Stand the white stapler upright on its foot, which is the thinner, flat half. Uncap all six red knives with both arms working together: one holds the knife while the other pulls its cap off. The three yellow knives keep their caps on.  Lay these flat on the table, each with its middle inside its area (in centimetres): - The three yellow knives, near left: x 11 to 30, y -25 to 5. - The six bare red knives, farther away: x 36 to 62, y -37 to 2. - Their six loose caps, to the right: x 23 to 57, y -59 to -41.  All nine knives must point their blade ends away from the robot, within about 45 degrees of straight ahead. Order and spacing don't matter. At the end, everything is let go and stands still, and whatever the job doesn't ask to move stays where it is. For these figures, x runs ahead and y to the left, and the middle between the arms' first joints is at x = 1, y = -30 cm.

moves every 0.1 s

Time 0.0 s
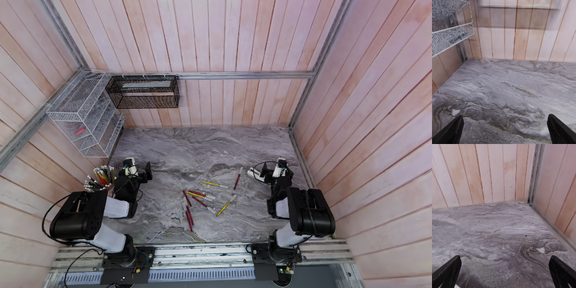C551 R576691374518516597598502481093 L405691374490517598599499511094

L504509497495499499500
L507518494489497499500
L524522490484498499460
L539520488481499499460
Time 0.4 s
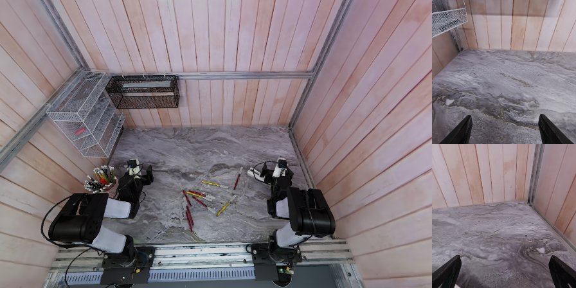C551 R576691374518516597598502481093 L411696372492527596600500509064

L556513488481502499460
L563508490481503499472
L567508490480503499482
L566509489479503500500
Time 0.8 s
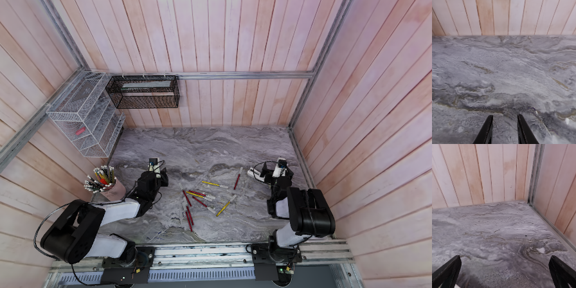C551 R576691374518516597598502481093 L437696370505542591600498496027

L565511487478503501500
L565513487477503503500
L565518486476504505500
L565518484476505506500
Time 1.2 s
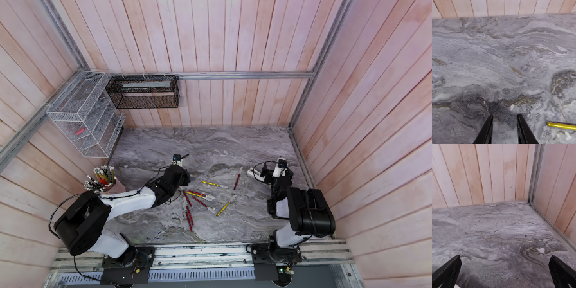C551 R576691374518516597598502481093 L464696368515559580599496485027

L564517483476505506500
L565515483476505507500
L565515482476506508500
L565516480475507508500
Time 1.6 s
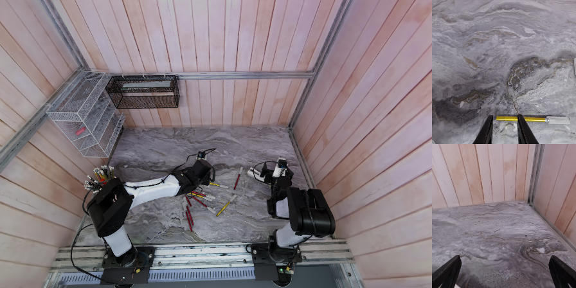C551 R576691374518516597598502481093 L490698366519573565597495477027

L563518477474508510500
L561518476474509511500
L559517478476509511500
L556517479478508511500
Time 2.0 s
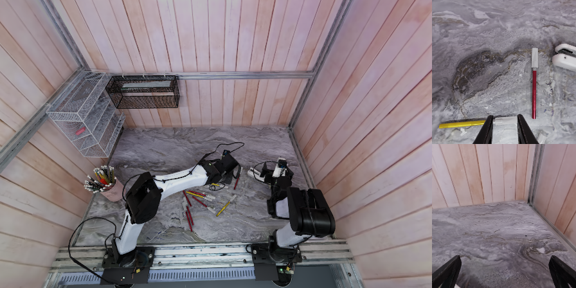C551 R576691374518516597598502481093 L517700364522585548594494467027

L546524485482506510500
L536532489486504510500
L513536489488502510500
L498533490491501510500
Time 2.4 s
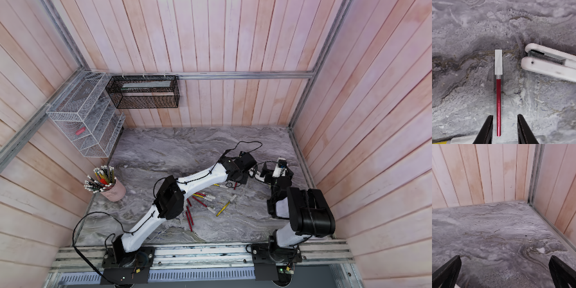C551 R576691374518516597598502481093 L532707363521590537593494463027

L489521490493500509500
L493508493496500505500
L496503497498500503500
L496503497498499503500
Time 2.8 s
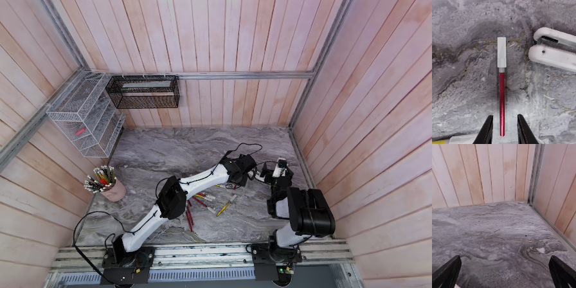C551 R576691374518516597598502481093 L530710362518592535593496463027

L496503497498499503500
L496503497498499502500
L495505497
L496506497
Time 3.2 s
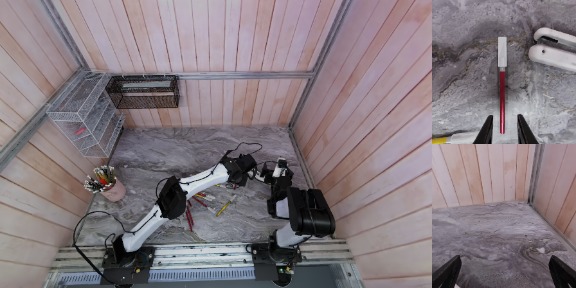C551 R576691374518516597598502481093 L530709362517592534593496463027

L497506498
L497505498
L498505499
L499503499
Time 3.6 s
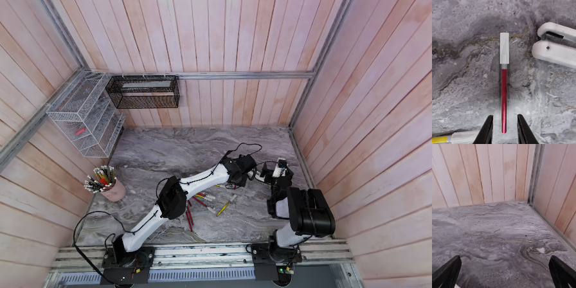C551 R576691374518516597598502481093 L529711361516593533593497463027

hold
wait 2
L501505500500501501500
L502509500499501502500
L501518499498501504500
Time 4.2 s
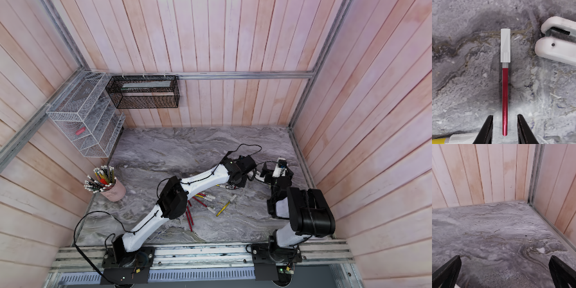C551 R576691374518516597598502481093 L529713361514594532593498464027

L500522499498501504500
L500515499498501503500
L500507499
hold
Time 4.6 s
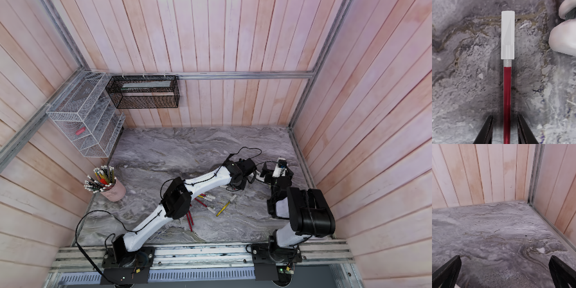C551 R576691374518516597598502481093 L529719361511595530593501463027

hold
hold
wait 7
R500500500500500500460 L501501500500500501474
R500500500500500500460 L501501500500500501474
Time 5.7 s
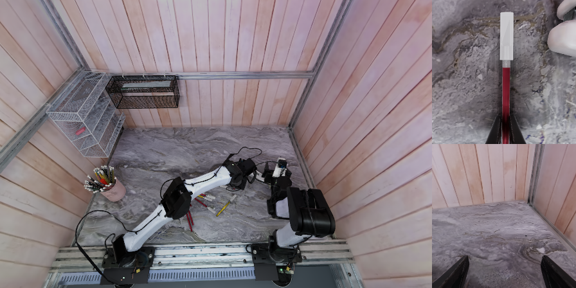C551 R576691374518516597598502481065 L529719361511595530593501463008

R500508498495500500460 L501494500501500499492
R500517496491500501480 L502487501502500498495
R501507494489502502489 L504471502503500495495
R503493494489504504500 L506455503505500493495
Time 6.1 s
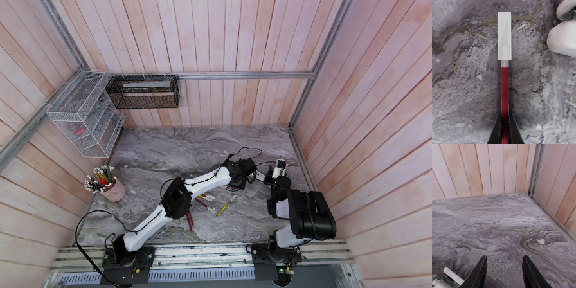C551 R576694373518524595598502481035 L529719361512595530593500463006

R495482494490507510500 L508440505507502487495
R488483496489511516500 L511426508509503482495
R463504493480509526500 L493427505507504480495
R447520490474507533500 L477435503505505480495
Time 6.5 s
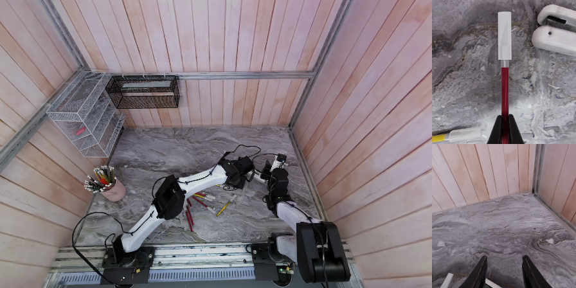C551 R567684373515532593596517478035 L526711358519594530591494459006

R434523490472503537500 L450452498501506484495
R430520491472502539500 L437461502499505486495
R427515493474499541500 L432467501499506486495
R423512495476495542500 L433468498499507486495
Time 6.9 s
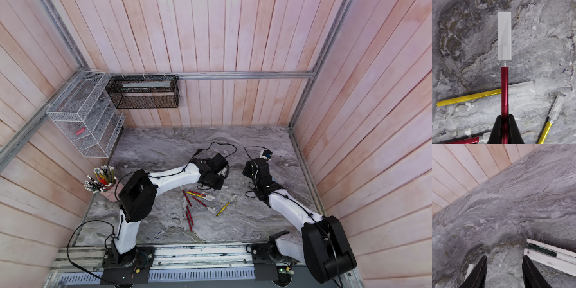C551 R542688373494556583586546476035 L500708353524595521590486458006

R420509496479491543500 L435469496500507486495
R416504497483487544500 L437470496500507486495
R414497499487483544500 L449472500501504488495
R412490501492480545500 L460475503503502490495
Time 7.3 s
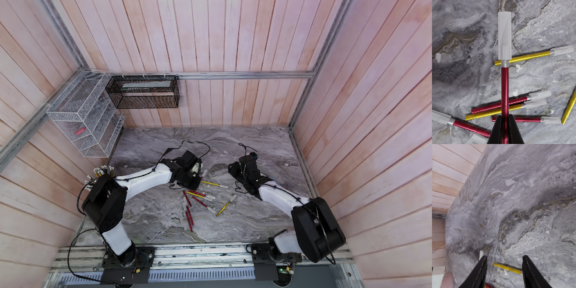C551 R521694370465563569568568473035 L478706351531594515588477459007

R412485502497478544500 L481477505504502492495
R412482502501476543500 L493480504504503494495
R423488501502478536500 L501480505505502495495
R435494499502481529500 L503480505505501495495
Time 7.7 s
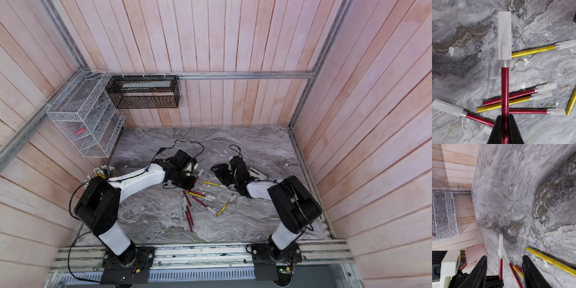C551 R496700369430549551543587476035 L473705350534593513587474458007

R455493500503487521500 L502480506505500495495
R468490503504491514500 L502480506505500495495
R480483506505495510500 L502480506505500496495
R486482507506497507500 L501483506505500496495
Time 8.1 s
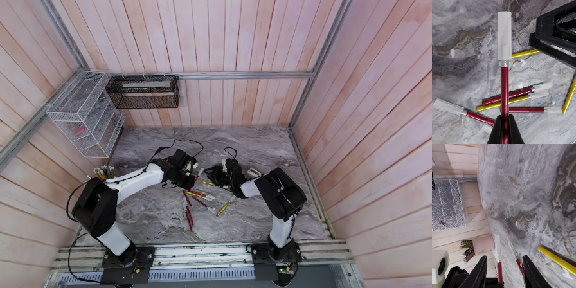C551 R488702368421541545534591477035 L473702351536592515586473457007

R490484505505498505500 L501488505503500497495
R492488504504498504500 L501494504
R492491503503498503500 L501498503
R493491503503498503500 L502499502
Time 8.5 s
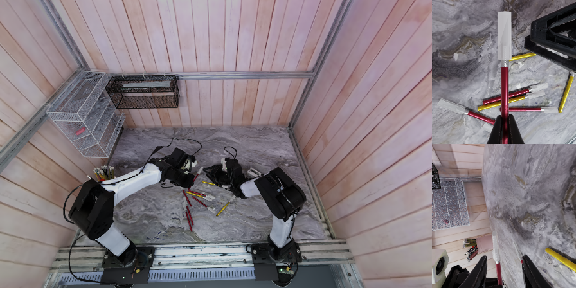C551 R487700369419538545532592480035 L473700351538591517586473457007

R494493503502498502500 L502499502
R496495502 L502499502
R498498501 L502499502
L501499502
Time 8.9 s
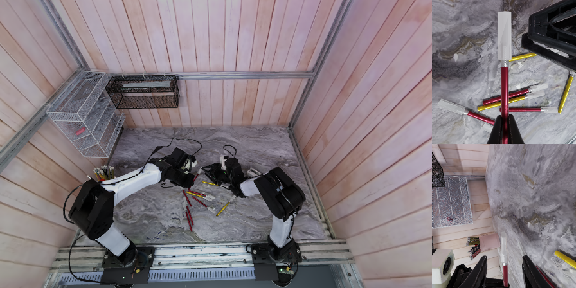C551 R486698369418536545531593482035 L473700351538591517586472456007

L501499502
hold
hold
hold
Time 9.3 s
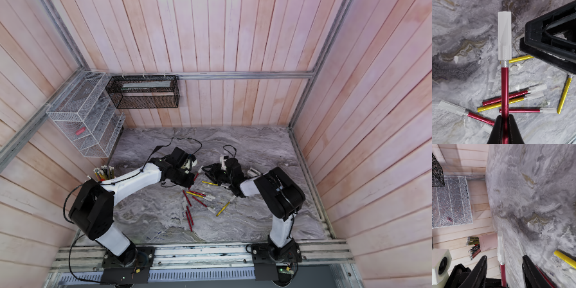C551 R486698369418536545531593482035 L473699352538591518586472456007

L500502499
hold
L500502499
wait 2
R495503502
R489504504500499500500
R481506507500498500500
R476507510500497500500
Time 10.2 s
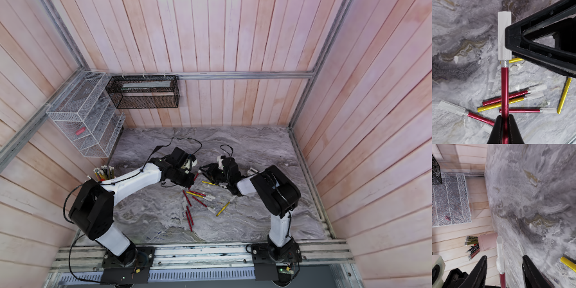C551 R481700371417536542532593482035 L473699352538591518586472456007

R482504509
R489502506
R498501502
hold
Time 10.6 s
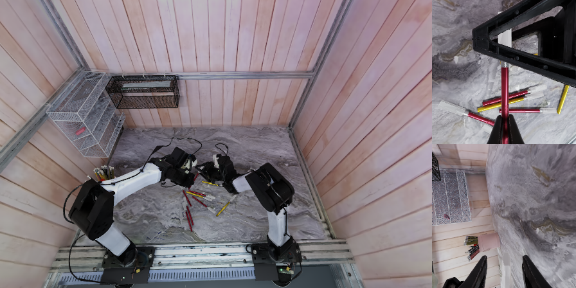C551 R477700372416535541531594484035 L473699352538591518586472456007

R501502501
R501502501
R501502501
R501502501
R501502500500500500465
R500502500500500500465
R500501500500500500486
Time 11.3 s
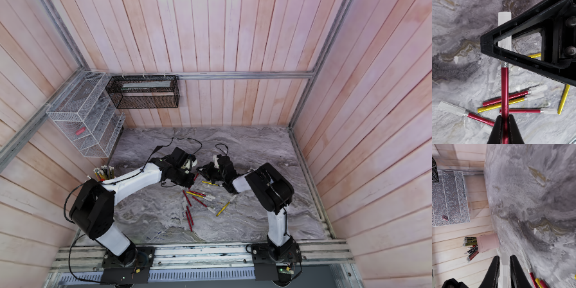C551 R477701372416536541532593483009 L473700352538591518586472456007

R500499501501500500491
R500498500501500500491
R500498500501500500491
hold
R500499500 L499500499
R502499504 L497501494498500502495
R505500508 L494502490496501502495
R511500521501502499491 L491502484495501503495
R515500531502504499491 L487502478493502504495
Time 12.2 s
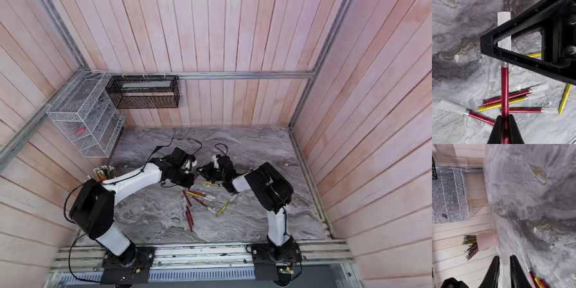C551 R477701372415536539532593483010 L473700352538591517586473457007

R522499543503507499491 L486501472491503505495
R530499551503510498491 L484501465489504505495
R538500560503514497491 L482501457486505506495
R540500561503515497491 L481501454486505506495
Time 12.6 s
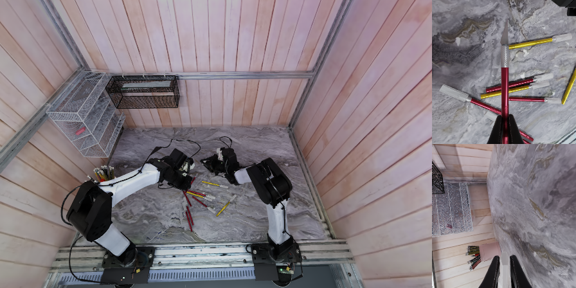C551 R484699387418534546530594484010 L469701346534594510587473458006

R528503545502510497491 L486497464490505504495
R522507537501506497491 L487495470492504503495
R518511526499504496491 L491494479495503502495
R517512520498503496491 L493495485497502502495
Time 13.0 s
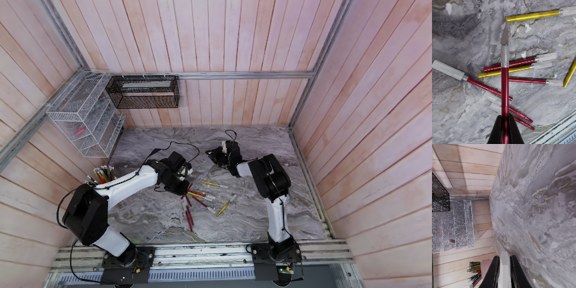C551 R489699399422534553530594484010 L466701340531595503587473459006

R523526499491497487491 L497495502503495501495
R526540480484491479491 L500495518508489501495
R545543463476484467491 L501495543515478503495
R562535452471479459491 L503495564521469505495
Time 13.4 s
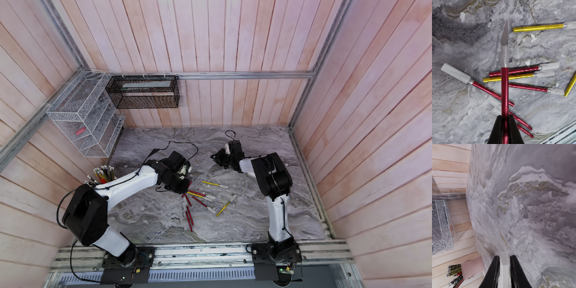C551 R497711396429557541551582474010 L466701344529595511591476467006

R575514457473477455491 L506498576524465507495
R582501461474476453491 L509500582524464509495
R573500469478479457491 L510510569519471510495
R565506473480483461491 L509519556513477511495
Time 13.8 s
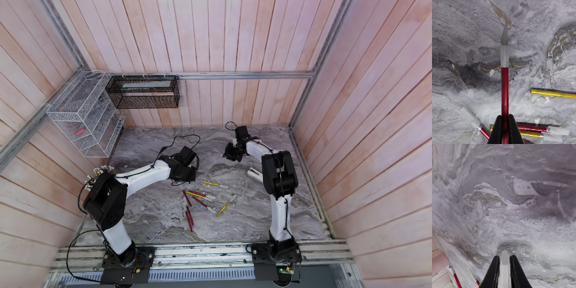C551 R515706397451584524581554476010 L470706364513593533599489492006

R547523474482488472491 L502524534506485510495
R531535473484492481491 L498526519502491509495
R520536474486496489491 L494520509500495507495
R514529481491498493491 L495516506500497506495
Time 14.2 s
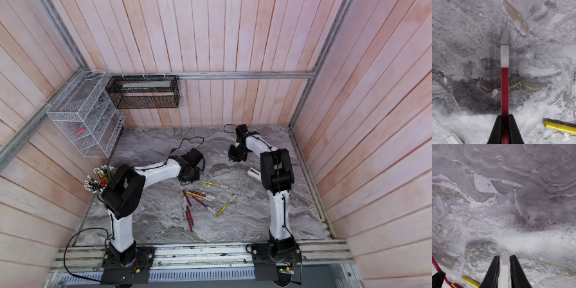C551 R522713394465593512591537479010 L470716368503595532600497500006

R511522484493499496491 L497509506501497504495
R510520484493499497491 L498505507502498504495
R509517486493500498491 L498500508503498503495
R508514488494500498491 L499498508503498503495
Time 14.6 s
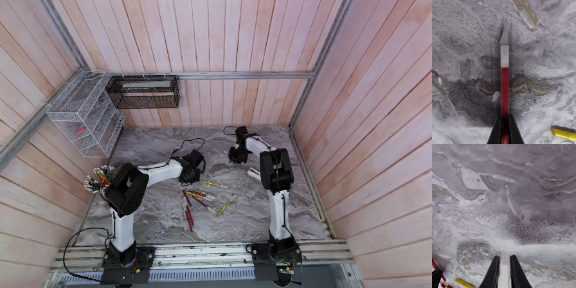C551 R523716392467594511591535479010 L469718368501595530600498500006

R508512488494500498491 L499497508503498502495
R508512488494500498491 L499497507503499502495
R508512488494500498491 L498498506503499503495
R508512488494500498491 L498498506503499503495
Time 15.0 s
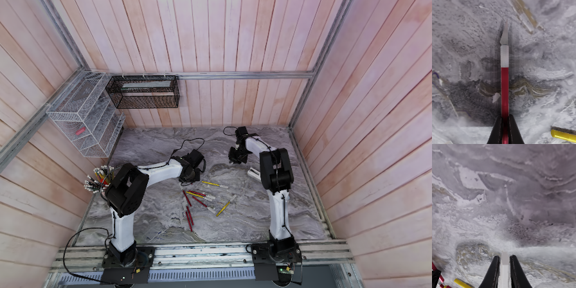C551 R523717392467594510591535479010 L469718369501595531600499501006

R508510489494500498491 L499498506502499502495
R506506491496501499491 L500499504
R504502494
R501500497
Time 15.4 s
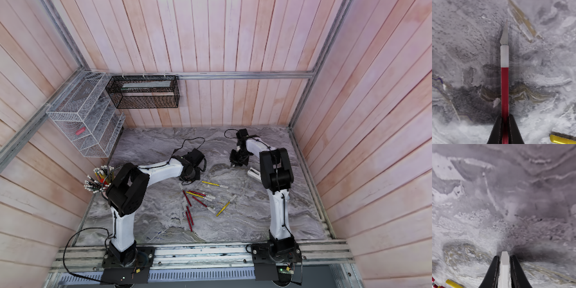C551 R525720389468595506592532477010 L469717370500594533600500502007

R500497500 L499501499
R499496502
R499496502
R499496502
R499496502
R499496502
R499496502
R499496502
R499496502
R497496501500500500514 L500500499500500500514
R496495501500500500508 L500500499500500500510
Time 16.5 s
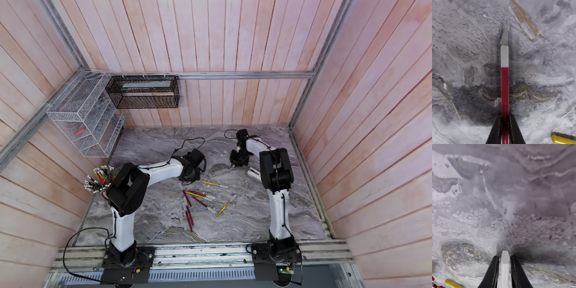C551 R525720389468595506592532477015 L469718370499595533600500502013

R498490498499499500505 L501493501502500499507
R501487495498499499500 L502486502503500498500
R505476495 L505470503506502495500
R508466498 L507455504509505493500
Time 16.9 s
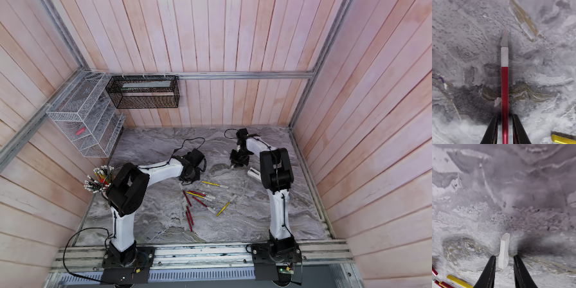C551 R526717388469595503592531476017 L469716370500594534600500501016

R508464502503500500500 L511448500508515492500
R508466505505500501500 L513449493506525493500
R505478503504499501500 L512469480499540498500
R502488502 L509487470494551504500
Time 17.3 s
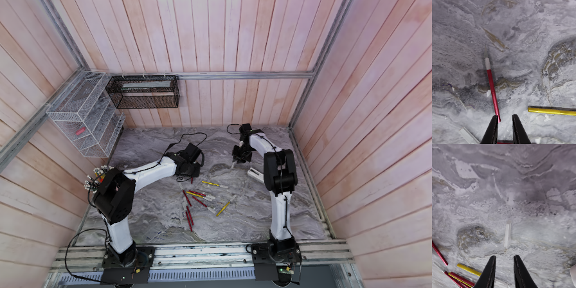C551 R528710389468595506592532476017 L473704369513592537597495478016

R500493501 L508497462492560509500
R499493502 L505500460492565511500
R499493502 L506497461494568512500
R499494502 L508494464496570511500
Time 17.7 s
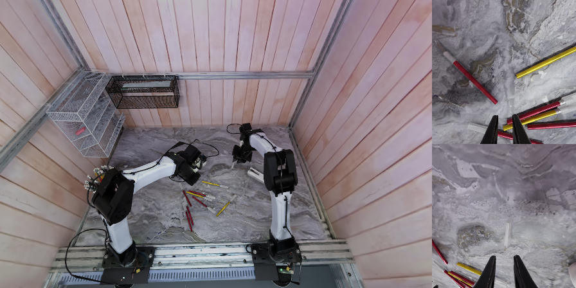C551 R528709389468595506592532477017 L474705359517597519569503428016

R499495502 L512494467499571511500
R499496501 L513498466500571512500
R500496501 L514503464502570513500
R500497501 L513504465504569513500
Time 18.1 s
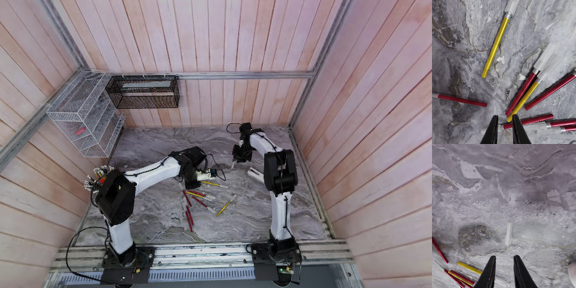C551 R528708389468595506592532478017 L478704351514598511509510401016

L511504467505563511500
L509504471506557509500
L503513474503545508500
L497521475499534509500
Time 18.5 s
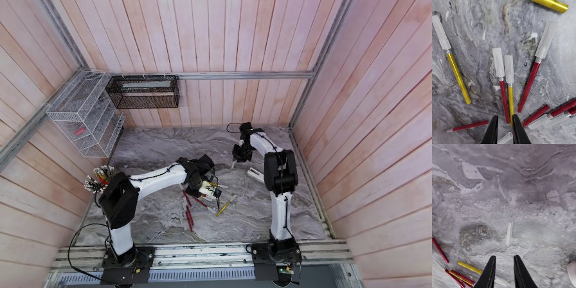C551 R528708389468595507592533478017 L482706343510599509456512411016

L495519482498522506500
L496515489498513504500
L496511492498507502500
L497508494498504501500
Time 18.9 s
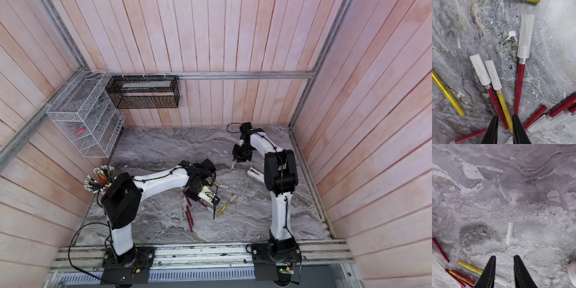C551 R528708389468594507592533478017 L482709340507599508445510417016

L498506494498503501500
L498506494498502501500
L498506494498502501500
L498505494497502500500
L498505494498502500500
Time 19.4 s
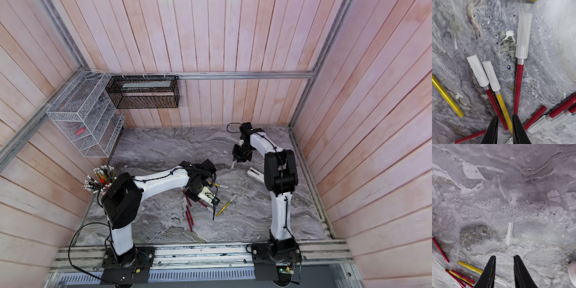C551 R528708389468594507592533478017 L481710340506600507443509418016

L498504495
L500502497
L502499498
L502499499
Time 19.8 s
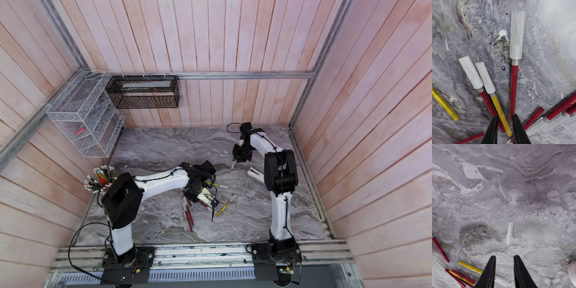C551 R528708389468594507592533478017 L481711339505600506442508419016

L502499499
hold
hold
hold
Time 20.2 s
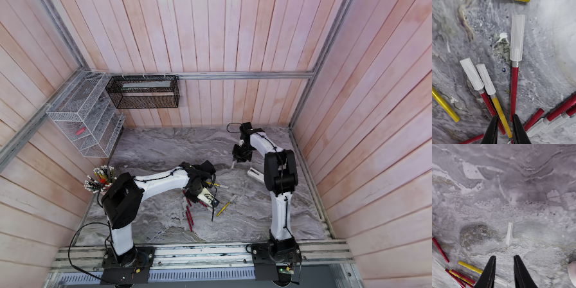C551 R528708389468594507592533478017 L481711339506600506442508419016

hold
R500501500499501500515 L500499500500500500509
R500501500499500500515 L500499500500500500509
R500501500499500500509 L500499500500500500505
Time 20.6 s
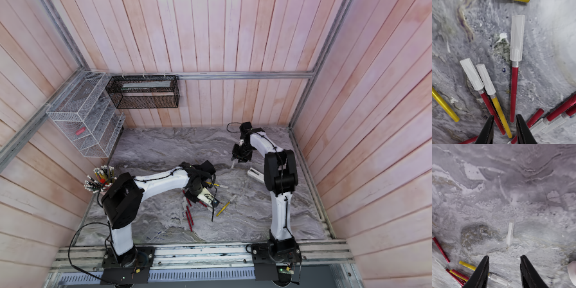C551 R528707389468594507592533478031 L481711339506600506442508419024

R500502499
R500503498
R500504498
R500503499 L500499501500500500495
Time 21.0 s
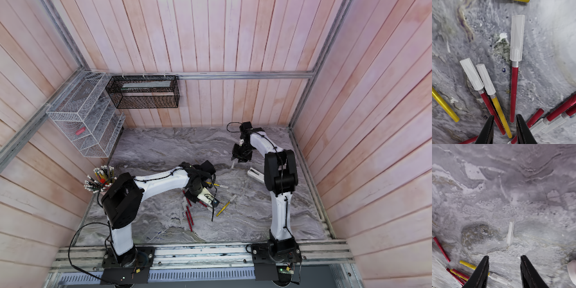C551 R528707389468594507592533478031 L481711339506600506442508419024

R500503499 L501499501500500499495
R500503499 L498503499499500501500
R500503499 L495508497498500502500
R500503499 L493517496497500504500
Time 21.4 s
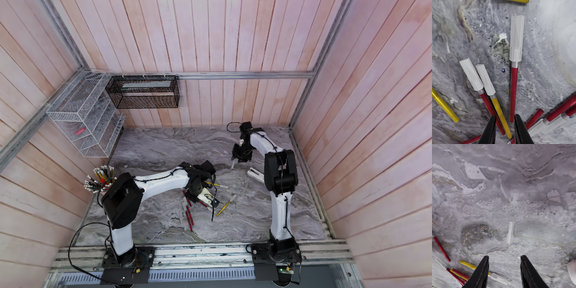C551 R528707389468594507592533478031 L481711339506600506442508419020

R500503499 L491526494495500507500
R500503499 L492528495494500507500
R500503499 L493527496495500507500
R500503499 L495517498497500504500
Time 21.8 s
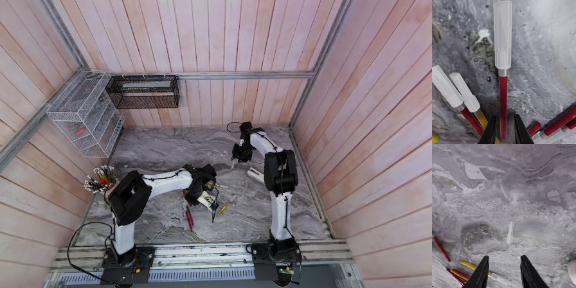C551 R528707389468594507592533478031 L479718337500600500442500418020

R500503499 L497509500
R500503499 L498506500
R500503499 L498506500
L497506500
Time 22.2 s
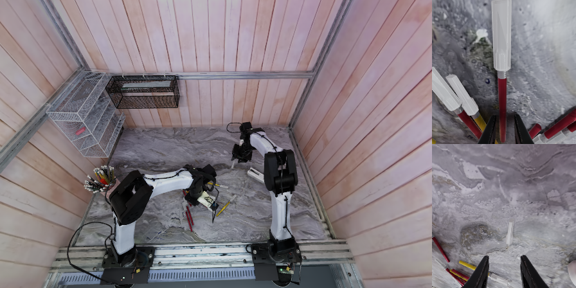C551 R528707389468594506592533478031 L479718337500600500442500418020

L497506500
L497506500
L498504500
L499502500499500501480
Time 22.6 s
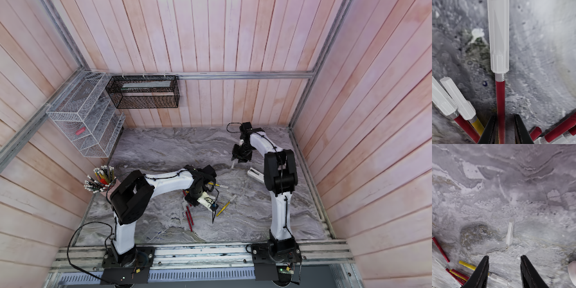C551 R528707389468594506592533478031 L479719337499600499442499419013

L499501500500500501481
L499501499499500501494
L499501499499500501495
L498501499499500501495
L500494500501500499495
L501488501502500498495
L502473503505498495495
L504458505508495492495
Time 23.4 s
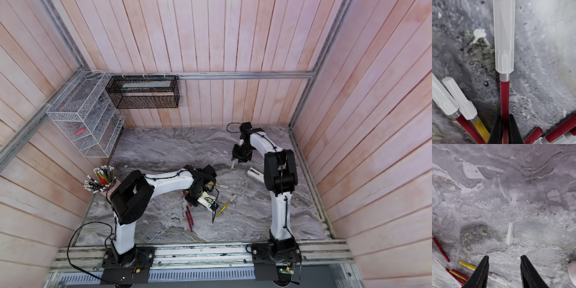C551 R528707389468594506592533478031 L479718337500600500442500419006

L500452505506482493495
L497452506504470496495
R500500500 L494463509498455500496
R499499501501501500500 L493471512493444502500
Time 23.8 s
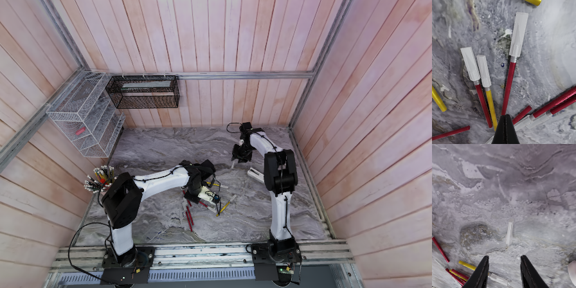C551 R528708389468594506592533478031 L480709337502600502459503409000

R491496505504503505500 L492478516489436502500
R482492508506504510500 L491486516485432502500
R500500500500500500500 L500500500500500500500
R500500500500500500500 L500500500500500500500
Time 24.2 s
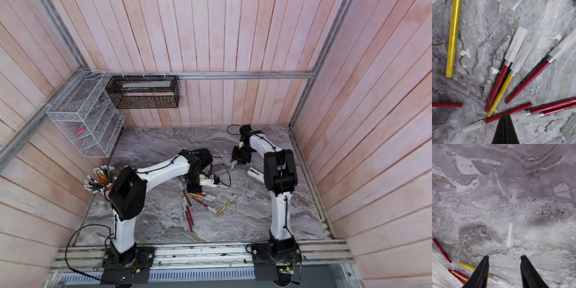C551 R526710388465594505590535474031 L477707343500600493506493400000

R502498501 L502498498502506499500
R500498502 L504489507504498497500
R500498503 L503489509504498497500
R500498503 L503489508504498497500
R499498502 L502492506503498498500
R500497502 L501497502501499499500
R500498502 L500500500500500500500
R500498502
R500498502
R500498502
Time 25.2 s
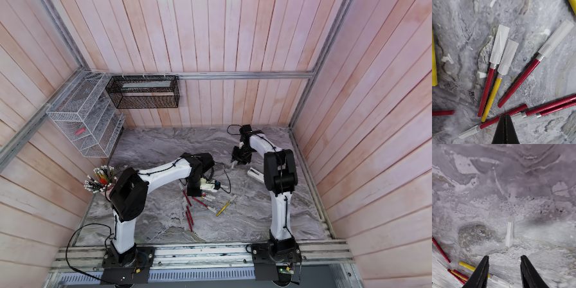C551 R527710388465594505590535474031 L478708341499600493501493400000

R501498502
R500497502
R500497502
R500497502
R500498502
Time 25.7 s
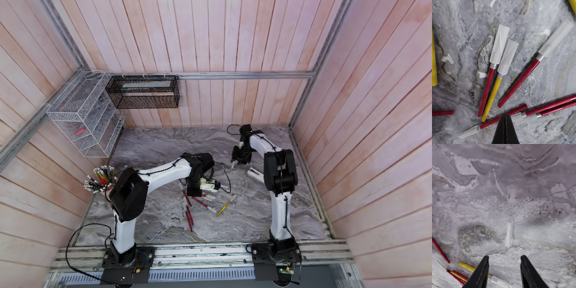C551 R527710388466594505590534475031 L478708341499600493501493400000

R499498501
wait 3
R500499500
R500501499499501501500
R500501498
R500501498
R499501497
R499501497
R499501497
R499501497
R499501497
R499501497
R499501497
R499501497
R499501497
hold
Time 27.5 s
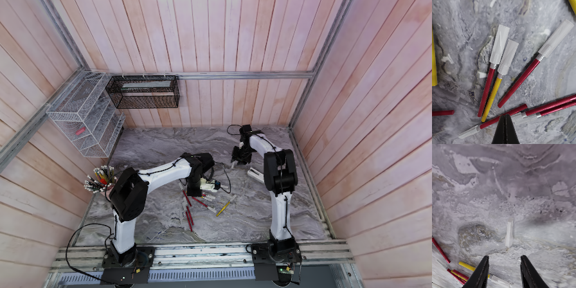C551 R527710387465594504590535474031 L478708341499600493501493400000

hold
hold
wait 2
L504501504504512499500
L508502507508523497500
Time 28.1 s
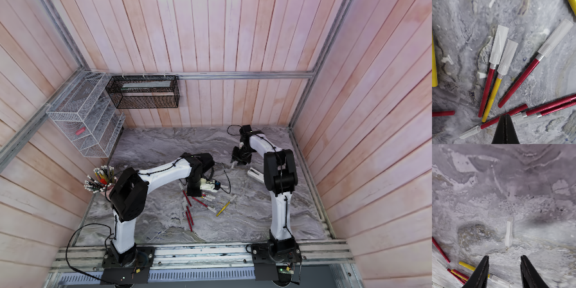C551 R527711387465594504590535474031 L478708341499600493500493400000

L512505504512538495520
L513507499514549493520
L510503492512544494514
L508496493511536493500
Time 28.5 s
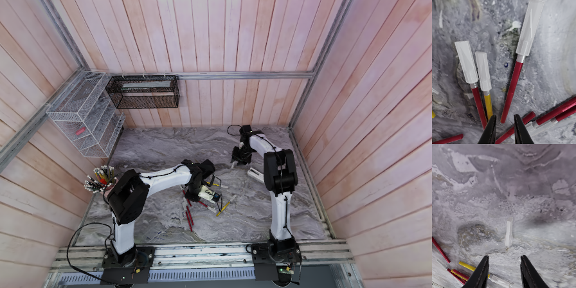C551 R527711387465594504590535474031 L479713338501600499460499408020

L507491500510522494500
L506491503508513495500
L506492504506507497500
L504492503505505497500
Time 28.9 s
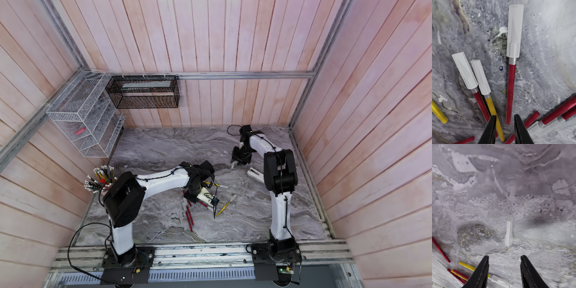C551 R527711387465594504590535474031 L480713339504600503449504414020

L503493501504504498500
L502493501504503498500
L502493501503502498500
L502495501
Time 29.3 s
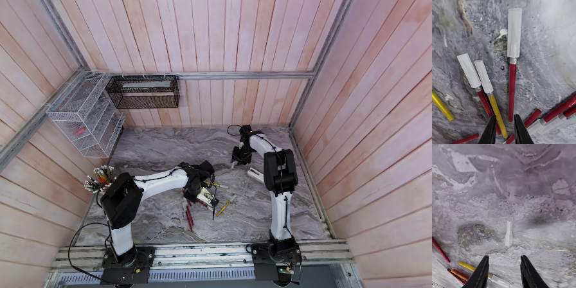C551 R527711387465594504590535474031 L480711339506600505447508416020

L501498501
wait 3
L498505497499500502500
L497510496498499503500
L495519494496499505500
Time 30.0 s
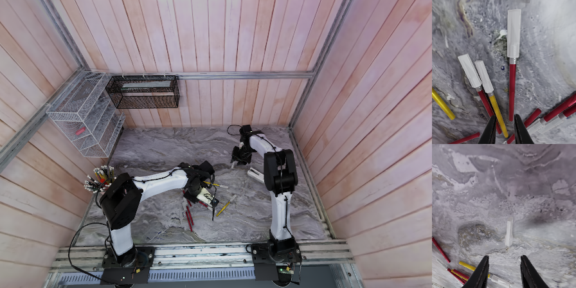C551 R527710387465594504590535474031 L480711338506600506446508416020

L494526494494499507500
L494529495493499507500
L493530495493499507500
L495521496495499505500
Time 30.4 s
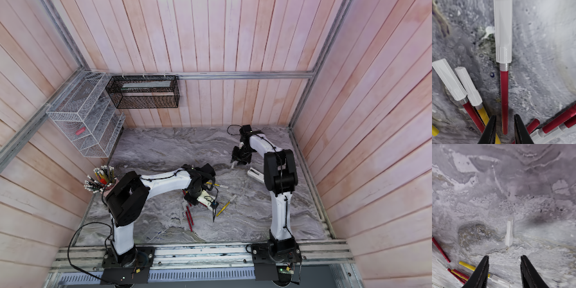C551 R527710387465594504590535474031 L479717337501600502446502416020

L497514498497499503500
L497511498497499503500
L497511498497499503500
L497511498497499503500
L497511497497499503500
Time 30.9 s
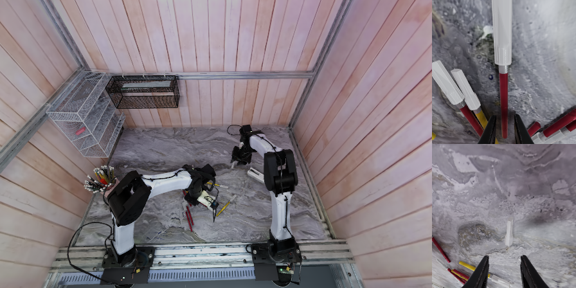C551 R527710387465594504590535474031 L479718337500600501446501416020

L497509498497499502500
L498504499
hold
L500502498
L500501498
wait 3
L500501499
hold
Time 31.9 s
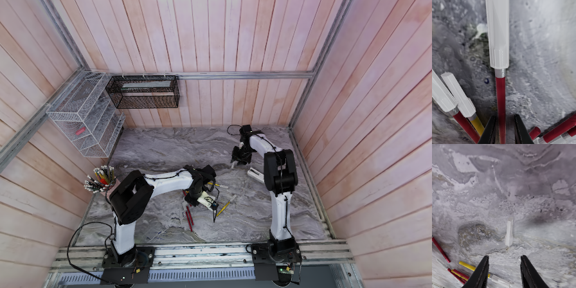C551 R527710387465594504590535474031 L478719337499600500446499416020

L500501498
L500501498
L500501498
L500501499500500500480
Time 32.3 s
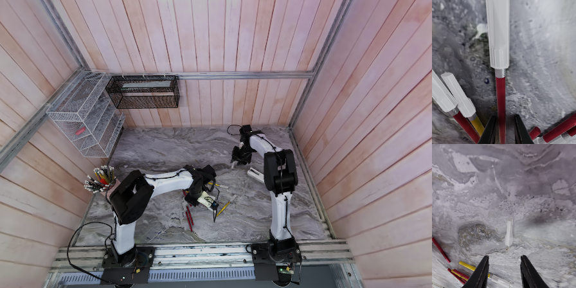C551 R527710387465594504590535474031 L479719337499600500446499416013

L500501499500500500480
L500495500501500499494
L501488501503500497495
L502473503505497495495
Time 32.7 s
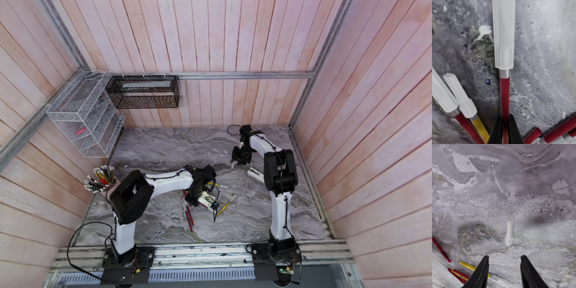C551 R527710387465594504590535474031 L479719337499600499446499416006

L504458504508495492495
L501452506507483493495
L497451507505471495495
R500500501 L495461510499456499495
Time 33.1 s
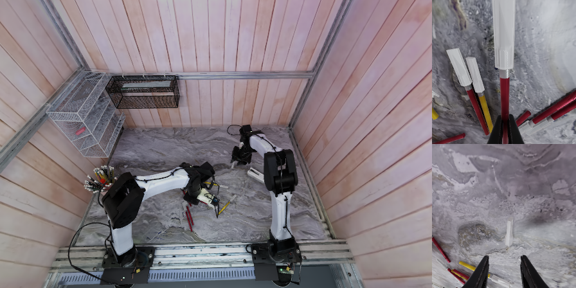C551 R527710387465594504590535474031 L479711336502600501461502408006

R499500502 L495468514494445502495
R490496506504502506500 L495473520491438501495
R481491510507504512500 L493481521487434501495
R464481509513508522500 L491485519486433499495
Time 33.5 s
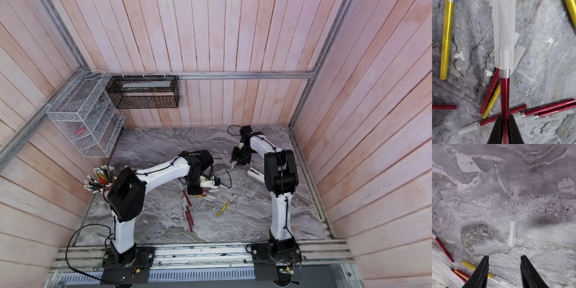C551 R525710387461592507587540472031 L478706343503600492518491402006

R449471509517511531500 L494483520486432496495
R434461501522512538500 L495481522488435493495
R425453499525513542500 L496481524490438491495
R425461485523511541500 L494483520494451492495
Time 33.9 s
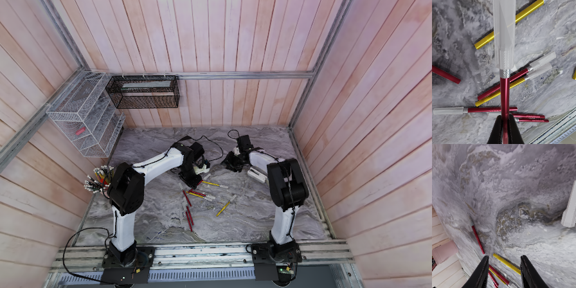C551 R511706381441577522571563470031 L475704348513598483568478430006

R428468476520510538500 L494485517497462493495
R436474478518508534500 L497486512501477495495
R442473485518508531500 L500484509504487496495
R458469502517509525500 L502482509506494496495
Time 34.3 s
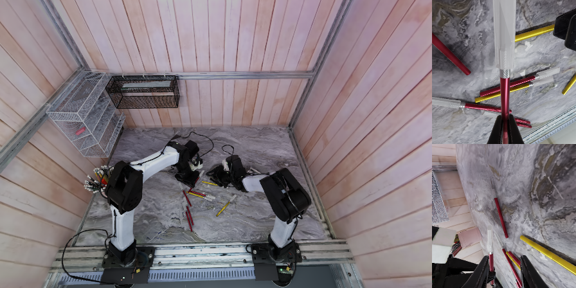C551 R490705364422552533546585474031 L473705350521596480585472456006

R471469511515509520500 L502482509507497496495
R485477516511508514500 L501482509508498497495
R493488514508506508500 L500482509508499497495
R498497511505504504500 L499483508507499498495
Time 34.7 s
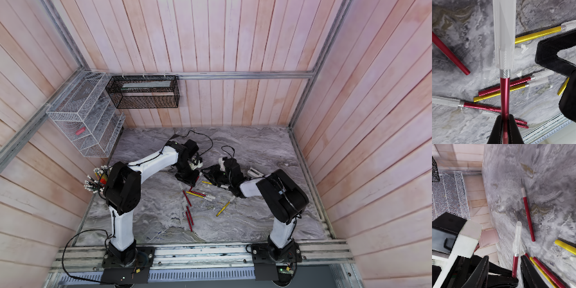C551 R484698366418539541533592480031 L474703350523596482586471457006

R498500508503503502500 L499488507506500499495
R499503507502502501500 L498496505503500500495
R499504506502502501500 L498501503
R499503505 L498502502
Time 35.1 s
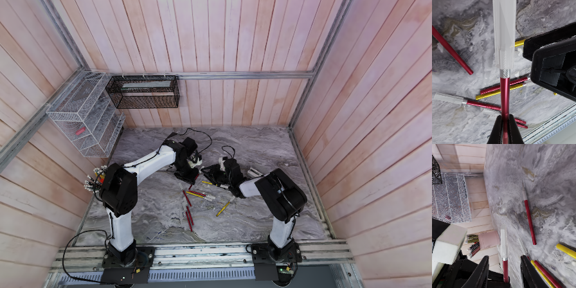C551 R484698367418538543532593480031 L474700352525596486585472456006

R499500504 L498502501
R499498502
hold
hold
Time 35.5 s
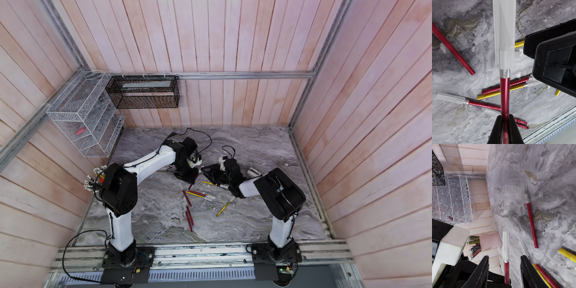C551 R484697368418536545531593482031 L473700352524596487586472456006

R499502499
R500502499
R500502499
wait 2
R495503502
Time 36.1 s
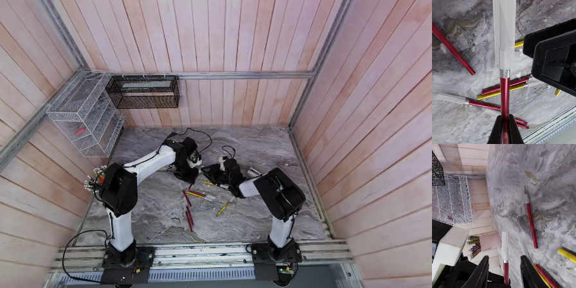C551 R484698368418536545531593482031 L473700352524596487585472456006

R490505505500498499500
R482507510
R477504516502497500500
R481499514502498501500
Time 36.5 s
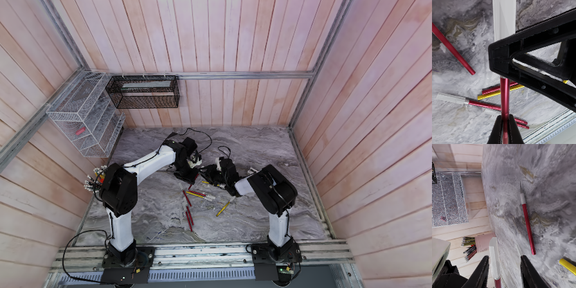C551 R479702370418538542533592481031 L473700352524596487585472456006

R488496510
R495494506
R496493505
R496493505
R496493505
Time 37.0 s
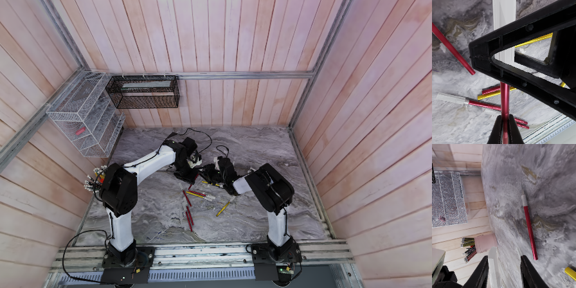C551 R478703371417538542533593481031 L473700352524596487585472456006

R497493505
R497495504
R499498502501499500469
R500500500500499500469
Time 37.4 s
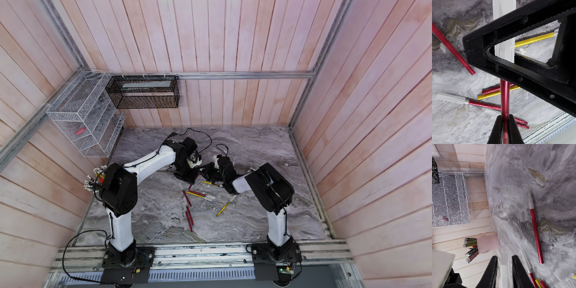C551 R477701372417536542532593482012 L473700352524596487585472456006

R500501499500499500487
R500500500500500500491
R500500500500500500491
R500500500500500500491
hold
R500500500
R503501504501500499491 L498500496498500501495
R505502508 L496500492497501502495
R511502520501502498491 L493500486495501503495
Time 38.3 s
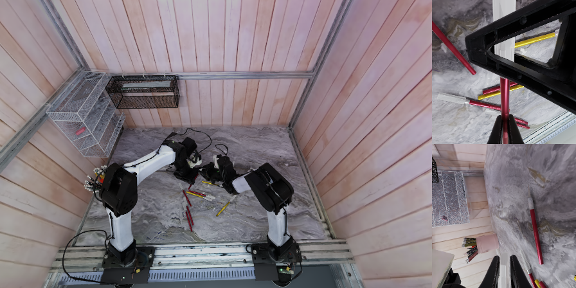C551 R477701372416536541532593483010 L473700352524596487586473456006

R516502530501504498491 L491500479493502504495
R523501540501507498491 L489500472491503504495
R530500550502510498491 L486499465489503505495
R537500557503514497491 L482497456486504507495
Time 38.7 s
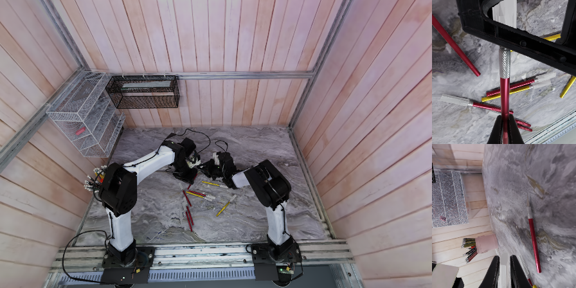C551 R480702380417537541533593482010 L471702351522596485586473457006

R539497560505515498491 L480494452485505507495
R528496547504510498491 L485490463489504505495
R521501538503507498491 L489487470492504502495
R516506527500504497491 L494487477496503501495
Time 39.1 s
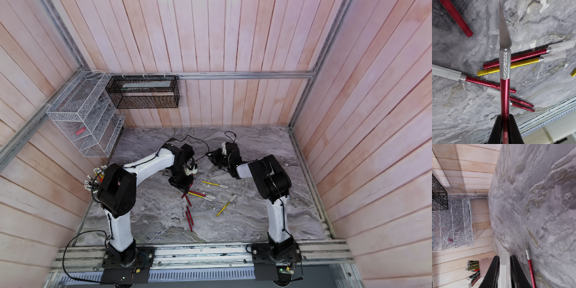C551 R488700397422535552531594484010 L466703341515595473587474458006

R515508520499503497491 L497488482497502500495
R520519499493498490491 L496491498502497500495
R522529480488493484491 L495493512507493501495
R536533455481487474491 L485495535514483502495
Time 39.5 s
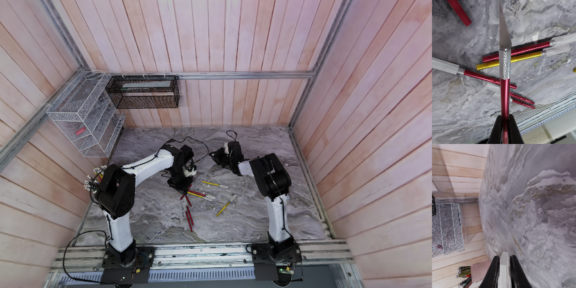C551 R493708398426547549541588478010 L465703340515595473588475459006

R549526437478483467491 L475496556521475504495
R561510429478481463491 L464496572525468507495
R567503425479480461491 L461497578527466509495
R566504429479481461491 L466503569522471510495
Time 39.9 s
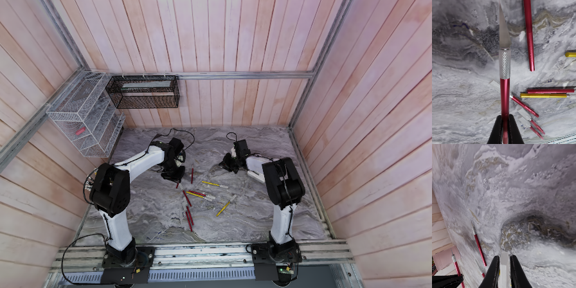C551 R509710382441576528571565473010 L454705359513599496598487483006

R564507432480483461491 L471510560517475510495
R552508445484487469491 L480521542508483509495
R540505458488490476491 L487529527501489508495
R526506473493494485491 L493527513498494507495
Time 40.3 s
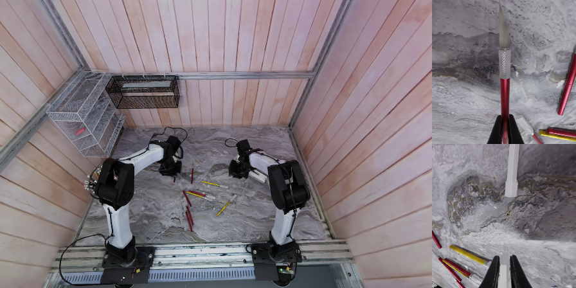C551 R522714369463592510589539476010 L447713369505600501600495498006

R517507485497497492491 L496521508498496505495
R511510489498499496491 L498512507500497504495
R510514488497499497491 L499507508501498503495
R509514487496500497491 L499503508502498502495
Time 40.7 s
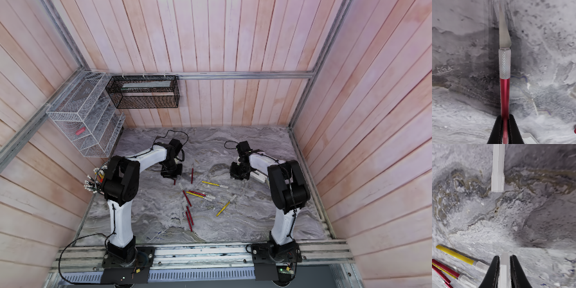C551 R523716368466594509591535479010 L447719368502600497600498500006

R509512488496500497491 L500500508502498502495
R508510489496501498491 L500498508503498502495
R508509489496501498491 L500498508503498502495
R507508489495501498491 L500498508502499502495
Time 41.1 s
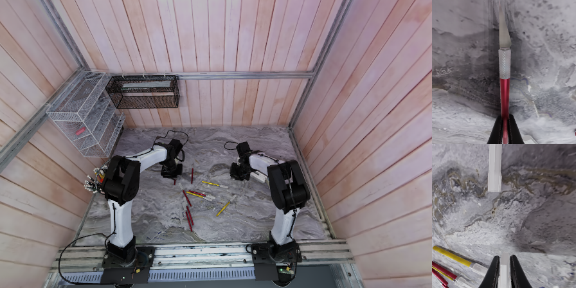C551 R524717368467594510591535479010 L447719369501600497600499500006

R507507489495501498491 L500498507
R507507489495501498491 L500498506
R507507489496501498491 L499499502
R506505491496501499491
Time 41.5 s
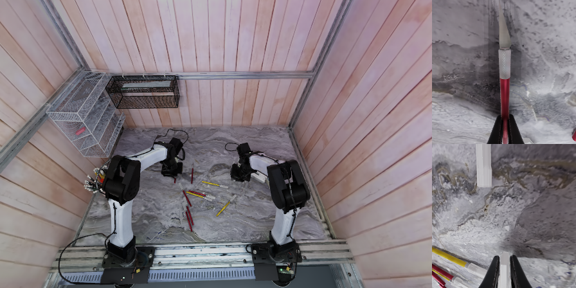C551 R525718366467594508592534478010 L446718371500600499600500501006

R503502494
R501499498
hold
hold
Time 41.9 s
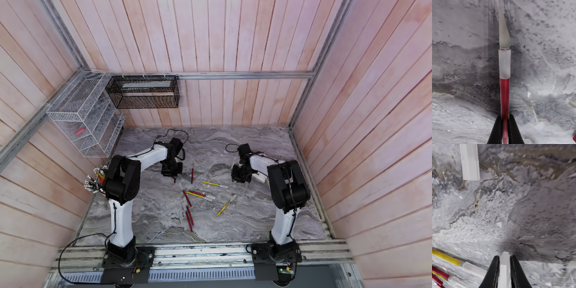C551 R526719365468595506592532477010 L446718371500600499600500501007

hold
hold
R499499501
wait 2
R499499501
hold
R497498501500500500514 L501500500500500499514
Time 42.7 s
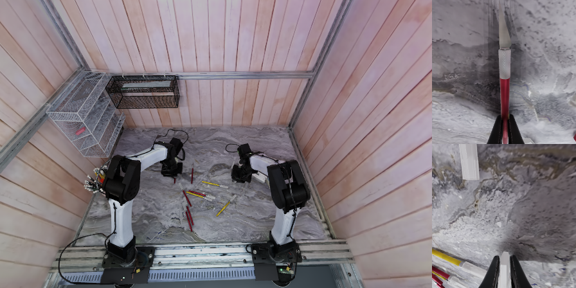C551 R526719365468595506592532477010 L446718370500600499600500501007

R496498501500500500508 L501500500500500499510
R498493497498499499506 L501493501502500499508
R502489493497499499500 L502486503504500498500
R506477495 L504471505509499496500
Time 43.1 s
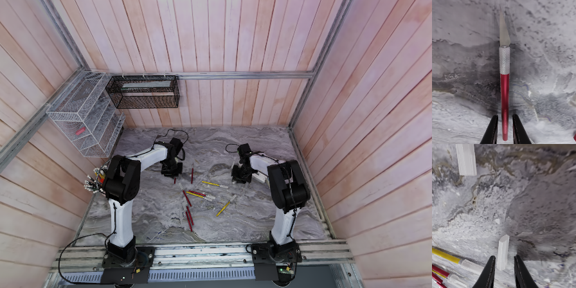C551 R526719363469595503592531476018 L446718370500600499600500501017

R508467498501499500500 L506455507513497494500
R506462505504500501500 L512451498514493493509
R505463509506500502500 L516456485512490492509
R502475507505500501500 L523476461506487493505
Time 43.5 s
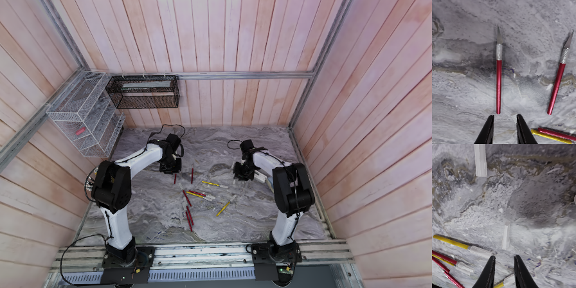C551 R528711364469595505592531476018 L449706369504599510600495507025

R501485503 L529491444501485493500
R499490501 L533497433499484492500
R499490502 L535496431499482491500
R499490503 L537495432500481490500
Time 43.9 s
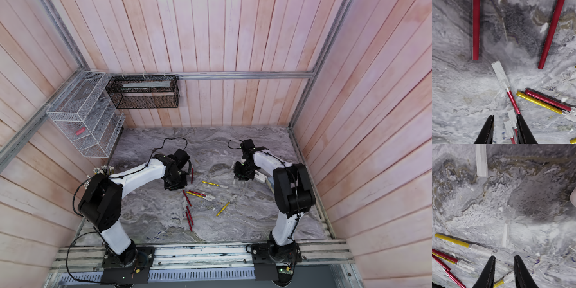C551 R529710364469595505592531476018 L459706346506600507598493517025

R499490503503499501500 L537495433500480490500
R499491504 L537497432499480490500
R499493504 L536498431499479490500
R499495503 L531501436498482492500
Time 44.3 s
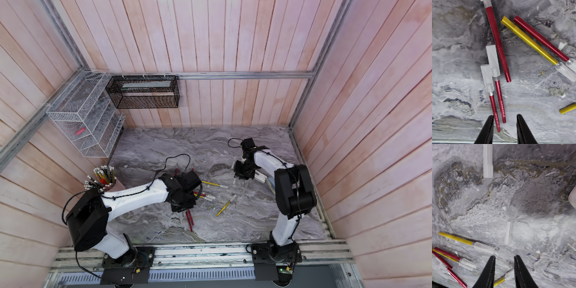C551 R528708364469595506592532477018 L471706322511599506595488528025

R499498501 L527504440498485493500
L517510456498489497500
L509515467498493501500
L503511484499494501500
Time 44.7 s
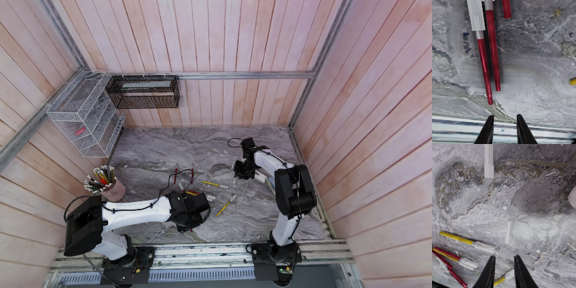C551 R528708364469595506592532477018 L478709306512599503594488533025

L499509495500496501500
L496506500500496501500
L496504501
L495504501
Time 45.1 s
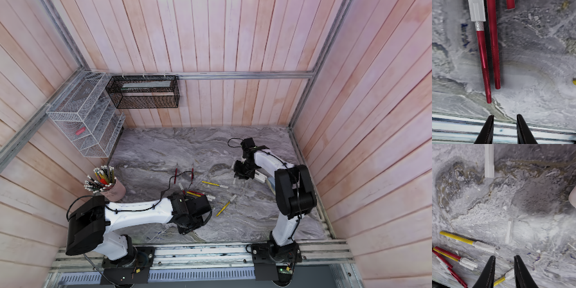C551 R528708364468595506592532477018 L478710305511599503593488536025

L496504500
L496504501
L497502501
hold
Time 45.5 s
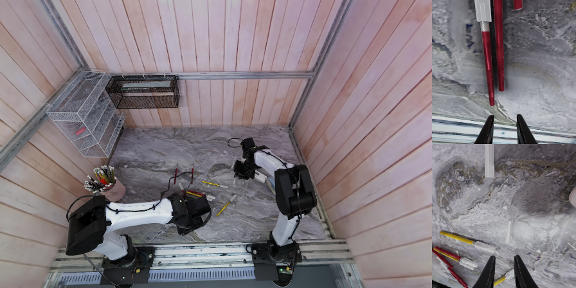C551 R528708364468595506592532477018 L477711305510599503593489536025

hold
hold
hold
R500500500500500500515 L496504500500500501500
R500500500500500500515 L492509500499500503500
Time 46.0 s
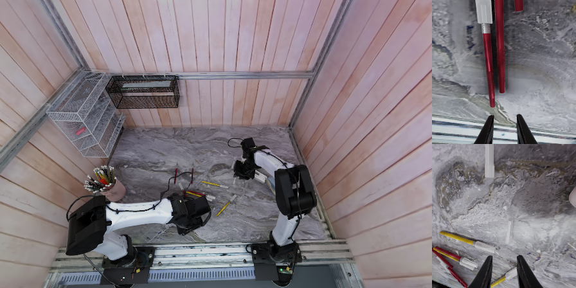C551 R528708364468595506592532477028 L477712305510599503592490537025

R500500500500500500509 L489517498497500507500
L489524497496500510500
L491525496496501510500
L492521496496501508500
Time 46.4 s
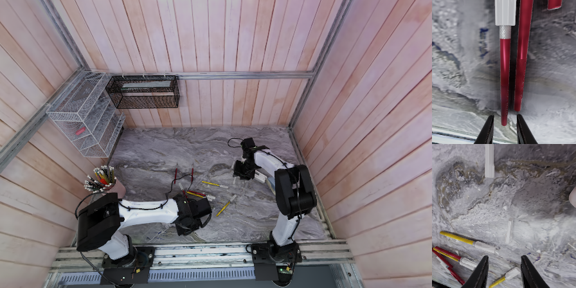C551 R528708364468595506592532477032 L473718304501600500593499538025

L496510498498501504500
L498505499
L499503499
L499503499
L499503499
L499503499
L499503499
L499503499
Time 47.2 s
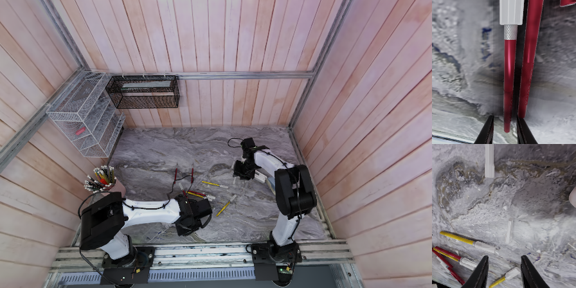C551 R528708364468595506592532477032 L473719304499600499593501538025

L498503499499501502475
L499503499499501502475
L499497499500501500492
L501490500501501497495
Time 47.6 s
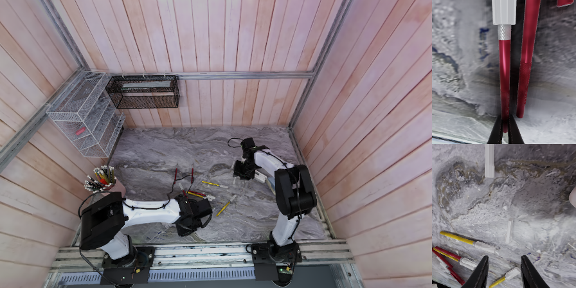C551 R528708364468595506592532477032 L473719304500600499593500538007

R496499503501501503500 L507475502503505491495
R492497506502502505500 L512460504506509484495
R477491513506506514500 L511455513505522482495
R463485520509509523500 L506460520503533484495
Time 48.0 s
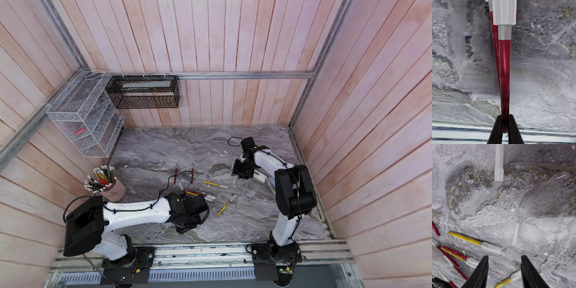C551 R525706366462592510589539476032 L476710308513599504595486528006

R444476524515513534500 L496473537499544490495
R430470524518515542500 L493478549498553492495
R421465518521515547500 L493478561497556491495
R418457519524515550500 L493480563496557491495
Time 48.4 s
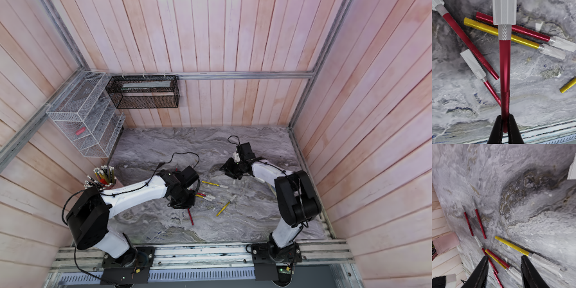C551 R507701369436571529566570474032 L471705328519598497598481492006

R428474507518511542500 L497482556497549491495
R436489497513508534500 L501483549498540491495
R451496496509506526500 L504486528499527492495
R466499502507507520500 L506488514499517493495
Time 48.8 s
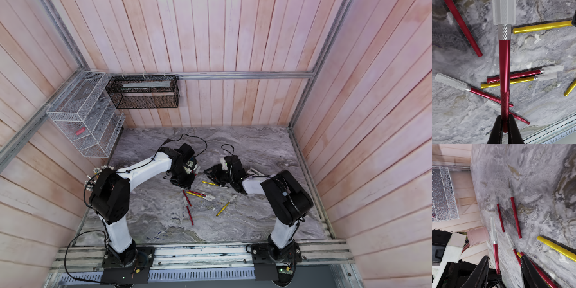C551 R487700365419547536542588479032 L469702347521597490590477463006

R483493510507507514500 L506491500498511495495
R493491511506507509500 L508491497498507495495
R499496507504505505500 L508492498499504495495
R501503504502504503500 L508492499499503495495
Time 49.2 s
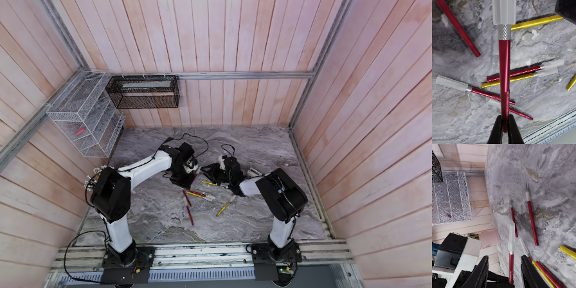C551 R484696368417537542532593482032 L468702346520597487587476458006

R502506502501503501500 L509492499499502495495
R502508501 L509492500500502495495
R502509500 L508493500500502496495
R501507500 L505496500
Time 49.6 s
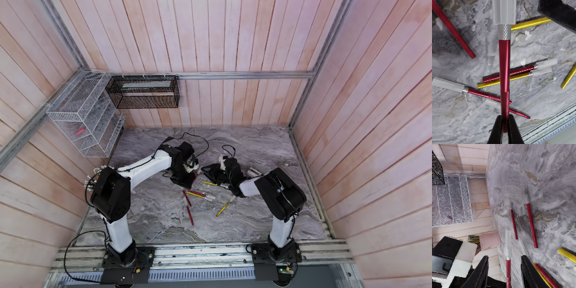C551 R485698368418536544531593482032 L470701346523596487586473457006

R500503499 L503497500
L502499500
hold
hold
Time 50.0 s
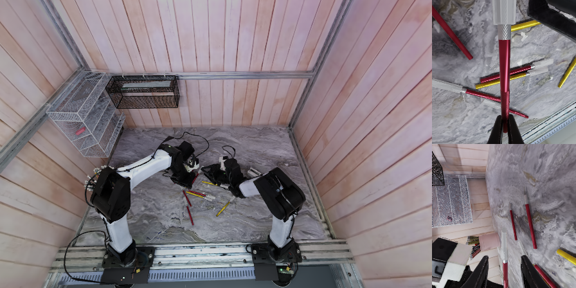C551 R485698368418536545531593482032 L470700346524596487585472456006

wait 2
R495503502
R490505504499498500500
R481508509
R475505515500497501500
R478499514502497502500
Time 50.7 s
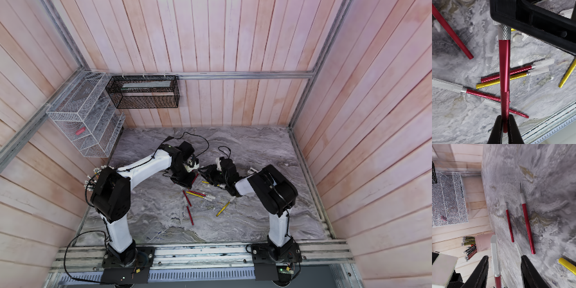C551 R480702370417538542533593481032 L470700346524596486586473456006

R486497511
R494495506
R496493506
R496492506
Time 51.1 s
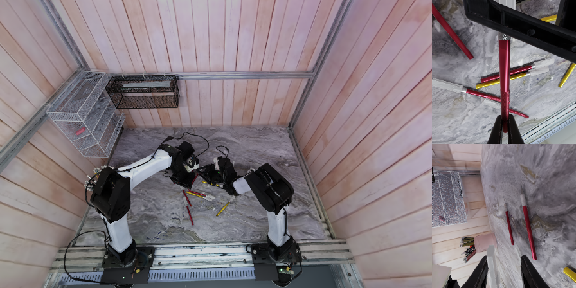C551 R478703371417538541533592481032 L470700346524596486586473456006

R496492506
R496492506
R496492506
R497494505501500501468
R499497502500500500468
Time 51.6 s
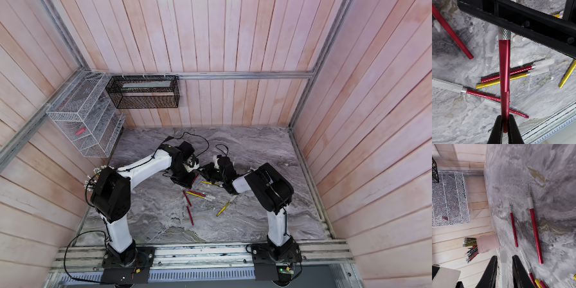C551 R477701372417536542532593483012 L470700346524596486586473456006

R500500500500500500486
R500500500500500500491
R500500500500500500491
R500500500500500500491
L500500500
hold
R503501504 L498500496499500501495
R505502508500500499491 L496500492497500501495
R510502520500502498491 L492500486495501502495
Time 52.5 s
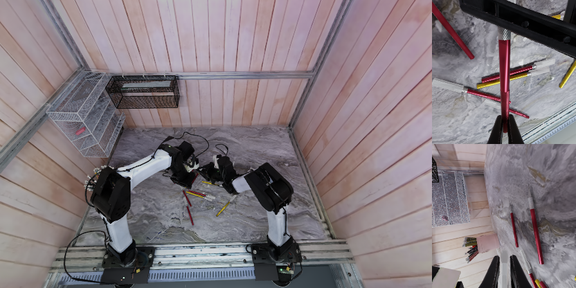C551 R477701372416536541532593483010 L470700347523596487586473456006

R516502530501504498491 L489499479493502503495
R523502540502506498491 L487499472491503504495
R530503548503510497491 L484499463488504505495
R536504555503513496491 L480499453485504506495
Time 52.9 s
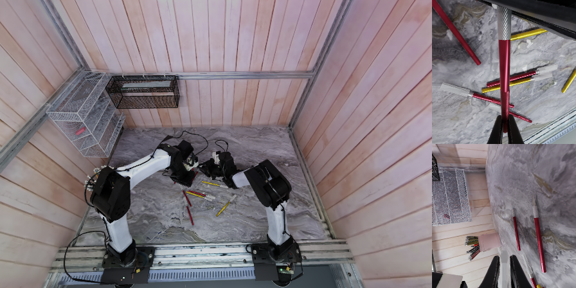C551 R479701380415535540531594483010 L469701347523597487586474456006

R540504560503516495491 L478498444482505507495
R531503547503511496491 L480495455486504506495
R523505537502507496491 L484493465490503504495
R517510525499504496491 L487493473493502503495
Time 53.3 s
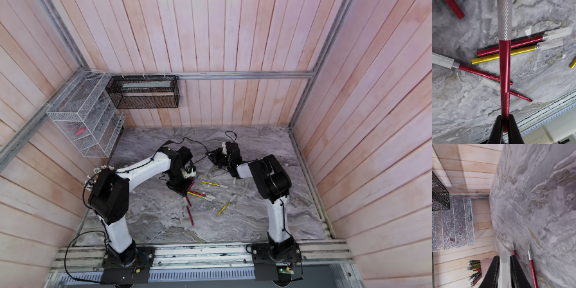C551 R488700397422534552530594484010 L465701336517595474586473457007

R514514517497502495491 L489495477495501503495
R521528499490496487491 L492496494500496502495
R525542483482490479491 L494497508504490503495
R544544474474483467491 L494499534511480504495
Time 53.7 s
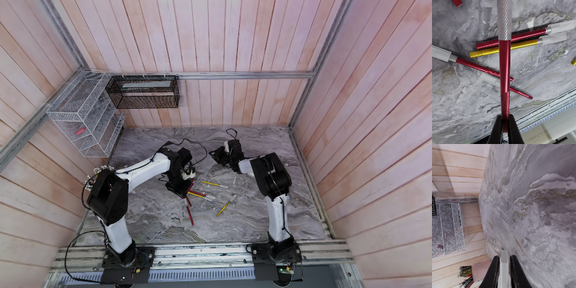C551 R494706400426547547542588477010 L464702336516595475588474459007

R561539469469478458491 L493500556517472506495
R573524478468476454491 L492501576522467508495
R581520481466474450491 L491504586523464510495
R573525490470478453491 L491516575517468512495
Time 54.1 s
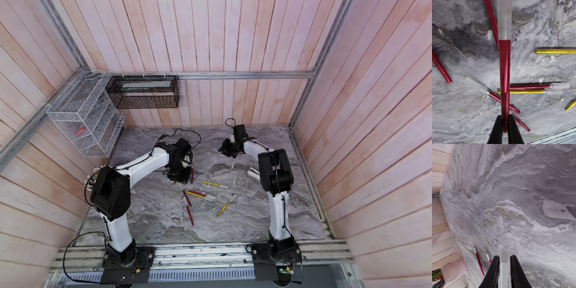C551 R508706406442575530571565474010 L465701357516599498597484481007

R568526497473481456491 L491523563512473512495
R553526495480485467491 L490531541505481512495
R537527488485490478491 L490534524500487510495
R523532470485493487491 L489531510497492509495
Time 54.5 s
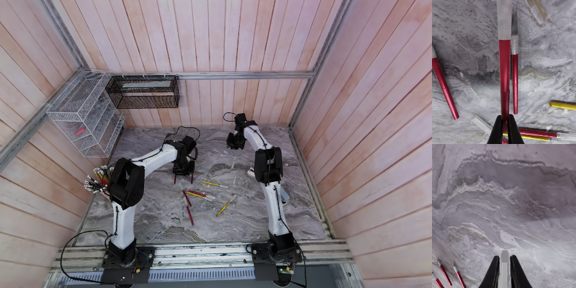C551 R520711413463591517589540478010 L465711368507600503600493497007

R513531474488496492491 L488527503496494508495
R509525479490497495491 L489519502497496506495
R508523481491498496491 L489513502498497505495
R506518483492499497491 L490507503500497504495
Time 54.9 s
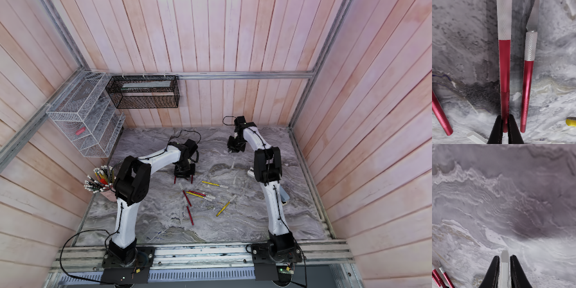C551 R522715411466593512591536478010 L464718368504600499600496499007

R506516484492499497491 L491504503500497504495
R505513485493499497491 L491503503501497504495
R505512486493499497491 L491503503501497504495
R505511486494499498491 L491503502500497504495
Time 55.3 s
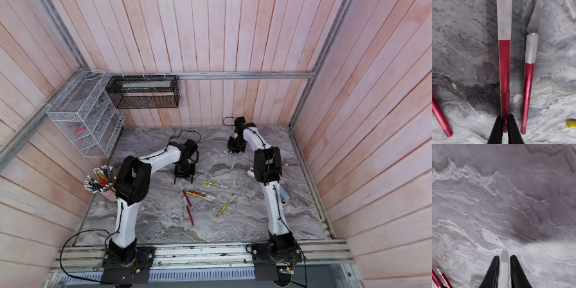C551 R522716410466594511591535478010 L464718368503600499600497499007

R505511486494499498491 L491503502500497504495
R504511487494499498491 L492503501500498503495
R503506491496499498491 L494502500500498503495
R502503495 L496501499
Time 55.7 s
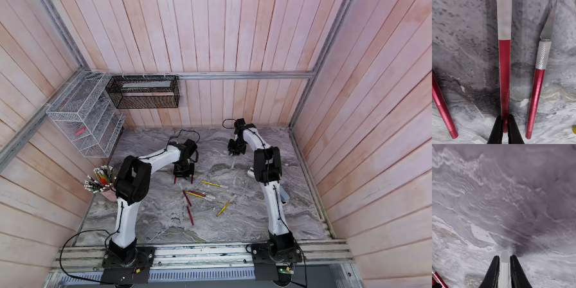C551 R523718407468594507592533477010 L462718369501600500600499501007

R501502497 L498501498
L499501498
L500501497
L500501497
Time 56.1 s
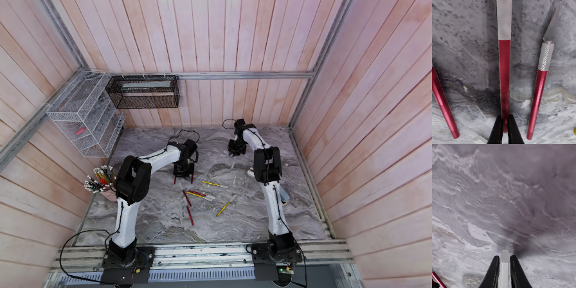C551 R523719407468595506592532477010 L462718369500600500600500502007

L500501497
L500501498
L500501498
L500501498
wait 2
R498498501500501500514 L500501499499501499514
R496498501499500500508 L500500499499501499510
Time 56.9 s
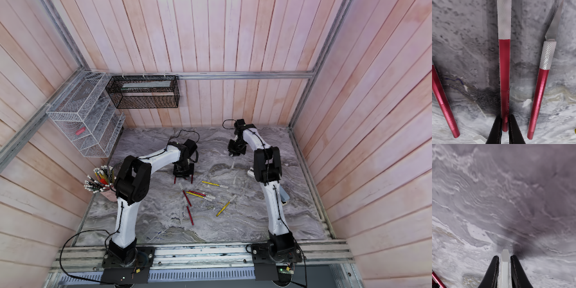C551 R523719407469595506592532477015 L461718369500600500600500502013

R499493497498500500506 L501494500501501499508
R503488495497500500500 L502487501503501498500
R507475496 L504471504507499495500
R509464499501500501500 L506455507511498493500
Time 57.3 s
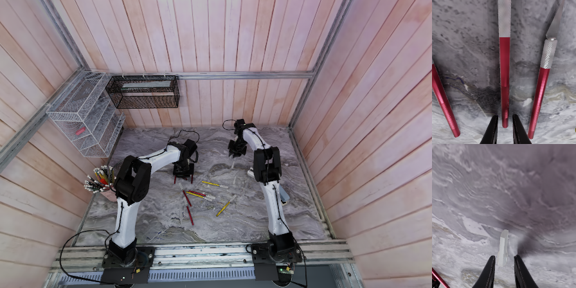C551 R524717405469595502592530477018 L461717369500600500600500502017

R507462504504500501500 L510449499513494491509
R508466506504501502500 L514448491514490489509
R506468507505501502500 L517465468509485490505
R503471508506501502500 L523481453505482490500
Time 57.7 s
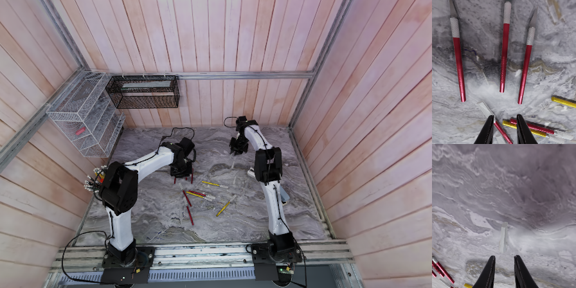C551 R526714405469595502592530476018 L463707362505600508599494511025

R502477505505501502500 L526491438502480490500
R501478504504500502500 L527493433501477490500
R501478504504500502500 L526491433502477489500
R501477504505500502500 L527489434502478488500
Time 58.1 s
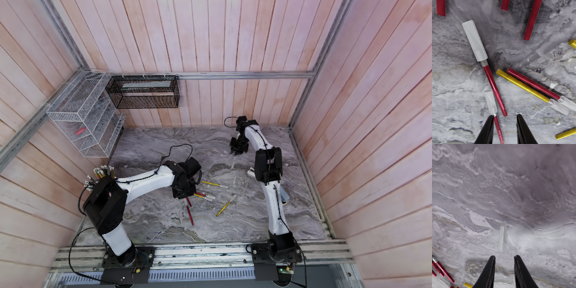C551 R526713405470595502592530476018 L469708337506600506596492527025

R500478505505501502500 L522496443501482491500
R500480505505501502500 L518503451500486494500
R499487504503500501500 L513507469499490496500
R499496502 L508506481500494497500
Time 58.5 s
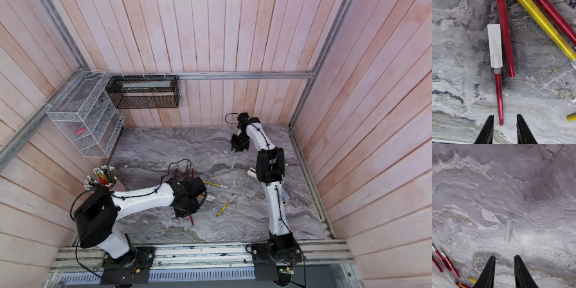C551 R526707407468595507592533478018 L472711320506600503593493535025

R499503501 L507499494501496496500
R499507499 L507496499502497496500
R499507498 L506494502502498496500
R500507499 L506494502502499496500
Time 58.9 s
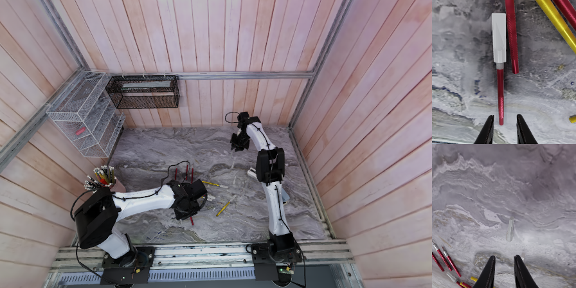C551 R526706407468594507592533478018 L472712319506600503592493538025

R499507499 L506494502502499496500
R499507500 L506494502502499496500
R499507500 L505495501502500497500
R499507500 L504495500502500497500
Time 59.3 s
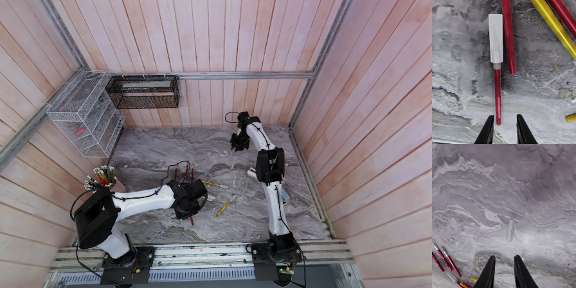C551 R526706407468594507592533478018 L473712319508600505592491539025

R500507499 L502496500
R500505499 L501498500
R500502499
hold
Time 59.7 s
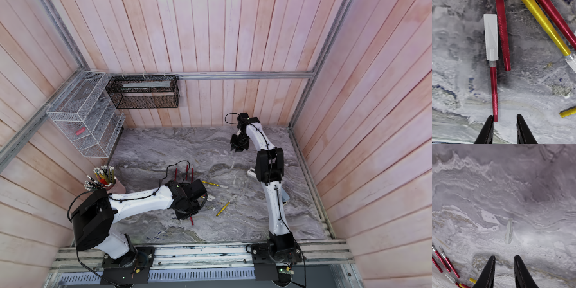C551 R526708407468595506592532477018 L474711319510599506591489539025

hold
hold
R500500499500500500515 L499506497498501502500
R500500499500500500515 L499510494497501504500
R500500499500500500509 L496519492495501507500
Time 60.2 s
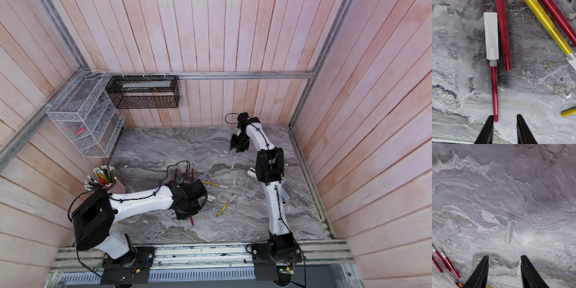C551 R526708407468595506592532477032 L474711319510599506592489539025

L493528491493501510500
L491529493493500510500
L492524494494500509500
L495515496496500505500
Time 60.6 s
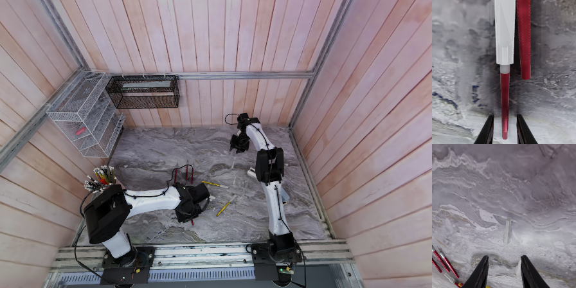C551 R526708406469595505592532477032 L472718317501600500592500538025

R500498501 L497509498498500503500
R500497501 L498506498
R499497501 L497505498
R499496501 L497505498498500503500
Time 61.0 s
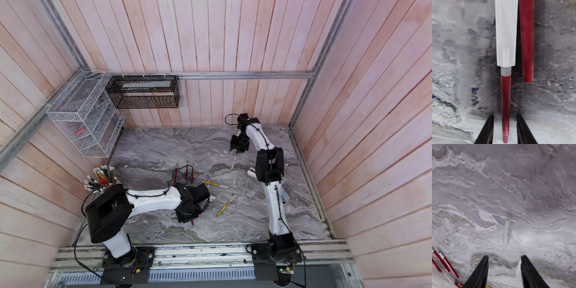C551 R526709406469595505592532477032 L472719317500600499592500538025

R500496501 L497505498498500503500
R500496501 L498504498498500502500
R500496501 L498503499
R498495504502501501500 L498503499499500502475
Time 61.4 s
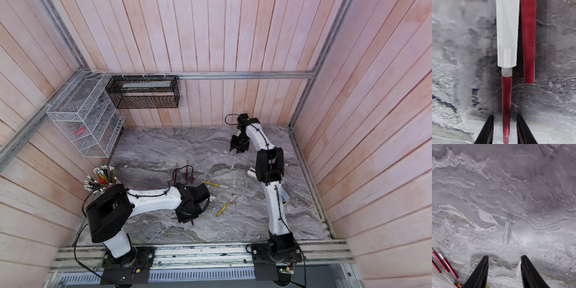C551 R526709406469595505592532477032 L472719317500600499592500538017

R498494506503501502500 L498503499499500502475
R489490508507503508500 L498497499500500500492
R479486510510504513500 L500490500502500498495
R465479499513507522500 L505475502505504492495
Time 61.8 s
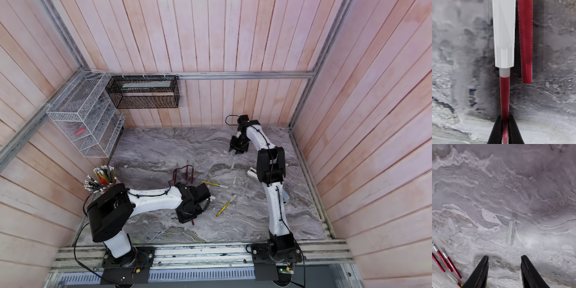C551 R524710405463592508589538476032 L472719317500600499592500538006

R454469495517510529500 L510460505507508486495
R443463482518512534500 L511453514507524483495
R434456480521512538500 L510454523505538482495
R432454478524512540500 L502464541500551485495
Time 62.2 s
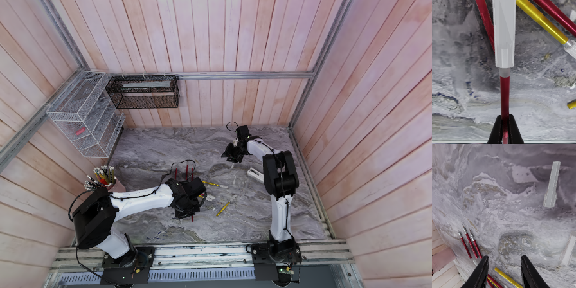C551 R510705391441578522572563471032 L474710321512599500597488519006

R434453477525513542500 L497469555498560486495
R439457474523513540500 L499472566498558487495
R442459471522512538500 L499476567498555488495
R451471470517509530500 L504479553500541490495
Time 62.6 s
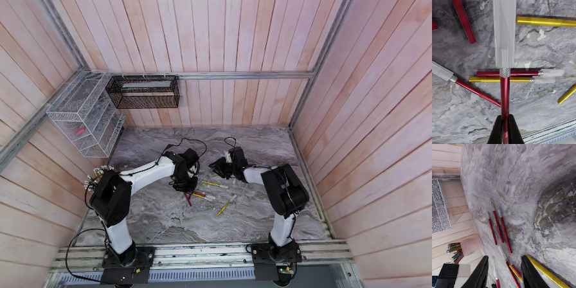C551 R493703373423553536547584475032 L472704345519598489595479475006

R461480474513506522500 L506481540502529491495
R476479493511506516500 L504484516502518493495
R487479505509506511500 L504486505502511494495
R494482512507506508500 L504488500502507495495
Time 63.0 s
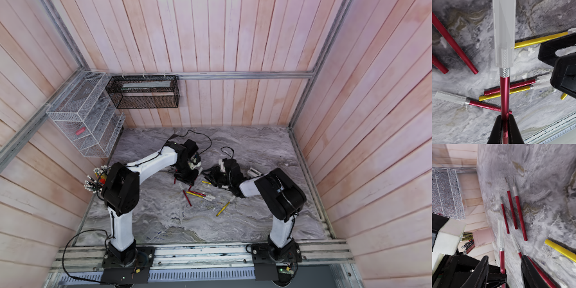C551 R485701366418541539535591479032 L472703351520597485588475459006

R497488511505505505500 L504488502502504495495
R499493509504504503500 L504488504502503495495
R499496507503503502500 L504488504503502495495
R499497506503503502500 L504489505503501496495
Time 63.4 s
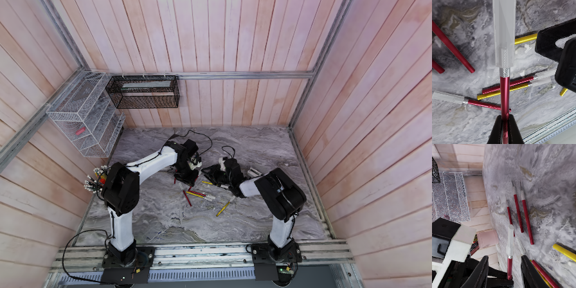C551 R485699367417538542532593480032 L473703350521596484586474457006

R499497505502502501500 L503490506503500497495
R499499504 L502491506503500497495
R499501503 L501492504503500498495
R499501502 L500495502
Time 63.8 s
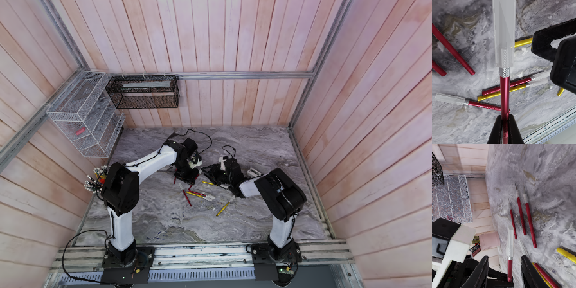C551 R485698368418536544531593482032 L473701352523596485586473456006

R499502501 L501495501
R499502501 L501497501
hold
hold
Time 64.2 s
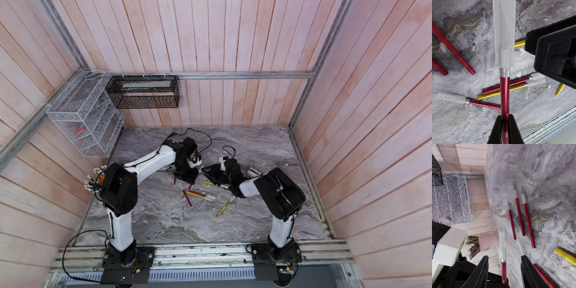C551 R485698368418537544532593481032 L473700352524596486586472456006

R499499501
R499498501
R499498501
R499499500
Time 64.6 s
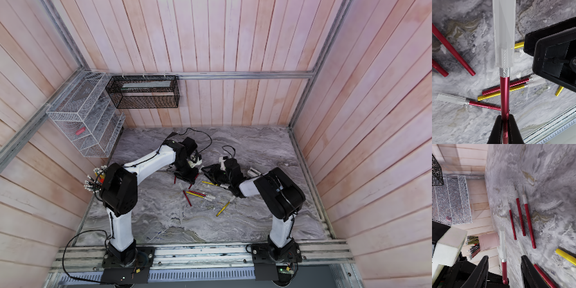C551 R485698369418536544531593481032 L474700352524596487585472456007

hold
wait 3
R495502502
R490504506501499500500
R483507510501498500500
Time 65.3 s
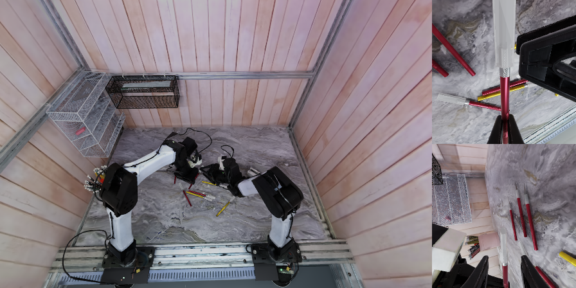C551 R483698369418536543532593482032 L474700352524596487585472456007

R479509513501498500500
R484504511
R491500508
R498497504
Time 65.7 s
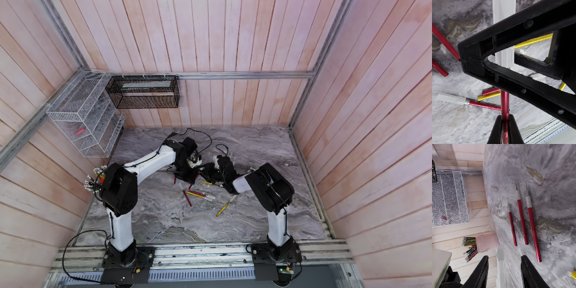C551 R477701372417537541532593482032 L473700352524596487585472456007

R500498503
R500498503
R500498503
R500498503
R500498502
R500499502501500500468
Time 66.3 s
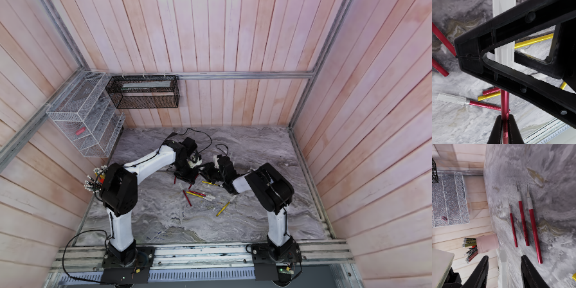C551 R477701372417537542532593483023 L473700352524596487586473456007

R500499501501500500468
R500500501500500500486
R500499500500499500491
R500499500500499500491
R500499500500500500491
L500500499
hold
R503500504 L498500495498500501495
R505501509 L496500491497501501495
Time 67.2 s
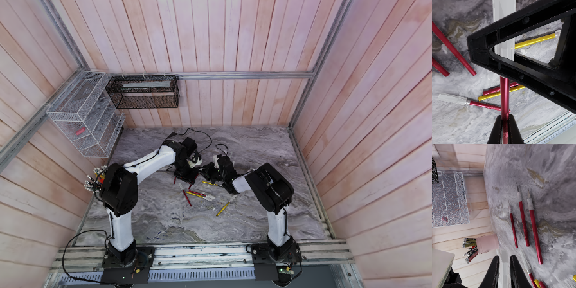C551 R477701372417537542532593483010 L473700352524596487586473456007

R511501520501502499491 L493500485495501502495
R516500531502504499491 L490499479493502503495
R524499542503507498491 L488498473491503504495
R531500551503511498491 L485498465487503505495
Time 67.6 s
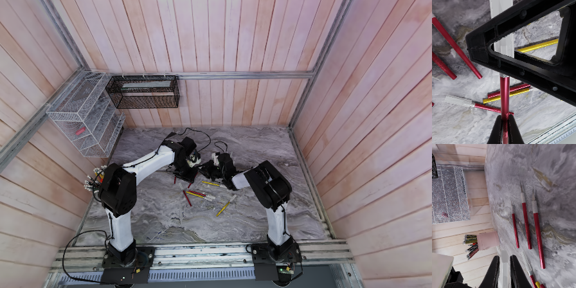C551 R477701377415535538532594485010 L472701353523597490586475456006

R537502558503514497491 L482498454483504506495
R538503555502514497491 L482498454483505506495
R527505540501509497491 L487497465488504504495
R522509533499506497491 L490496471491504502495
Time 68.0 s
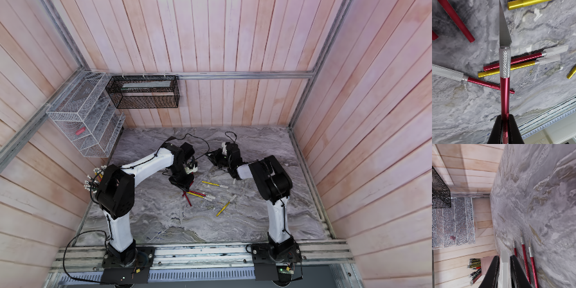C551 R488698396421533552530594485010 L467701342516596476587475458007

R517511524498504496491 L493495478493503501495
R515512518497503496491 L496496484495502501495
R518520498493499492491 L494498499500498500495
R520529482489494487491 L491500511504495501495
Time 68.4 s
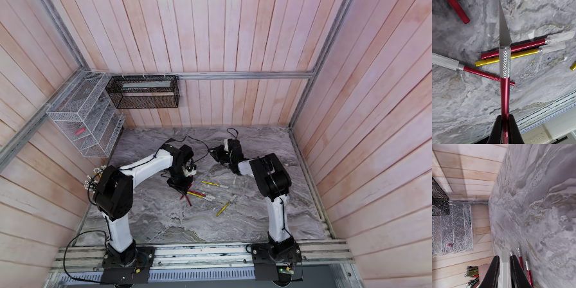C551 R491699402424535555532594485010 L465701339515595473587474457007

R536534459484490479491 L478502532511486502495
R550531441480486474491 L466503553517479504495
R563519430480484471491 L453505567521472506495
R568511426481483470491 L448505573524470509495
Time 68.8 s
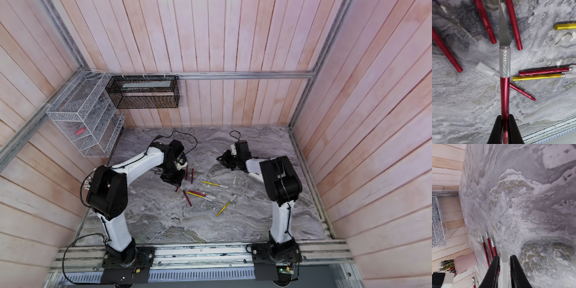C551 R506707390432561541556579476010 L454703352515598489595482474007

R569514422480482468491 L450509568521472510495
R570520417477482467491 L453511562518474511495
R569522419477484467491 L464522546510481510495
R569517424478486467491 L473534532501486509495
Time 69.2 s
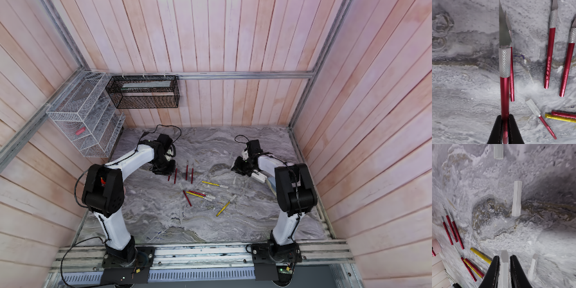C551 R526710374450583522580555476010 L441706368507600507600493496007

R557511438484489473491 L484539517496492507495
R546508450488492479491 L491535510494495505495
R530511464492495487491 L494524507496497504495
R519517472493497492491 L495519506497498503495
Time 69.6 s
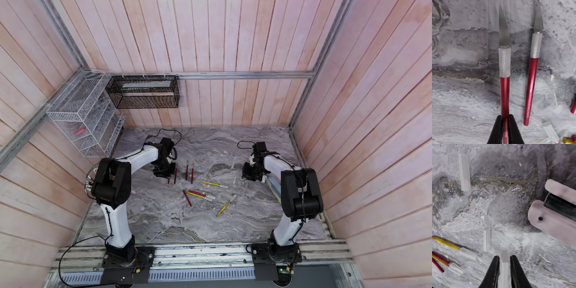C551 R538712365465593514590537479010 L439716368503600500600497500007

R511520476493498496491 L495514507498498503495
R508521479493499497491 L496509507
R506519481493500498491 L496507508
R506518481492501499491 L496506508
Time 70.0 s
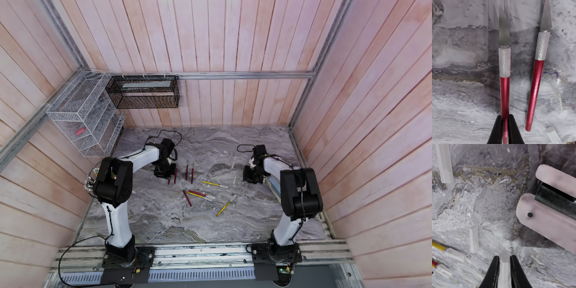C551 R539716363467594512592535480010 L439717368502600499600498500007

R505514482493501499491 L496506508
R505510483493501499491 L496506507
R505509483493501499491 L496505505
R505509483493501499491 L497503503
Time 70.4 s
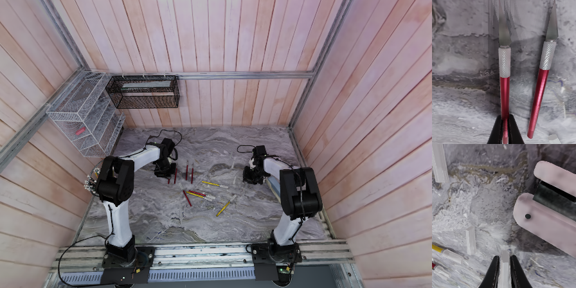C551 R539717362467594511592535480010 L438718369501600499600499501007

R505509483493501499491 L498501502
R504508484494501499491
R503505488495500499491
R502502492497500500491
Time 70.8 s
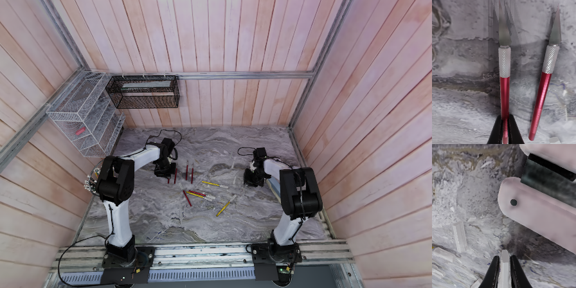C551 R540718359468594508592533478010 L438718370500600499600500502007

R501500496
hold
hold
hold
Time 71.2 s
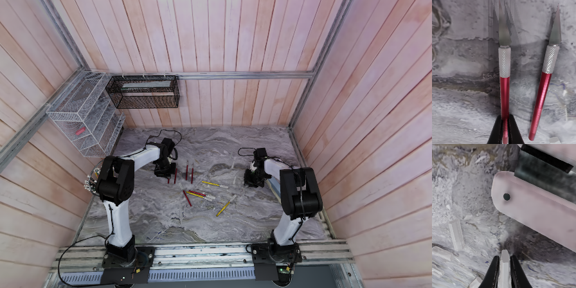C551 R541719358468595507592533477010 L438718370500600499600500502007

hold
R497499500500500500514 L500500500500501500514
R495498500500500500508 L500500500500501500511
R497493496498499500506 L501493501502501499508
R501489492496499500500 L501487503504501499500
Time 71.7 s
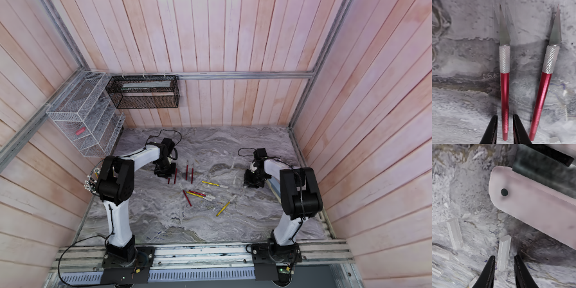C551 R541719357468595505592532477018 L438718370500600499600500502017

R505477494 L503471505509497497500
R507465500501500500500 L506456507513494496500
R507461509505500501500 L516453498514487494509
R506464512508501501500 L525459487511481494509
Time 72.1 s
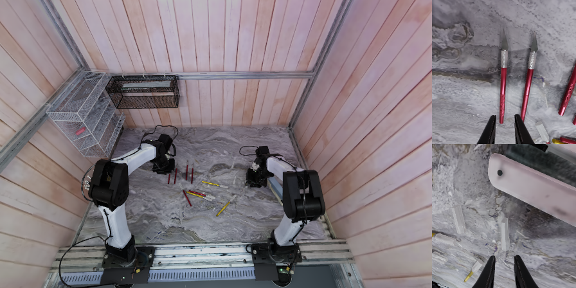C551 R543713356469595503592531476018 L439709372503600509599496509023

R502476510506500501500 L538479466504475493505
R500485506504500501500 L551493452499472492500
R499488506503500501500 L556500442497470492500
R499488507504500501500 L557498442498469491500
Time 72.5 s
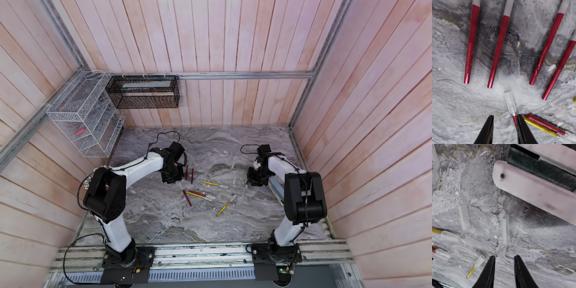C551 R544711356469595503592531476018 L455708357505599509595492531025

R499488508504500501500 L550500448499473493500
R499488509505500501500 L543505453498478495500
R499488508504500501500 L528508466498485497500
R499491505503500501500 L516509476497490499500
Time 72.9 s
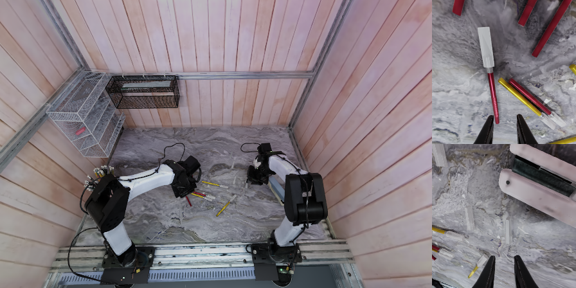C551 R544708357468595506592532477018 L468710342507600507588491546025

R499495503 L507505487498494500500
L502503493499496500500
L501503493
L500503494
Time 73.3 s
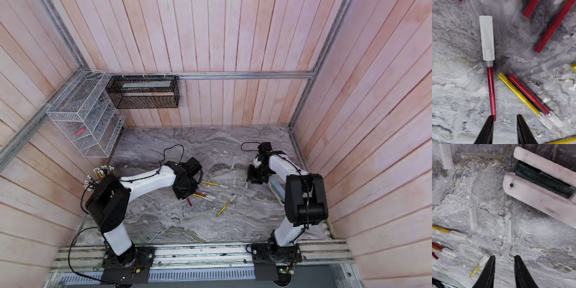C551 R543708358468594506592533477018 L469710342507599507586490551025

L499503494
L499503494
L499503494
L500501495
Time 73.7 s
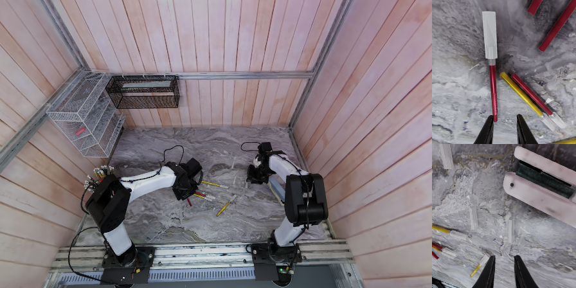C551 R543707358468594506592533477018 L469711341507600506586491551025

L500500498
hold
hold
hold
R500501500500500500515 L498504499499500501500
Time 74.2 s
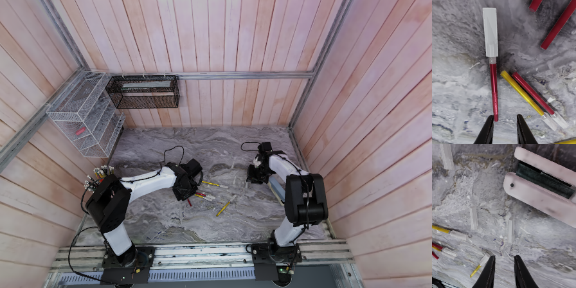C551 R543707358468594507592533477021 L469711340506600506586492551025

R500501500500500500515 L495508497498500502500
R500501500500500500509 L494518495495500504500
L493526494493500506500
L494527495493500506500
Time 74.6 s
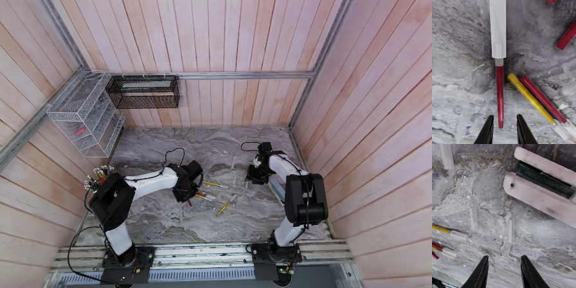C551 R543707358468594507592533477032 L468716339503600502586497551025

L494523495494500505500
L497513497496500503500
L499507499
L499504499
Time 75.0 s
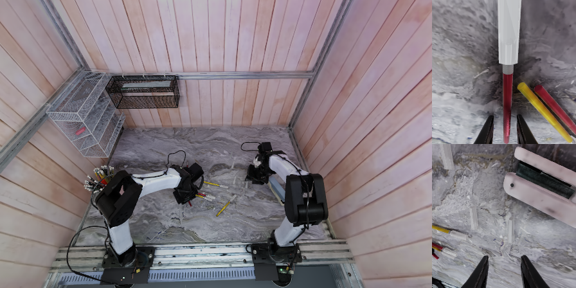C551 R543707358468594507592533477032 L467719338500600499586501551025

L499503500
L499503500
L499504499
L500504499
L500503499
L500503499499501501475
R499501500 L500503499499501500475
R491498504502503504500 L499497499501501499492
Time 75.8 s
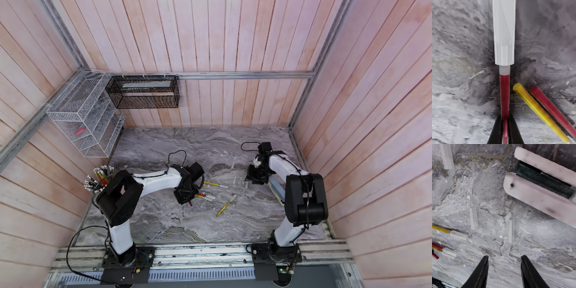C551 R543707358468594507592533477032 L467719338500600499586501551006

R483496509503505509500 L500490500502500498495
R464490517507508517500 L504475503506504494495
R449486522509511524500 L508460506510507490495
R432480524512512530500 L511453508510522486495
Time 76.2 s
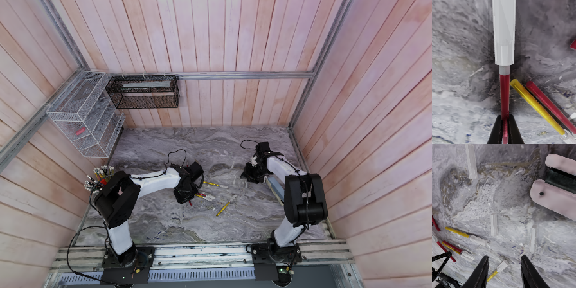C551 R534706362455588514584547473032 L468716339503600501588497547006

R422473527516512534500 L513451509508534484495
R418465529519513537500 L510461510503549485495
R417460531521514539500 L508467513500559486495
R419459529522513539500 L509469519499562486495
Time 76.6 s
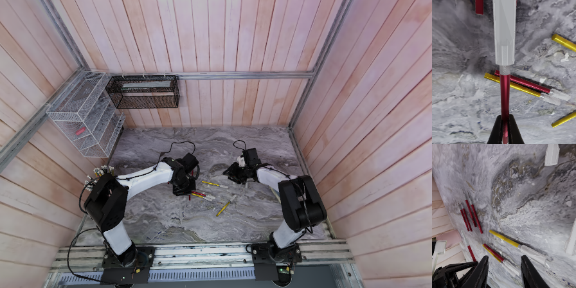C551 R511703365433569529563573473032 L470707343516599499598484507006

R420458526522513539500 L509473521498562487495
R430472517516509532500 L509479519498549490495
R441488509511507524500 L509481518500537491495
R461491508508507517500 L506483509500523493495
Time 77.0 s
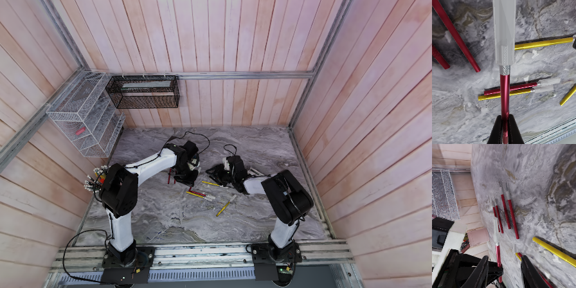C551 R489701366420546537541589478032 L473704351520597488590476464006

R475489509507506513500 L505485504501514494495
R488486511507506509500 L502486500501507495495
R494487509506505507500 L502487501501504496495
R496491506504504504500 L503487503502502496495
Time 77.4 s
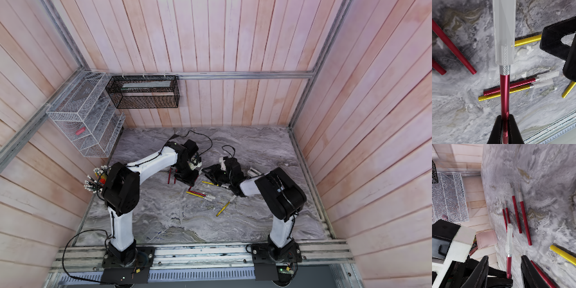C551 R485699368418539541534592480032 L473703351520597485587475457006

R496495503503503503500 L504487504502501496495
R497497502502502502500 L503489504502500496495
R497498502503502502500 L502491503502500497495
R498499501502502501500 L501493501
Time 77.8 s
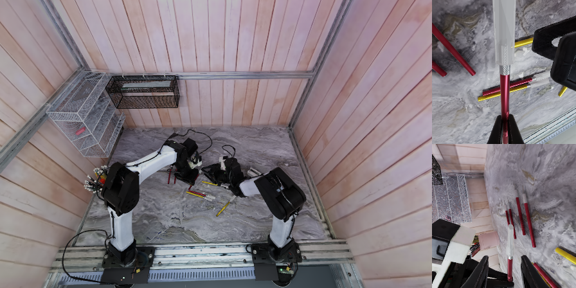C551 R485698368418537543532593481032 L473702352523596485586473456006

L501493501
L501494501
L501494501
L501494501
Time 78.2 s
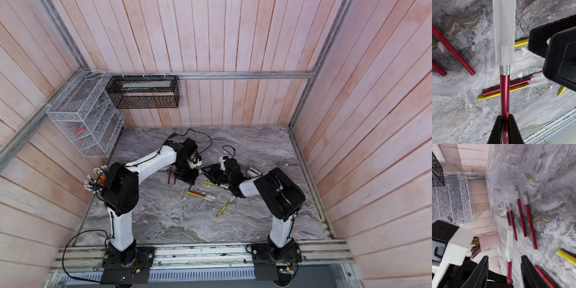C551 R485698369418536545531593482032 L473701352523596486586473456006

L501496501
hold
hold
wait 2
R495503502500499500500
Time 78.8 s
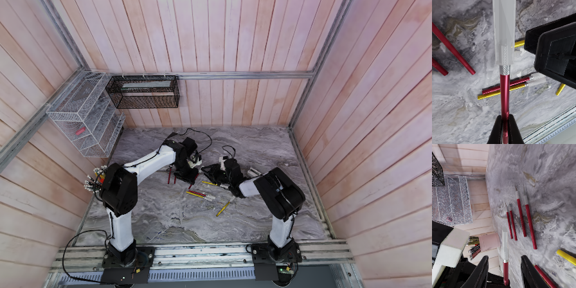C551 R485698369418536545531593482032 L473700352524596486585473456007

R490505505500498500500
R482507510500497500500
R475503515501496501500
R478496514503497502500
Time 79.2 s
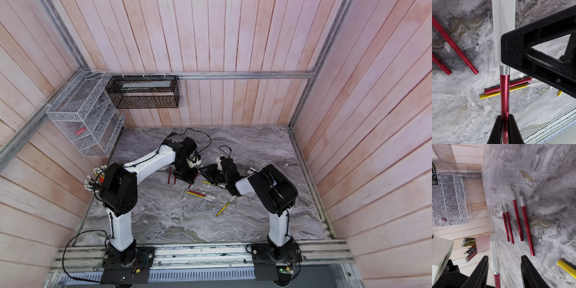C551 R480702371418538542532593481032 L473700352523596487586473457007

R485497509 L502500499
R493496504
R495493505
R496493505
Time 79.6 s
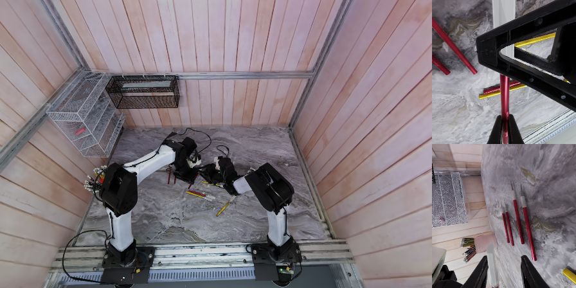C551 R479703371417538542533593481032 L473700352524596486586473457007

R496493505
R496492505
R496492505
R496493504501500501468
R498497502500500500468
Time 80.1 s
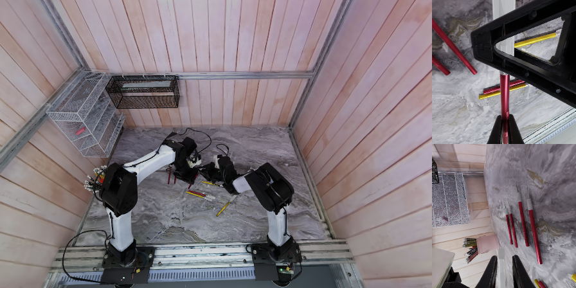C551 R478701373417536542532593483012 L473700352524596487586473457007

R499500500500500500486
R500501499499500500491
R500501499499499500491
R500501499499500500491
hold
L500501499
R503502504500500499491 L498501496498500501495
R505503508 L496501492497501501495
R511503520500502498491 L493501486495501502495
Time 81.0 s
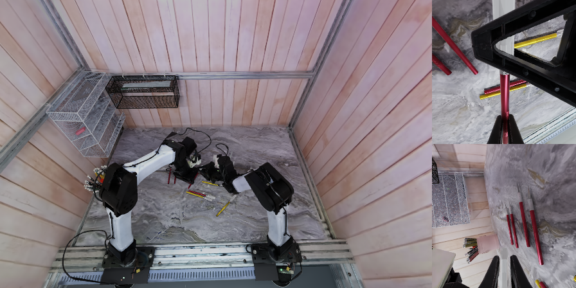C551 R477701373416536541532593482010 L472700353523596487586473457006

R516503529501504498491 L490501479493502503495
R523503539502506498491 L488500472491503504495
R530503548503509497491 L485500462488504505495
R536503556504513496491 L482499453484504506495
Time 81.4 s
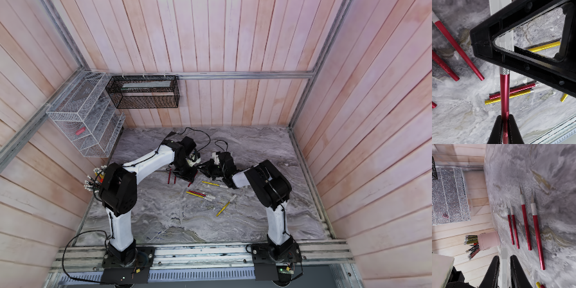C551 R476701376413536535532593483010 L472701356524597492587475457006

R542503564505517496491 L479498443481505507495
R549503572505521496491 L477498434477507508495
R550503571505521496491 L478498435478507508495
R529503541503511496491 L484499461486503506495
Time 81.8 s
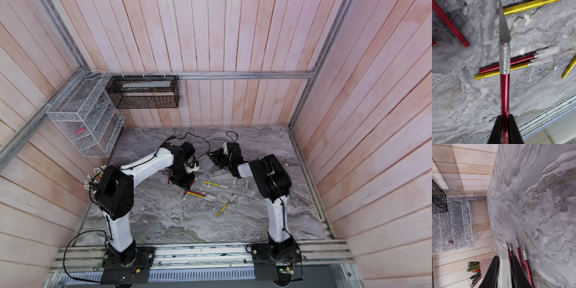C551 R490701397422536552530593481010 L469700343519596478585473455006

R514504522502504496491 L486501474491501505495
R514514498497498491491 L484502491497498504495
R519524483492495485491 L480504502501495504495
R536527460486492477491 L466506522507487505495
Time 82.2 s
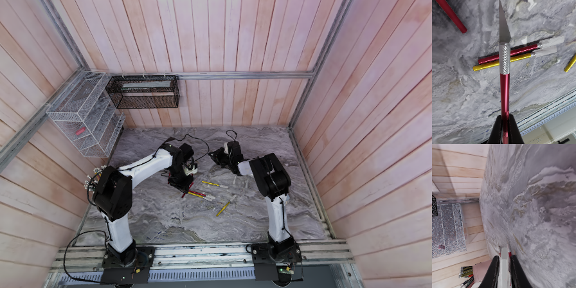C551 R493707398426545549539589476010 L466700341518595476586473457006

R551522443483489471491 L452508539513481507495
R562509432483487467491 L438510552517475509495
R566503428483486465491 L433510558519472511495
R569508424482486463491 L433511557518472512495
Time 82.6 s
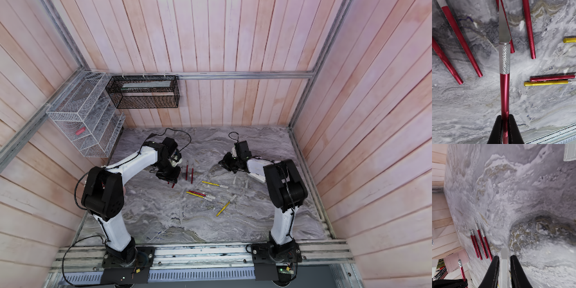C551 R508707383439571535565570471010 L449702357517598496595483476006

R571515420479486461491 L434512556517473513495
R573518419478487459491 L443521543510478513495
R574516419479488459491 L452532530503482513495
R573512423481489460491 L468541513496488510495
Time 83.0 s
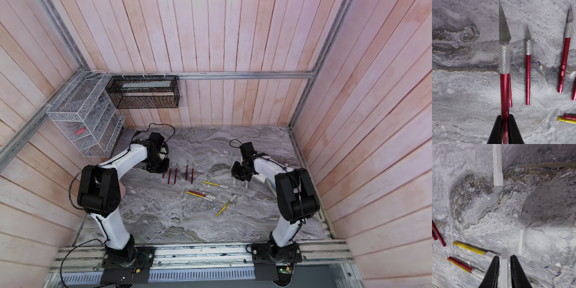C551 R526710364466593516588537470010 L434705370508599510600493495006

R572509425482490461491 L479544503491492508495
R560509437485492468491 L486537497491495507495
R548509448488494474491 L488532494491496506495
R532512465493495483491 L489524494493496505495
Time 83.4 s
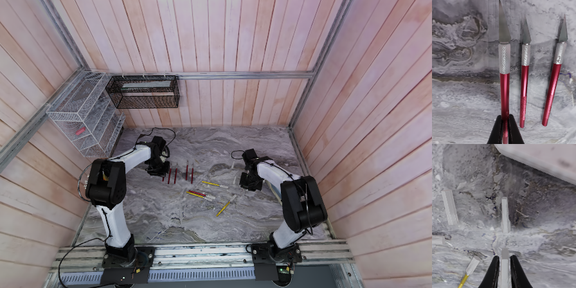C551 R541713349493600504596508473010 L432715370505600503600495498007

R521514477496497490491 L490518495495497505495
R514516484497498494491 L490513497496497505495
R510516487498498496491 L490512497497497505495
R508514489498499497491 L490512496496497504495
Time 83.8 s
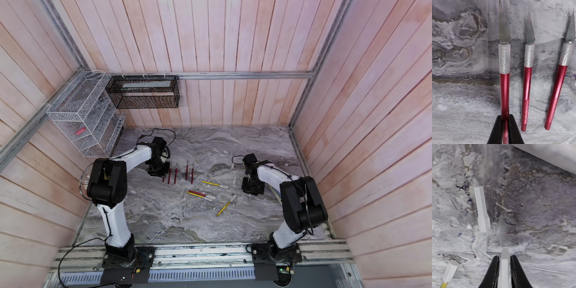C551 R544717345498600502597502475010 L432716370504600502600496498007

R508512489496499497491 L490512496497497504495
R507509489496499497491 L490512496496497504495
R507507489496499497491 L491510496497497504495
R507505490497499497491 L494507496497498503495
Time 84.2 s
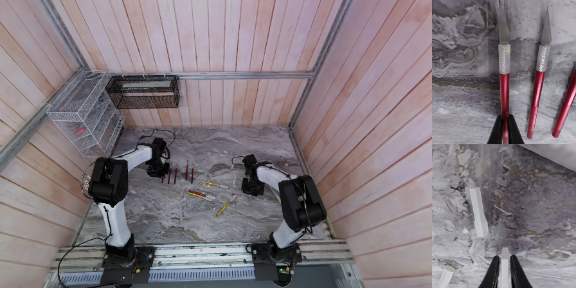C551 R544718345498600502597502475010 L430718370501600500600499500007

R507505489497499497491 L497503497
R507505489497499497491 L498501497
R507505488496499498491 L499501497
R506503490497499498491 L499501497
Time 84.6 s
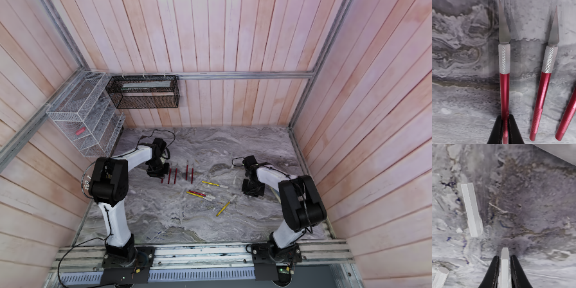C551 R545719344500600500597501476010 L429718370500600500600500501007

R504501493 L500501497
R503500495 L500501497
R502499497 L500501497
R501499499 L500501498
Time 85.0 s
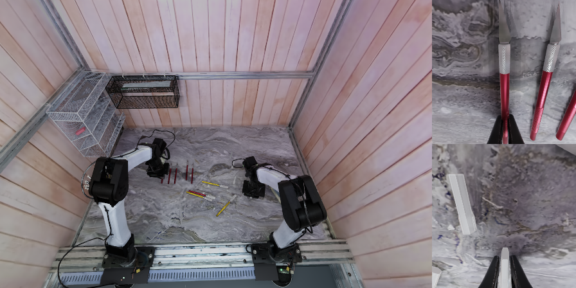C551 R546720343501600499597499476010 L429718370500600500600500501007

hold
hold
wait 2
R500499501500500500514 L500500500500500500514
R500499500500500500507 L500500500500500500510
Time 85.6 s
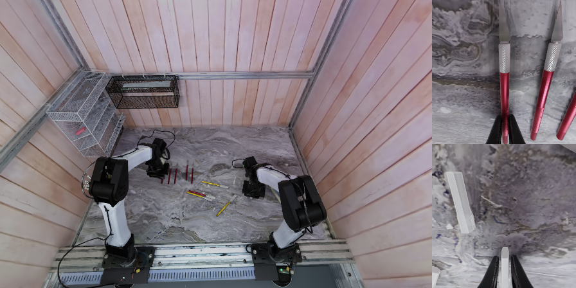C551 R546720342501600498597499476015 L429718369500600499600500501013

R499492503503500501505 L501493501502500499508
R498486505506500502500 L501487503504500499500
R497471511513500504500 L503472505509504498500
R496461515518500506500 L506456508513508497500
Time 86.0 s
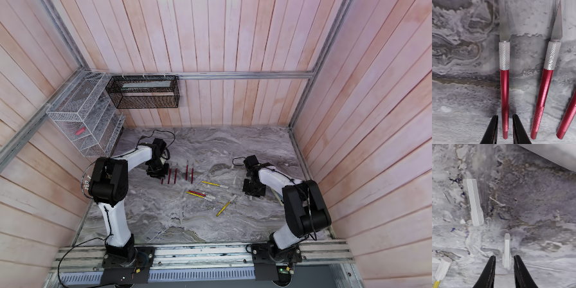C551 R545714344499600506597503476017 L429717369500600500600500500016

R496464513516500505500 L517452504514521498495
R497473509512500504500 L529456500513533498495
R498489505505500502500 L545471489508548501500
R498496503 L558484480504559503500
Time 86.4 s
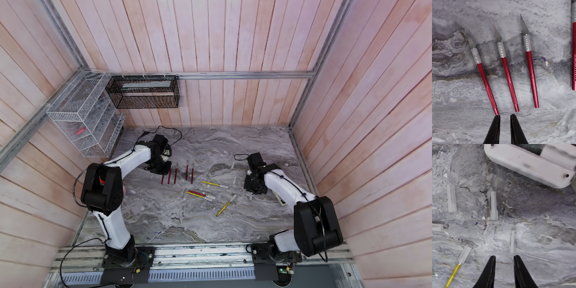C551 R545706346495598518597509477017 L437707369503600509595500470012

R498498503 L564489475503565504500
R498498504 L564489474504568504500
R498498504 L564489475505569504500
R498498504 L564488476506569503500
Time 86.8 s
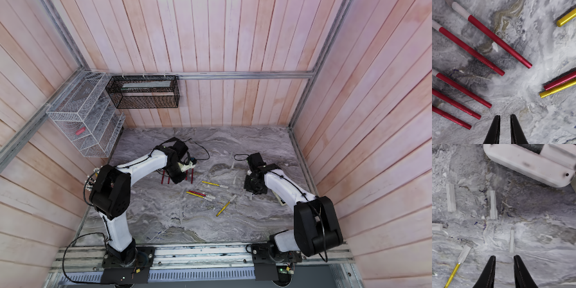C551 R545706346495598518597509477017 L457707359504600507556503417012

R498498504 L566488478507568502500
R499498504 L567488480508567501500
R498498504 L560497483506558501500
R498499504 L551505483503550502500
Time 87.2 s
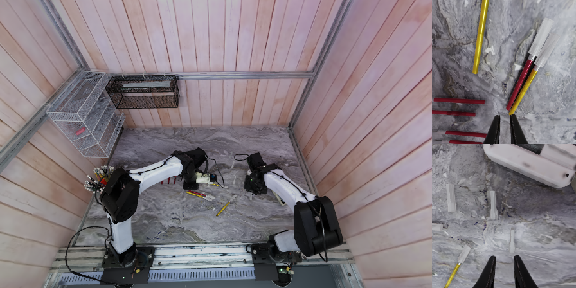C551 R545706346495598518597509477017 L477707350506600508495508400012

R498498504 L535512489500534502500
R499499503 L524515493499522502500
R499499502 L514508498500512500500
R499499502 L511500500501507499500
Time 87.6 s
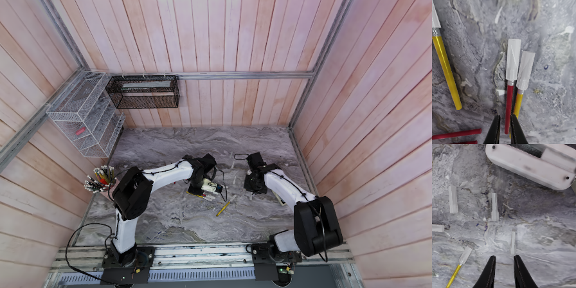C551 R545706347495598519597509477017 L481713347502600503474504403012

L510494503502505497500
L510493503502504497500
L511493503502503497500
L511493503502503497500
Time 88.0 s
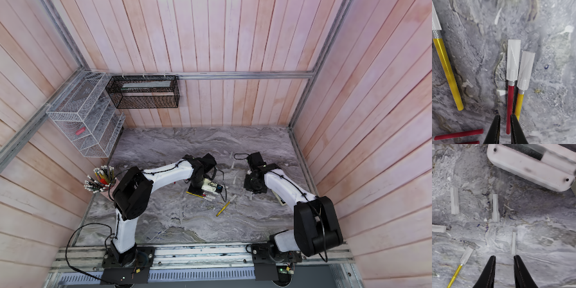C551 R545706347495598519597510477017 L482712348503600504473505404012

L509494502502502497500
L506497500
L503499499
L503499500
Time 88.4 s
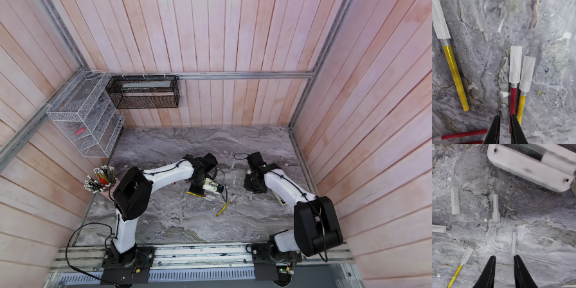C551 R545706347495598519597510477017 L483711348504600505471506404012

L502499500
hold
hold
hold
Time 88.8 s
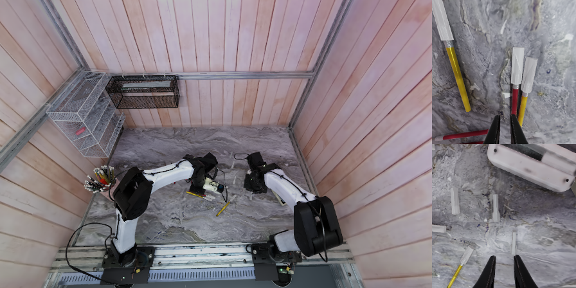C551 R545706347495598519597510477017 L484711349505600506471507405012

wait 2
L498504498498500501500
L496509497497500502500
L494518496496500504500
L492527494494500506500
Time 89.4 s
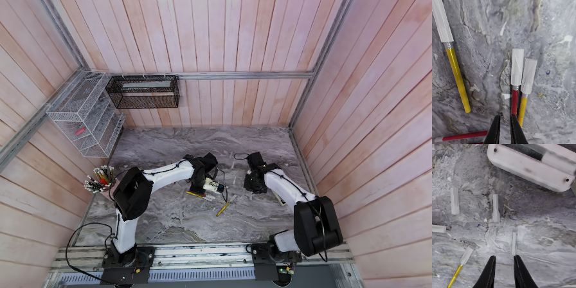C551 R545706347495598519597510477017 L484712348505600505471506404012

L492530493493500507500
L491529493493500507500
L493519495495500505500
L495512497497500503500
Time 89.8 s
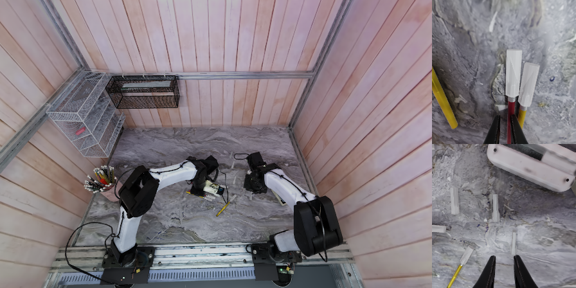C551 R545706347495598519597510477017 L483717347501600501471502404012

L495511497497500503500
L495511497497500503500
L494512497497500503500
L495512497497500503500
L495511496497500503500
L495511496497500503500
L495511496497500503500
L495511496497500503500
L496511496497500503500
L495511496497500503500
L495511496497500503500
L497506497498500502500
L498501498499500501500
L498496498501500500500
L499491498502500499500
L498492499
L498492499
L498492499
L498492499
L498492499
L498492499
L499492500
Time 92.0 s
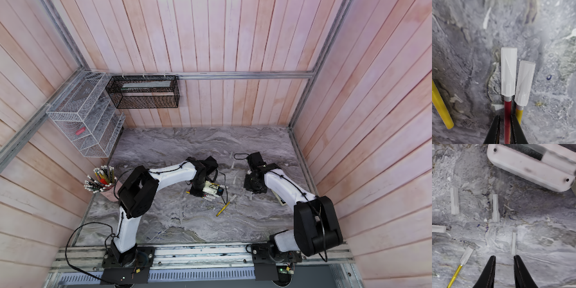C551 R545706347495598519597510477017 L482718347501600501471501404012

L501491502
L502491502
L501493502
L501496502
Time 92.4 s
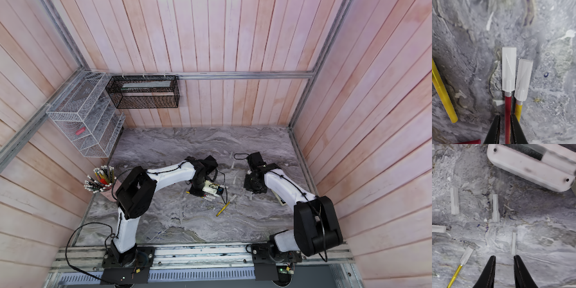C551 R545706347495598519597510477017 L482716347502600502471503404012

L500499502
L501499502
L501499502
L501499502
L502499502
L502499502
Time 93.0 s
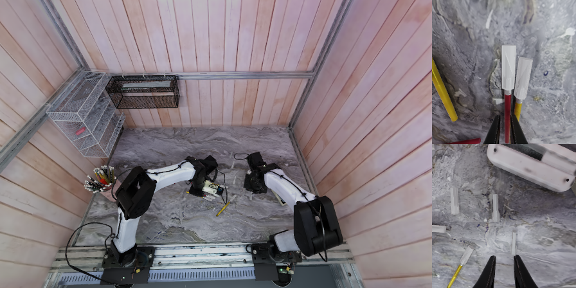C551 R545706347495598519597510477017 L482715347501600502471503404012

L501499501
L500501500
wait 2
L499506499498500501500
L498510498
L497515497496500503500
L496521496495500504500
L496521496495500504500
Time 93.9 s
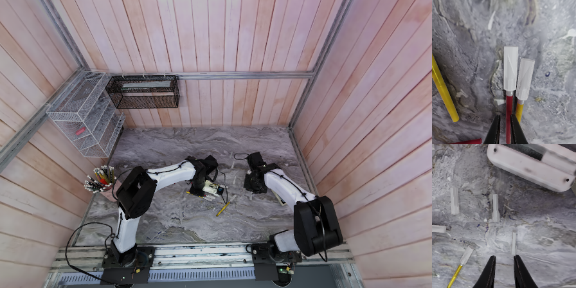C551 R545706347495598519597510477017 L482716347501600502471502404012

L496518496496500504500
L497513497497500502500
L498511498497500502500
L498511498497500502500
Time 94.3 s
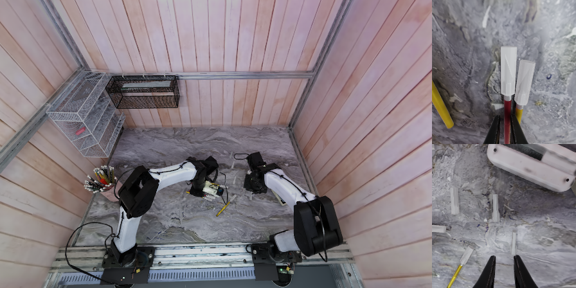C551 R545706347495598519597510477017 L482718347500600501471501404012

L498511498497500502500
L498510498
L499506498
L499503499
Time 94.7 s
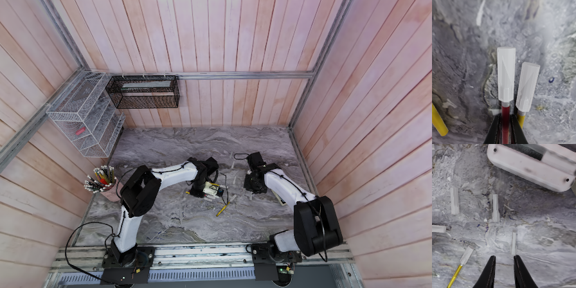C551 R545706347495598519597510477017 L482719346498600499471499404012

L500503498
L500503498
L500503498
L499503499
L499503499
L500503498
L500503498
L500503498
L500503499
R500500500500500500515 L500503498499500500489
R500500500500500500515 L500503499500500500489
R500500500500500500509 L500496499501500499495
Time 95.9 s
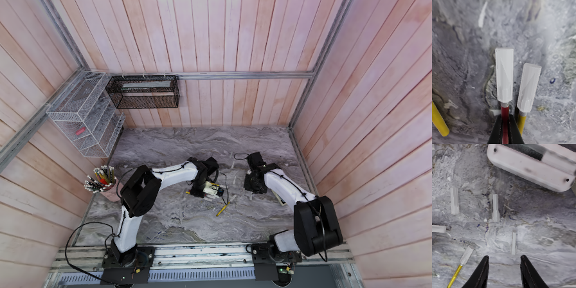C551 R545706347495598519597510477031 L482719347499600500471499404007

L501489500502500497495
R494499501501501503500 L502473502505499494495
R489498503501502507500 L504458504508497492495
R472495512503505516500 L501450503506487492495
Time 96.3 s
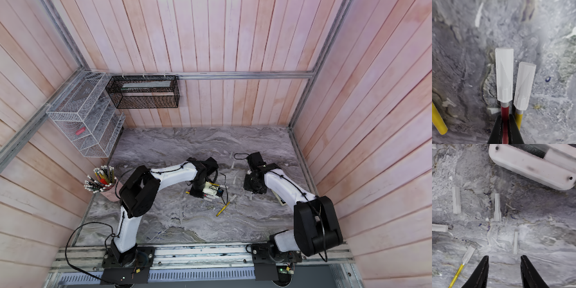C551 R543706347492598519596513476031 L482718346500600500472500404007

R457491520505507525500 L499443505505477493495
R439485531508508535500 L496449508499461497495
R425479538511508541500 L495456511494449499495
R421480536511507542500 L493463517490439499495
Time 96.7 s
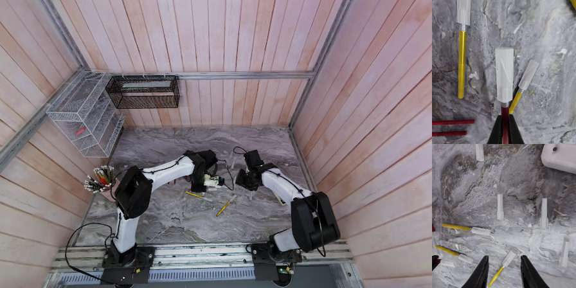C551 R528703355466590526586541471031 L483707348504600498505498400006

R423483531511505541500 L490475518486434499495
R421479532513505544500 L488482517483433497495
R418472535517506548500 L490481518484433494495
R420468535519505548500 L490478518488441492495
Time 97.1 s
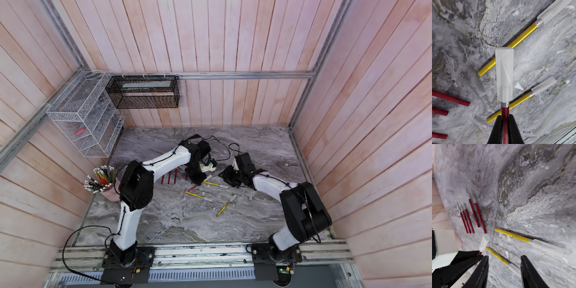C551 R505702362437569536563573471031 L480706354512598485563481425006

R424465532520504546500 L490477518491449491495
R441474523516502535500 L493479513496464493495
R455483514512501526500 L494480509499477495495
R474484507509501517500 L498480505502487497495
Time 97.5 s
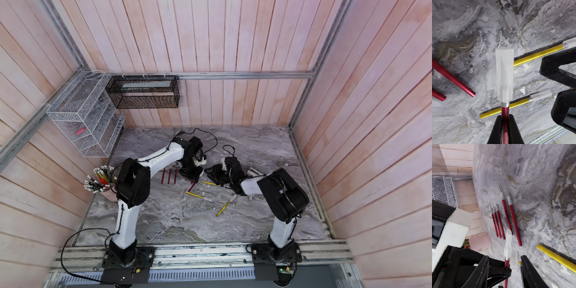C551 R487702368421545542539589477031 L477706357521596481584473453006

R486486503507500511500 L500477506505493497495
R494486501506500507500 L499477507506495497495
R497490500505500505500 L499478507507497498495
R498494498503500503500 L498478507507497498495
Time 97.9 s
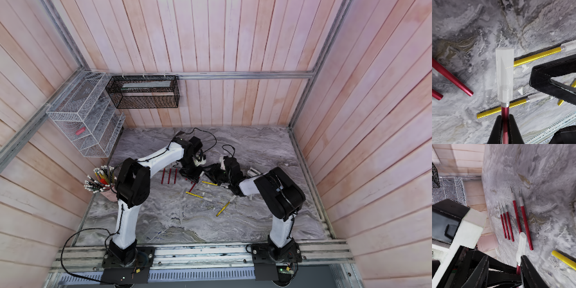C551 R485699370419539544533592479031 L477706357522596480585472456006

R498496497503500503500 L498478507507498498495
R499497497502500502500 L498479506507498498495
R498497498 L498482506506499498495
R499497499 L497490504504499500495
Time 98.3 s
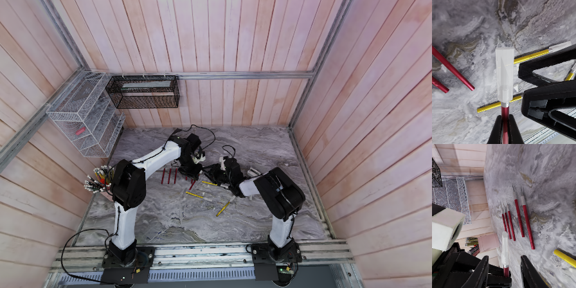C551 R485699369419537545532593481031 L477700358525596486585471456006

R499498500 L497498503
L498503501
L499503501
L499503500
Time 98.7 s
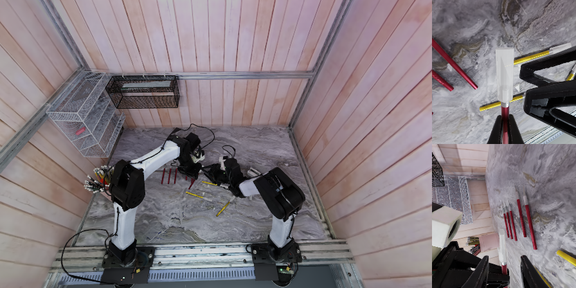C551 R485698369418536545531593481031 L477700358524596487586473456006

L500503500
L500503500
L500503500
L500503500
L500502499
L501502500
L500502500
L500502500
L501502500
L501502500
hold
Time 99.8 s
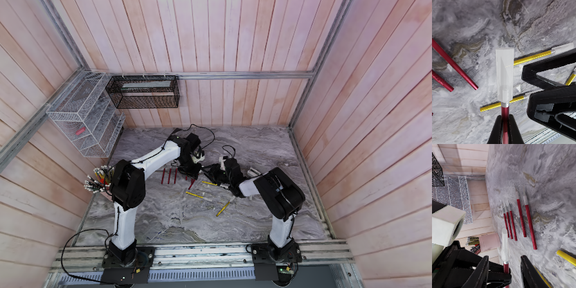C551 R485698369418536545531593481031 L477700358523596487586473456006

hold
hold
hold
hold
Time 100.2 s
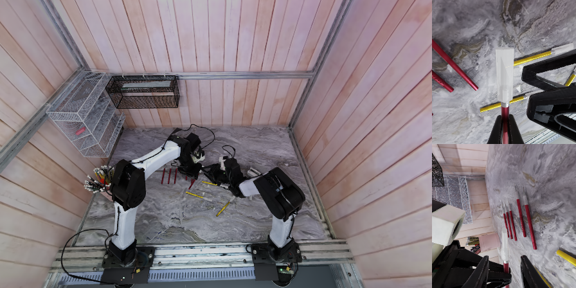C551 R485698369418536545531593481031 L477700359524596487586473456006

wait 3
R495502502501499500500
R490504505501498500500
R482507509501497500500
R475506514502497501500
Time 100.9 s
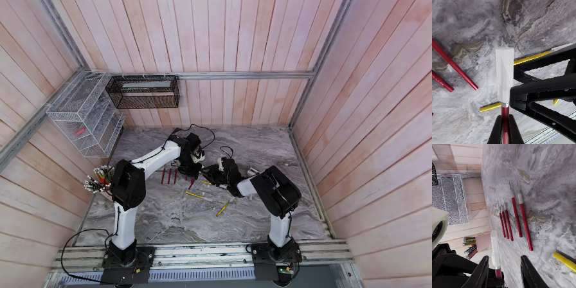C551 R482702369418539542533592480031 L477700359523596487586473456006

R479500514503497501500
R486496510503498501500
R494493508503500502500
R496494506
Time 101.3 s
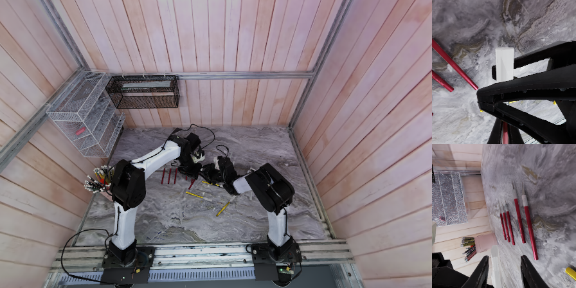C551 R478703371417538541533592481031 L477700359523596487586473456006

R497495505
R497495505
R497495505
R497495505
R497495505502500501468
R497494505502500501468
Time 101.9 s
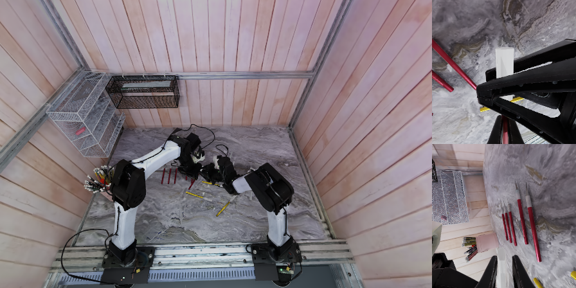C551 R477702372417537541532593482012 L477700359523596487586473456007

R499498502501500500486
R500500501500500500491
R500500501500500500491
R500500501500500500491
L500499499
hold
R503501505 L498499495498501500495
R505502509500500499491 L496499491497501500495
R511502520501502498491 L493499485495502501495
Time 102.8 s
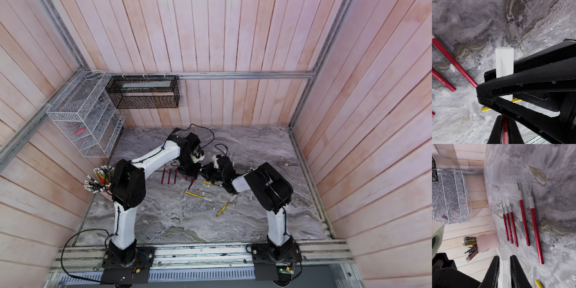C551 R476701372416536540532593483010 L476700359523596487586474457006

R517502530501504498491 L491499478493503502495
R525502540502507498491 L488499471491504503495
R531502548502510497491 L485499462488505505495
R536501556504514497491 L481497452485505506495
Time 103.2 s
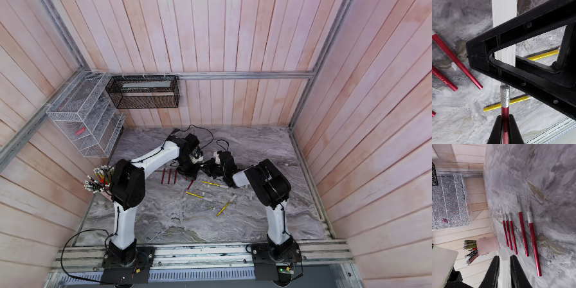C551 R480702382417536542532593483010 L474702357521596483587473458006

R536500554504513497491 L482494454486505506495
R525503540502508497491 L484491466491504504495
R522507534500505497491 L486490472493504502495
R517510524499503496491 L489492477495503502495
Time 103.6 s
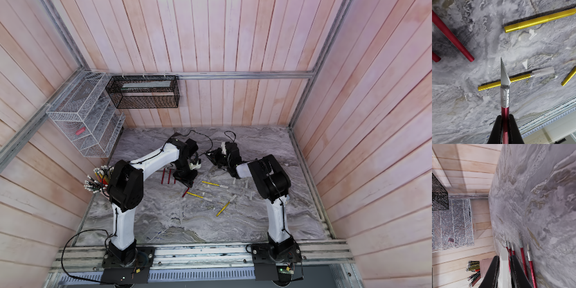C551 R488700398422534553531594484010 L470702348516595473587473458007

R516512517498502496491 L492493481497503501495
R521527496490495488491 L489495494501500501495
R526541479482489480491 L484496504505498501495
R549543470474482468491 L468497521510492502495
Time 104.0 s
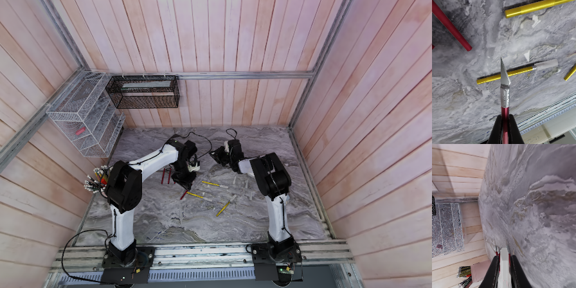C551 R494706400426548548542588478010 L468702346516595472587473458007

R570537465469477460491 L452498537515487504495
R586520475469476456491 L436499550519481506495
R595513477468475453491 L430500555520479508495
R588517486471478455491 L429501555521479509495
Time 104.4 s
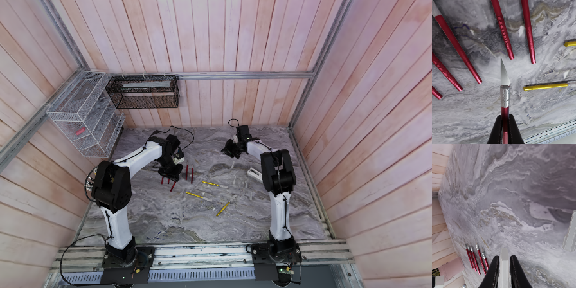C551 R511706405439572533568569475010 L452703357516598486594480471007

R583523492473481457491 L429501555520479510495
R563528489478485468491 L431502552519480511495
R542529483483490479491 L433502550517481511495
R521532470484493488491 L445514537510485510495
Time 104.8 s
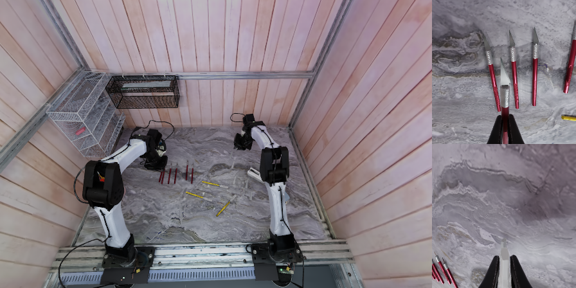C551 R531711412465592517589539477010 L429704374509599506599492493007

R511530473487496494491 L456526527503488509495
R506523479490497497491 L473533515498493507495
R504520480491498498491 L484534507495496506495
R503518481492499498491 L490526503496498505495
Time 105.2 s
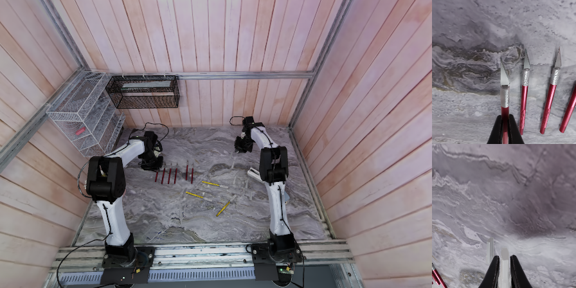C551 R532715410467594513591535478010 L422714377504600502600496499007

R504516482492499498491 L492521502496498504495
R503514484493499499491 L492514503498498504495
R502511486494499499491 L493510503499498504495
R502511486494499499491 L493505503501498503495
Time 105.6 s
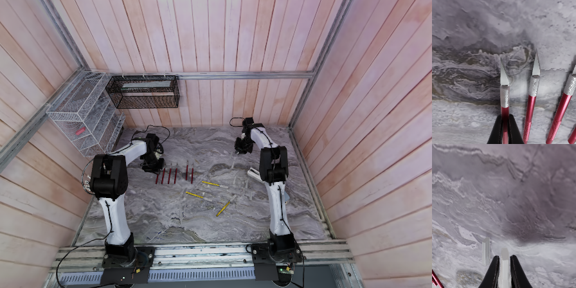C551 R532716409468594511591534478010 L422718376503600498600497500007

R502511485493500499491 L493503504501499503495
R502509487494500500491 L493503504501499503495
R502506490495500500491 L493503503501499503495
R501504493497500500491 L493503503501499503495
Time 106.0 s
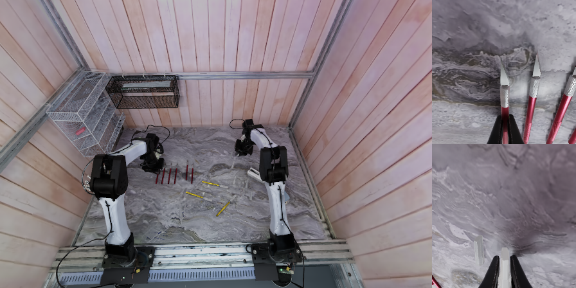C551 R533718407468594508592533477010 L422718377503600499600497500007

R500501496 L493503503501499503495
R500501498 L495503502
L496503500
L498501500
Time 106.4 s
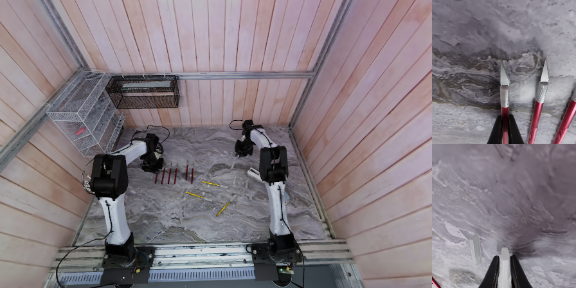C551 R533719406468595507592532477010 L420718378500600500600500501007

hold
hold
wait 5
R497498500500500500514 L501500499499500500514
R495497500499500500508 L501500499499500500510
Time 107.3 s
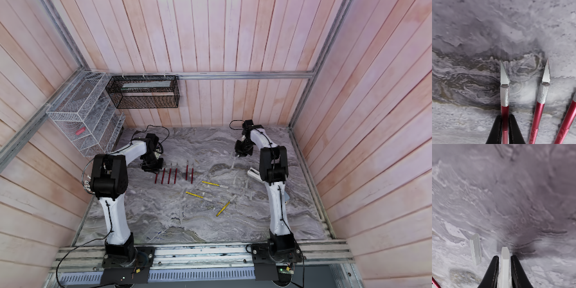C551 R533719406468595507592532476015 L420718378500600500600500501013

R498493497498499500506 L501494500501500499508
R500488494497499500500 L501487502503500499500
R506476491498495499500 L502471505508500499500
R512465489499491498500 L504455508513500498500
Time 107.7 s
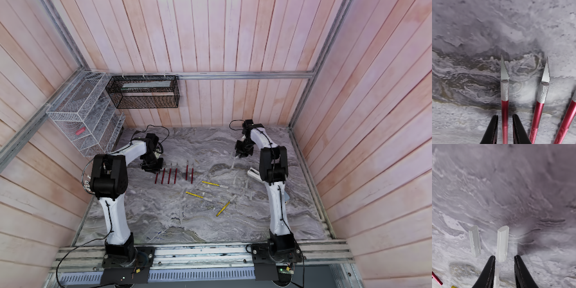C551 R533717403469595502593531478018 L420717378500600501600500501017

R520462484502478494500 L514450503515503498509
R528463479505467491500 L525452496514505498509
R538470469507456487500 L543470481509509498505
R544471462509448484500 L559485471504513498500
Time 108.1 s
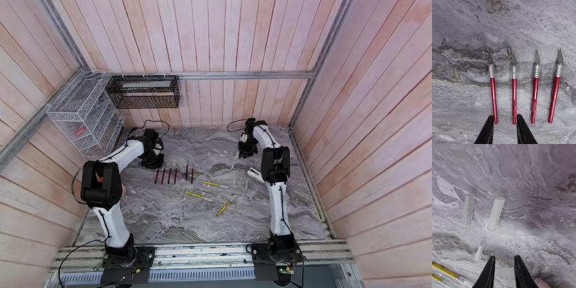C551 R540712396476597494597525508018 L427705376502599512600498496025

R545472456511443482539 L568492462502516498500
R545474456513440482539 L570492461502516498500
R541477456514444484521 L570489460503516498500
R539479459514449487500 L571487461504515497500
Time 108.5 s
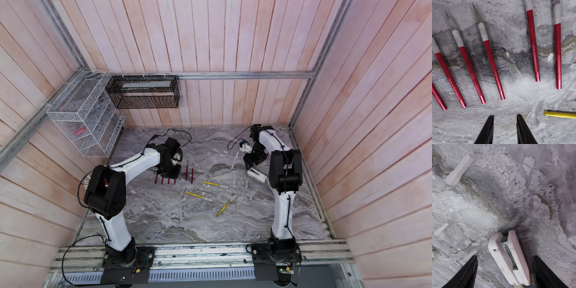C551 R551708377493599491580511559056 L450706362504600509597498476025

R532481469512463490500 L570488461503515497500
R524483479510474493500 L568490460503515497500
R516487493508485495500 L568490460502515497500
R510491499506492497500 L569490461502516497500
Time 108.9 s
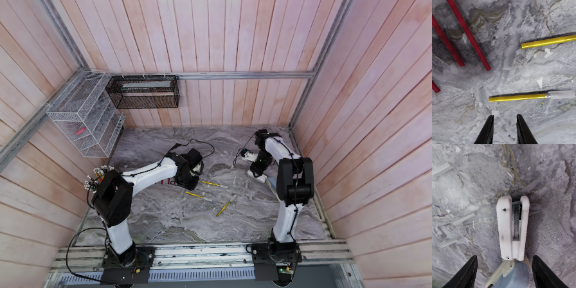C551 R557706369499600496562504578056 L473705348507599508590497457025

R507492504505497498500 L570490462501516497500
R506491503504499498500 L569494461500516499500
R506490502504500498500 L566499459499516500500
R506490501503500498500 L564499459499516501500
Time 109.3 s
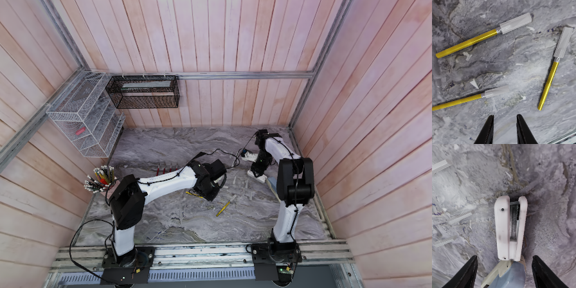C551 R558706370500600497560502580056 L497704335511599507580496440025

R505491501503501499500 L553506466498513502500
R503493500 L543513472497511503500
R501497500 L523521481496507505500
L510523487496504506500
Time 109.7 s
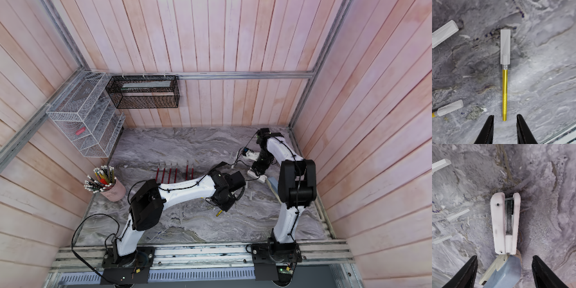C551 R559703370501600500560499580056 L510709327508600504572497431025

L503514492497502504500
L503504494
L504497496
L505495496
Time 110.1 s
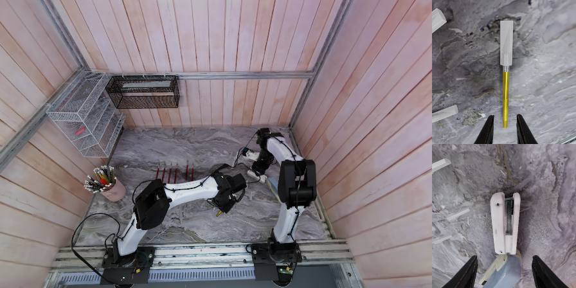C551 R559703370501600500560499580056 L510712327505600503572498431025

L504496496
L504496496
L503497497
L502498496
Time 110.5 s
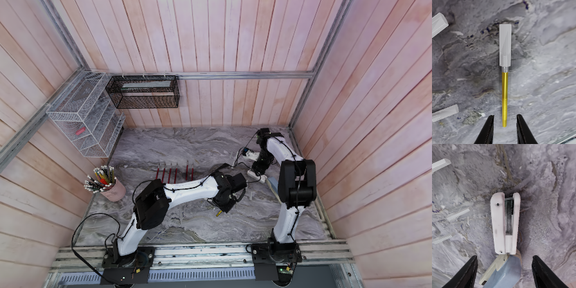C551 R559703370501600500560499580056 L511711327506600503572498431025

L501499497
L501500498
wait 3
R497504505501500500500 L497505498499500501500
R495508511502499500500 L495510496499500502500
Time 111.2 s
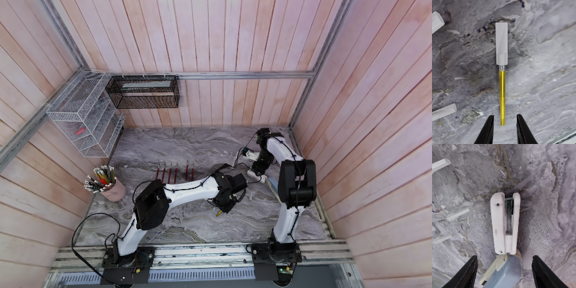C551 R559703370501600500561499580056 L511711326506600503572498430025

R496517511 L492519495498500505500
R497525511 L490528494497500507500
R498530506 L490531495497500508500
R498531503 L490529495497500507500
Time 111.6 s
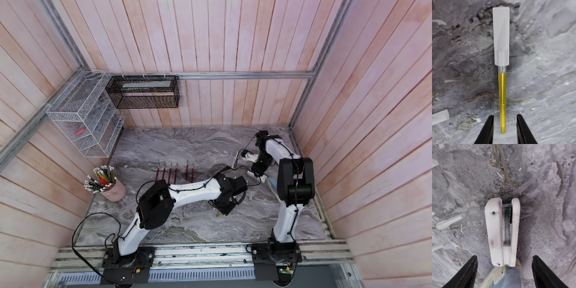C551 R559709371501600500561499580056 L510716325501600500572499430025

R498525503501500500500 L492519496498500505500
R498519505501500500500 L494511498
R498513506 L496507498
R498510504 L496507498
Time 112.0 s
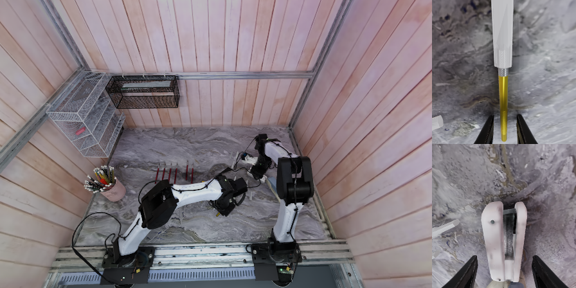C551 R559714370501600500561499579056 L509718325499600499572500430025

R498508503 L496507498
R498507502 L496507499
R498506503 L496507499
R498506502 L496506499
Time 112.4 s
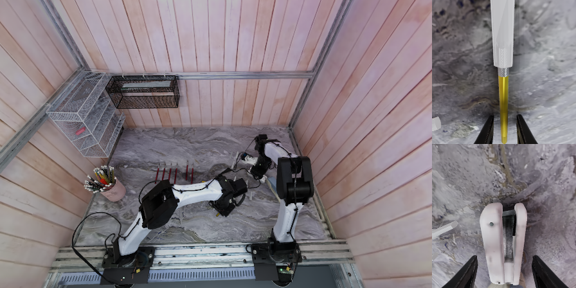C551 R559714371501600501561499579056 L509719325498600499571500430025

R498505502 L497504499
R498504501 L498504499
R499502501 L498504499500500500475
L498504499500499500475
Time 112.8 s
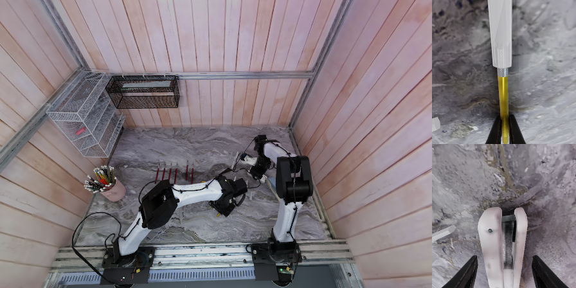C551 R558716371501600501561499579056 L509719324499600499571500430008

L498497500501500499492
L499490501501500498495
L503474503503499493495
L507458504505498489495
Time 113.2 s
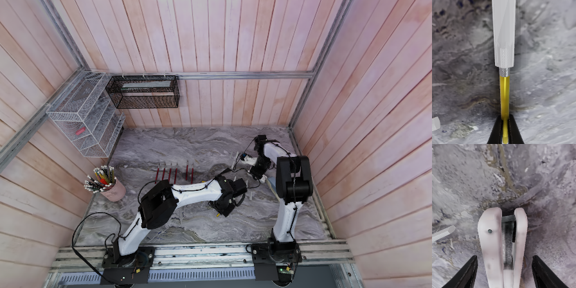C551 R558716371501600501561499579056 L509719324499600499572500430006

L504448506507493485495
L503440509508489482495
L484452509507480483495
L468467507504474486495
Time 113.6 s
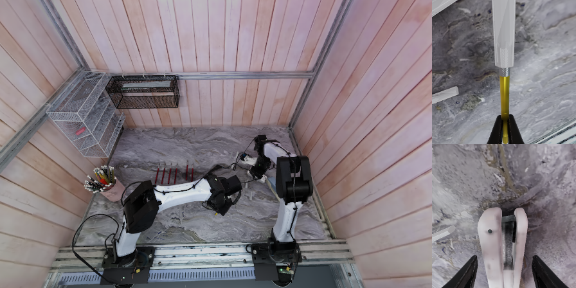C551 R558716371501600501561499579056 L504708323510599504578495438006

L444483506502467490495
L434488508501463490495
L430487507502462490495
L432486507504463489495
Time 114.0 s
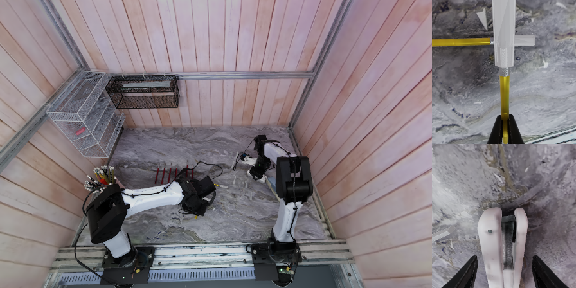C551 R558716371501600501561499579056 L478709321509600504595493470006

L443490506504468491495
L450497505503473494495
L465508504500481500495
L474516502497487504495
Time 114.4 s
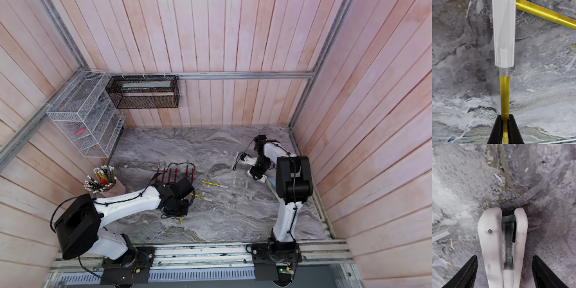C551 R558716371501600501561499579056 L461712320508600505600492496006

L486516502496493505495
L490517502496496506495
L494512502497497504495
L496507502499498503495
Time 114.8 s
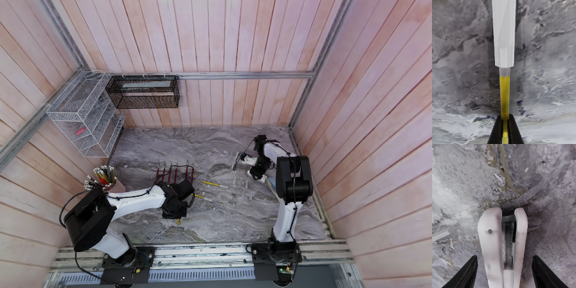C551 R558716371501600501561499579056 L458718318501600499600499499006

L498501504
L499498505
L500497505
L500497505
L500497505
L500497505
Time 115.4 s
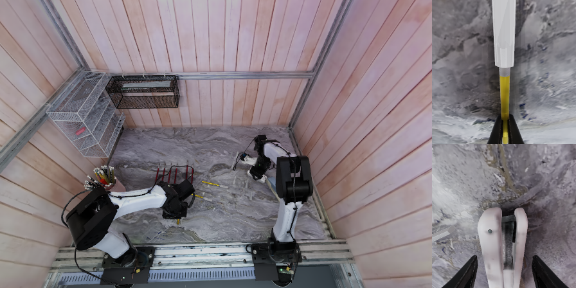C551 R558716371501600501561499579056 L457719318500600498600500501006

L500497505
L500497504
L501497503
L502497502
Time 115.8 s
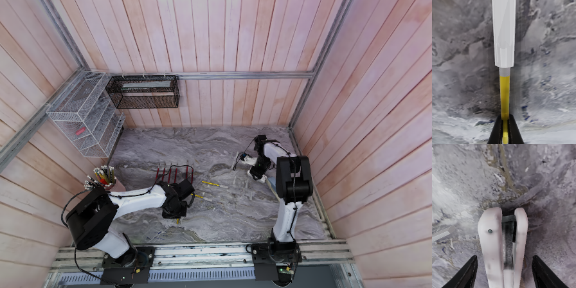C551 R558716371501600500561499579056 L457719319499600499600501501006

L502497502
L502497502
L502497501
L502498501
L502498501
L502499501
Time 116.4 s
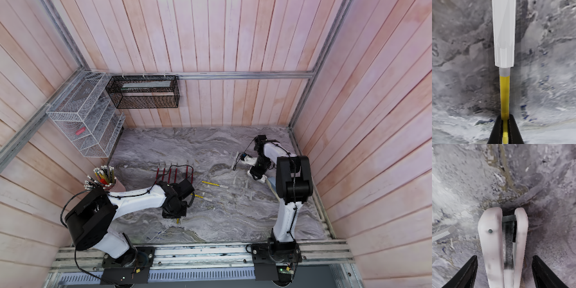C551 R558716371501600500561499579056 L457719319500600499600500501006

hold
hold
hold
hold
R500500500499500500460 L500500500500500500514
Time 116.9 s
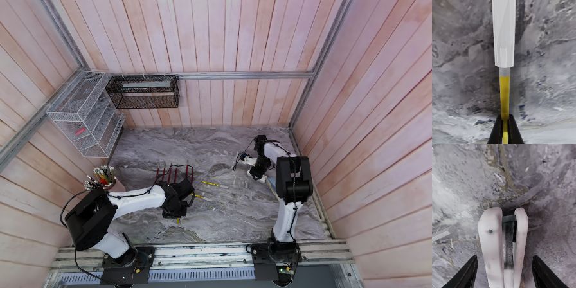C551 R558716371501600500561499579047 L457718319500600500600500501007

R500500500499500500460 L500500500500500500511
R500500500500500500462 L502494501502500497508
R500500500500500500465 L503487503504501495500
R500499497499500500465 L509474507508508491500
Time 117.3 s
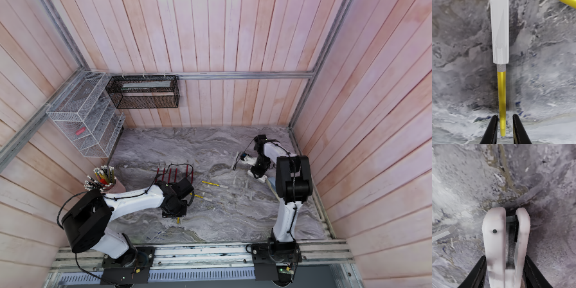C551 R558716371501600500561499579036 L458716320504600503600496501017

R499497494497500500465 L513465509510515489500
R496488496497503499490 L517469516507531493509
R494479499497507499490 L521476522503544499509
R490476506498519500490 L526489530500556506505
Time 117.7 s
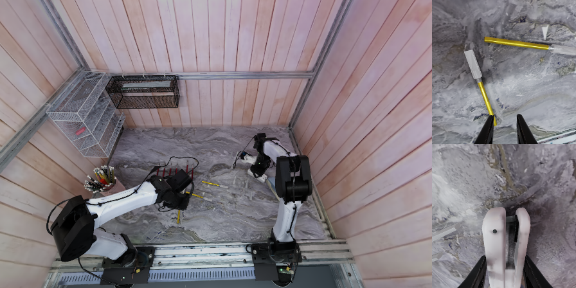C551 R557712372501600498563501577036 L465704329514598512596489473025

R487478511499530501490 L528500533497564512500
R481486514494542507490 L530505535498569514500
R476492515489551514490 L531504535499571513500
R473494527488556527490 L531502535501572511500
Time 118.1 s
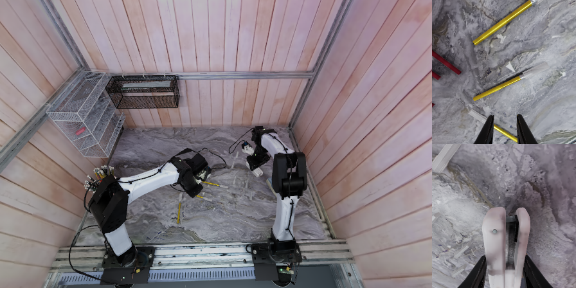C551 R552708379494600496587508549036 L478702344510599508562501421025

R472492536490559536490 L531502536502572511500
R478488535493552544490 L531505537503569510500
R482484533497545548490 L531508537504566509500
R483482521501530550490 L523522528500552508500
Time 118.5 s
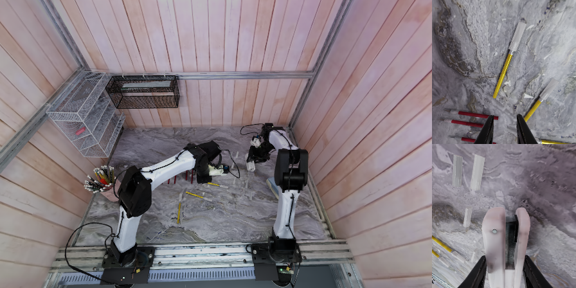C551 R549708388457590501590543501036 L492699359510599512502512401025

R482484510503517551490 L515534521497539509500
R484484502505508550490 L503540508493524509500
R487482503508504550490 L497539500492514508500
R491487505509502543490 L494528495493507506500
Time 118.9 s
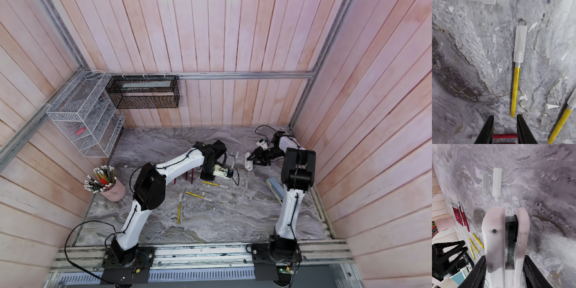C551 R547707389424564509563576489036 L495707364506599509477510403025

R494492504508501536490 L496517496495504503500
R494496504508500526490 L497513497496502502500
R495498504508500518490 L497513497496502502500
R495499503506500512490 L497513497496501502500
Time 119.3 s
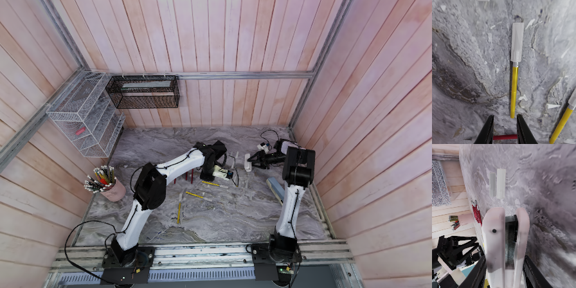C551 R547711389413548510547588490036 L495708363505600508475509404025

R496501502505501510490 L497513497496501502500
R497499501504501508490 L498512497496500502500
R497497500503501508490 L498509497496500501500
R498494501503501507490 L499504497
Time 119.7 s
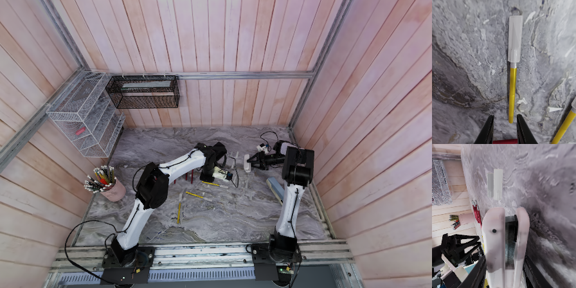C551 R546713389412546510546589491036 L494711363503600506475506403025

R498493501503501507490 L501500498
R498493501503501507490 L502499498
R498493501503502507490 L502499498
R498494501502501506490 L501499499
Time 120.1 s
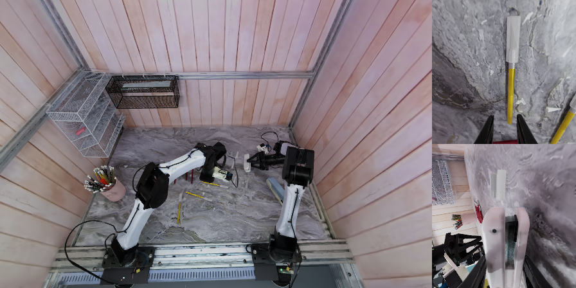C551 R546712389411543511543590492036 L494711363504600504475505403025

R499495500501501504490
R499495501
R499496501
R500498500
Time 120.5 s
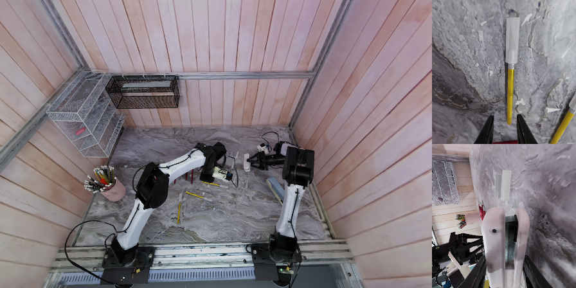C551 R546711389409540512540591493036 L494711363504600504475505403025

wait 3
L497504500500500501500
L494509499499500502500
L492518497497500503500
L491527496495500505500
L493529496495500505500
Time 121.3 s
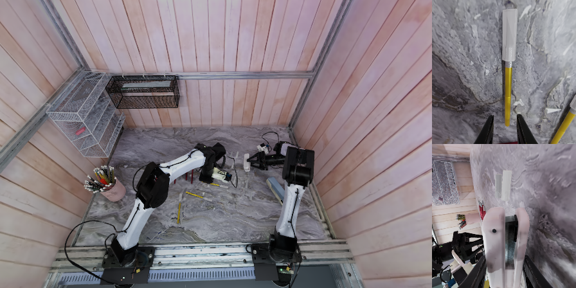C551 R546711389409540513540591493036 L492714362502600502475502403025

L494529496495500505500
L496520497497501503500
L497511499
L498507499
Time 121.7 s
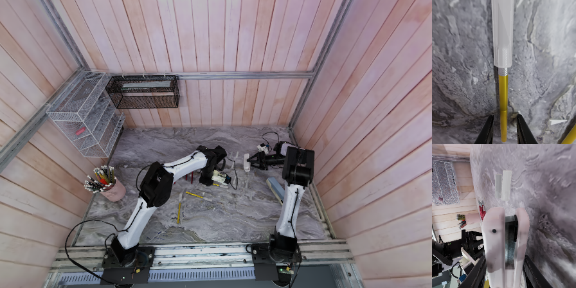C551 R546711389409540513540591493036 L492719361499600499474499403025

L498507499
L498507499
L498507499
L498506499
L499504500
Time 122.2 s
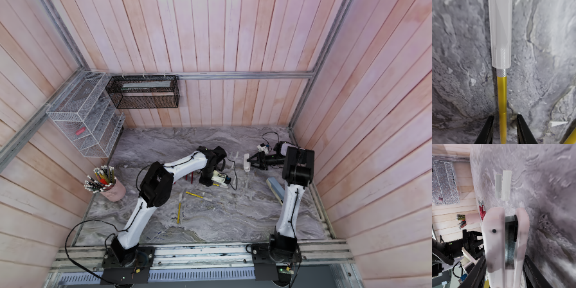C551 R546711389409541512540591493036 L491719361499600499474499403025

L499504500
L499504500
L499504500
L499504500
L499504500
L499504500
L499503500
L499503500
L499503500
L499503500
R500501501 L499503500500499501475
R500503502501500500490 L499503500500499501475
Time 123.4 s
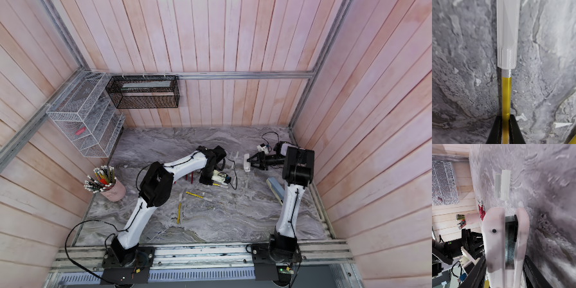C551 R546711389410541512540591493036 L492719362500600500474500403008

R500506502 L499496498500500500492
R500509502 L499489497501500500495
R500512501 L501473500504499497495
R500515501 L503457502507498494495
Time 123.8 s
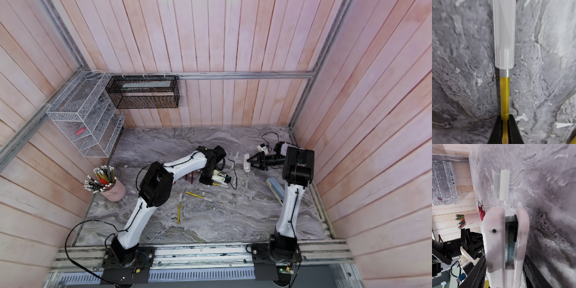C551 R546712389410541513540591493036 L492719362500600500474500403006

R500514501 L502446501509491491495
R500513501 L503434502511484488495
R500512501 L497438496510470488495
R500512501 L491449490507459488495
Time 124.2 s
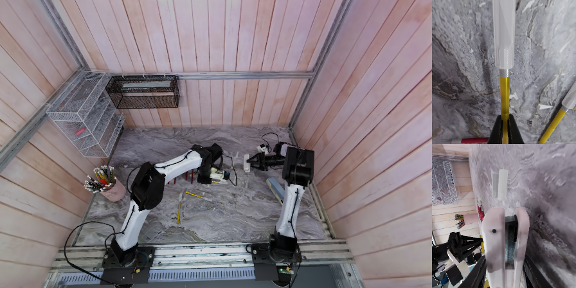C551 R546712389410541513540591494036 L489710360504600505490505401006

R500511501499500501490 L477466477501447489495
R500511501 L469476469498438489495
R499507500498500501514 L465478466498432487495
R499502499499500501508 L466475467501429485495
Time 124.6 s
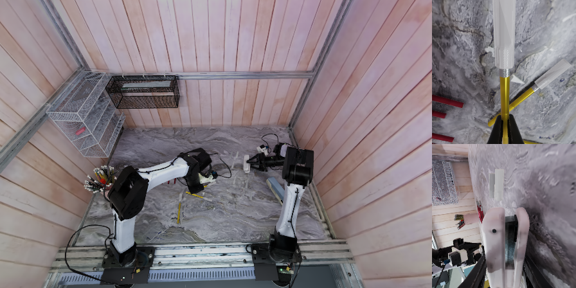C551 R546714389409540513540591493036 L477711348503600501538500407006

R504498495499498500507 L467475468503428484495
R510497490498497500500 L467477469504428484495
R519493491498498501516 L467481470505432485495
R526491494497500501516 L466484470506436486495
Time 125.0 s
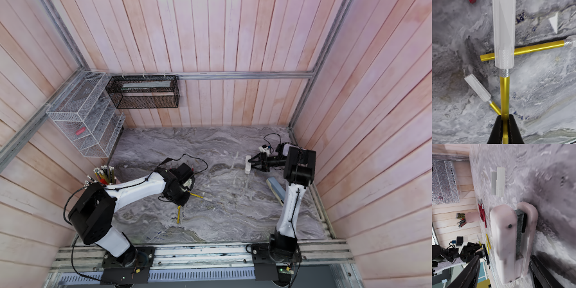C551 R548712388409540512539592493050 L461710332508600503587495451006

R523479493496500500509 L472491475506448490495
R515467492495499500500 L476497480504459495495
R512464495496500492500 L485506489501473500495
R514462500498501484500 L489511493499483504495
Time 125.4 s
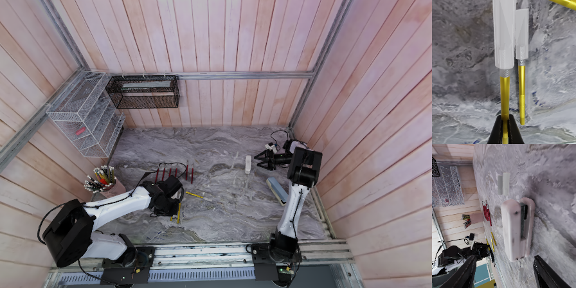C551 R556705388410541514540591489059 L451714320508600503600492494006

R518465495499505469534 L493511498498490505495
R522468491499509457534 L495511500498494506495
R522471481500512447519 L496506502499497505495
R522476477500513441500 L498501504501498504495
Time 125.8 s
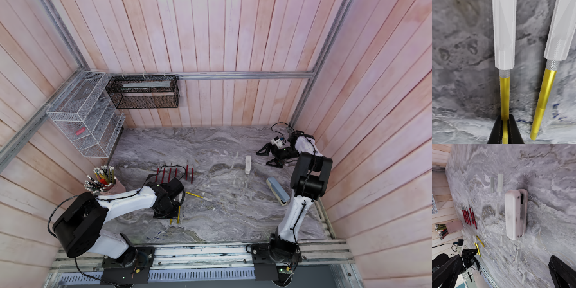C551 R561693383432571520569571486093 L449719318502600497600498500007

R513480478502510444500 L499496505503499502495
R509481482504508449500 L500496505503499502495
R508486488505506462500 L500495504503499501495
R507490493505504473500 L500496504503499501495
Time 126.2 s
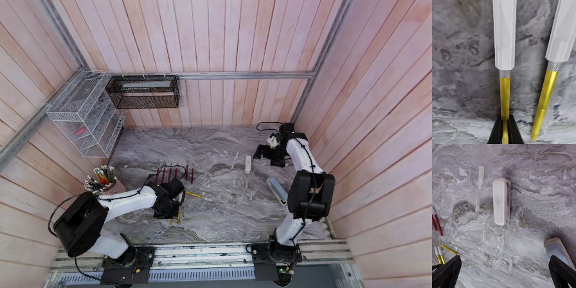C551 R559687375468592524592536486093 L449719318502600497600498500007

R509495499504504483500 L500496504503499501495
R509497502503503489500 L500495504503499501495
R508496504503503492500 L500496504503499501495
R505495504504502494500 L500496504503499501495
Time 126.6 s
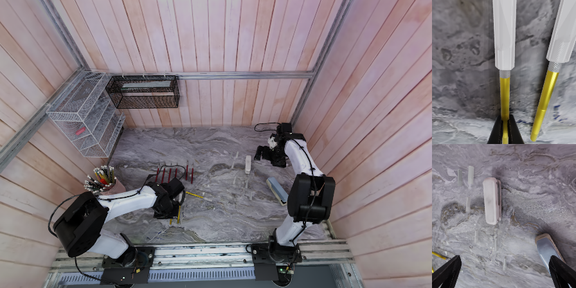C551 R561687374476594524595528484093 L449719319502600497600499502006

R503494504504501495500 L499496505503500501495
R502494504504501495500 L500496504
R502494504504500496500 L502496502
R501495503503500498500 L503496501
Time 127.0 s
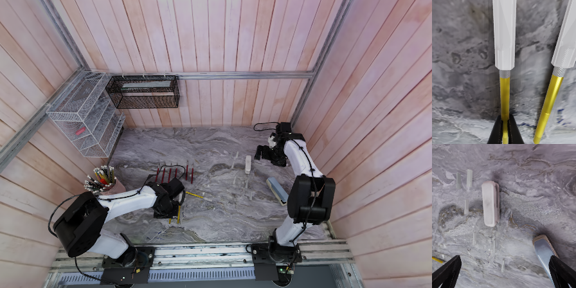C551 R561686375480594527595525484093 L448719319499600499600501502006

R501498501 L503496501
R501500500 L503496501
L503496501
L502497500
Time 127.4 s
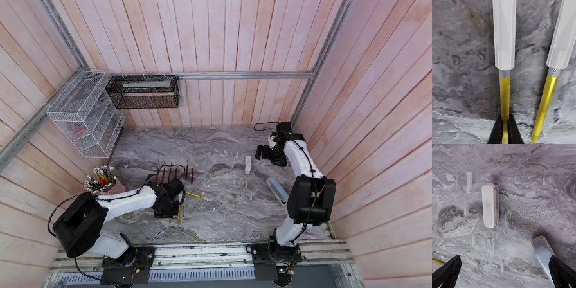C551 R562686375480594528596525484093 L448719320500600500600500502006

L501498499
hold
hold
hold
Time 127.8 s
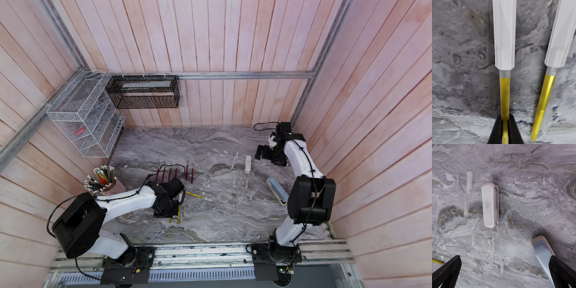C551 R562686375480594528596525484093 L448718320500600500600500502006

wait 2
L501500500500500500514
L501500500500500500511
L502494502502500497508
L504488504505500495500
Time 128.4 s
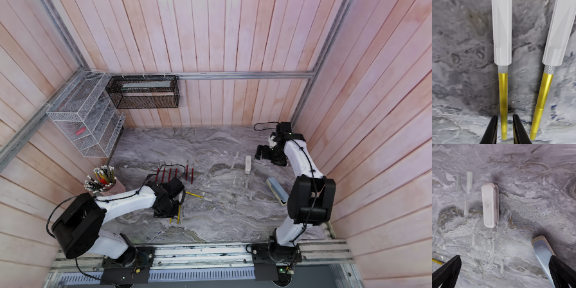C551 R562686375480594528596525484093 L449717320502600501600498502017

L509474508510507491500
L512465511513514488500
L514470514510530492509
L516479517506543498509
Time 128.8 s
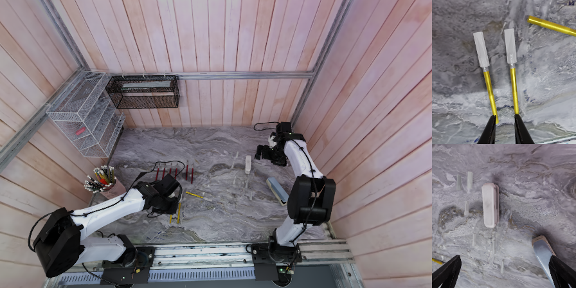C551 R561686375480594528596525484093 L453707324514598513598488484023

L519492522502555506505
L519501525500562510500
L519505527501566512500
L519505527503569511500
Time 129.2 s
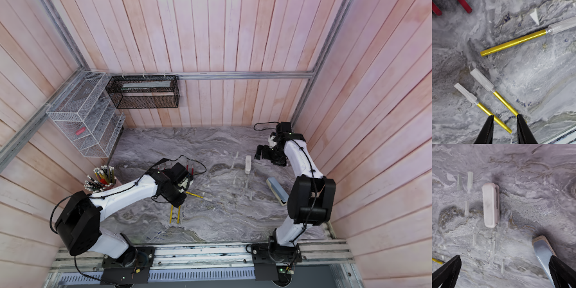C551 R561686375480594528596525484093 L459705331512599508579495439025

L520504527505570510500
L521505528507571510500
L523506528508569509500
L523507529509568508500
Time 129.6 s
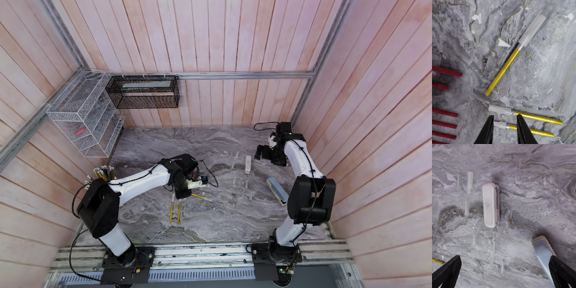C551 R561686375480594528596525484093 L468704342509599508517506402025

L519515523506557507500
L513524518503546508500
L507525510500529507500
L504522507499518505500
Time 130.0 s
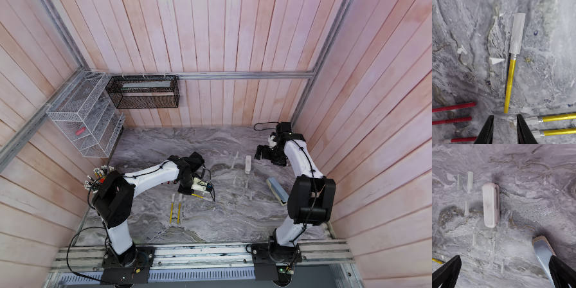C551 R561686375480594528596525485093 L471708346506600507475508404025

L503514505500509502500
L503509505501505501500
L503508505
L503508505
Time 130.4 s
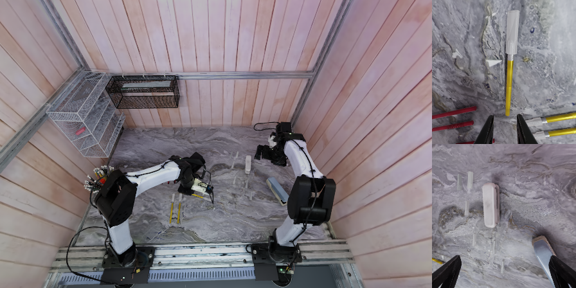C551 R561686375480594528596525485093 L472709347506600506470508405025

L503508505
L502508505
L502508503
L501505502
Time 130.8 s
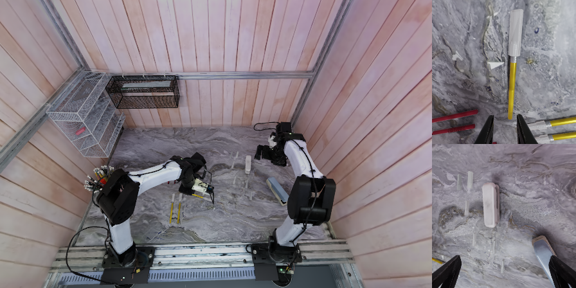C551 R561686375480594527596525485093 L472710348505600507469508405025

L501503501
hold
hold
hold
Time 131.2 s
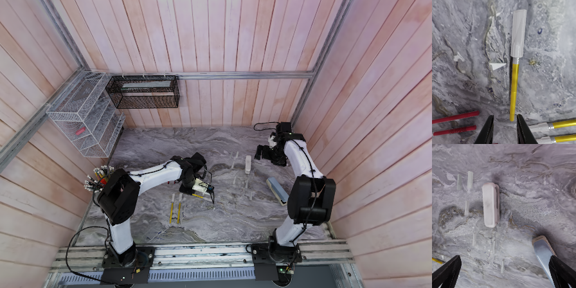C551 R561686375480594527596525485093 L472711348505600507469508405025

hold
L499505497498501501500
L498510496497502502500
L496518494495502504500
L495524493493501505500
L495523493494500505500
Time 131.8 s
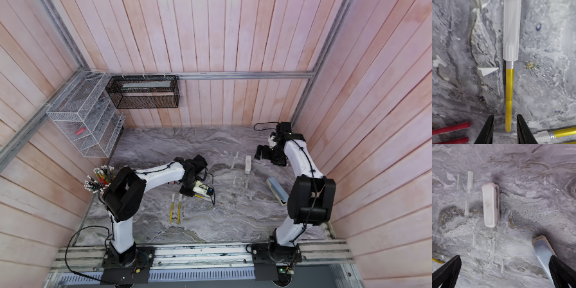C551 R561686375480594527596525485093 L471717347501600502467502406025

L496519494495500504500
L498509496497500502500
L499503497
L499503497
L499503497
L499503497
L499503497
L499503497
L499503497
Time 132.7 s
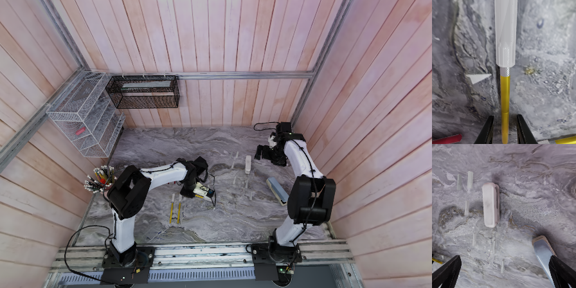C551 R561686375480594527596525485093 L471719346499600500467499406025

L499503497499500501475
L499503497499500501475
L499496497500500499492
L499490498501500498495
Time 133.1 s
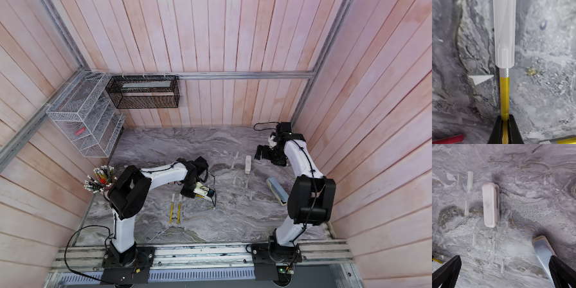C551 R561686375480594527596525485093 L471719347499600500467500406006

L501474501505496495495
L503459503508492491495
L499453500508479490495
L495452497507467489495
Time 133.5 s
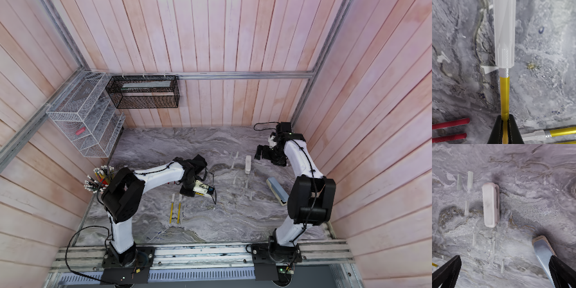C551 R561686375480594527596525485093 L472713347503600505476506403006

L484466488502452490495
L474480481497442491495
L469487477494435490495
L468487480495430488495
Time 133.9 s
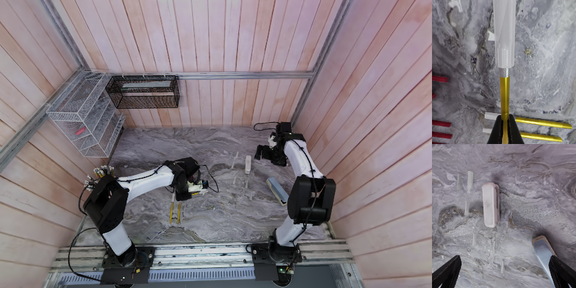C551 R561686375480594527596525485093 L464710339505600503527502404006

L468485482498428486495
L469485483501427486495
L470486484503427485495
L469488486505427485495
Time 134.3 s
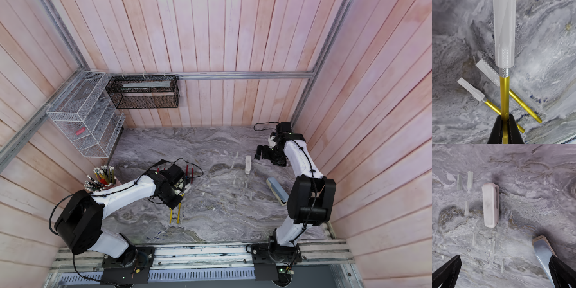C551 R561686375480594527596525485093 L452709329509599505582496443006

L470494486505435488495
L472498486505443491495
L478508489501459498495
L482516492498471503495
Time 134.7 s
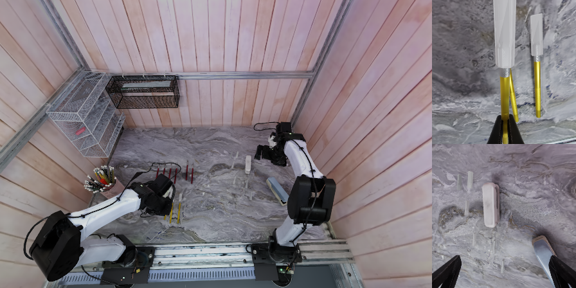C551 R561686375480594527596525485093 L444711321510599507599491488006

L486518497496482506495
L488519498495489507495
L491513501497493505495
L492509502499495504495
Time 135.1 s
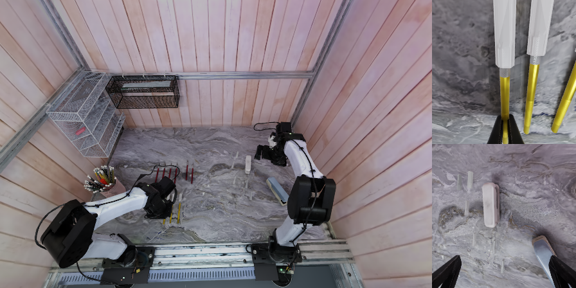C551 R561686375480594527596525485093 L442718318502600498600498498006

L493503505502496502495
L494500506503497501495
L495498506504497501495
L495498506504497501495
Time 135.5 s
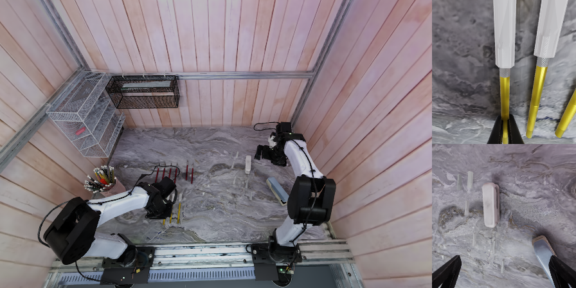C551 R561686375480594527596525485093 L441719318501600496600499499006

L495498506504498501495
L496498506504498501495
L496498506504498500495
L497497504504498500495
L499497503503499500495
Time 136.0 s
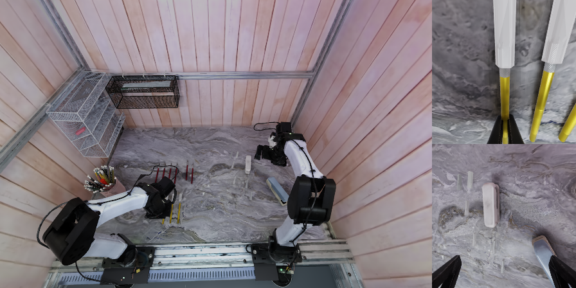C551 R561686375480594527596525485093 L440719319500600499600500501006

L500497502
L501499501
hold
L502499501
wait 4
L501499501500500499514
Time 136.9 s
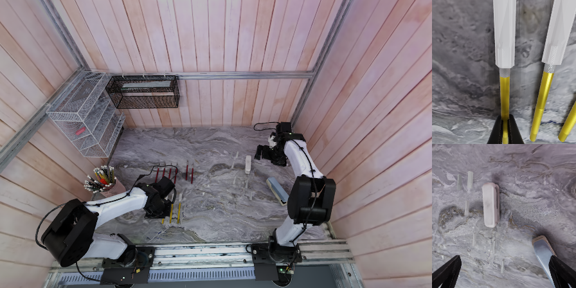C551 R561686375480594527596525485093 L440719319500600500600500501007

L501499501500500499511
L503493503503500497508
L504486505506501495500
L503472506511502493500
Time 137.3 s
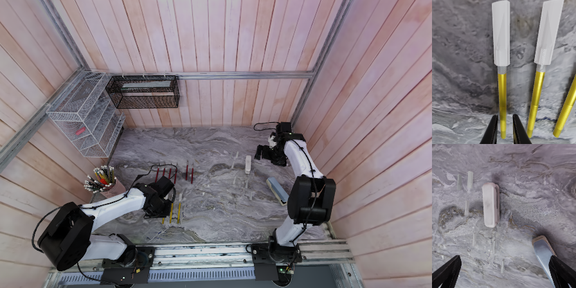C551 R561686375480594527596525485093 L441716321503600505600497501017

L500462505513504492500
L484459499508506497540
L469459494502507504540
L456459497497505509540
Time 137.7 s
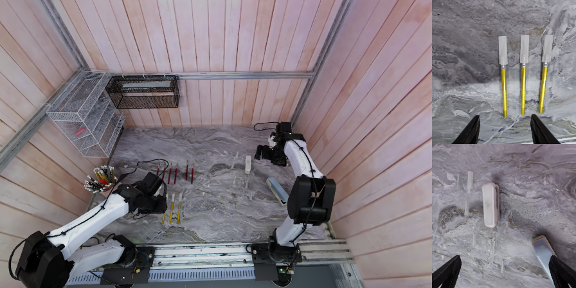C551 R561686375480594527596525485093 L437702323509598518600491499061

L451458499496504511538
L456465502497502509528
L465472502498502507509
L480485498497503505500
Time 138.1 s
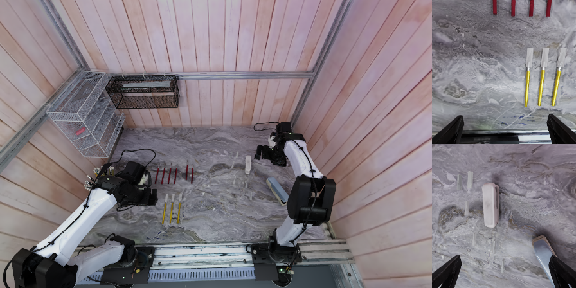C551 R561686375480594527596525485093 L424690326502598519600497502093

L490493497497503504500
L496498496497503502500
L497500497498502502500
L498500499
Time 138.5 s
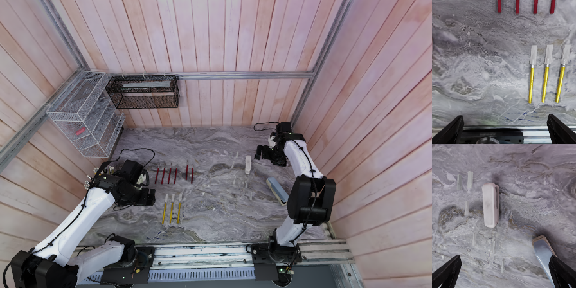C551 R561686375480594527596525485093 L423689326501598517600499501093

L498499500
hold
hold
hold
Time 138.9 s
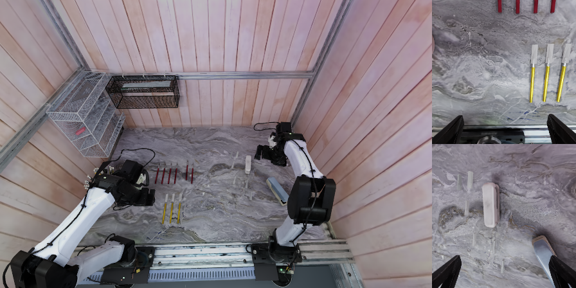C551 R561686375480594527596525485093 L423689325500599517600500499093

hold
hold
hold
hold
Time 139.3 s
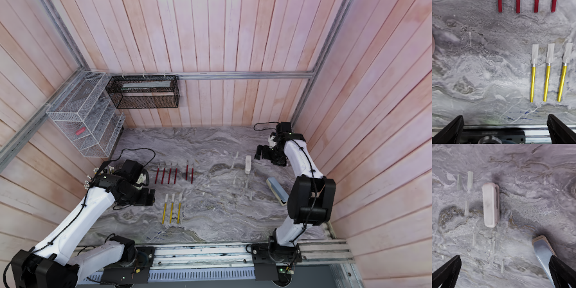C551 R561686375480594527596525485093 L422689325500599517600500499093

hold
hold
hold
hold
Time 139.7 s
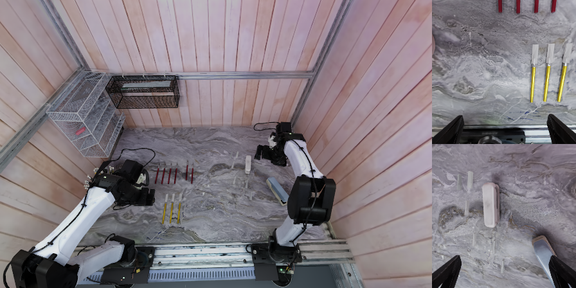C551 R561686375480594527596525485093 L422689325500599517600500499093

hold
hold
hold
hold
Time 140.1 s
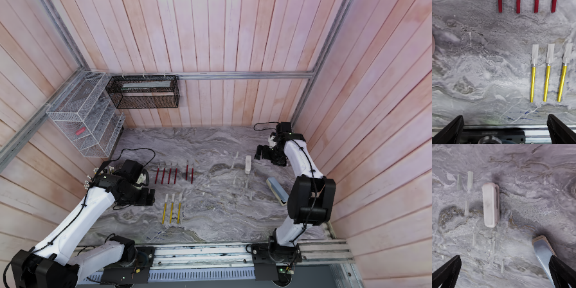C551 R561686375480594527596525485093 L422689325500599517600500499093

hold
hold
hold
hold
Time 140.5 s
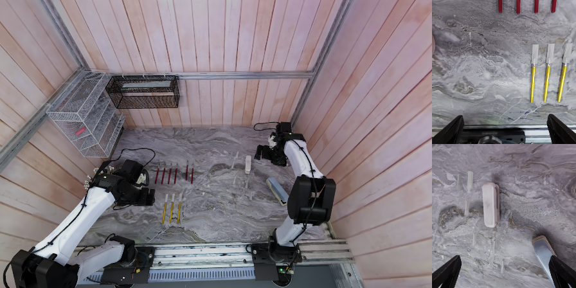C551 R561686375480594527596525485093 L422689325500599517600500499093

done
